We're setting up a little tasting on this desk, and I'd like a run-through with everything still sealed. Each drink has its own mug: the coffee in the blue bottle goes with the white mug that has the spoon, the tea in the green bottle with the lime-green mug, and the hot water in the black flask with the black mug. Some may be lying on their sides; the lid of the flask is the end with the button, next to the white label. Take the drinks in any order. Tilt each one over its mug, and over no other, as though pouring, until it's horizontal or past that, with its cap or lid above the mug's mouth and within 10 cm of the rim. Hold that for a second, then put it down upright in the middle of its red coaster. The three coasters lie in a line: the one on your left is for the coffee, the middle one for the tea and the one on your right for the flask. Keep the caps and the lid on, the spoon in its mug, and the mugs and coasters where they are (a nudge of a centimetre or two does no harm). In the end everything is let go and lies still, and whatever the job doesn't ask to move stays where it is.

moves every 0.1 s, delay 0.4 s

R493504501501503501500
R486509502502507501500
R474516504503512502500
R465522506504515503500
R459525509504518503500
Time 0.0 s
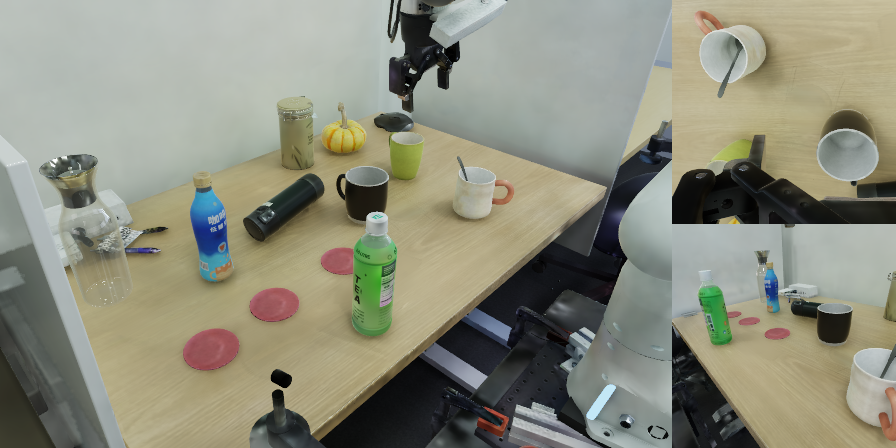C533 R542577468516597520425525438088e610492366

R457525511505519503500
R457524513505520503500
R457524514506520503500
R457524515506520503500
R457524515506520503500
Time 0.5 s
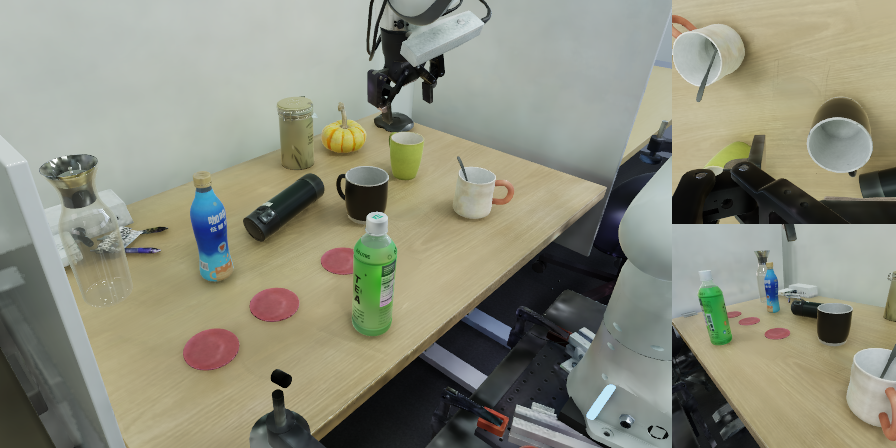C533 R531585468515597520415523453088e604492372

R456525514506520503500
R456525514506520504500
R455525513506520504500
R455525513506520504500
R455525513506520504500
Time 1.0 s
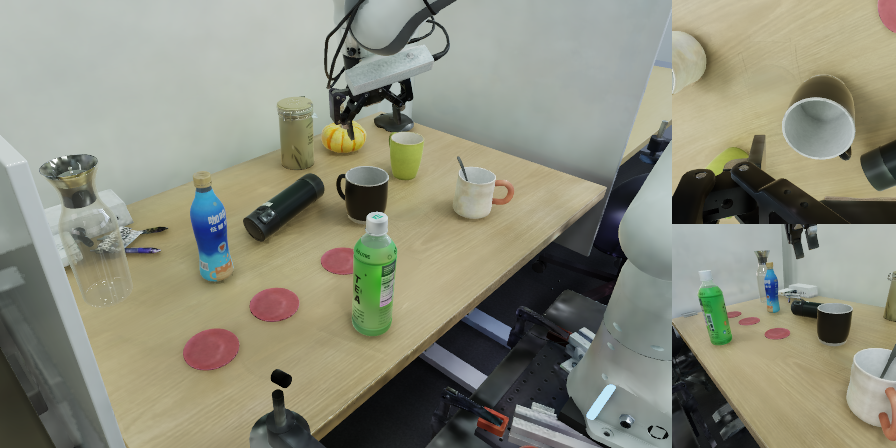C533 R518593470516596522406522474088e594493381

R454526513506520504500
R454526513506520504500
R454527513507519504500
R454527513507519504500
R454527512507520504500
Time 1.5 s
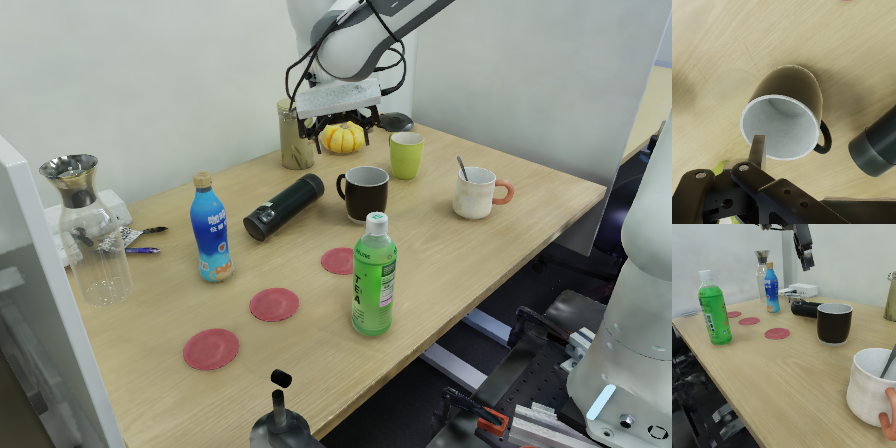C533 R504603473517596524402518499088e584497391

R455527513507520504500
R458525513507519504500
R469518512506515502500
R474515512505513501500
R479512511505512501500
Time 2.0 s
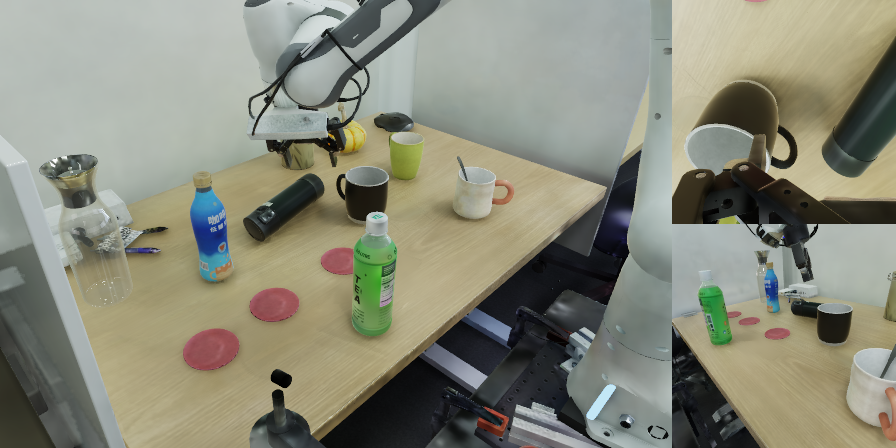C533 R488613475517595527403511523088e572504399

R482510510505511500500
R484509509504510500500
R489506507503508499500
R491504507503507499500
R493503507503506499500
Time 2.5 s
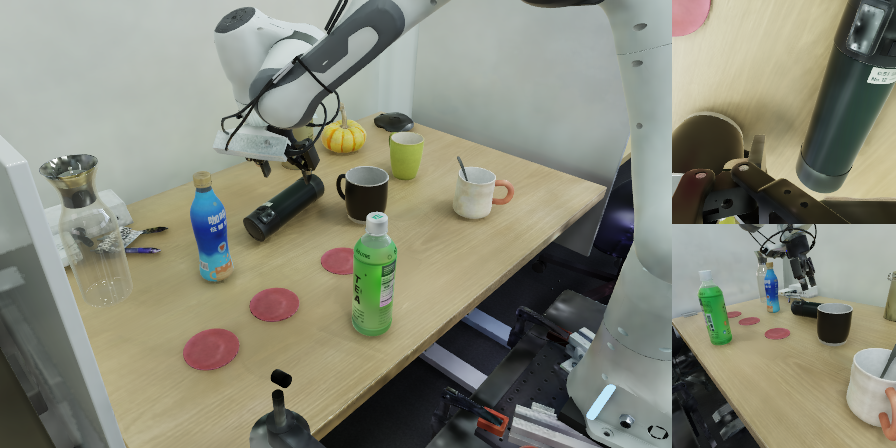C533 R477621477516594529408504539088e563512404

R493503506503506499500
R493504506503506498500
R493504505504506498500
R494503505503505498500
R497502505503504498500
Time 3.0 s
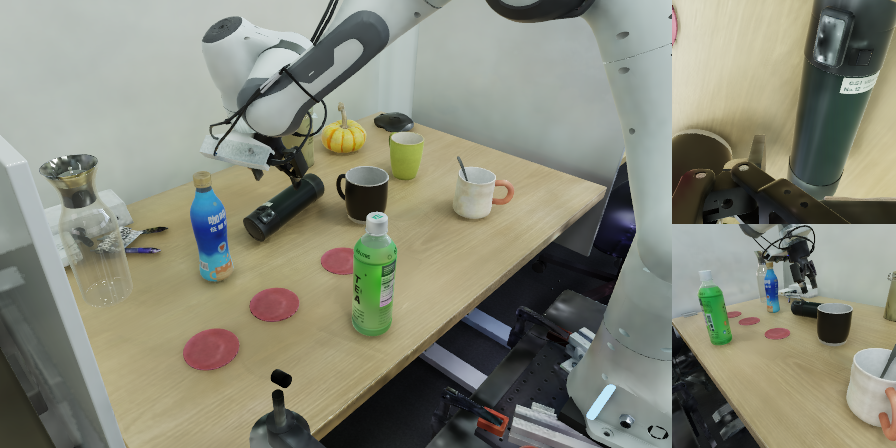C533 R472624477516594530411501546088e559515406

R500500505502503498500
R502499505502502498500
R502498505502502498500
R502498504502502498500
R501498503502501498500
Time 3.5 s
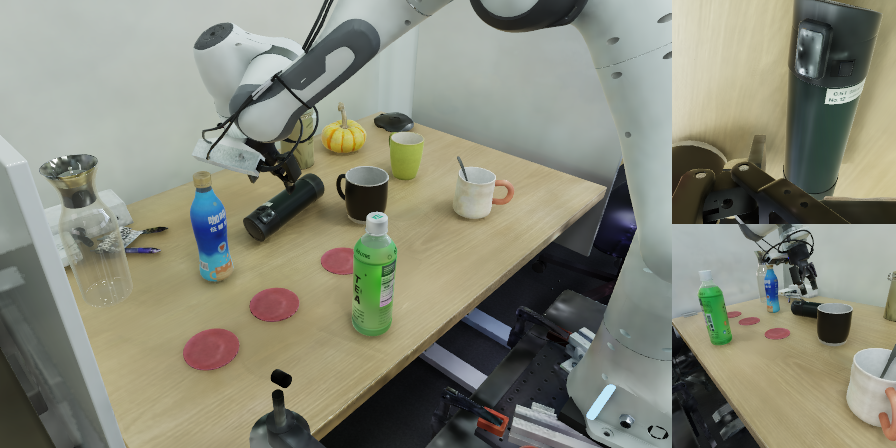C533 R469626478517594531413500550088e556518406

R501499502
hold
hold
hold
hold
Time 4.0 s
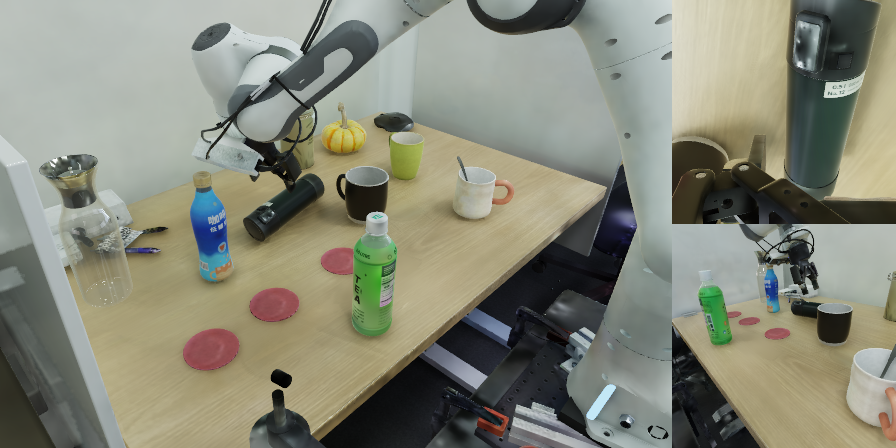C533 R470625479519593532414500551088e556518406

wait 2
R501506502
R501513505
R503523508
R503531512
R502536514
R502539515
R501535514
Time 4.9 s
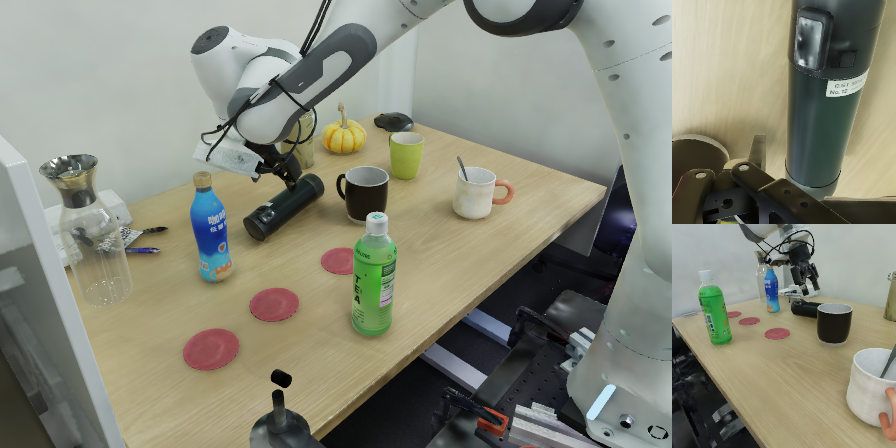C533 R470627479520592532414501551088e555519406

R501531513
R499524510
R498519509
R497514507
R497512506
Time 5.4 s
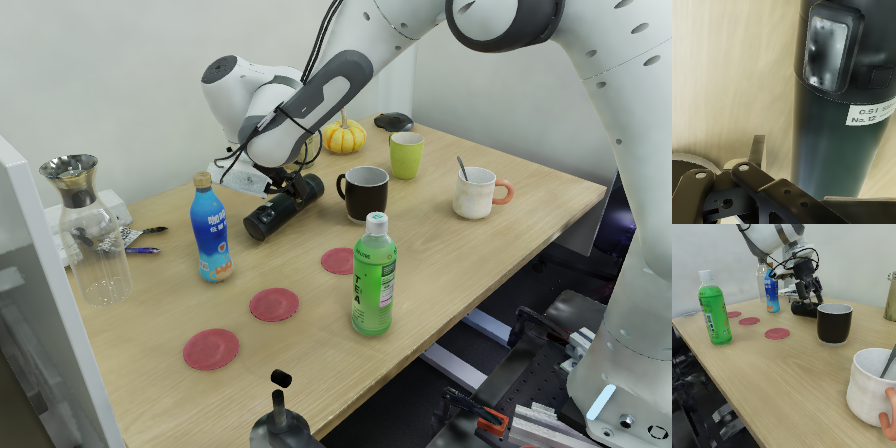C533 R473639483522592532414502551088e552524409

R496508505
R496505504
R496503503
R496502503
R496502502
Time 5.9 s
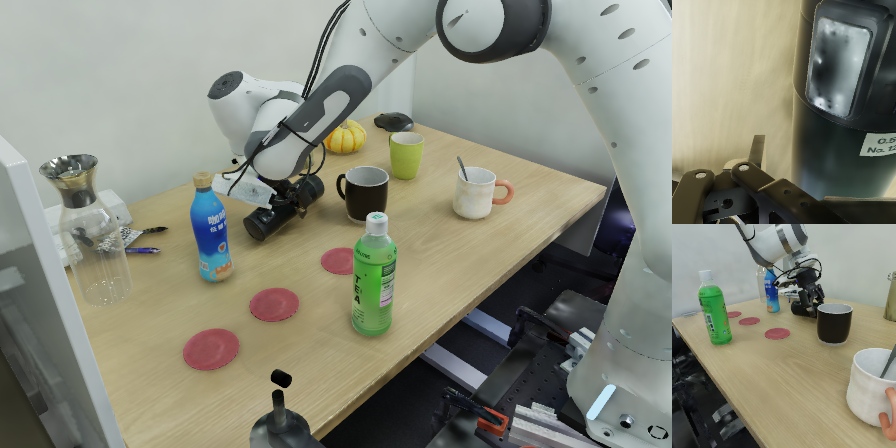C533 R475645486522592532414502551088e551527411

R496502502
R498502502499500502460
R499502501499500501460
R499502499499500501460
R499501498499500501460
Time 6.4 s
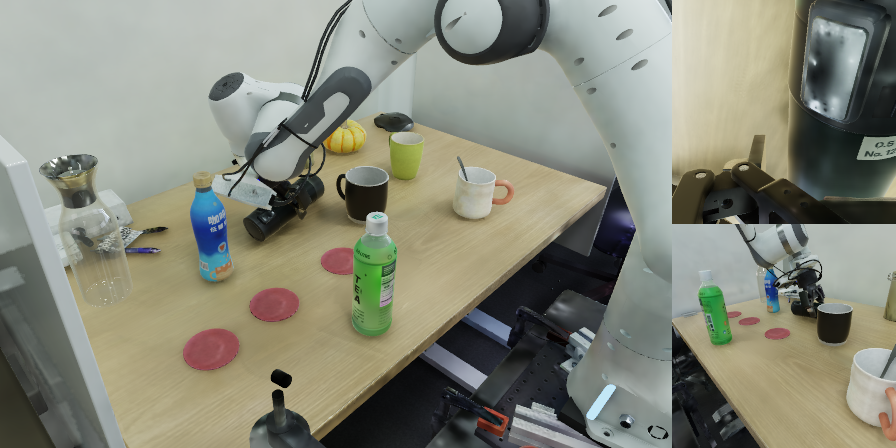C533 R474646486521592533414501551088e551528412

R499500497499500500460
R499500497499500500460
R499500497499500500460
R499500497499500500460
R500500498
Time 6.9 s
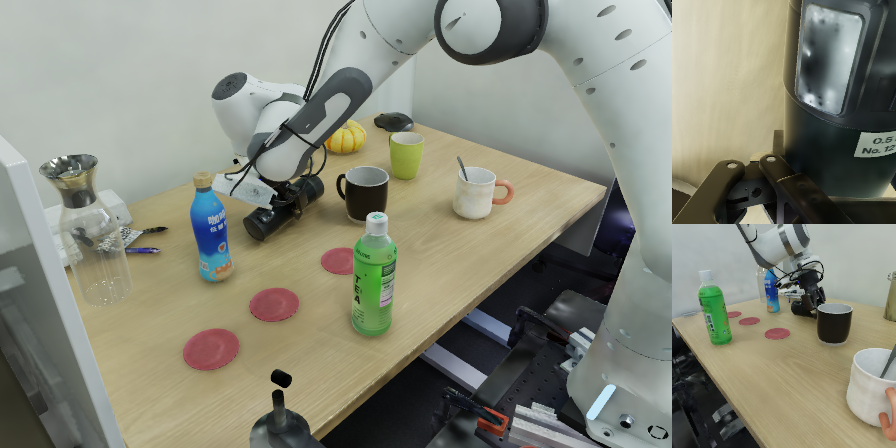C533 R474646487520592533414500551064e551528412

hold
hold
hold
R501492499
R501485499
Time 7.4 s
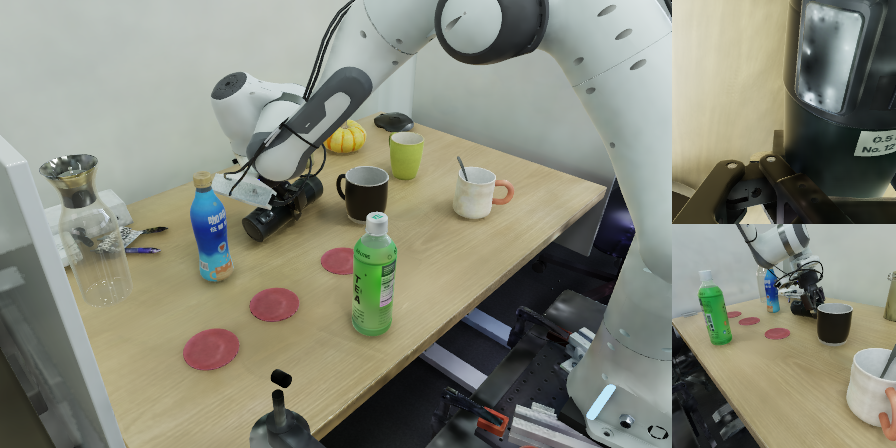C533 R473646487519593532414500551064e551528412

R501472499
R502459500
R503447500
R505441500
R506452499
R507467498
R507481498
R508490498
R508492498
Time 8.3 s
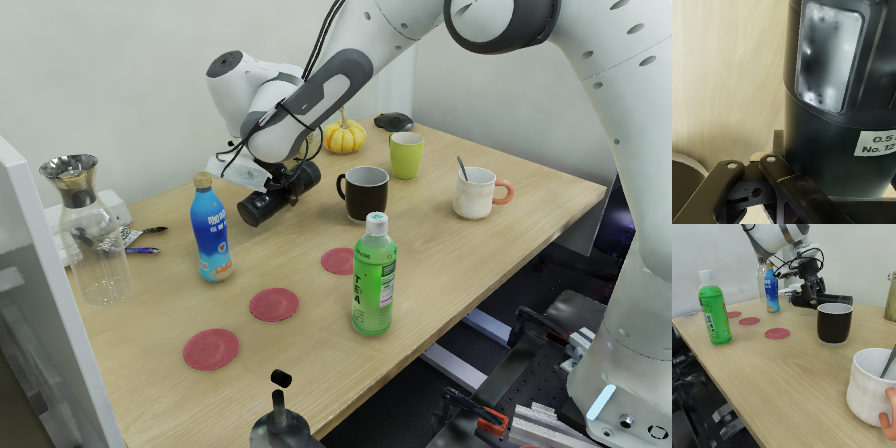C533 R472636487518593532415499552064e553525411

R507492498
R506491498
R505492498
R504493499
R503496499
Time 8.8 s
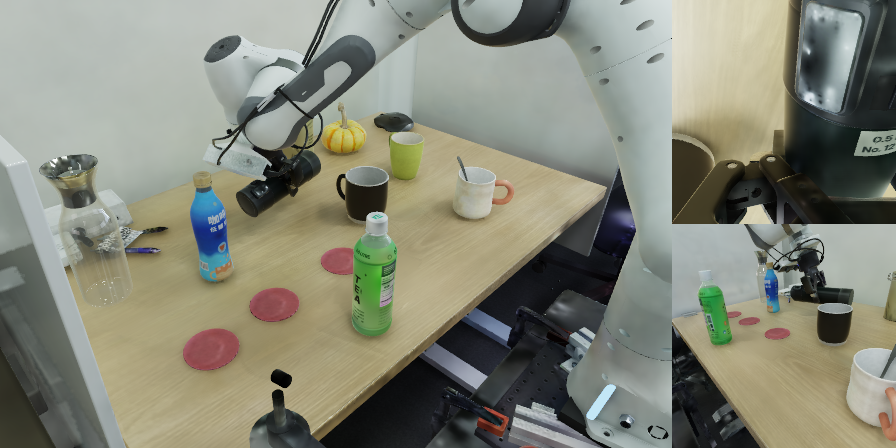C533 R472631487519593532414500552064e554522410

R502499499
hold
R501502500
hold
hold
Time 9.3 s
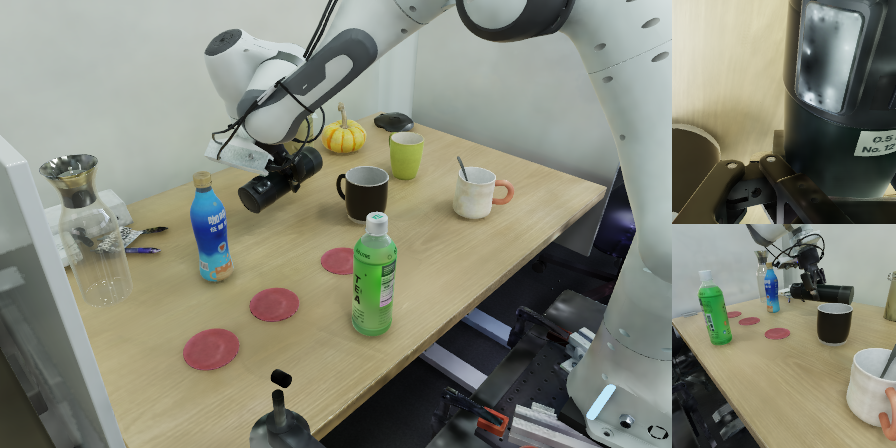C533 R473629487520593531414501551064e555521409

R498500502
R498500502
R498500502
R498500502
R498500501
R498500501
R497500501
R503496504497498501490
R509493507493496501490
R518486513487493502490
R525481518482491503490
R529478520479489504490
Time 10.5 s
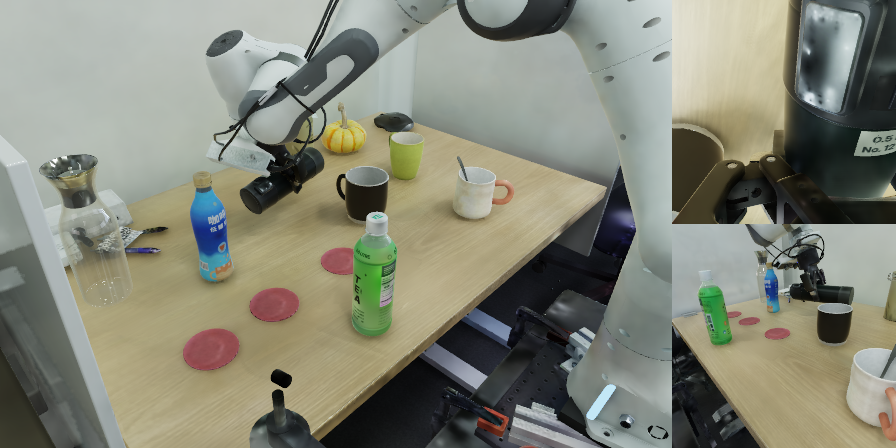C533 R474629486520593531414501551064e556520409

R532476520477488504490
R532477517477487504490
R531478514477486504490
R532482511477486505490
R533484510477486505490
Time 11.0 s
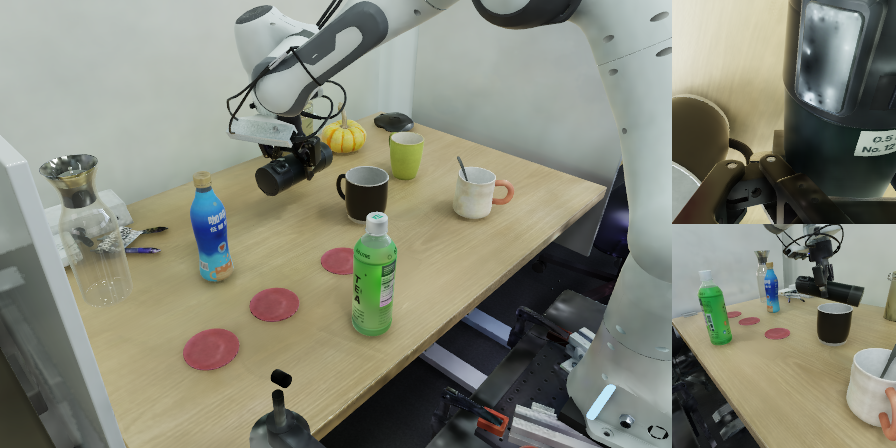C533 R481624492514598516410506543064e562518413

R535488510480486505490
R535490510482486505490
R535494512489486502490
R534496512495487500490
R522499508498490499490
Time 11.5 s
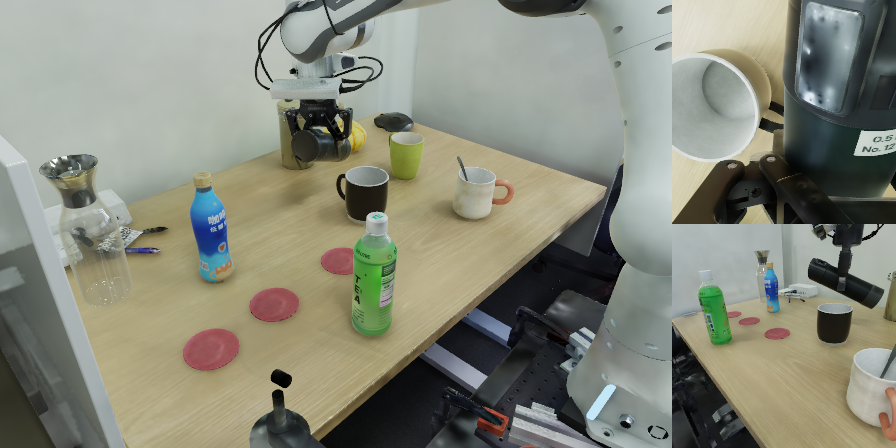C533 R496616499508599492404510526064e570517420

R520497506505491496490
R521496507513491493490
R521495508519491492490
R521494507523492491490
R520493505525494491490
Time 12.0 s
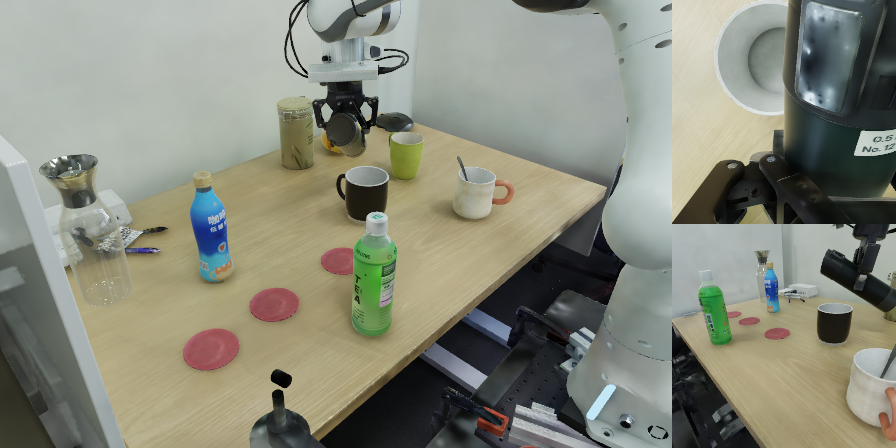C533 R509614505507598484401509510064e576516422

R519494504526495491490
R518494504526496492490
R516495503525496493490
R514496501519497495490
R512495502518497495490
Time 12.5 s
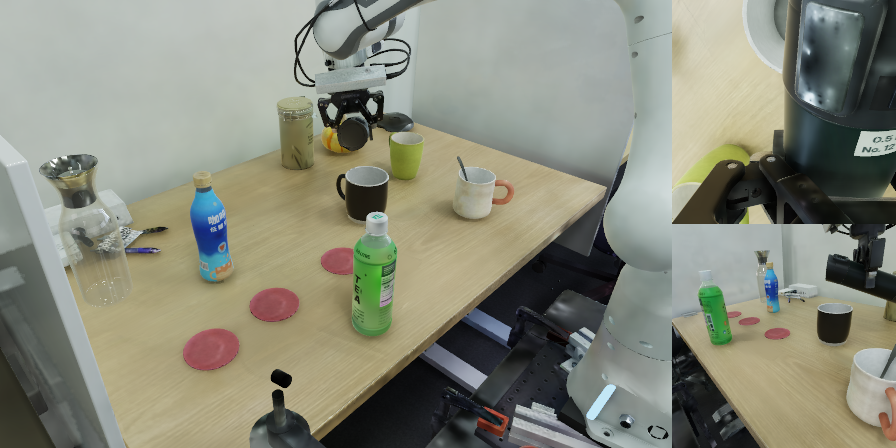C533 R513612509515599507401515503064e577511417

R511494504519497496490
R509494504517497496490
R508495502516497497490
R507495502516497497490
R505496502512498499490
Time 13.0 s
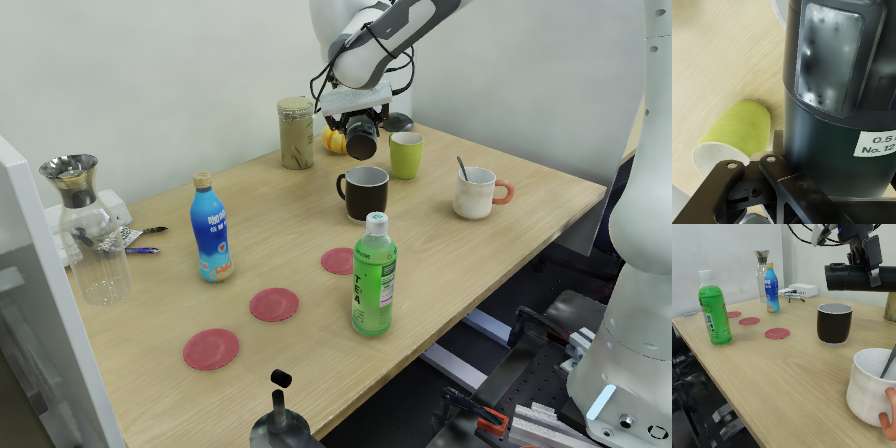C533 R517611511522592533403522502064e579506409

R503497500508499500490
R501497499505499500490
R500496500504499500490
R500496500503499500490
R500497501503500500490
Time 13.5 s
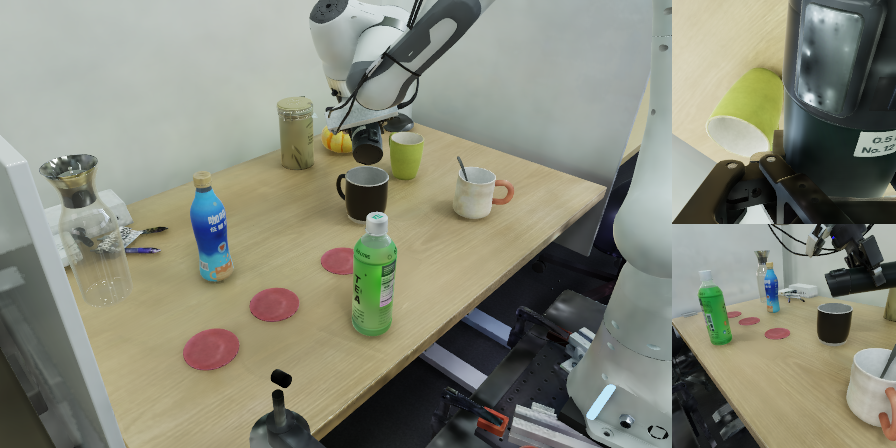C533 R519610513524584548403526502064e579504406

R500497500
hold
hold
hold
hold
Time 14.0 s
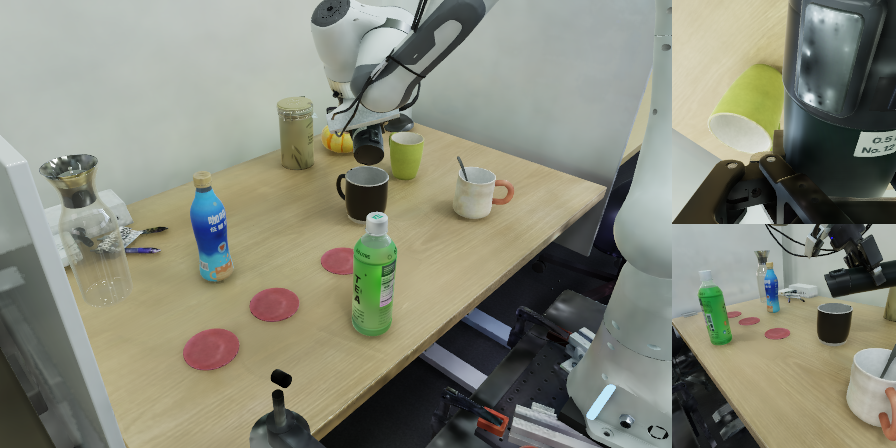C533 R519610513524583551403526503064e580503405

hold
hold
hold
hold
hold
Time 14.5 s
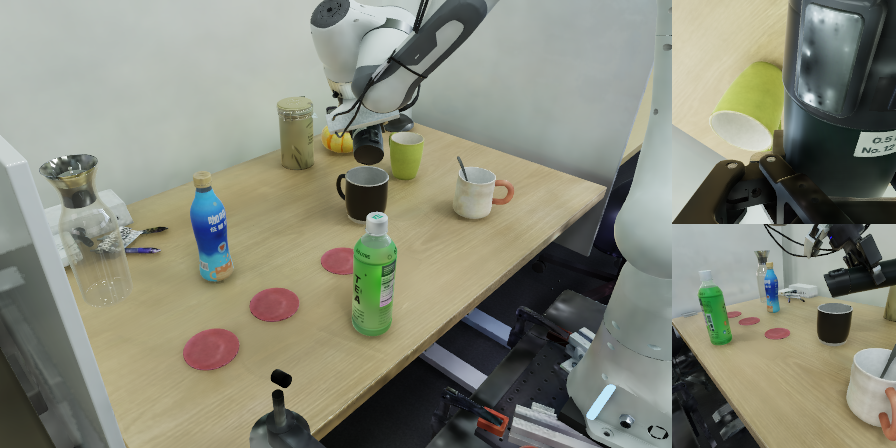C533 R519609513524582552403526503064e580503404

hold
hold
hold
hold
hold
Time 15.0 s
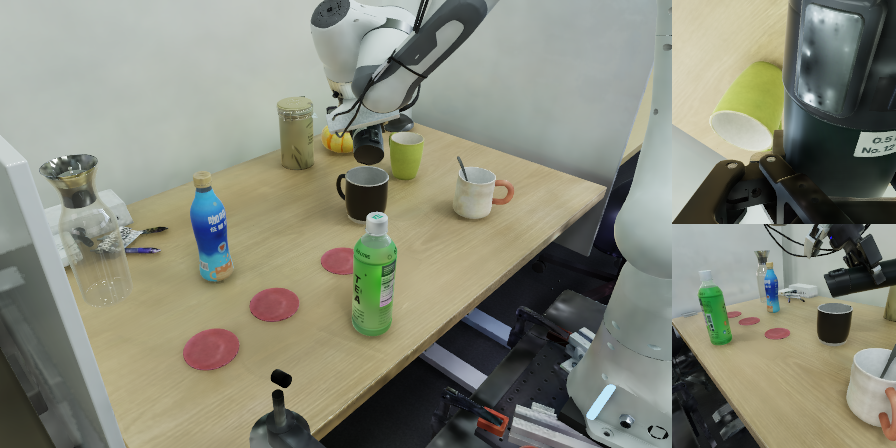C533 R519609513524582552403526503064e580503404

hold
R498499497495499500490
R497497494490499499490
R495494490483498498490
R494490488477497497490
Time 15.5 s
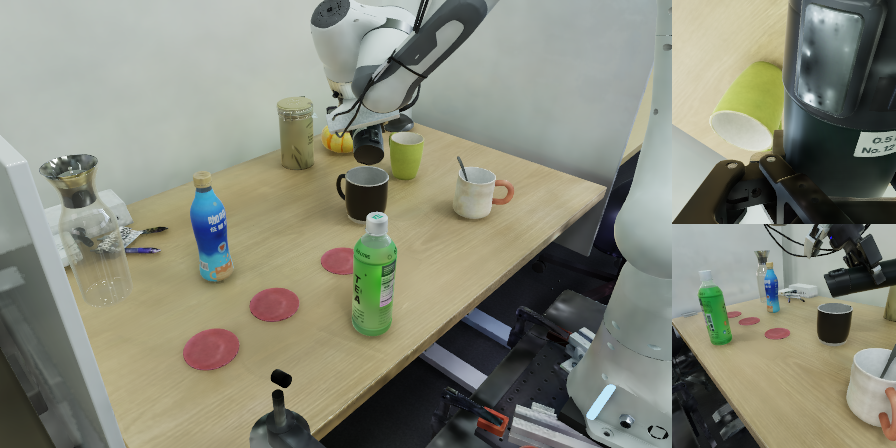C533 R519609513524582552403526503064e580503405

R493488486474496497490
R490489486472495497490
R488491484470494498490
R485494483469494499490
R482496480468494500490
R480496477468494500490
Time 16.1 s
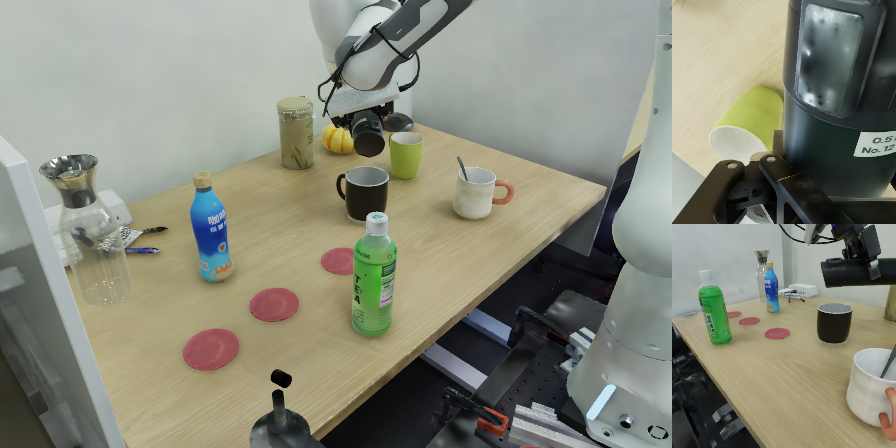C533 R519606508524591535404527496064e580503405

R477495471469493500490
R474493466469493501490
R473492462471494501490
R473492460472495502490
R475492458474495501490
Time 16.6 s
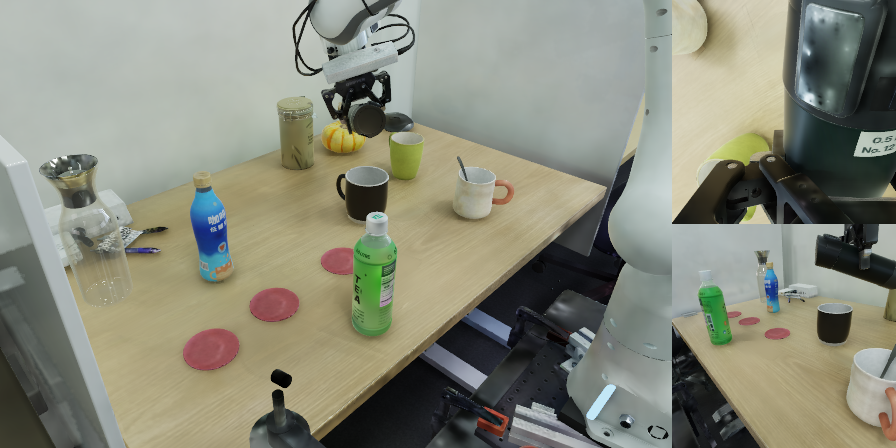C533 R517601500526597504405526483064e578506410

R476492457476496501490
R478493456477496501490
R479494455477496501490
R482496453476497500490
R484498452475498499490
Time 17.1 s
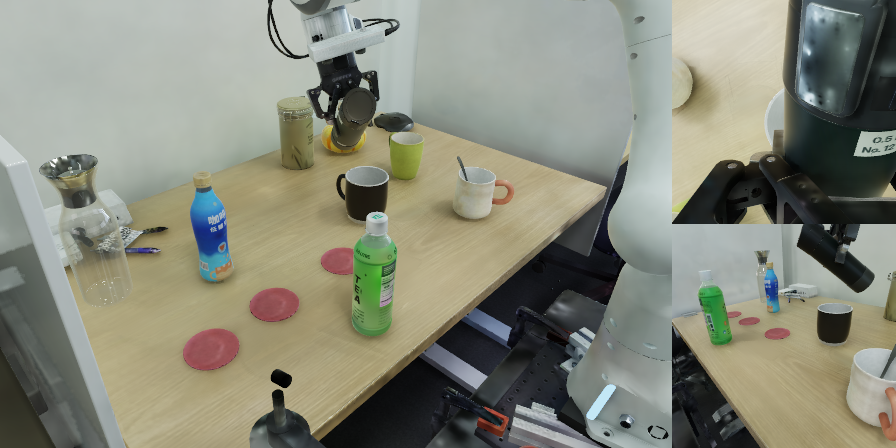C533 R510598485528593478407521471064e573512415

R488504452472498499490
R491508453471499498490
R495513456469500497490
R497516459468500497490
R499519462467501497490
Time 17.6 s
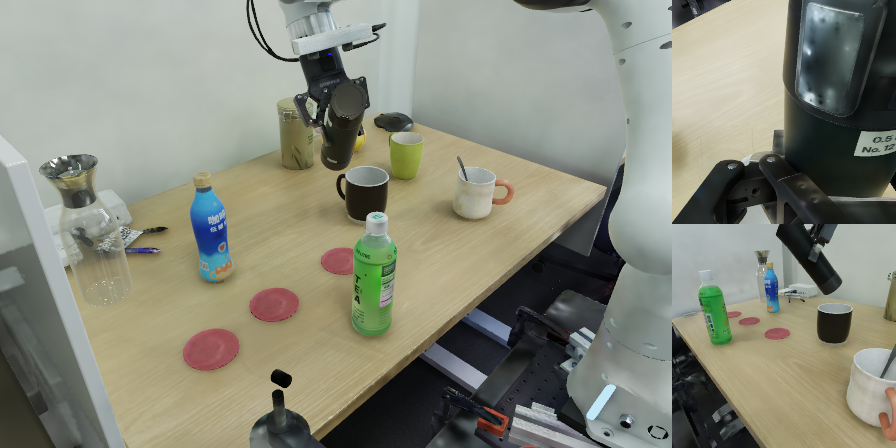C533 R505596468531585457408515464064e570516418

R500520464467501497490
R501522467468501497490
R501522471470502498490
R499516479476502500490
R498514487482502501490
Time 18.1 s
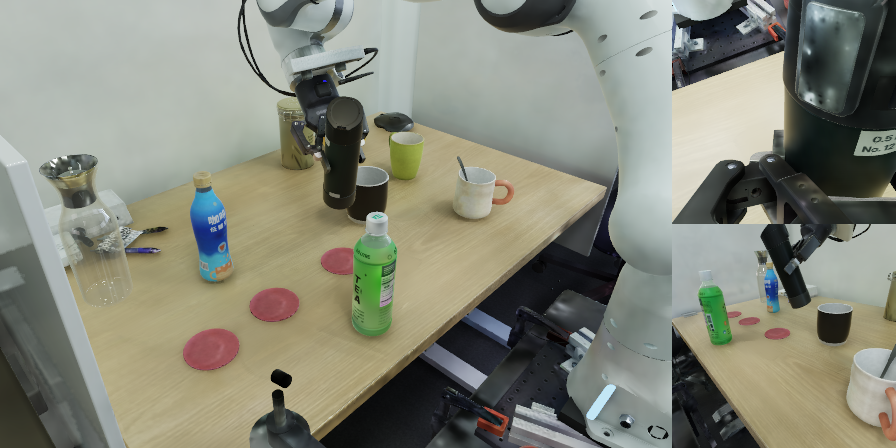C533 R506602452536565433409510461064e566525424

R497511493487501502490
R496508496489501503490
R495504497491501503490
R495503498492501503490
R495503498493501503490
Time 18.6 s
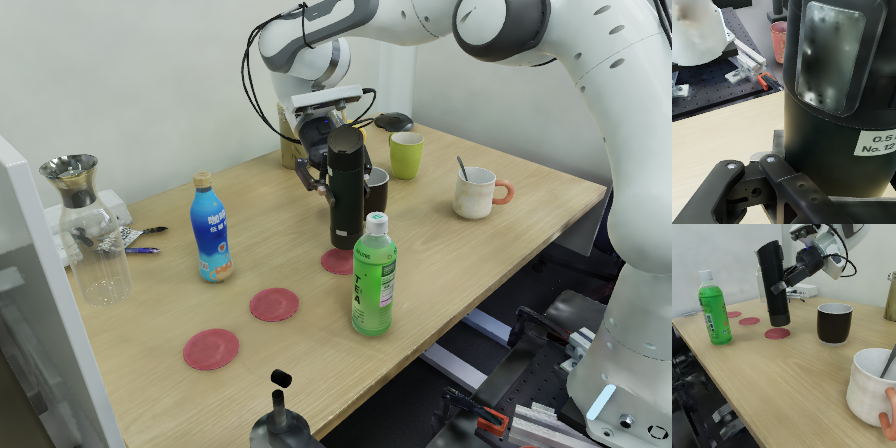C533 R508613443538544419408505460064e563536431

R495503499493501503490
R494504499493501503490
R494505499494501503490
R494506499494501503490
R494504499494501504490
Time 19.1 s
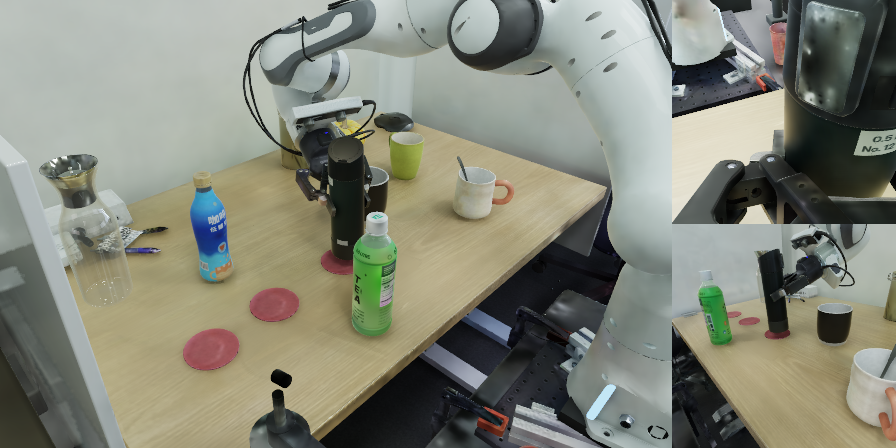C533 R508617442538541417408505460064e562539432

R494502500495501504490
R494500500495501504490
R494499500496501504490
R494499500496501504490
R494499500496501503490
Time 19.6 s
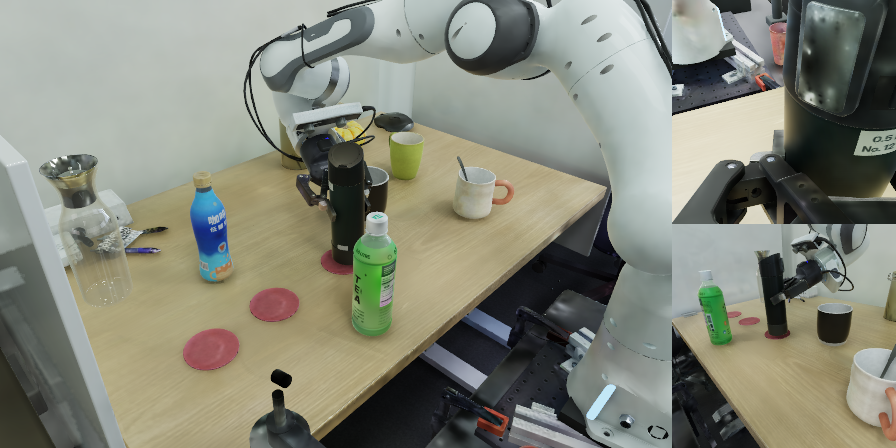C533 R508619442538540417408504460064e562541433

R494499500496501503490
R496499499496501502490
R498499499497501501490
R501498499
R502497499
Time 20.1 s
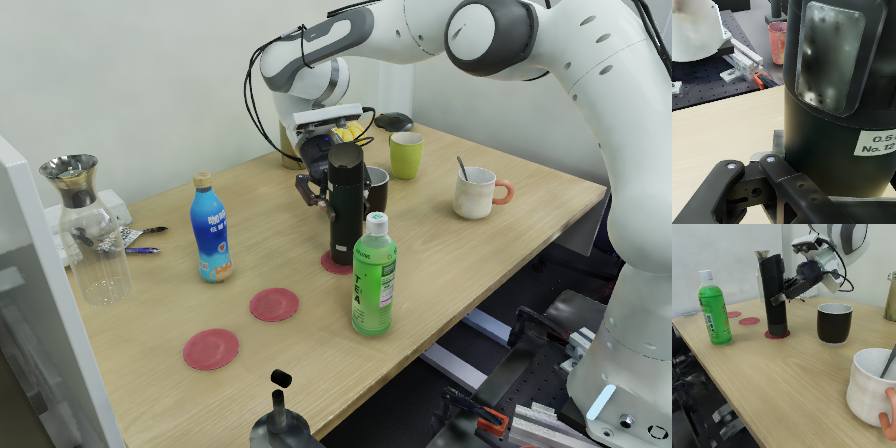C533 R508619442537540416408502460064e562541433

R502496499
R501497499
R500498499
hold
hold
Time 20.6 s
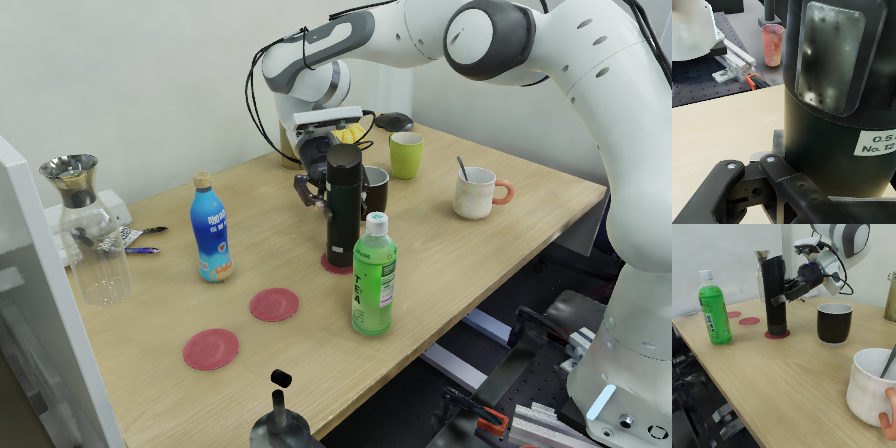C533 R507620442536538415408499461064e562543434

hold
R501500500500500499524
R501500500500500499524
R501500500500500499524
R500502500501500500517
R499503500501500500508
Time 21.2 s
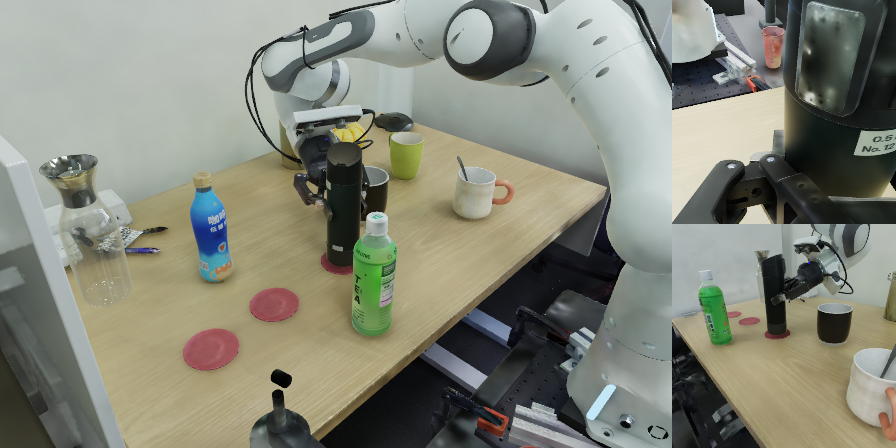C533 R507619442536538415408499461064e562543434

R499503500
R499503500
R499503500
R499503500
R500503501
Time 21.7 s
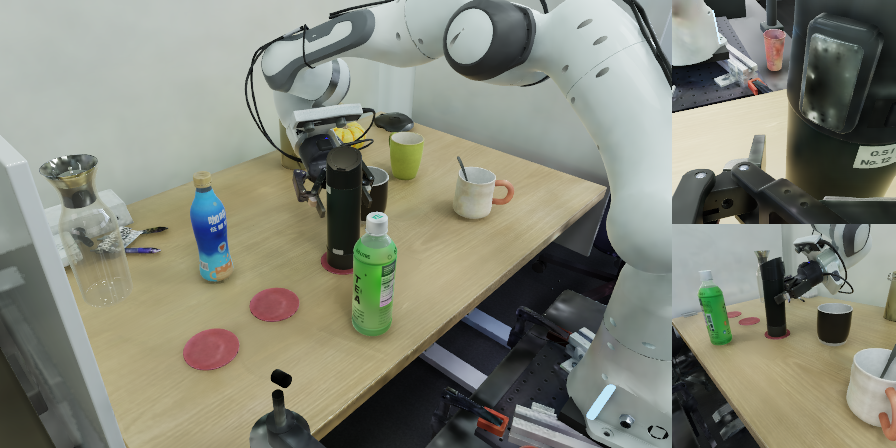C533 R507618442536537415408499460088e562543434

R500503501
R500503501
R497499508
R494495515
R490487525
R488480532
R481478535501504500500
R474481536503510502500
R464488529503516503500
R459493523503520503500
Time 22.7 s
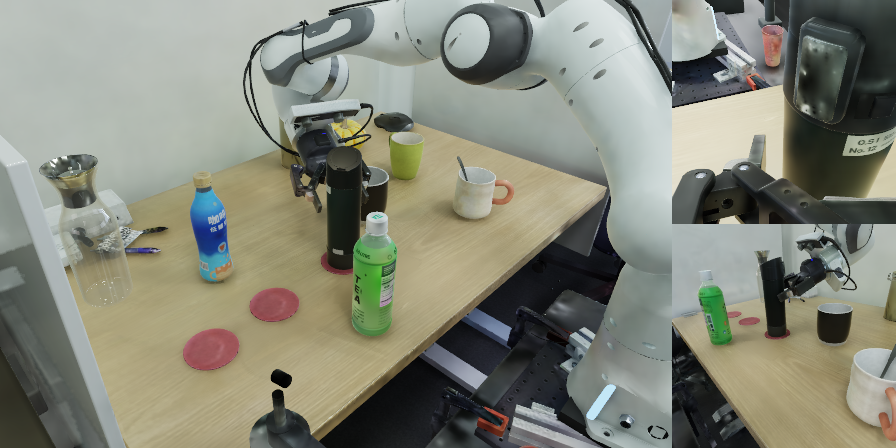C533 R505616445536539415408499461088e561546435

R455498513502522503500e501521506
R452502507501522502500e504505504
R451502500499522501500e506493503
R452501495497522500500
R454502491496521499500
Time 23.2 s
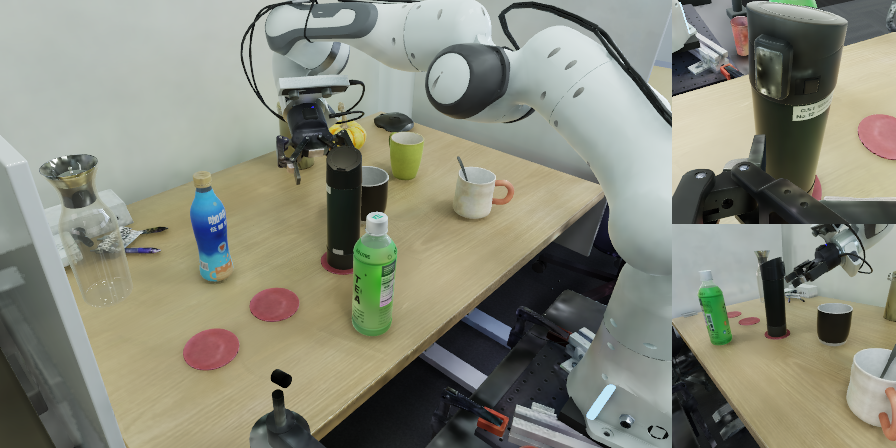C533 R492610456519545413403498478088e558559437

R456500488496521498500
R459498486496520498500
R463495485496519498500
R476493487496514498500
R482494487496512497500
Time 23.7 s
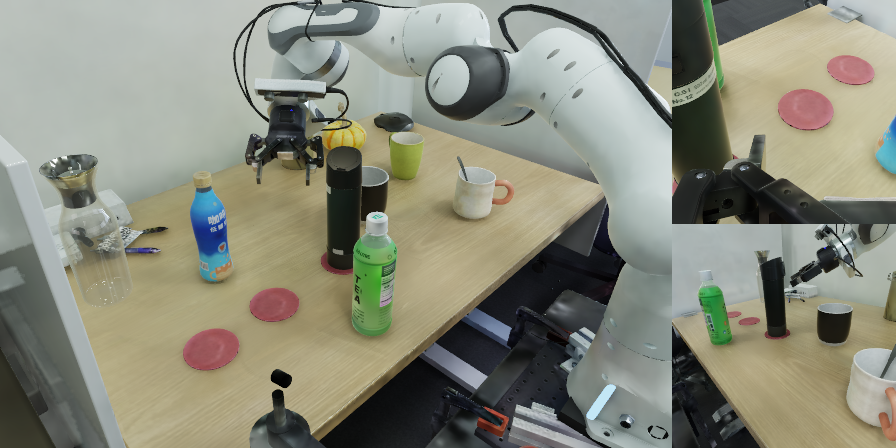C533 R474613456496546411400496502088e558559437

R485494489497511498500
R485495489497511498500
R488495490497509498500
R493494491497507498500
R495494492497506499500
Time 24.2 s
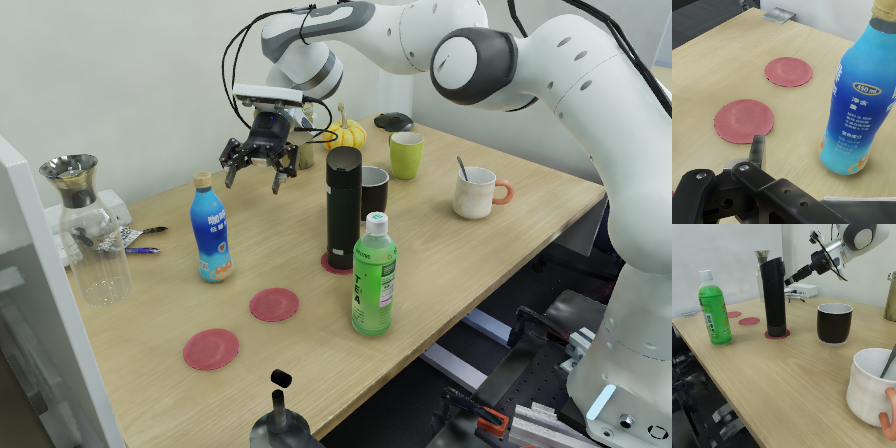C533 R459614453479545413402497522088e558553436

R496494493498505499500
R495494493498505499500
R495494492498505499500
R494494492498505499500
R496495492498505499500
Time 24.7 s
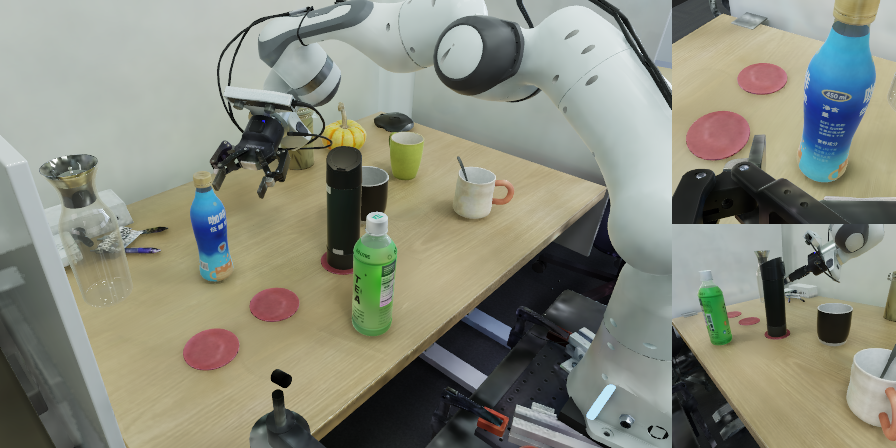C533 R454615451472544415405499531088e559549435

R499495493498503499500
R501494494
R502494495
R502494496
R502494496
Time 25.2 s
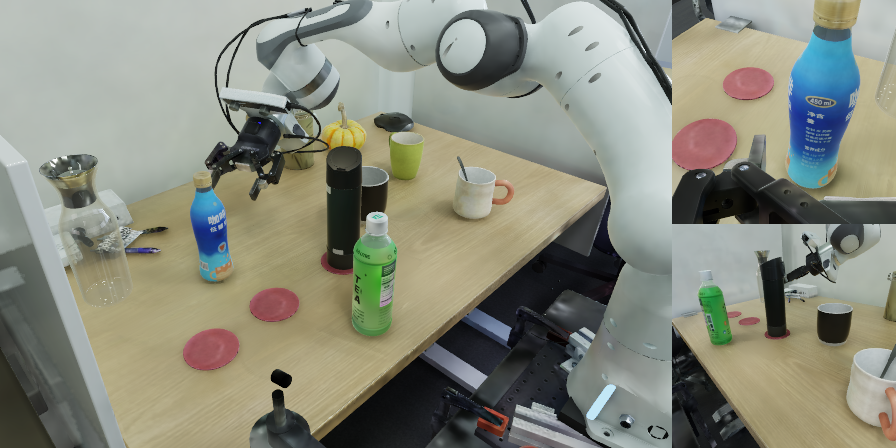C533 R451615450467543416407499536088e559547434

R503494497
R503495498
R502497499
hold
hold
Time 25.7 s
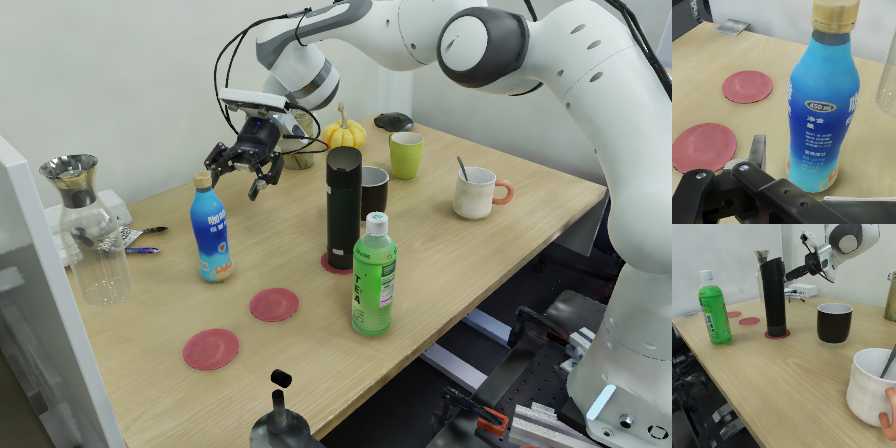C533 R450614449467543416407500537088e559546434

hold
hold
hold
hold
R495505495
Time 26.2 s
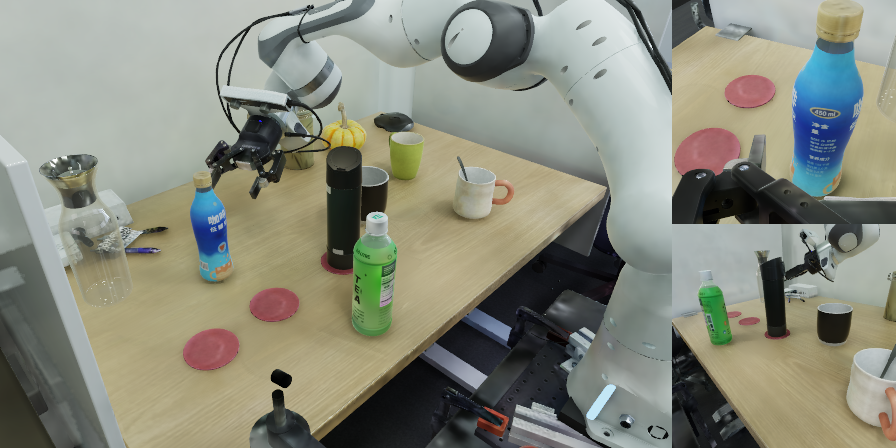C533 R451613449467542416407501537088e560544434

R492509488
R487515477
R484520468
R484521464
R486520464
R490515471
R494511477
R497507484502499502500
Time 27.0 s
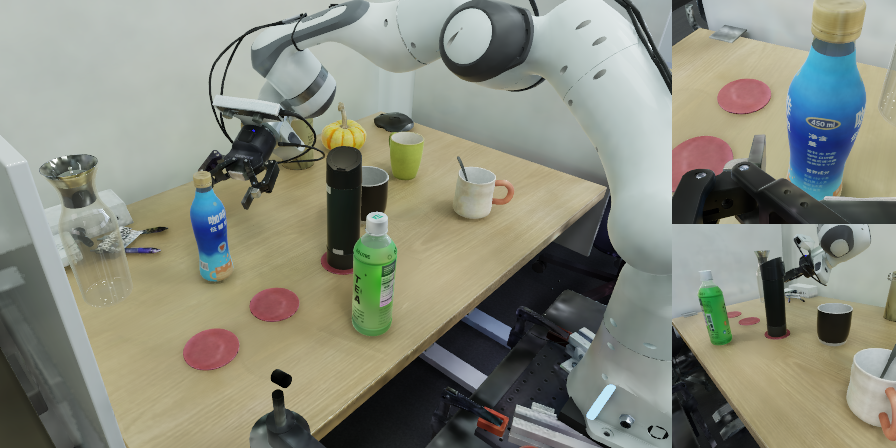C533 R447617443466542416408502538088e559544433

R499505488502499503500
R500503493502499503500
R501502496502499503500
R501501498502498502500
R501500499502498502500
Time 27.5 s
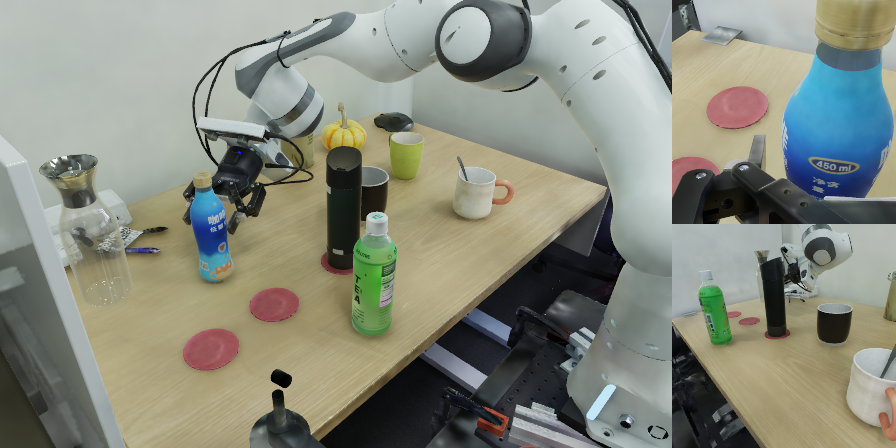C533 R443622433466542416408503538088e557543430

R501500499502498502500
R501500499502498502500
R501500499501498502460
R502501499501499501460
R502501500501499501460
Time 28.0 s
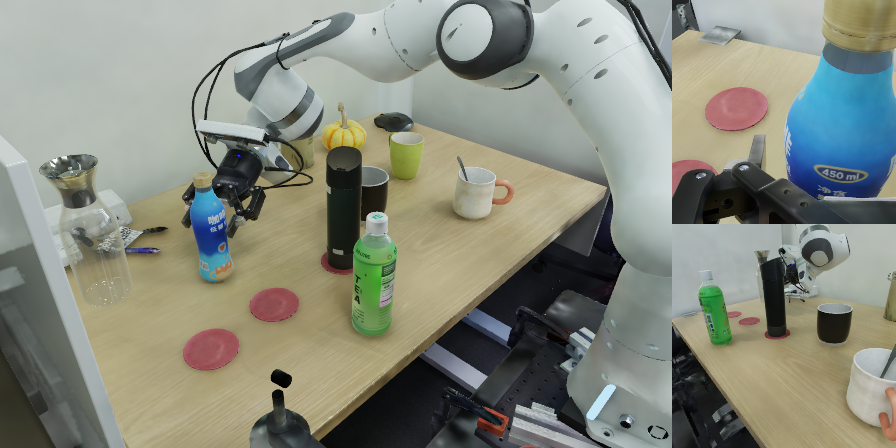C533 R443623432466542416408502539088e557542430

R502501501500500500460
R501501501500500500460
R501501501500500500460
R501501501500500500460
R501501501500500500460
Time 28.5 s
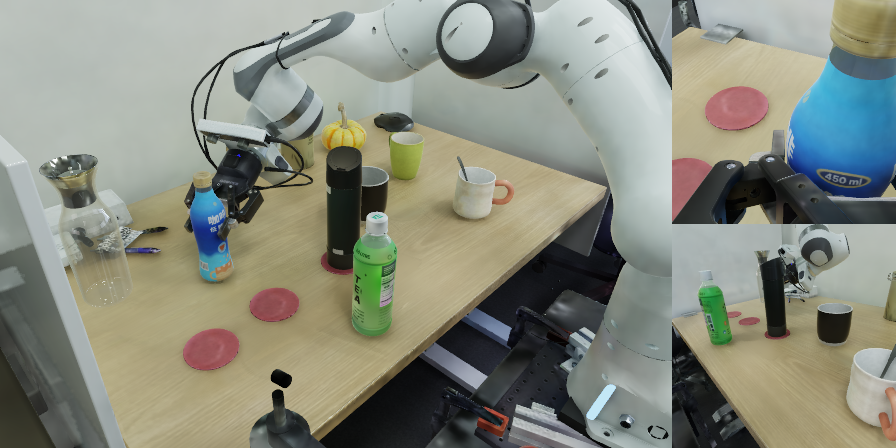C533 R443623431466542416407500537062e557542429

hold
hold
hold
hold
R501492500
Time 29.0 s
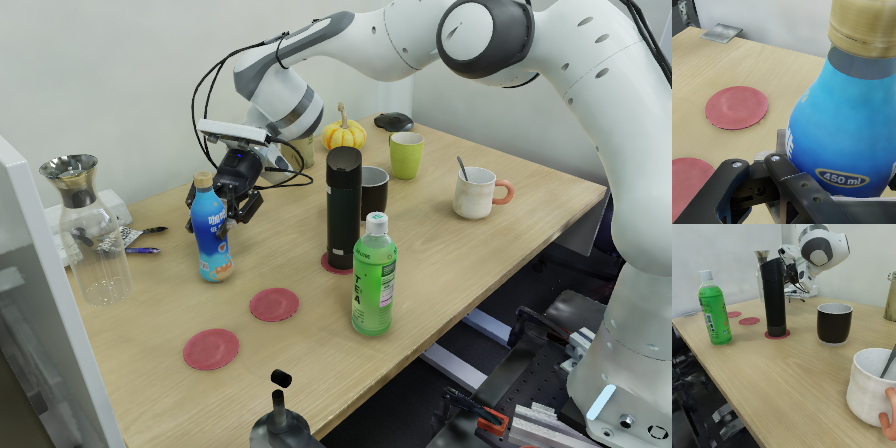C533 R443623431466542416407500537059e557541429

R501484500
R501470500
R500457499
R500460497
R501470496
R502481495497501497490
R502489495496501497490
R501492496496501497490
R500491497496501498490
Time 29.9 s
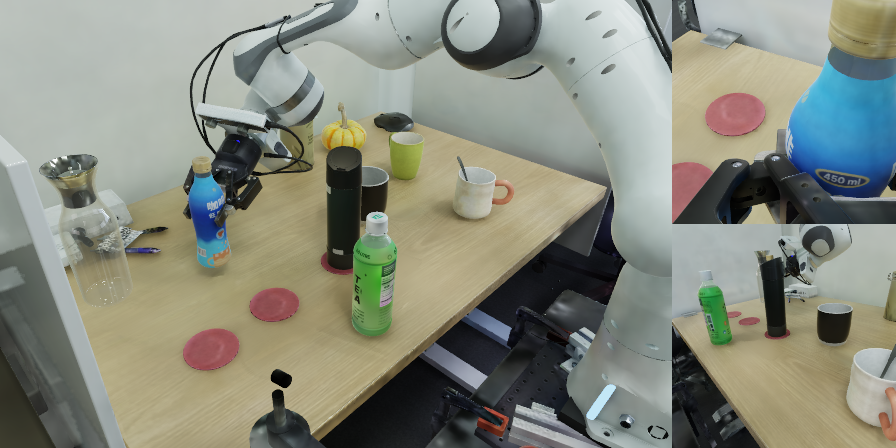C533 R442615432466544417407497537059e558538428

R500491498497501498490
R499492498
R499494499
R498496499
R499498499
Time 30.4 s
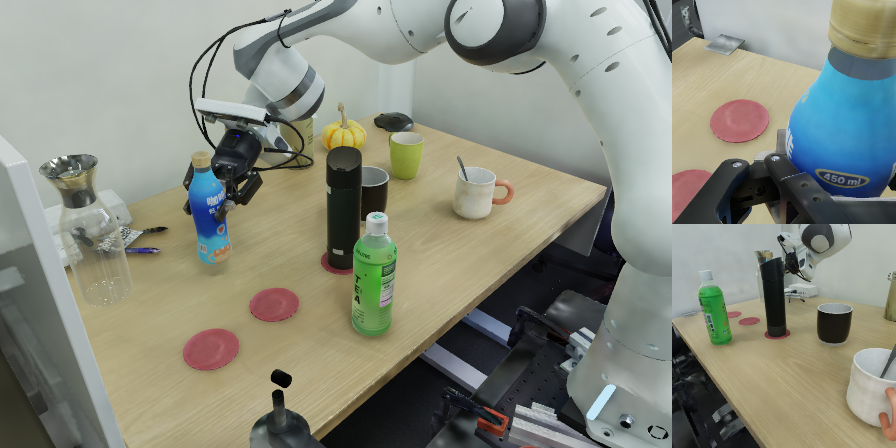C533 R443613432466543416407499537059e558536427

hold
hold
hold
hold
hold
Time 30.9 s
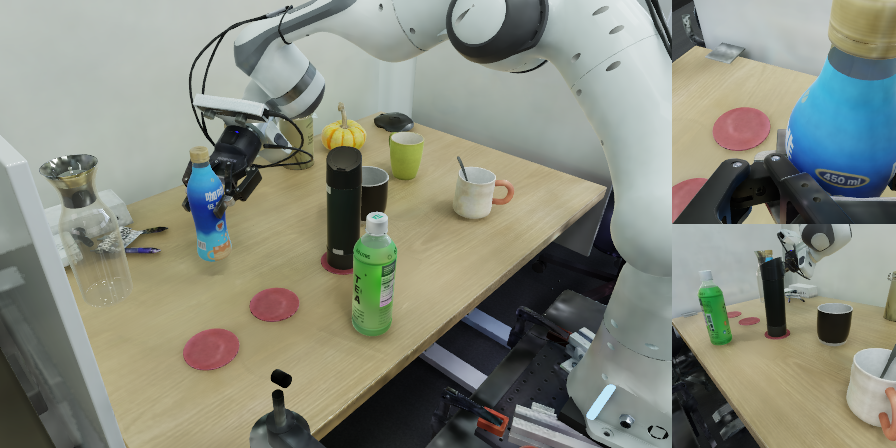C533 R443611431466542416407501538059e559536428

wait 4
R507499505501498501490
R513496509502496502490
R524492517504494503490
R532488523506491505490
R537485527507489506490
R539484529508489507490
R540485529508488507490
R540486528509488507490
R540487527509488507490
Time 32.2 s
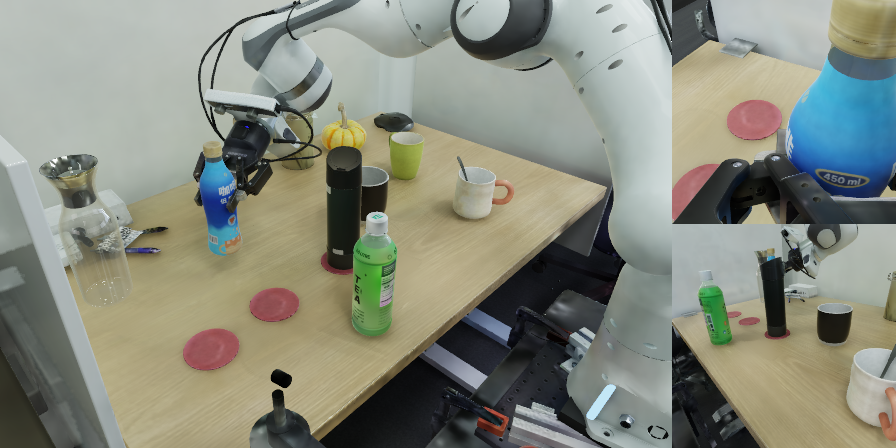C533 R449610435469543415406499534059e561535429

R539488527509488507490
R540488528509488506490
R540488528509487506490
R541488528509487506490
R541488528509487507490
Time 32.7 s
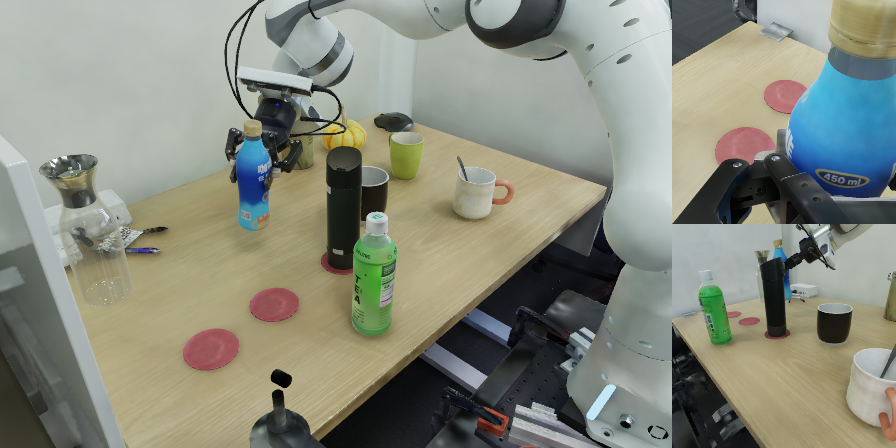C533 R464604445476547415403490522059e567532431

R541488527509488507490
R542488527509488507490
R543488525509487506490
R544488524509487506490
R545490522509487507490
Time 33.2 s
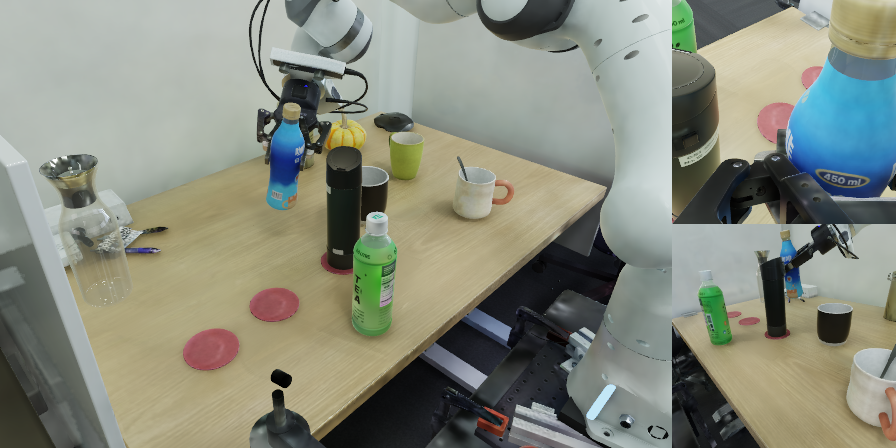C533 R479600454484552416402483508059e571529432

R546491520509487507490
R548492518509487507490
R550493516509487507490
R550495515509487507490
R551496514509487507490
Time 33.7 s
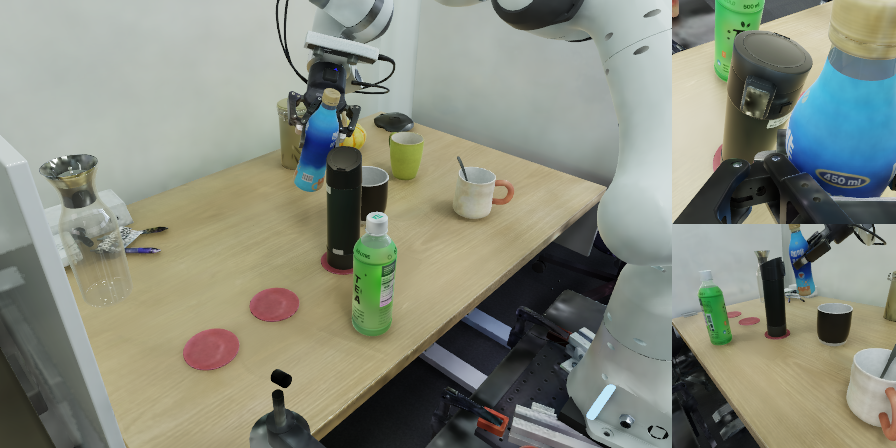C533 R494596462491558419403476493059e576526432

R551498515509487507490
R551499516509487507490
R549501519509486508490
R548503521510486509490
R546505523511486511490
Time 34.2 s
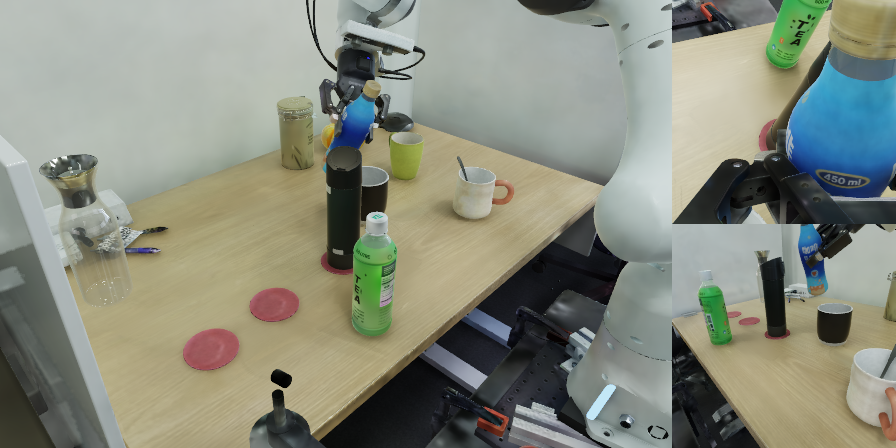C533 R511594469497565424407470478059e582520430

R544507525512487512490
R543509527513486514490
R542510528514486515490
R540511528516486517490
R539512528517485518490
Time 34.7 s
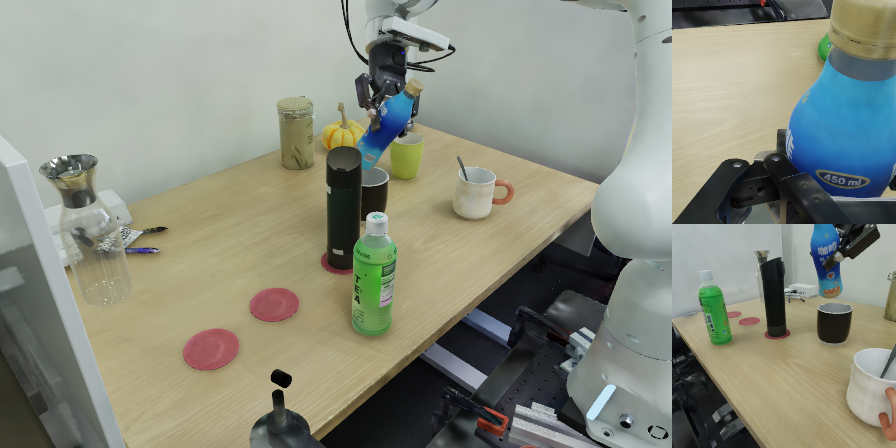C533 R528594476501571430414464463059e588515427

R535513526519486520490
R532513524520486521490
R526513520520487521490
R519511516520488522490
R513510513521490523490
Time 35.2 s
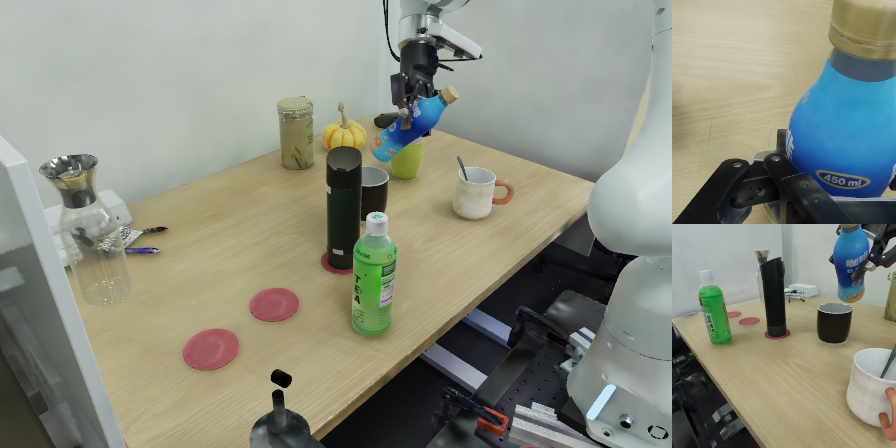C533 R543598486495580440429455446059e594510423

R509509512521491524490
R507508510522492523490
R507507510522492523490
R505507509523492522490
R504506509522493520490
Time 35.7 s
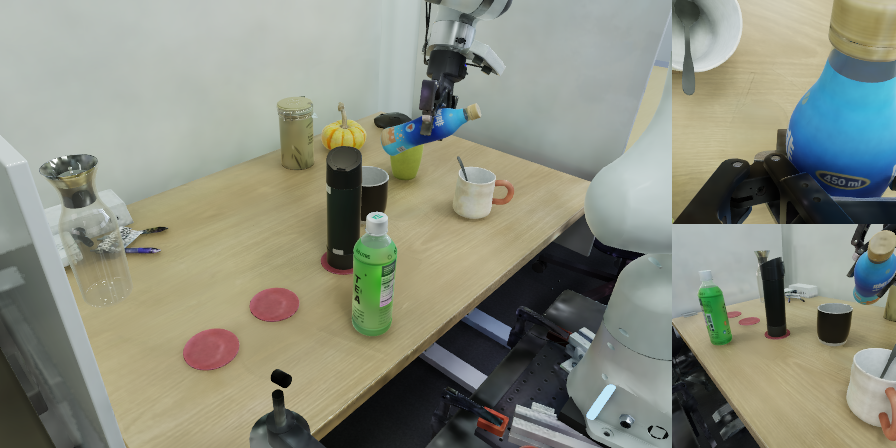C533 R551604493480588456448453429059e600504415

R503503507518495515490
R503501507517495514490
R501500509518495514490
R501499510518496513490
R502500509517496512490
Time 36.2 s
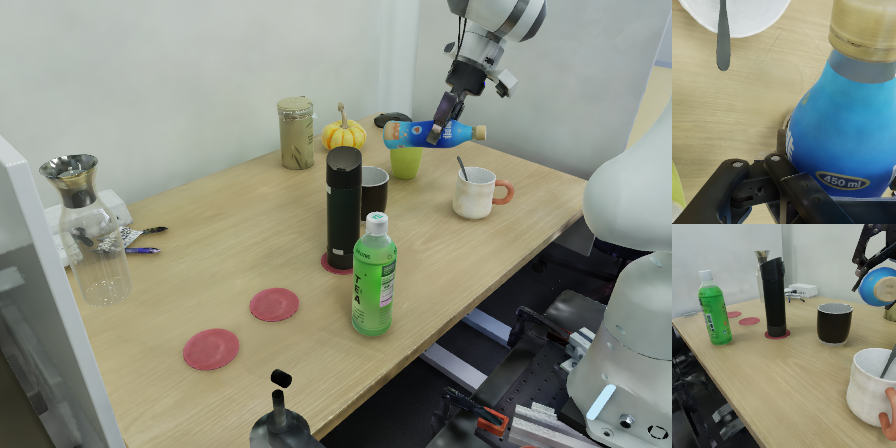C533 R553609496458587473466458416059e603500408

R502500509517496512490
R501497508514497509490
R501496508511498505490
R501493508508499502490
R500492508507499501490
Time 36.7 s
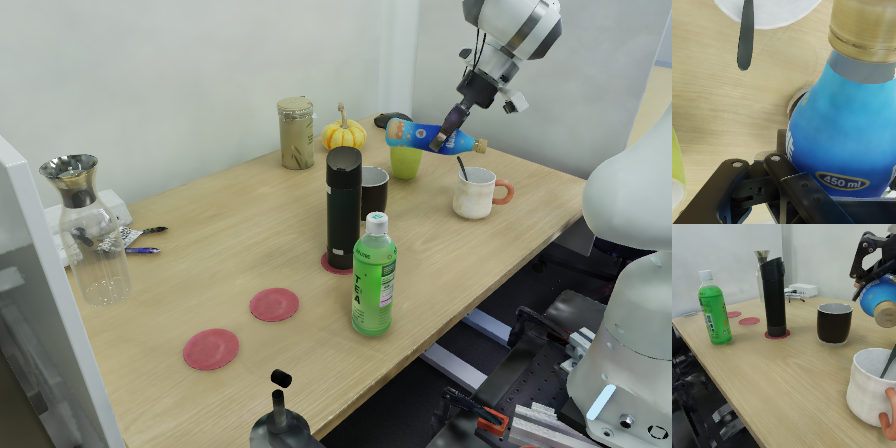C533 R553612497444581485477466409059e604498404

R499491508507499501490
R499492508507499501490
R500493506505499500490
R500496503503499500490
R499498502
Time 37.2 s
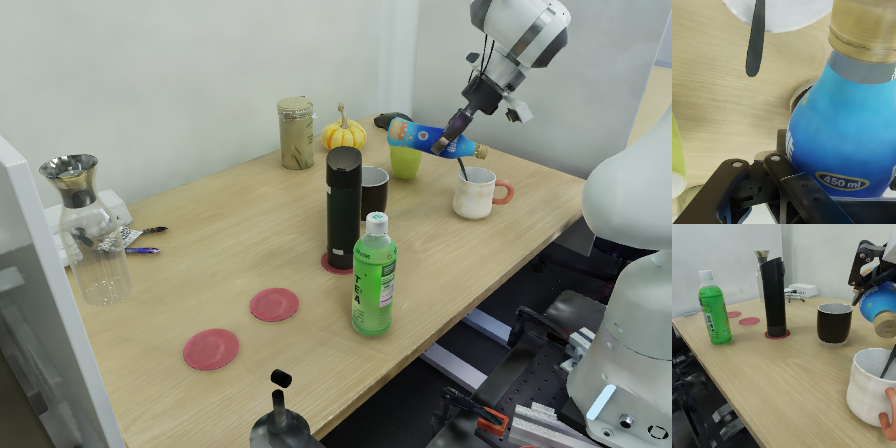C533 R553613497441580488479470407059e604498404

hold
R499502500
R499502500
hold
hold
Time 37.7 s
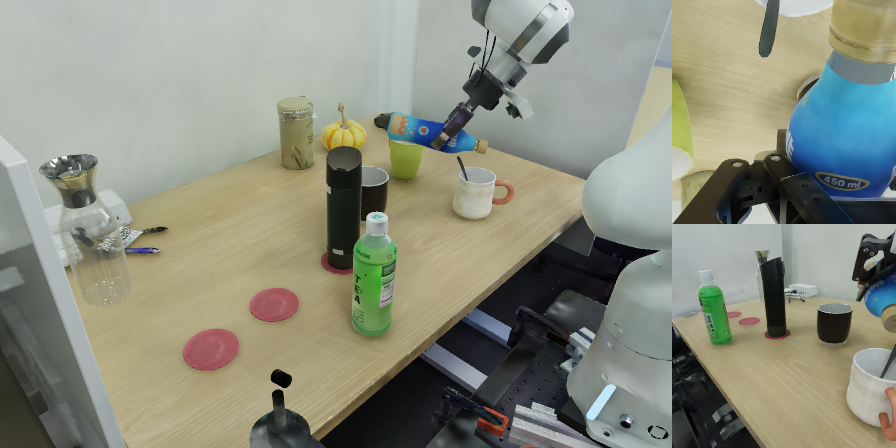C533 R553611499441580491480475405059e604497402

hold
hold
hold
hold
hold
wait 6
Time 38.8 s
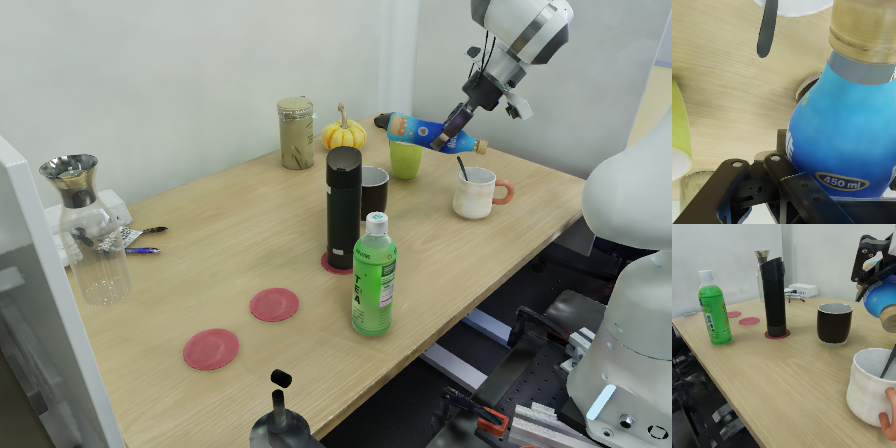C533 R553611498441580491480474405059e604497402

hold
hold
hold
R500499502
R500497500497501496490
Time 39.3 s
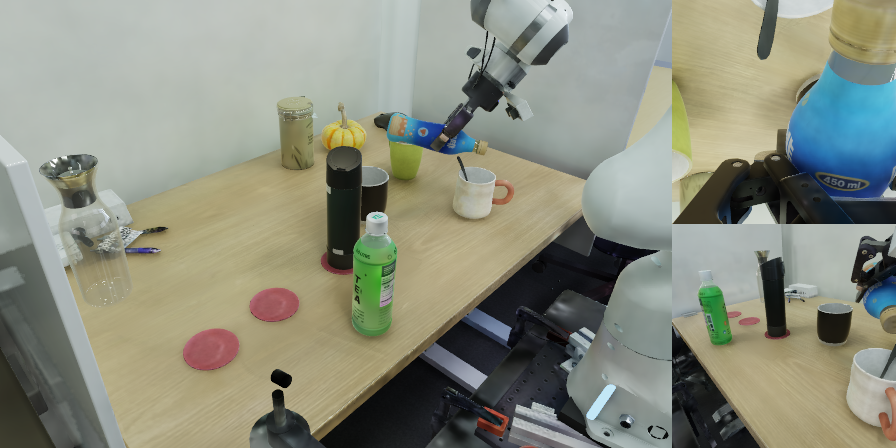C533 R553611498441580491480474405059e604497402

R501496497494501492490
R501493494490501485490
R501491491486501480490
R501488489484502478490
R501486489483503476490
R502487489483504475490
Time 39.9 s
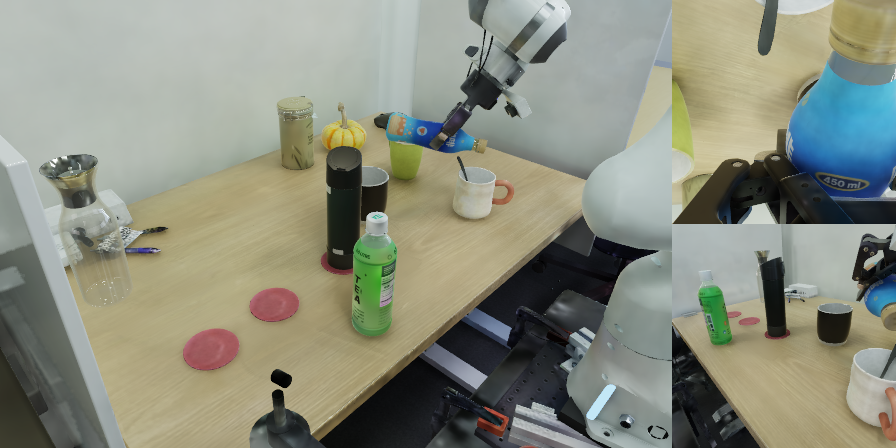C533 R553611499443582490478473406059e604498402

R503487490483504474490
R501488490483505474490
R500488490483506474490
R497487488484506473490
R495487487484507473490
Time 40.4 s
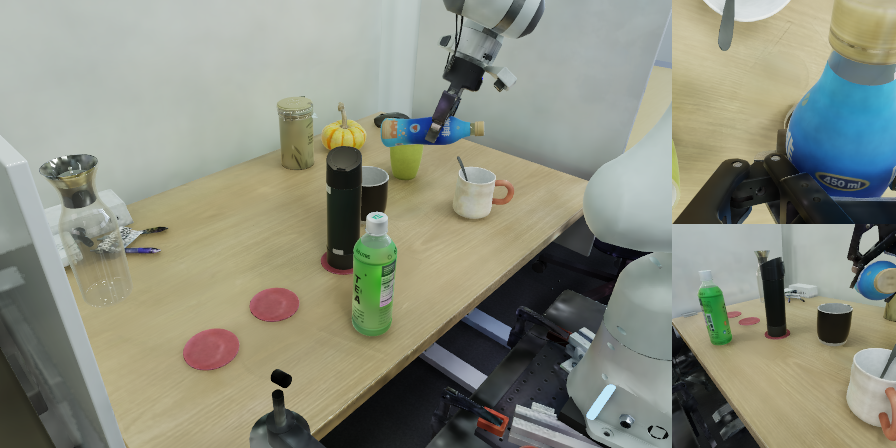C533 R551606495468591475467464413059e601499405

R489486484485508473490
R484485482485509472490
R479485480487509473490
R475485480488509474490
R472487480490509477490
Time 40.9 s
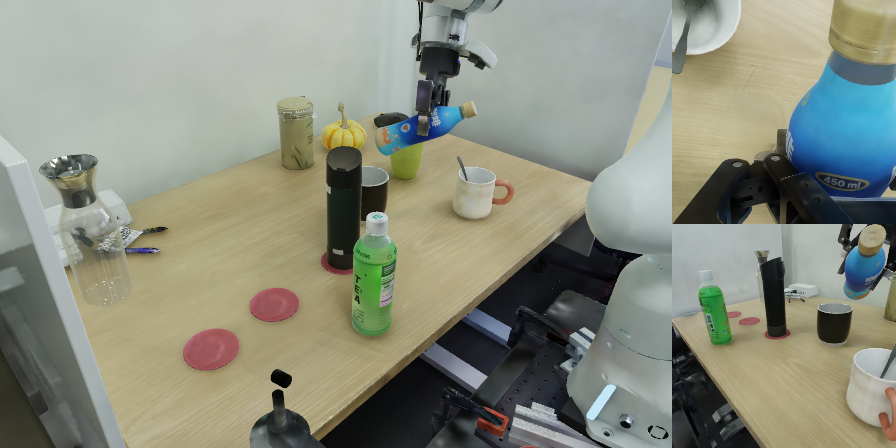C533 R547602489490591460452460422059e597502411

R471488480491509478490
R470490481492509480490
R470490482493509481490
R468492483494509483490
R467492484494509484490
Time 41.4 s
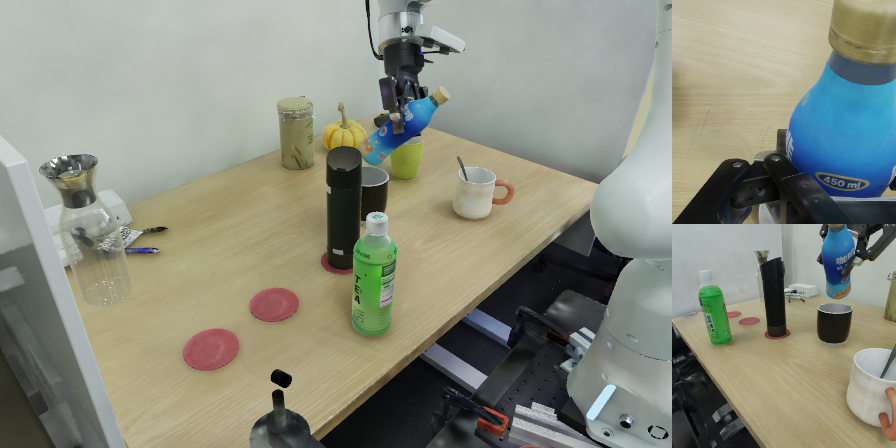C533 R535597480509584446434464434059e589508418

R465493484494509485490
R463493485494509487490
R460495486494509488490
R459495487494509489490
R459496487494509489490
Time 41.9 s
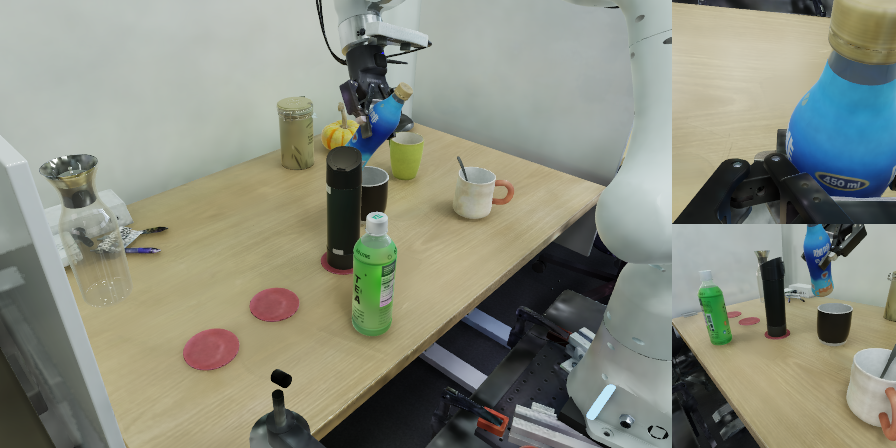C533 R521595471518577439423472443059e581515424

R459497486494508490490
R460498484494508490490
R461499482494508491490
R463500479494507491490
R466501477495507491490
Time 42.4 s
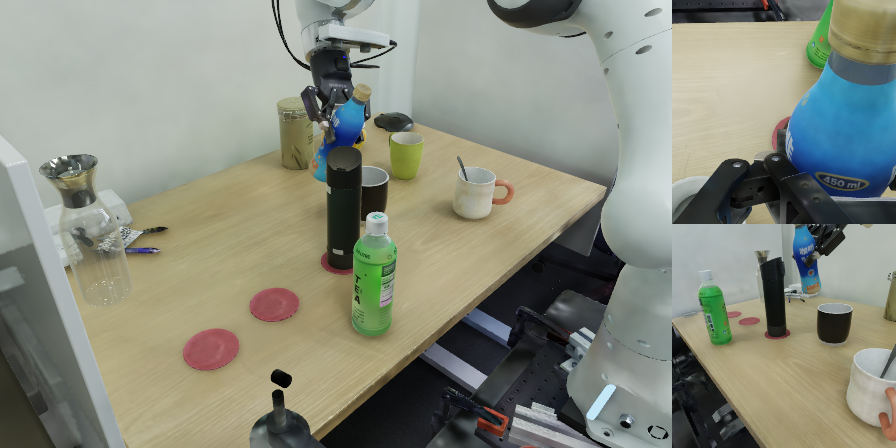C533 R504595465520571433416478451059e571526428

R469501473495506491490
R471501470495505491490
R475501467495504491490
R477501465495504491490
R480501463495504491490
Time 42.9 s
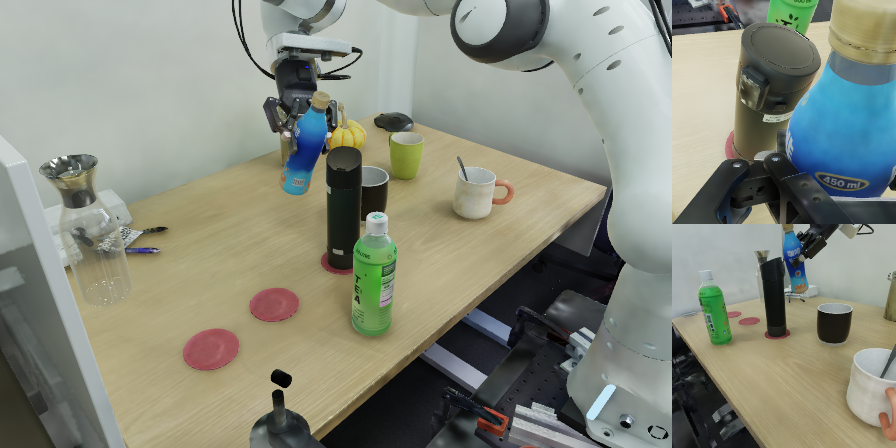C533 R488596456520566427411481459059e561537430

R482502462495504491490
R483502461496504492490
R484504459496504492490
R485505458496504492490
R487505456496504492490
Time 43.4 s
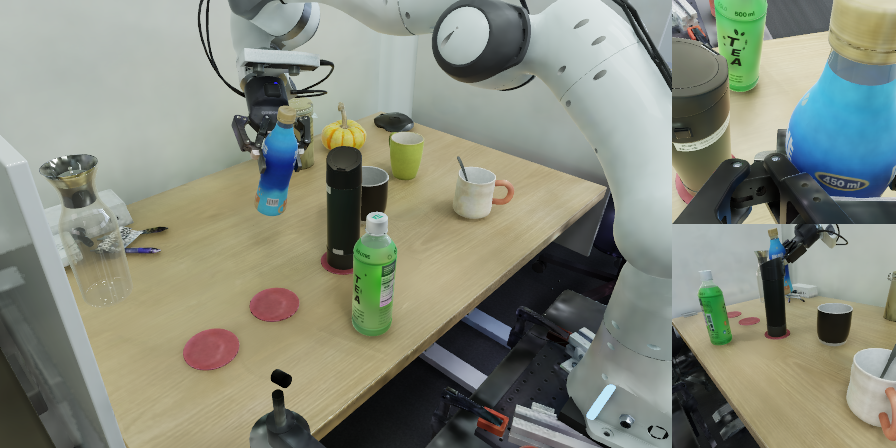C533 R477598443522560423409485462059e554543428

R488505456497504492490
R490505455497504492490
R491504455498503491490
R493503455498503491490
R494503454498503491490
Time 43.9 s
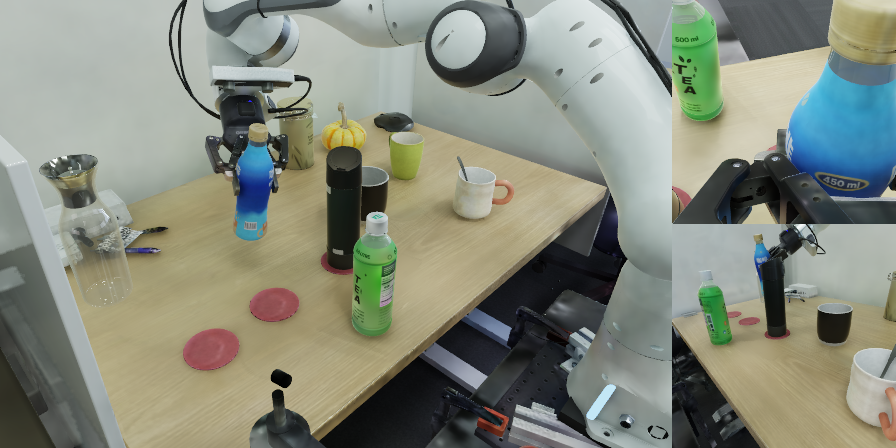C533 R467601426523554419407488465059e550543424

R494503454498504492490
R495504455498504492490
R495504455499504492490
R496505456499503492490
R496507456499503492490
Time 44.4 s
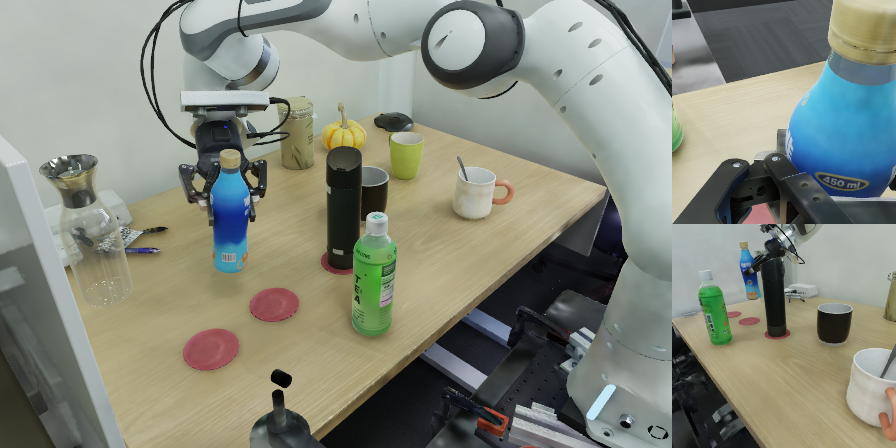C533 R460605411524549416406491468059e548543421

R497510457499503492490
R497512461499503493490
R500510471500503493490
R503512481500503494490
R504514489500502495490
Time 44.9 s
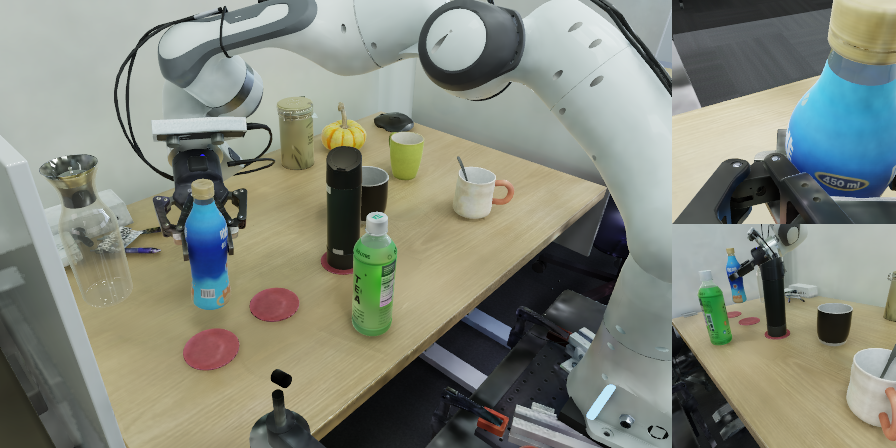C533 R454609394524545414405494470059e545543417

R505515493500502495490
R505512496500502496490
R505511497500502496490
R505510498500501497490
R505509499500501497490
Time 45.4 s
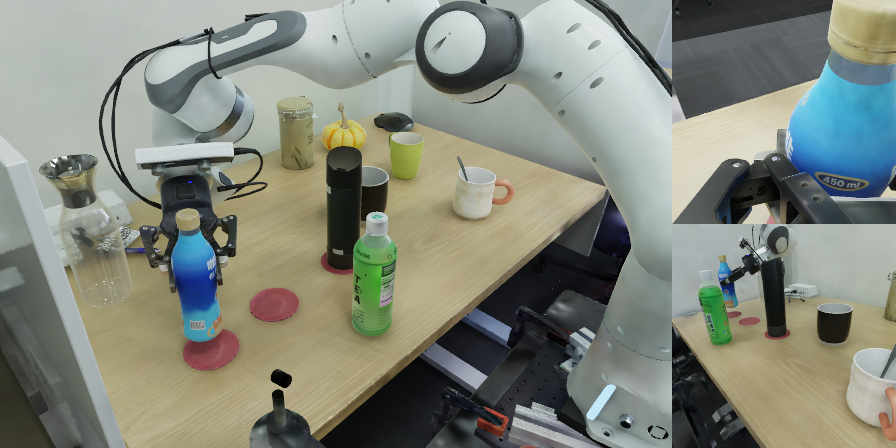C533 R452614385524543413404497472059e543543415

R506509499
R506509500
R506509500
R506508500
R506506500
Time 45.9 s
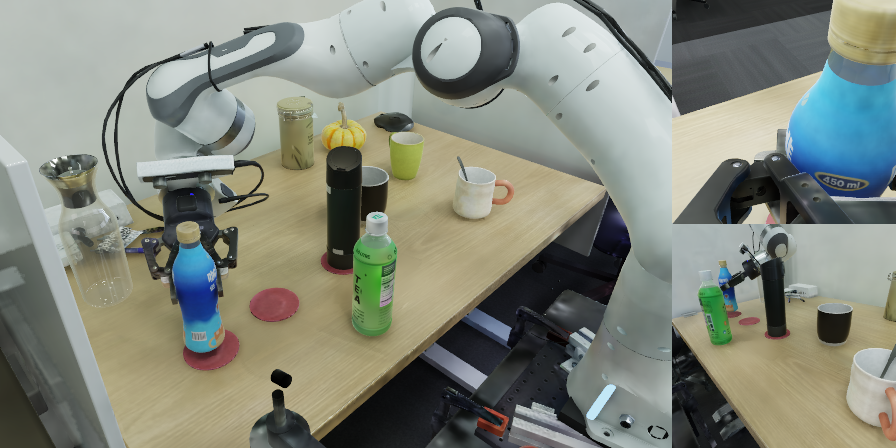C533 R452619384524542413404498473059e543545415

R506503500
R506502501
R506501501
R506501501
R506501501
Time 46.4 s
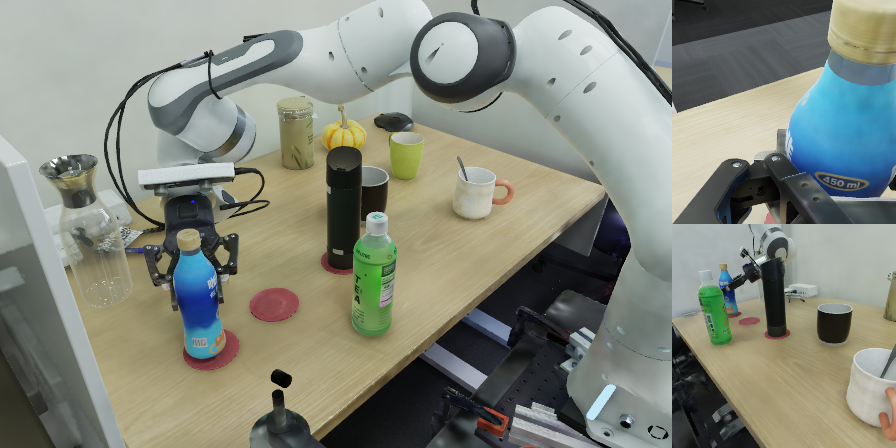C533 R452621384523542412403499474059e542546416

R506500501
R505500502
R505500502
R505500502
R505500502
R504499501
R502499501
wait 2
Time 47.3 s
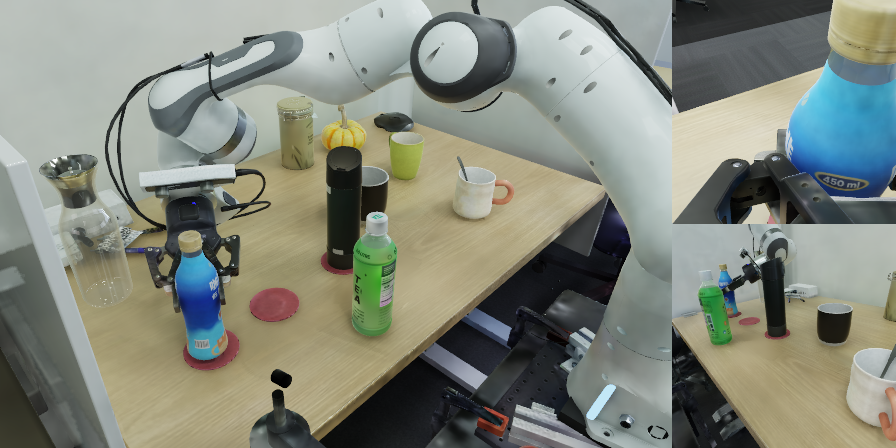C533 R453622383524542412404500474059e542546416

hold
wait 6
R499499499500500500529
R499499499500500500529
R499499499500500500529
R499500499500500500521
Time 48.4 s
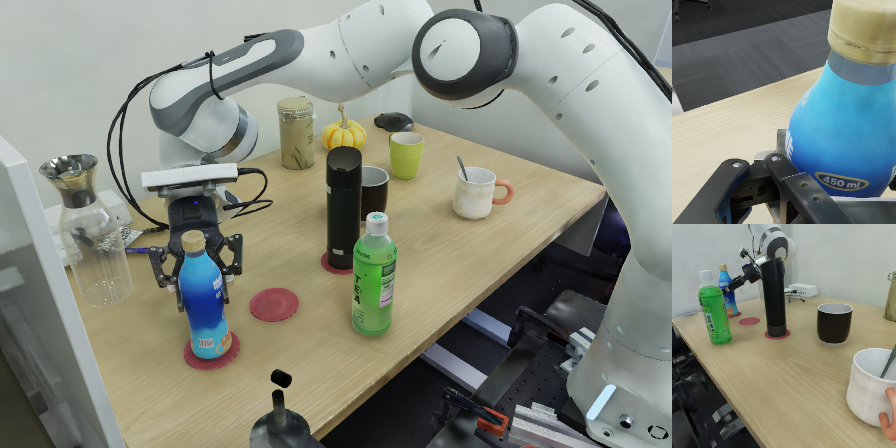C533 R454622384524542413404500473059e543545416

R499500499500500500512
hold
hold
hold
hold
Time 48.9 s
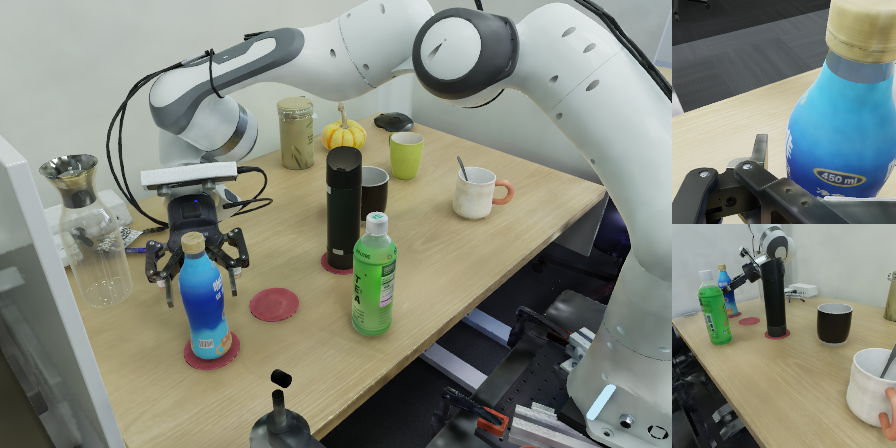C533 R454621384524543413404501473087e543545416

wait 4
R498498507
R496494514
R493486524
R490480533
R494479541500498500500
R498482544500497501500
R509488544500494502500
R517494542501491502500
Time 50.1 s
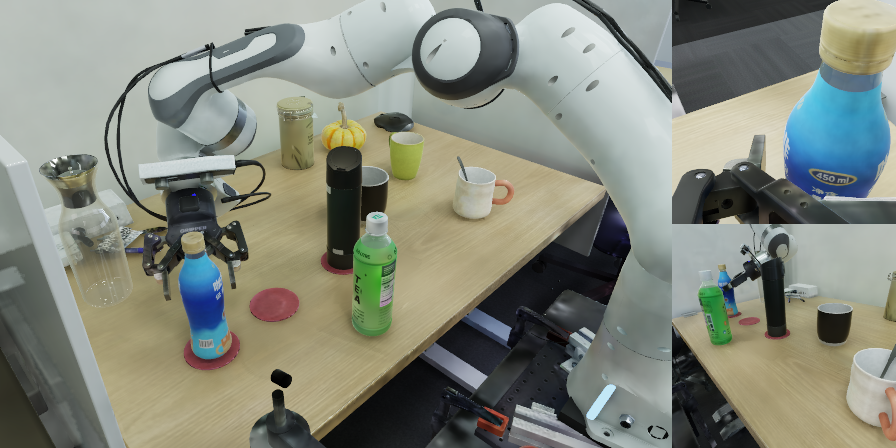C533 R453618386524543413404501473088e543545416

R526499537501487503500
R532503533501484504500
R537505525500481504500
R541506519500479504500
R544507514499476504500
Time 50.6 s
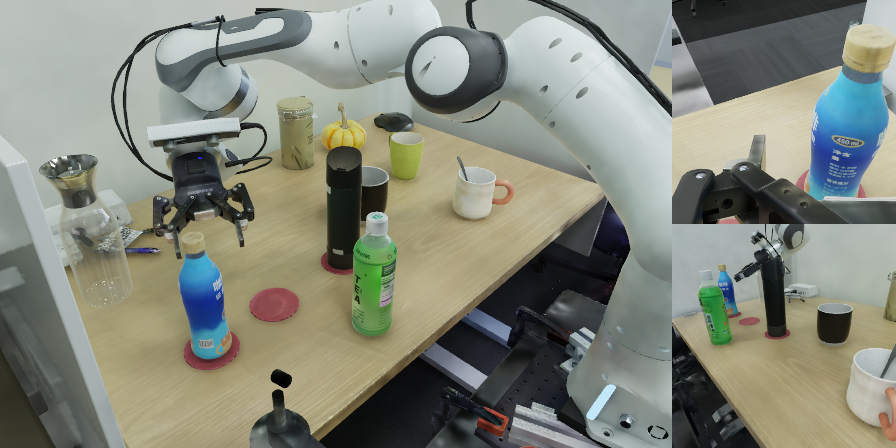C533 R456610400530544415405501468088e542551418

R546507510499474503500
R549506506499473502500
R551504503499472501500
R553503501499471500500
R552501501499472500500
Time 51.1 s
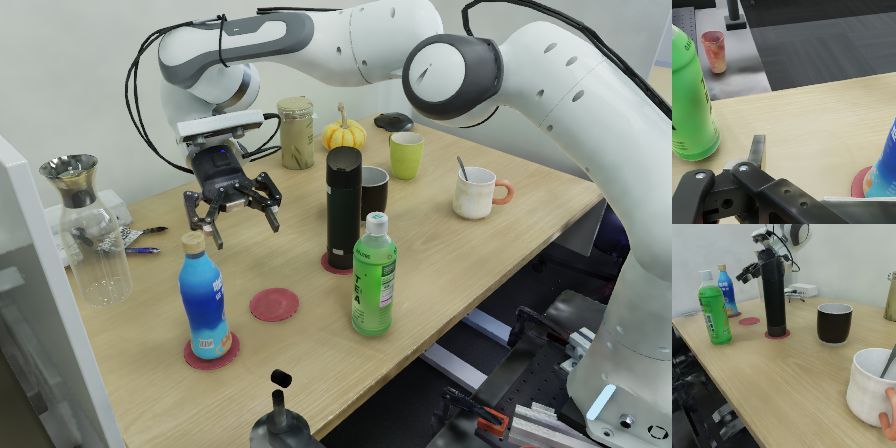C533 R470611408547545424415500447088e542552418

R542499501499478500500
R538498501498481500500
R535498502498483500500
R532499503498484500500
R528499502498486500500
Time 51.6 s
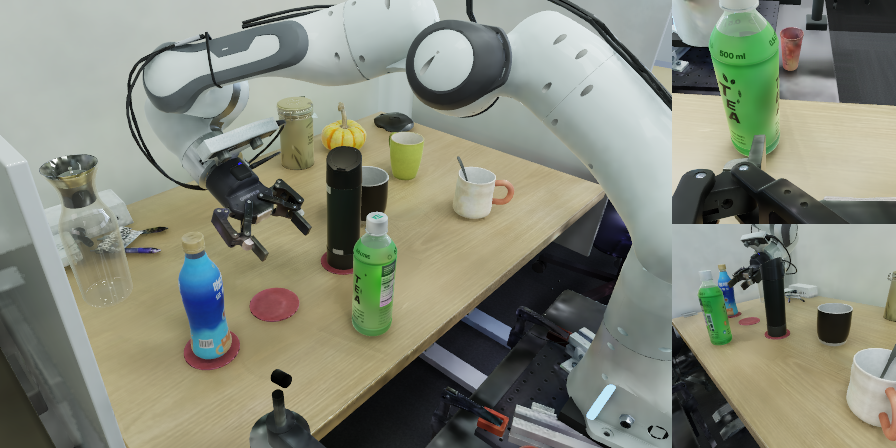C533 R486614408569545443436501423088e541547415

R521499501498489501500
R518500501498490501500
R516500501498491502500
R515501501498491502500
R514501501498491502500
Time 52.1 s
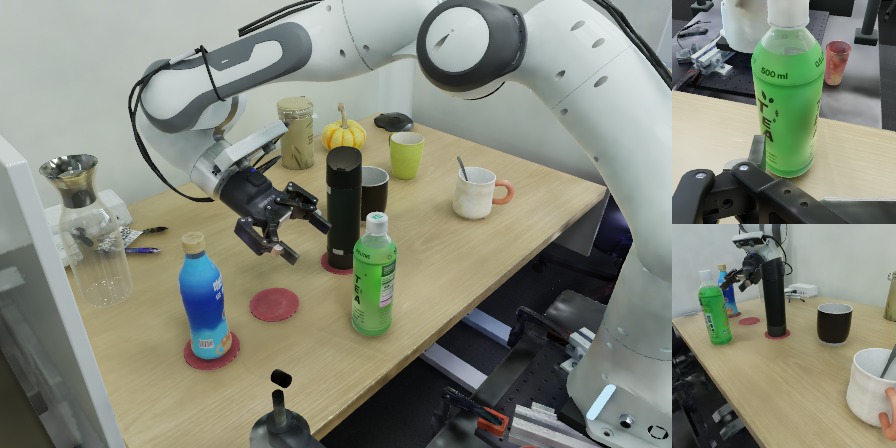C533 R495614408579542456450502413088e543541413

R513502501498491502500
R510502501498492503500
R507502501498494503500
R505502502498496504500
R503502502498497504500
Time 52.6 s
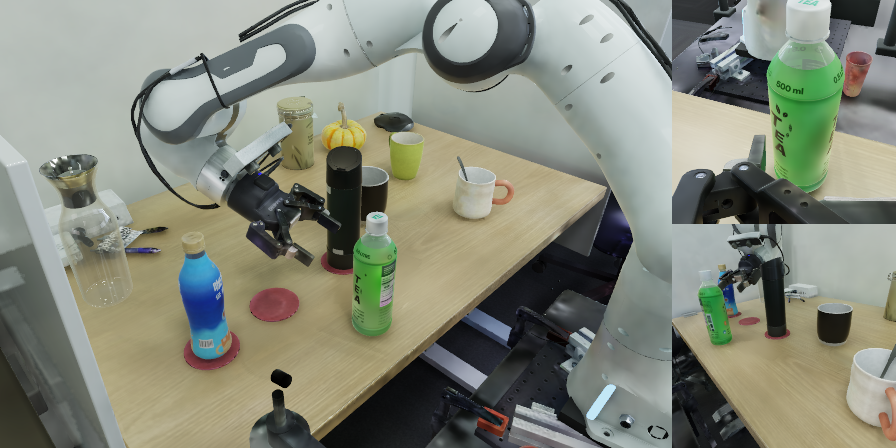C533 R500613408583540462457503410088e544538411

R503502503498497504500
R503502503498497504500
R503501502498498503500
R502500502
R502500501
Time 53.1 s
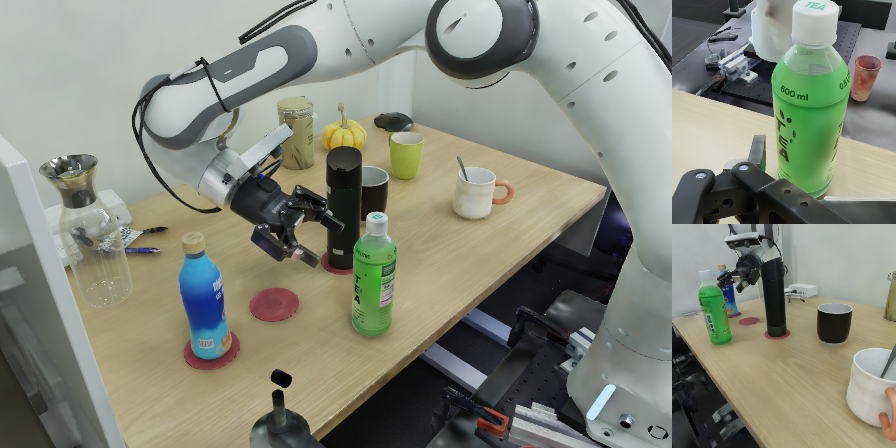C533 R501613407585540465461503408088e544536411

hold
hold
hold
hold
hold
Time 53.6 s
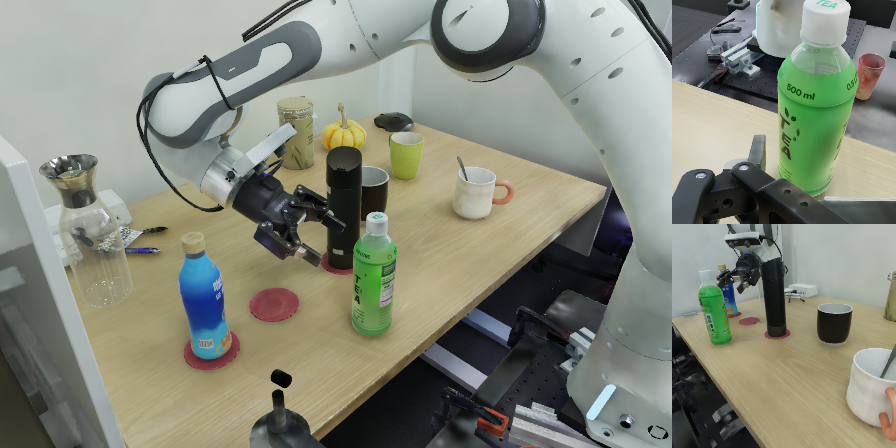C533 R502613408584542466463500407088e545534410

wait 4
R504503499
R510506497
R520511495
R529513493
R535513490
R539512487
R536510486
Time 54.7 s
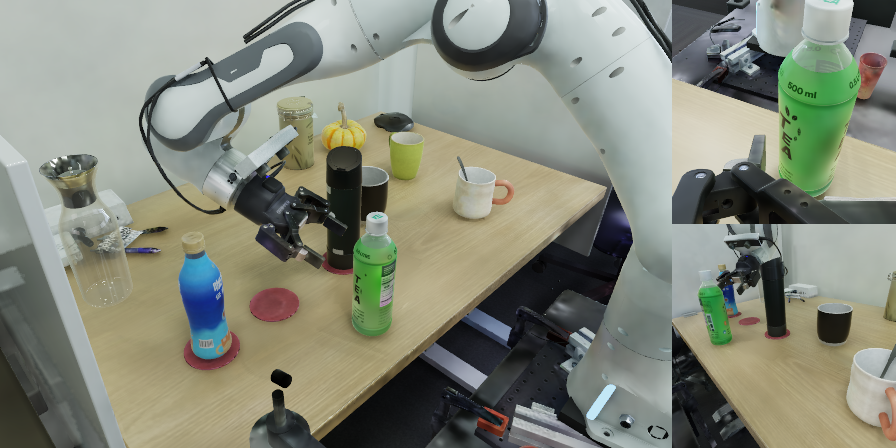C533 R503615408584542466463500407088e546533411

R533507486
R527504487
R522502488
R517501489
R513500490
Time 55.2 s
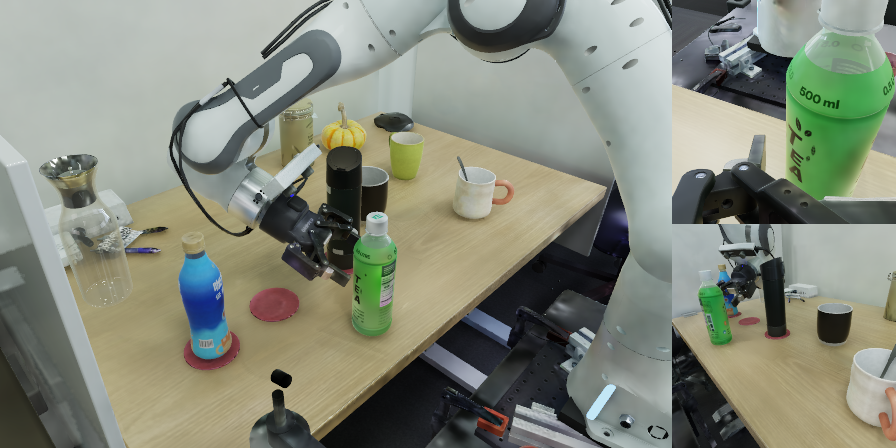C533 R513621405585542467463501407088e550528411

R508498491
R505497492
R502496493
R500496494
R500496494
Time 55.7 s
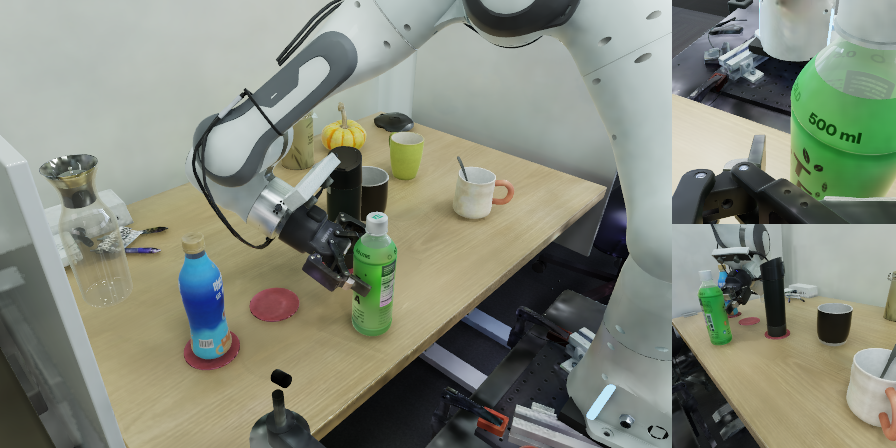C533 R520624403585542468464501407088e553524410

R499496494
R500496495499501501460
R500497497499501501460
R500498498500500500460
R500500499500500500460
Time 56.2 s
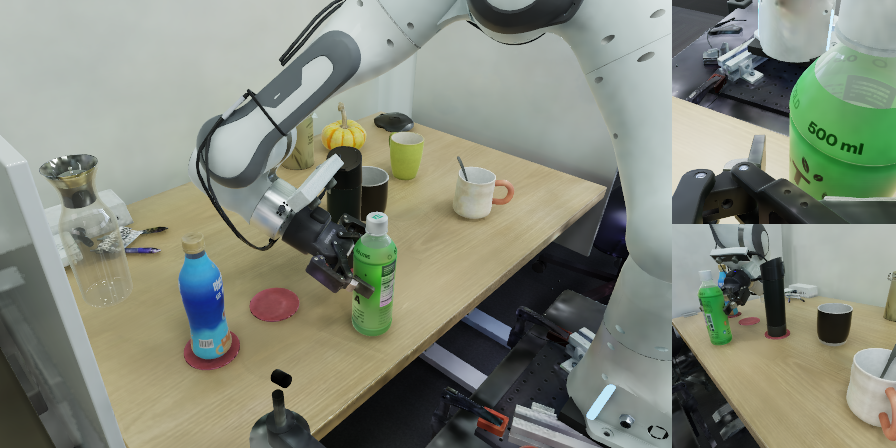C533 R521624402585542467463501407088e554522410

R500501500500500500460
R500501500500500500460
R500501500500500500460
R500501500500500500460
hold
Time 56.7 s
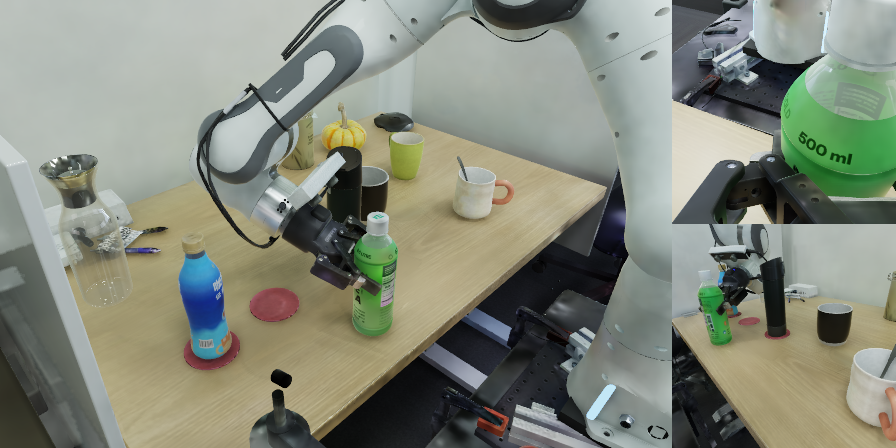C533 R521623401584542466463500407064e555522410

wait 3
R500492500
R500484500
R500470500
R500457501
R502461501
R502471502
R502483501
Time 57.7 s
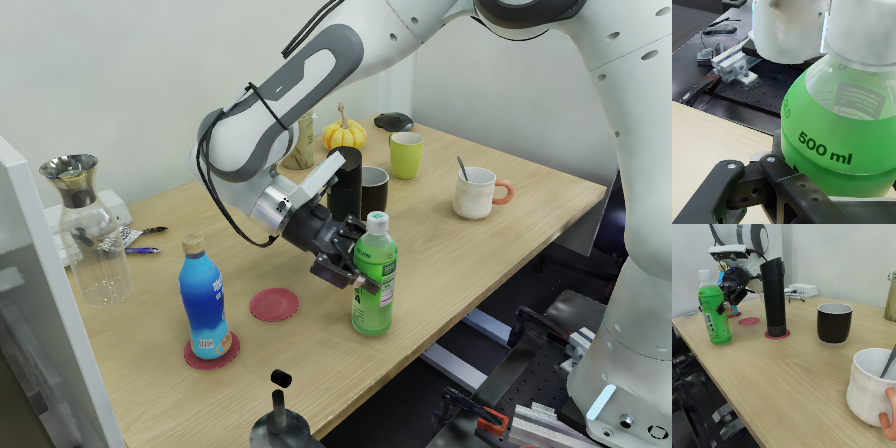C533 R521622401584543466462500407064e556521410

R503490501499500497490
R504493500499500497490
R503493500499500497490
R502494500
R500496500
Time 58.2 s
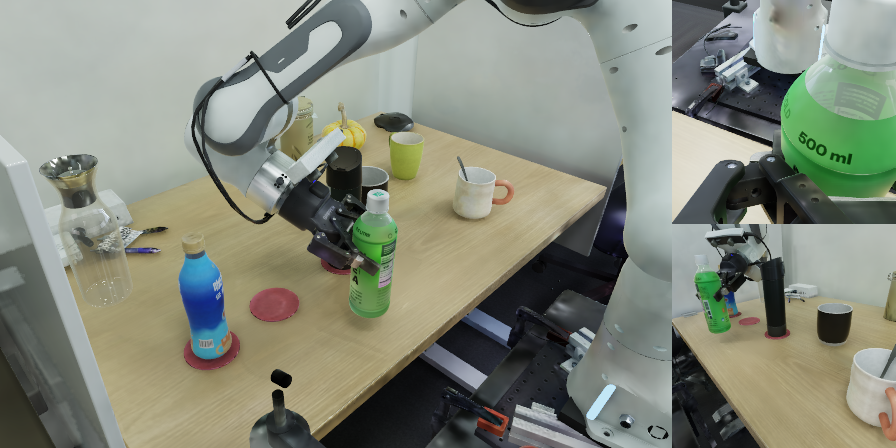C533 R520614401583545466462500407064e558517407

R499497501
R498498501
R497499501
R497499501
R497500500
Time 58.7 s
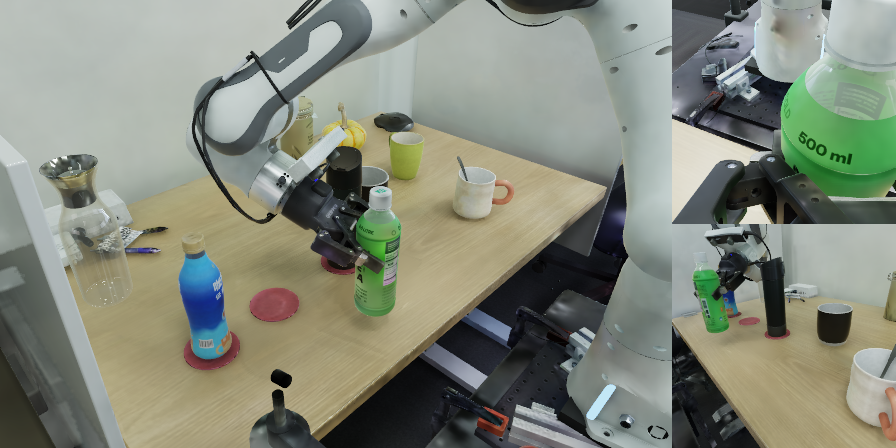C533 R522612401584542466463500407064e558517407

hold
hold
hold
hold
R493500505500498501490
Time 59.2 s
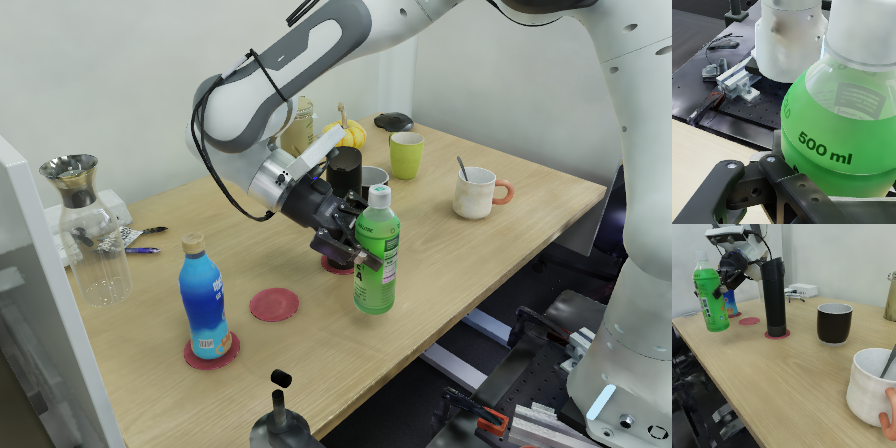C533 R521612402584543466462500407064e558517407

R487498510500496502490
R477496519500493503490
R470495526500490504490
R464497532500488505490
R461498533500487505490
R459499535500487505490
R459500535500486505490
R459500537500487505490
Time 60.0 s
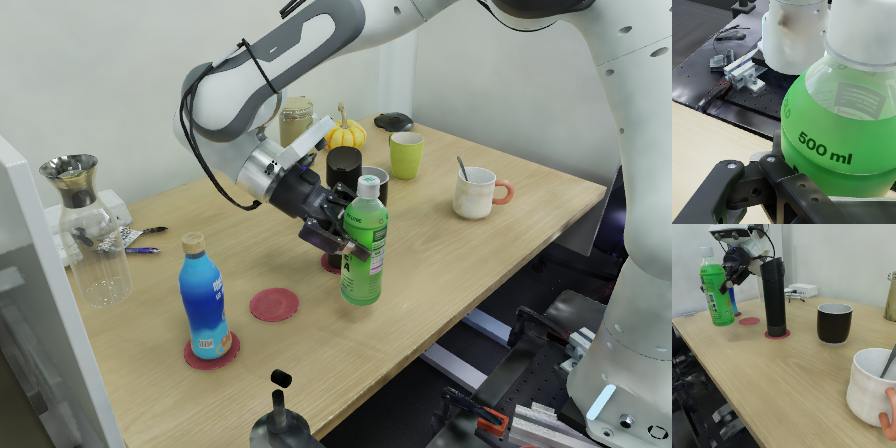C533 R516609405584546469466498406064e556519408

R459500537500487505490
R460500539500487505490
R461500540500487505490
R464500542500488505490
R467500544500489505490
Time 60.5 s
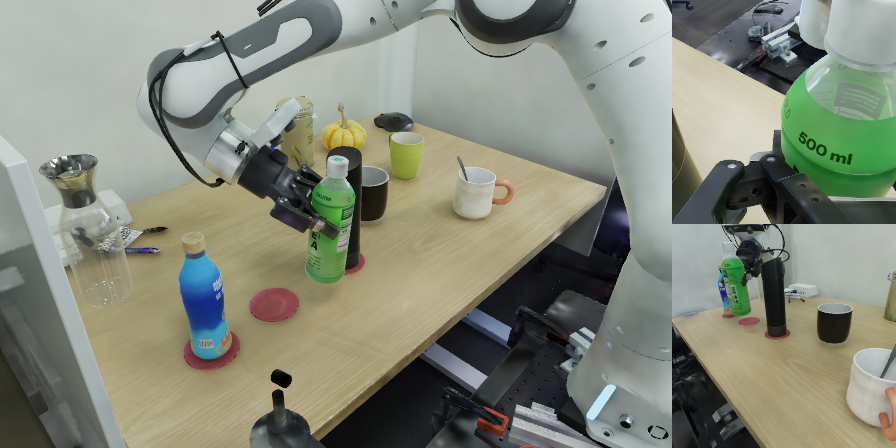C533 R503607417583552481480497402064e549527408

R471501546500489505490
R474501548500489505490
R479500550500490504490
R483500550500490504490
R488500551500491504490
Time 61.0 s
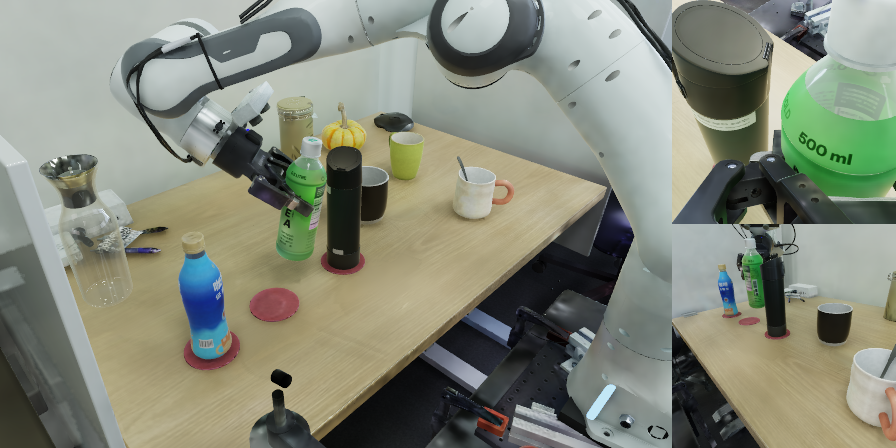C533 R492605431581558492494495400064e543536408

R492500551499491504490
R496499551499491504490
R498500551499491504490
R499501552499491505490
R500502554499491506490
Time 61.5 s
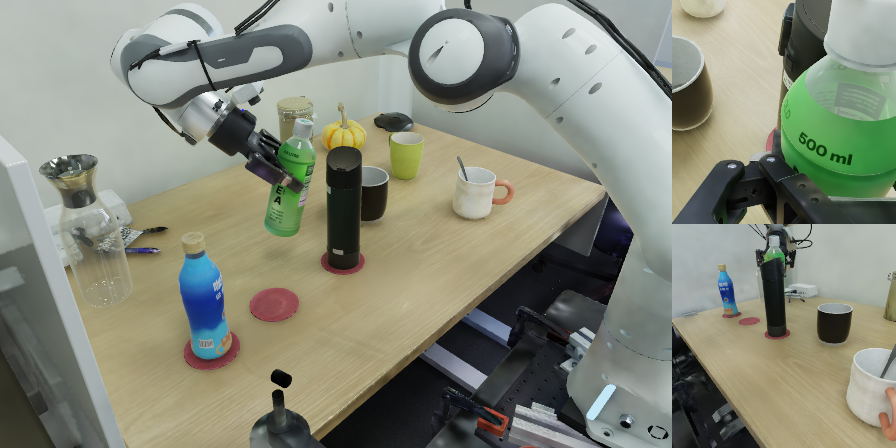C533 R487604448578563499504493400064e539544409

R501503555499491506490
R503502555499491506490
R504502554499492506490
R504503554499492506490
R506503554499492506490
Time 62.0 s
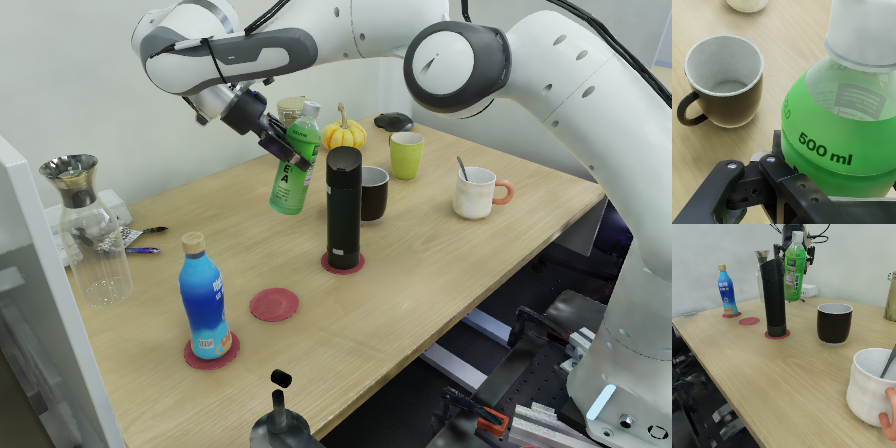C533 R489603464575567502512490401064e539547412

R506503554499491507490
R508503553498492507490
R511502552498492508490
R513502551498493508490e514497516
R515502550497493509490e516495516
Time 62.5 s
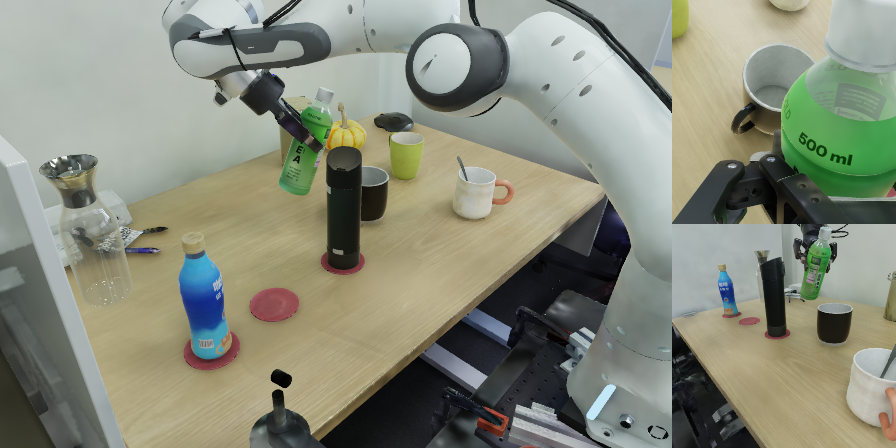C533 R493602481569572502517486403064e543549418

R518501546496494510490
R520499543495495511490
R523498540494496512490
R525498538493496513490
R527501535492497515490
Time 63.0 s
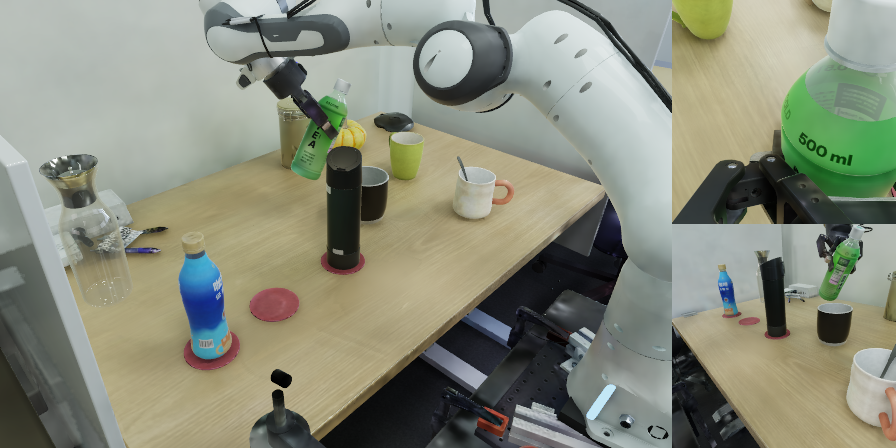C533 R500603499562578501523483404064e548549425

R527503532490497517490
R527505528489497520490
R525505525488496522490
R516504516492496516490
R513504511492496516490
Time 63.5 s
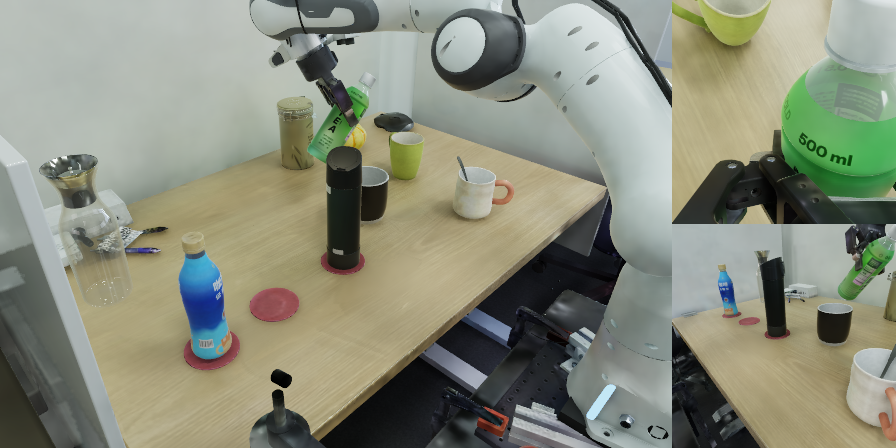C533 R511603513548587493526478406064e557547432

R508505508492496518490
R502505505495496514490
R505505506494496516490
R505506505493496518490
R503506504491497522490
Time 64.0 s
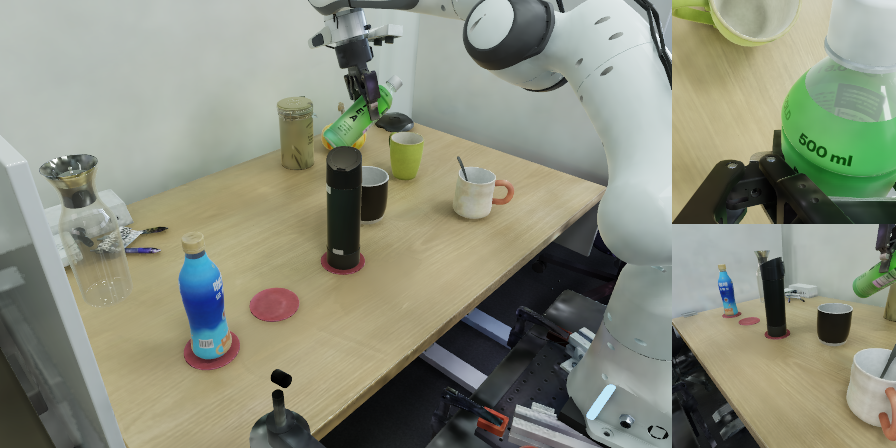C533 R521605522526594479531471409064e571544440

R504508505491497524490
R502507504494498518490
R499510503494498518490
R495512502493498520490
R493513501492498523490
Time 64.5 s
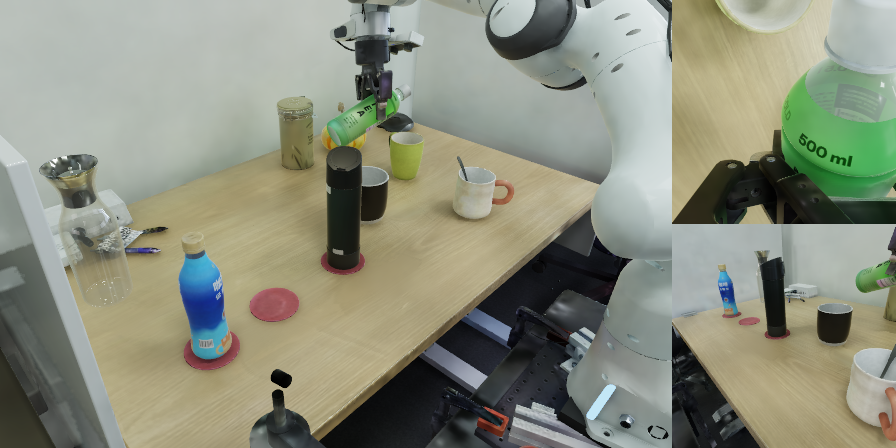C533 R524606524504594468538468413064e580544444

R495514502492498525490
R496514503493499523490
R496512503494499521490
R494510502497499514490
R491508502500499508490
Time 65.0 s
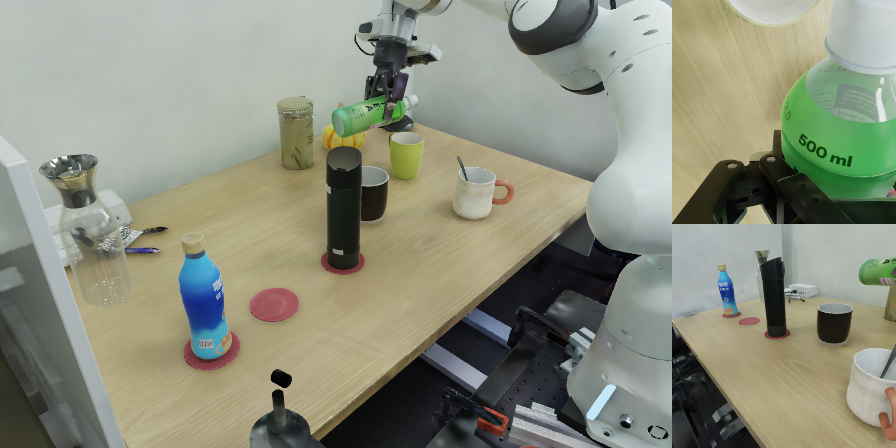C533 R526607524481588457546469417064e590545447

R490506501502499504490
R489505501503499503490
R491505501503499502490
R494506501503499501490
R497505501
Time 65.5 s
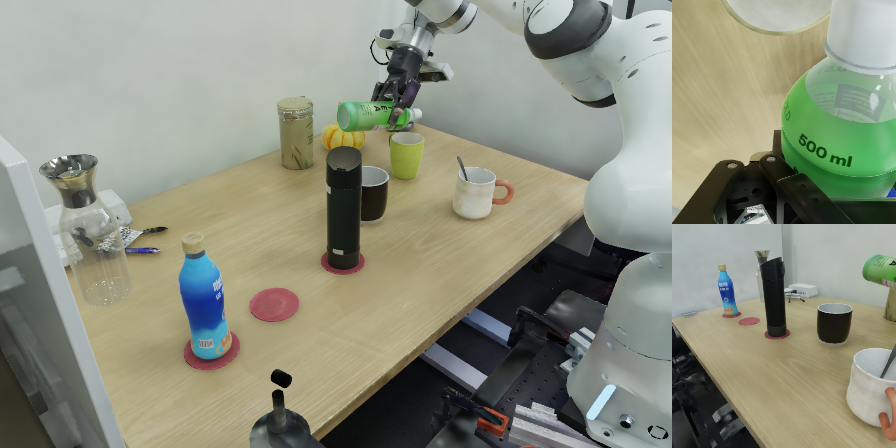C533 R527609524465579450551471419064e597549450

R500502500
hold
R503499500
R503498500
R502498500
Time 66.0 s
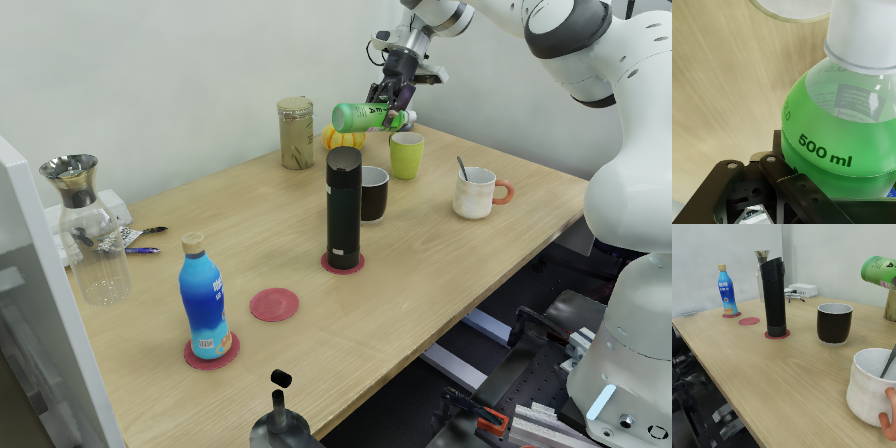C533 R524610525463579451552474419064e597549450

R501500500
hold
hold
hold
hold
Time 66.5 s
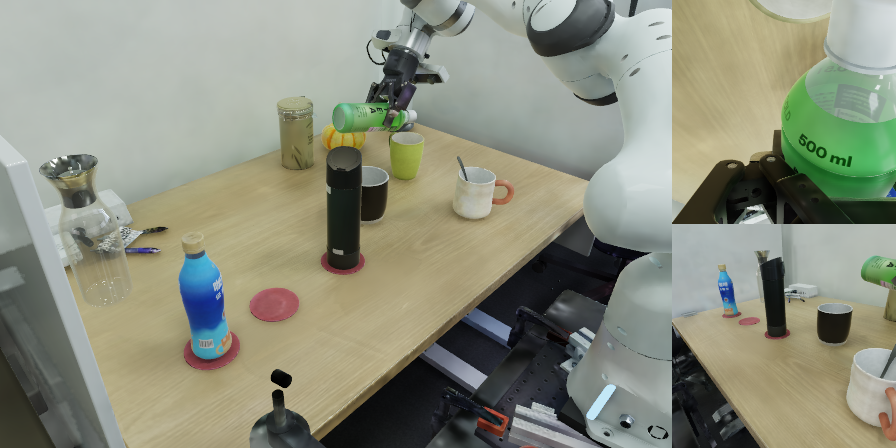C533 R525610525463579451553475419064e597548449

hold
hold
hold
hold
hold
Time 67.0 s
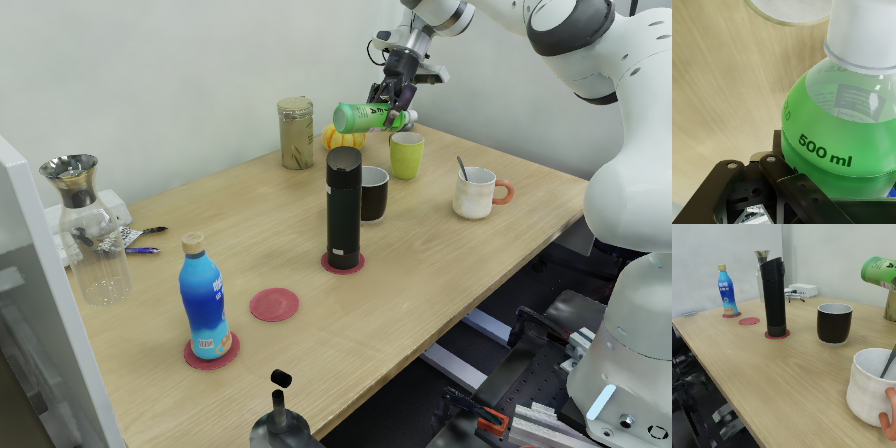C533 R525610525464580451552474419064e597548449

hold
hold
hold
hold
hold
hold
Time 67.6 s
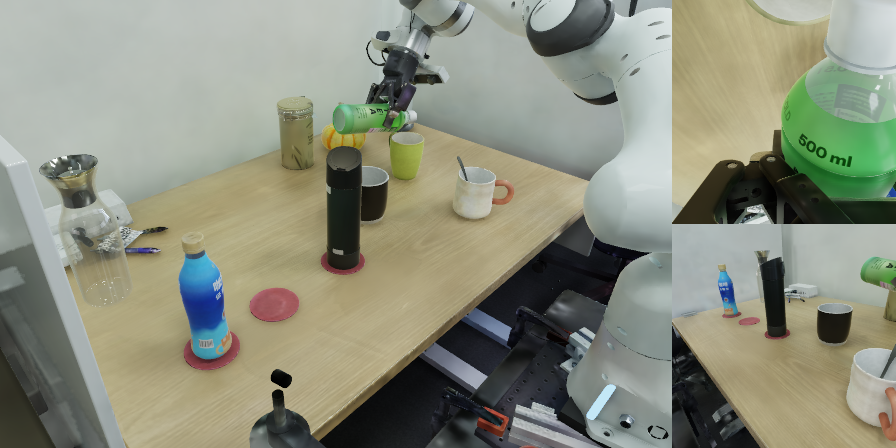C533 R525611525464580451553474419064e597548449

hold
hold
R500499501502500496490
R499500501503500491490
R498500501506501484490
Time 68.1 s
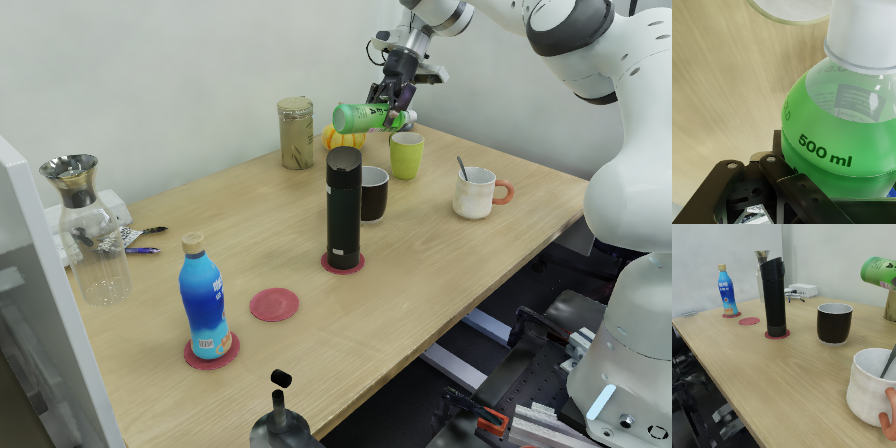C533 R525610525464580452552474419064e597548449

R497501501509502478490e476488492
R497500501511503473490
R497500501512504472490
R497501501513504471490
R498502501513505471490
R497503500513505472490
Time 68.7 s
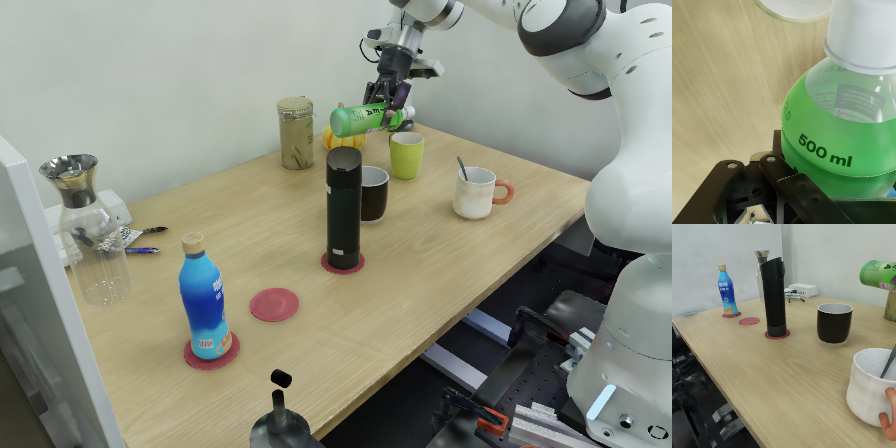C533 R524610525474586456550473418064e592546448

R496503499513505472490
R494503495514505472490
R491502491514506472490e461506485
R485502485515506473490
R480502481515506473490
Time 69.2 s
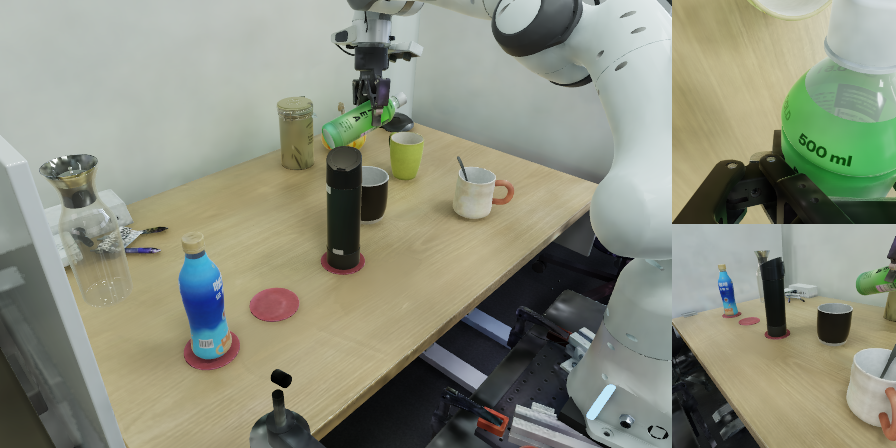C533 R520610525503596471539472412064e580542443

R476502476515506475490
R473503473515506477490
R471507471514507480490
R473511470512507482490e459531480
R475514468511507484490
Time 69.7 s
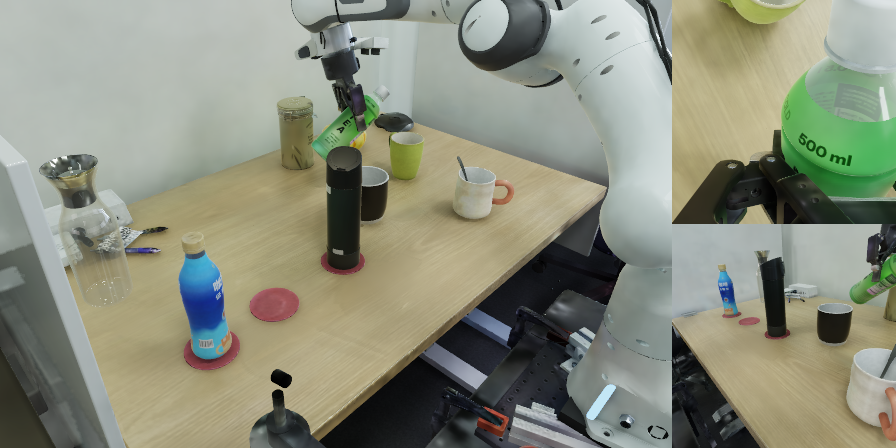C533 R513610521532594488528479406064e566543437

R478515467510507485490
R480515464510508486490
R483514462509508487490
R486514460508509488490
R489513459507510489490
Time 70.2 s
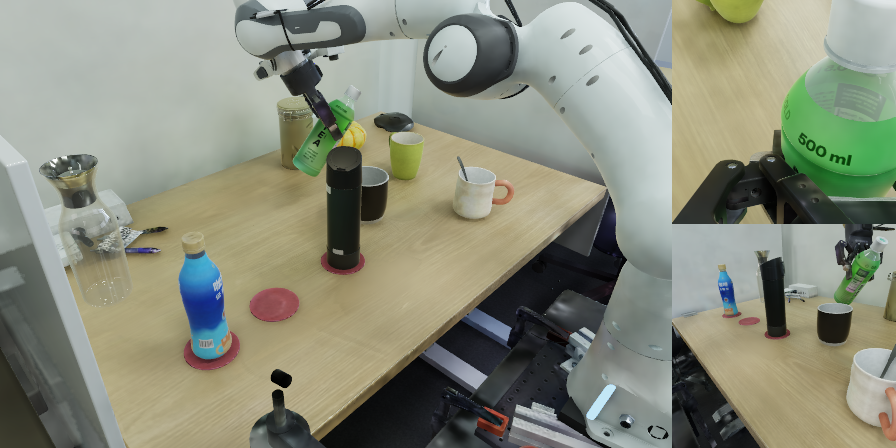C533 R501609508552586501521488403064e552547428

R492513458507511490490
R494513457506512490490
R495512455506513490490e486517487
R496512453505513491490
R495513451504514492490e488516489
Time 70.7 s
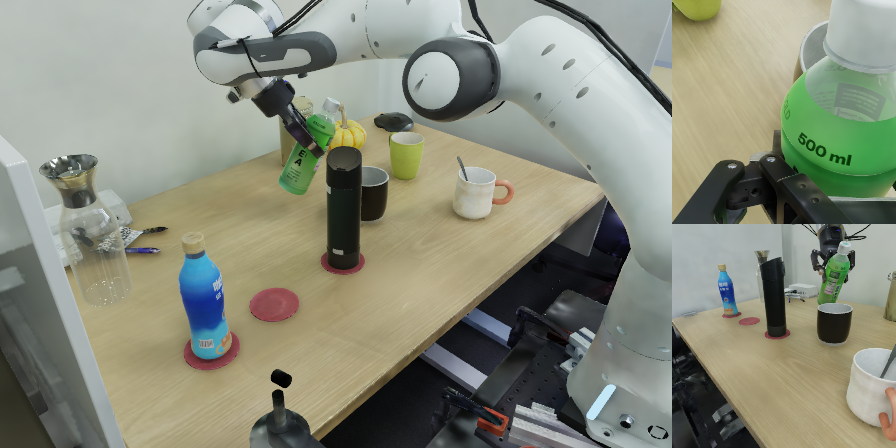C533 R492611493562578504514494401064e544552421

R495513450503515493490e490514490
R496513449502516494490
R495513449502516495490e492513493
R496511450502517495490
R496510448502518495490
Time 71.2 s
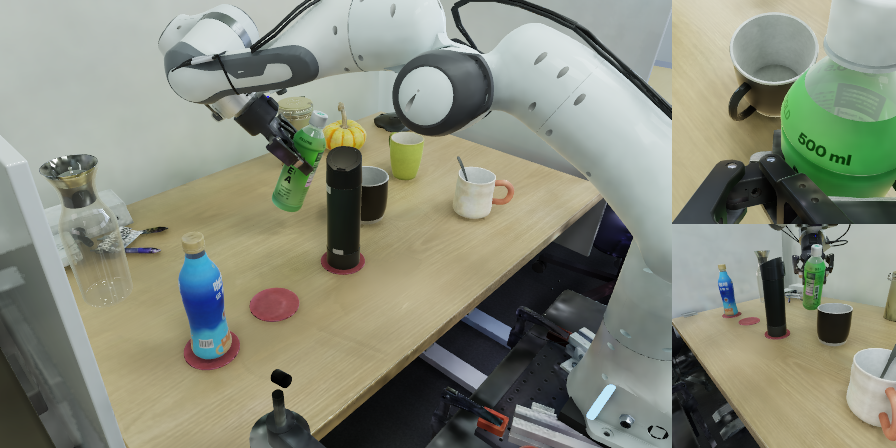C533 R489612476570572500502499400064e539554415

R496509448500520495490
R497508447499522495490e497510499
R497507446498525495490
R497506447498527495490
R498503449497528493490
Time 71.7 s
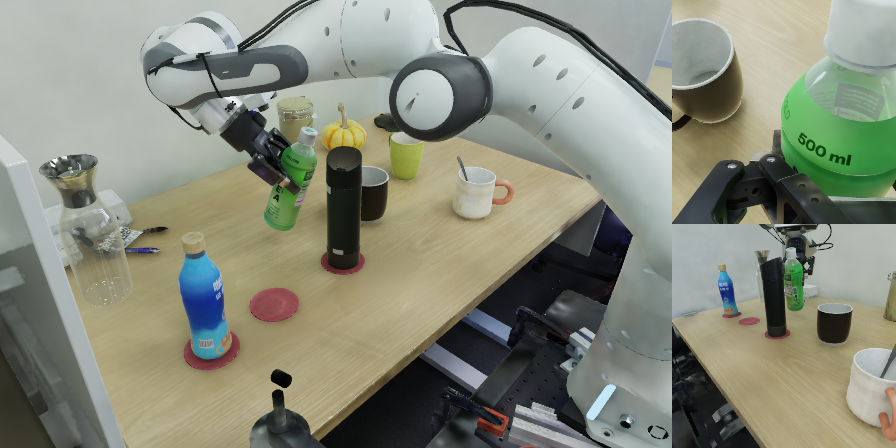C533 R485613459571569490485501401064e537554412

R500500450495529492490e511494515
R501497451493529491490
R501495453492530490490
R502494455492529489490
R500493457492528489490
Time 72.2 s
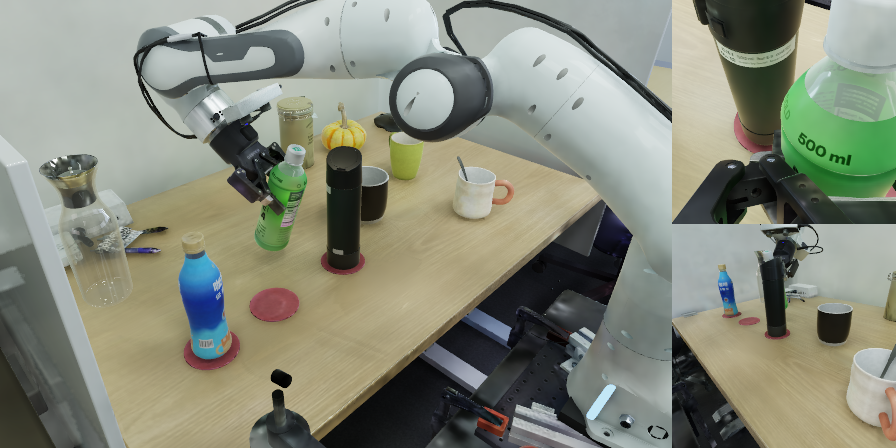C533 R482613440567568468458499409064e537554412

R499494457492527489490
R499495457492527488490
R499498457492527487490
R500501458492526486490
R503509465493520488490
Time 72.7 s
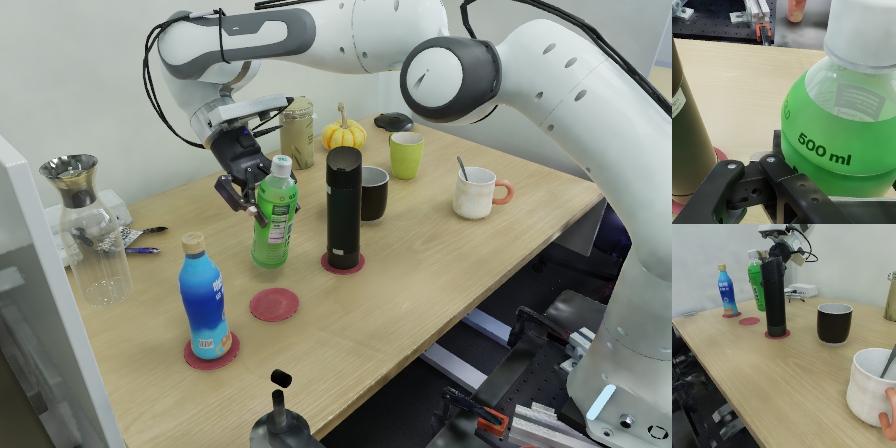C533 R478612426555558440429494430064e542551418

R506514472495514490490
R507516477497509492490
R507512481498505493490
R506509484499503494490
R505507487500502495490
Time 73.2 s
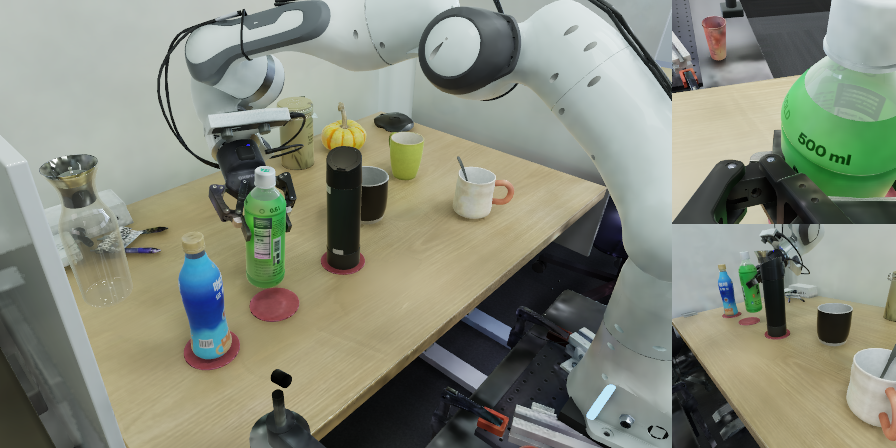C533 R475613415537546420411495455064e548544422

R504507489500501496490
R505506490500501496490
R505507491500501496490
R505509491500501496490
R505508492500500496490
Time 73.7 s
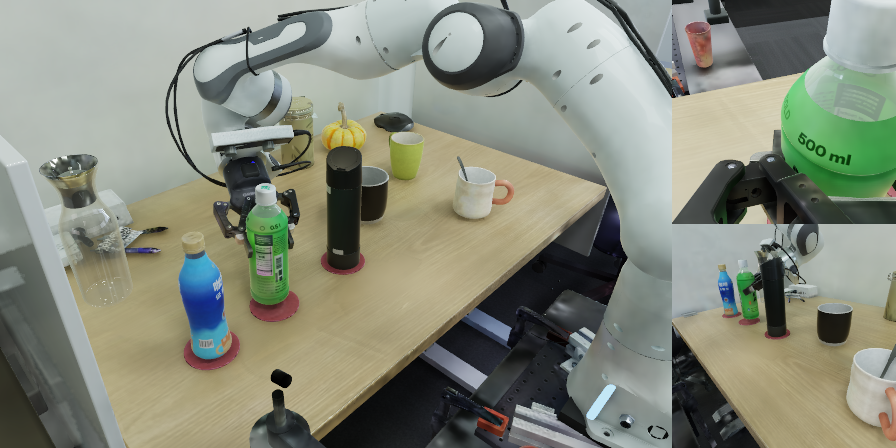C533 R475619412534544417408497460064e550544424

R505506492500500496490
R505505493500500496490
R504504493500500496490
R504504493500500496490
R504504493500500496490
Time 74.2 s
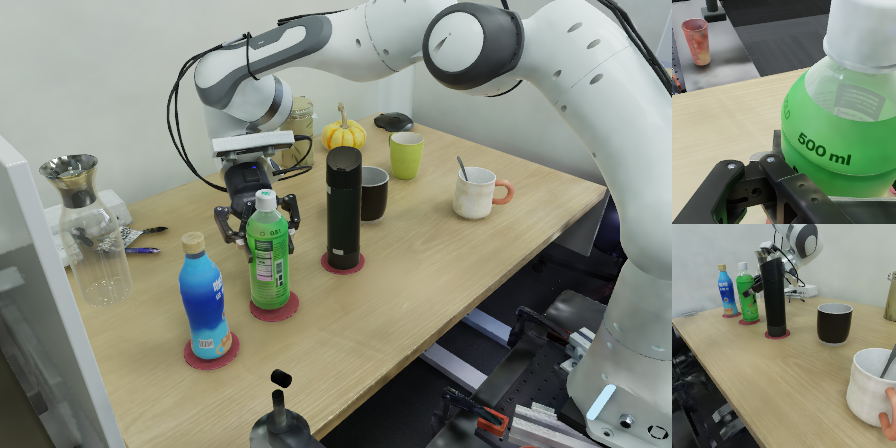C533 R475621412534544417408497461064e550544424

R504504494500500497490
R502502495
R501501498
hold
hold
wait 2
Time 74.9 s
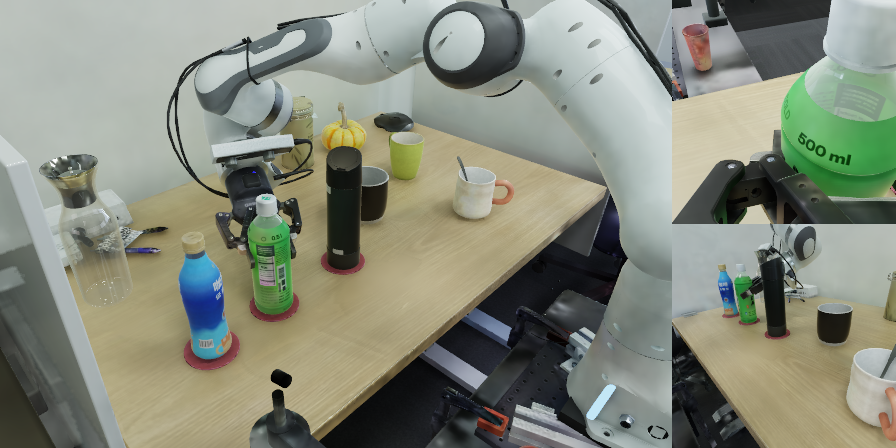C533 R476622410535543417408500461064e550543424

hold
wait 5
R500500500500500500524
R500500500500500500524
R500500500500500500524
R500500500500500500517
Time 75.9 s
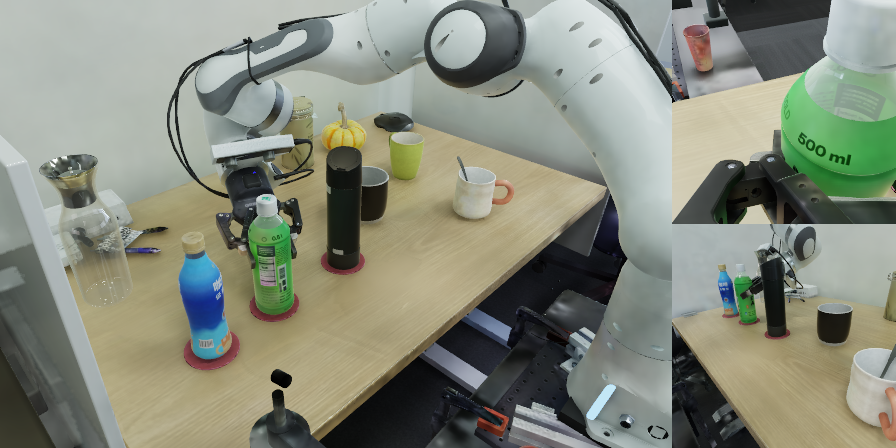C533 R477622410535543417408500461064e550544424

R500500500500500500508
hold
hold
hold
hold
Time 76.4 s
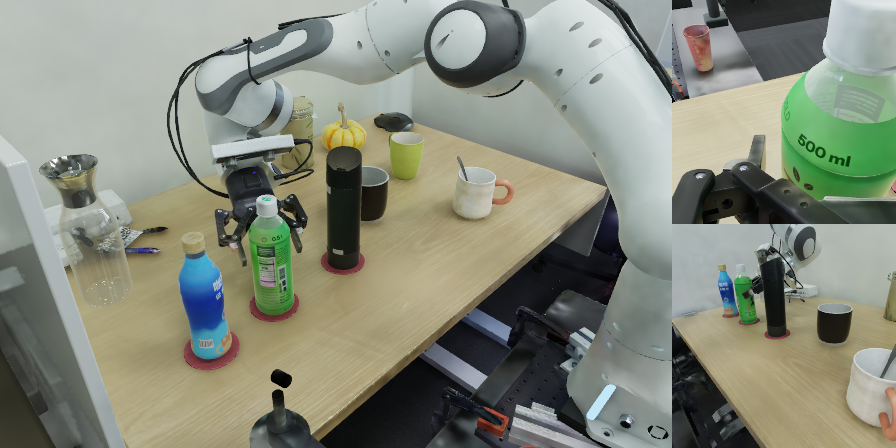C533 R477622410535543417408500461088e550544424

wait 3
R497496506
R494492513
R490485522
R489479528
R488473531
R487470531501499499500
R488467527504498500500
R488466524506498501500
R490463519509499502500
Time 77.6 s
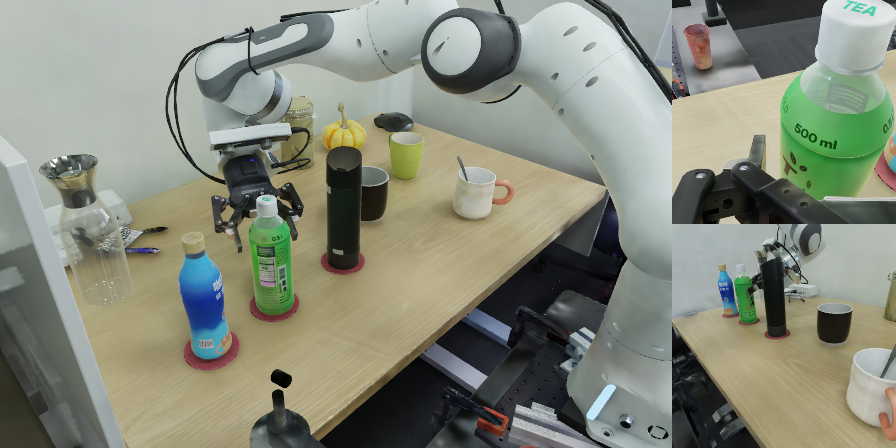C533 R474617415534543416408499462088e549547425

R492460515510499503500e492499491
R495459511512499504500
R499456509513499504500
R502459506513499503500
R503462504512499503500
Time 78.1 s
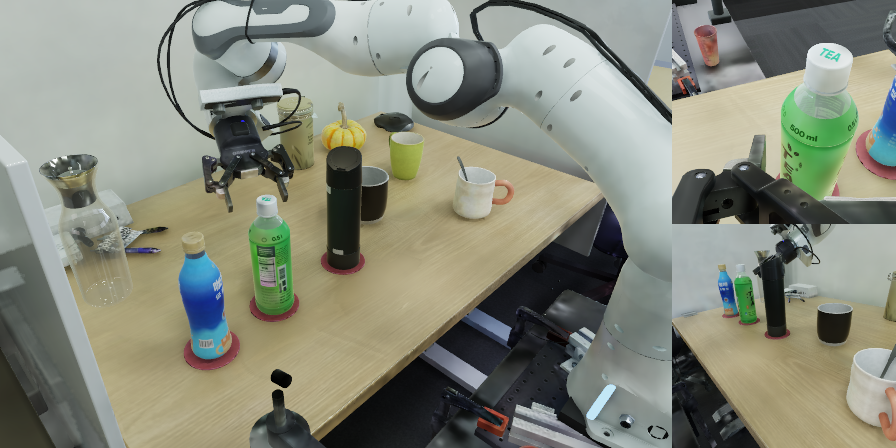C533 R470604425533549419408499462088e545554424

R504476502509499501500
R506489500506499499500
R506499499503499498500
R505504499
R505504499
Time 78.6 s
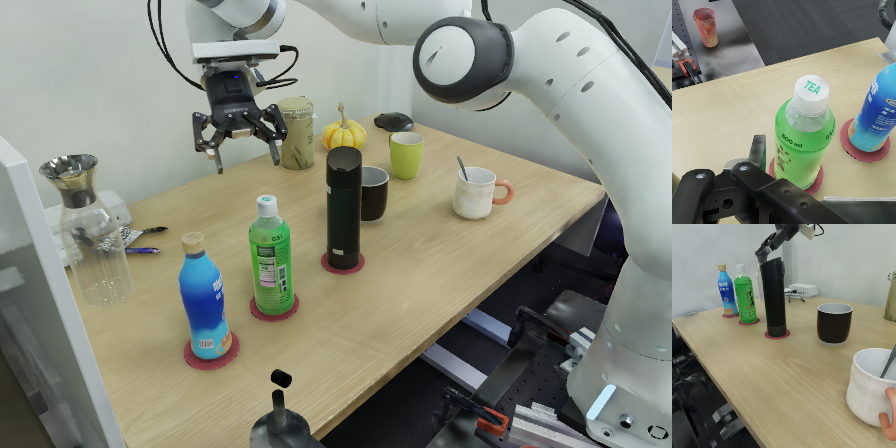C533 R467590428529561426408497462088e546547422

R504502500
R504500500
R503498500
R502497500
R501498500
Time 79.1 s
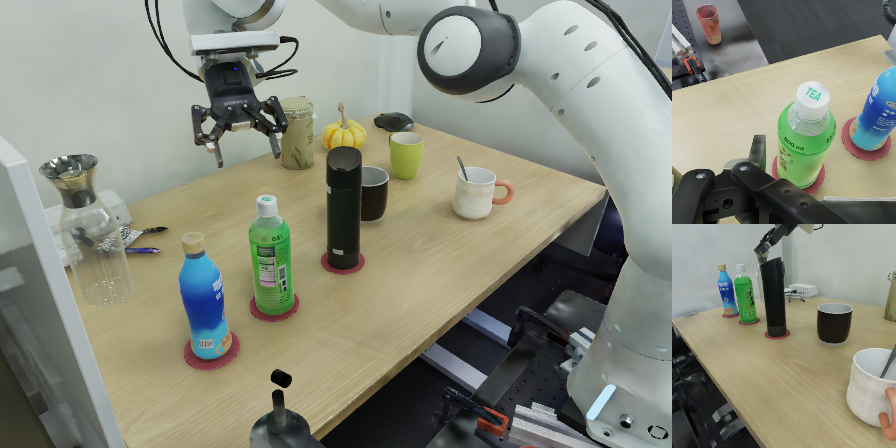C533 R468588428530563428408499461088e547544421

hold
hold
hold
hold
hold
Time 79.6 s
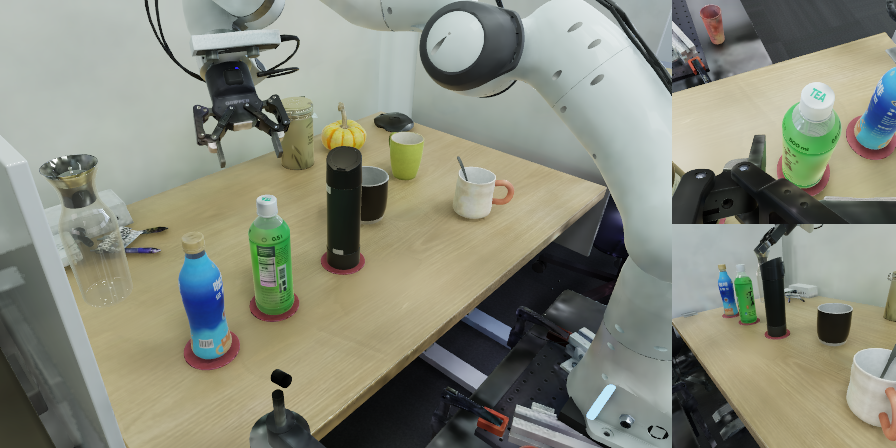C533 R469588428530563429408500461088e547543420

hold
hold
hold
hold
hold
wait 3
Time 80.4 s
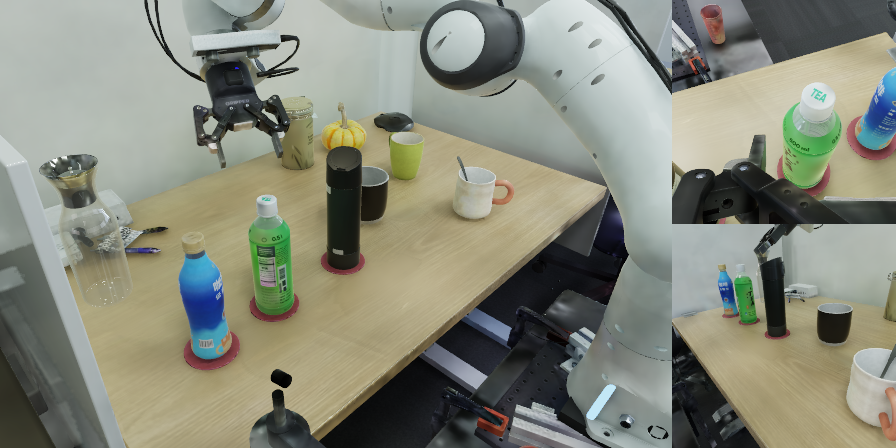C533 R469588428531563429408500461088e547542420

hold
hold
hold
hold
hold
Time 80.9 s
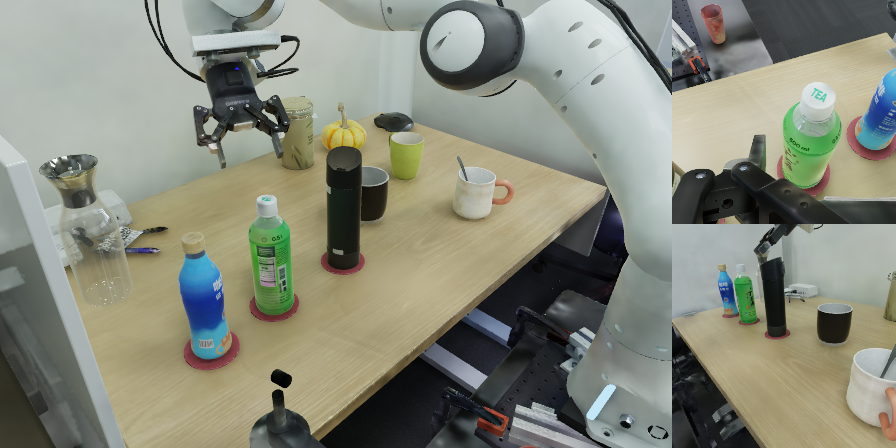C533 R469588428531563429408500460088e547542420

done
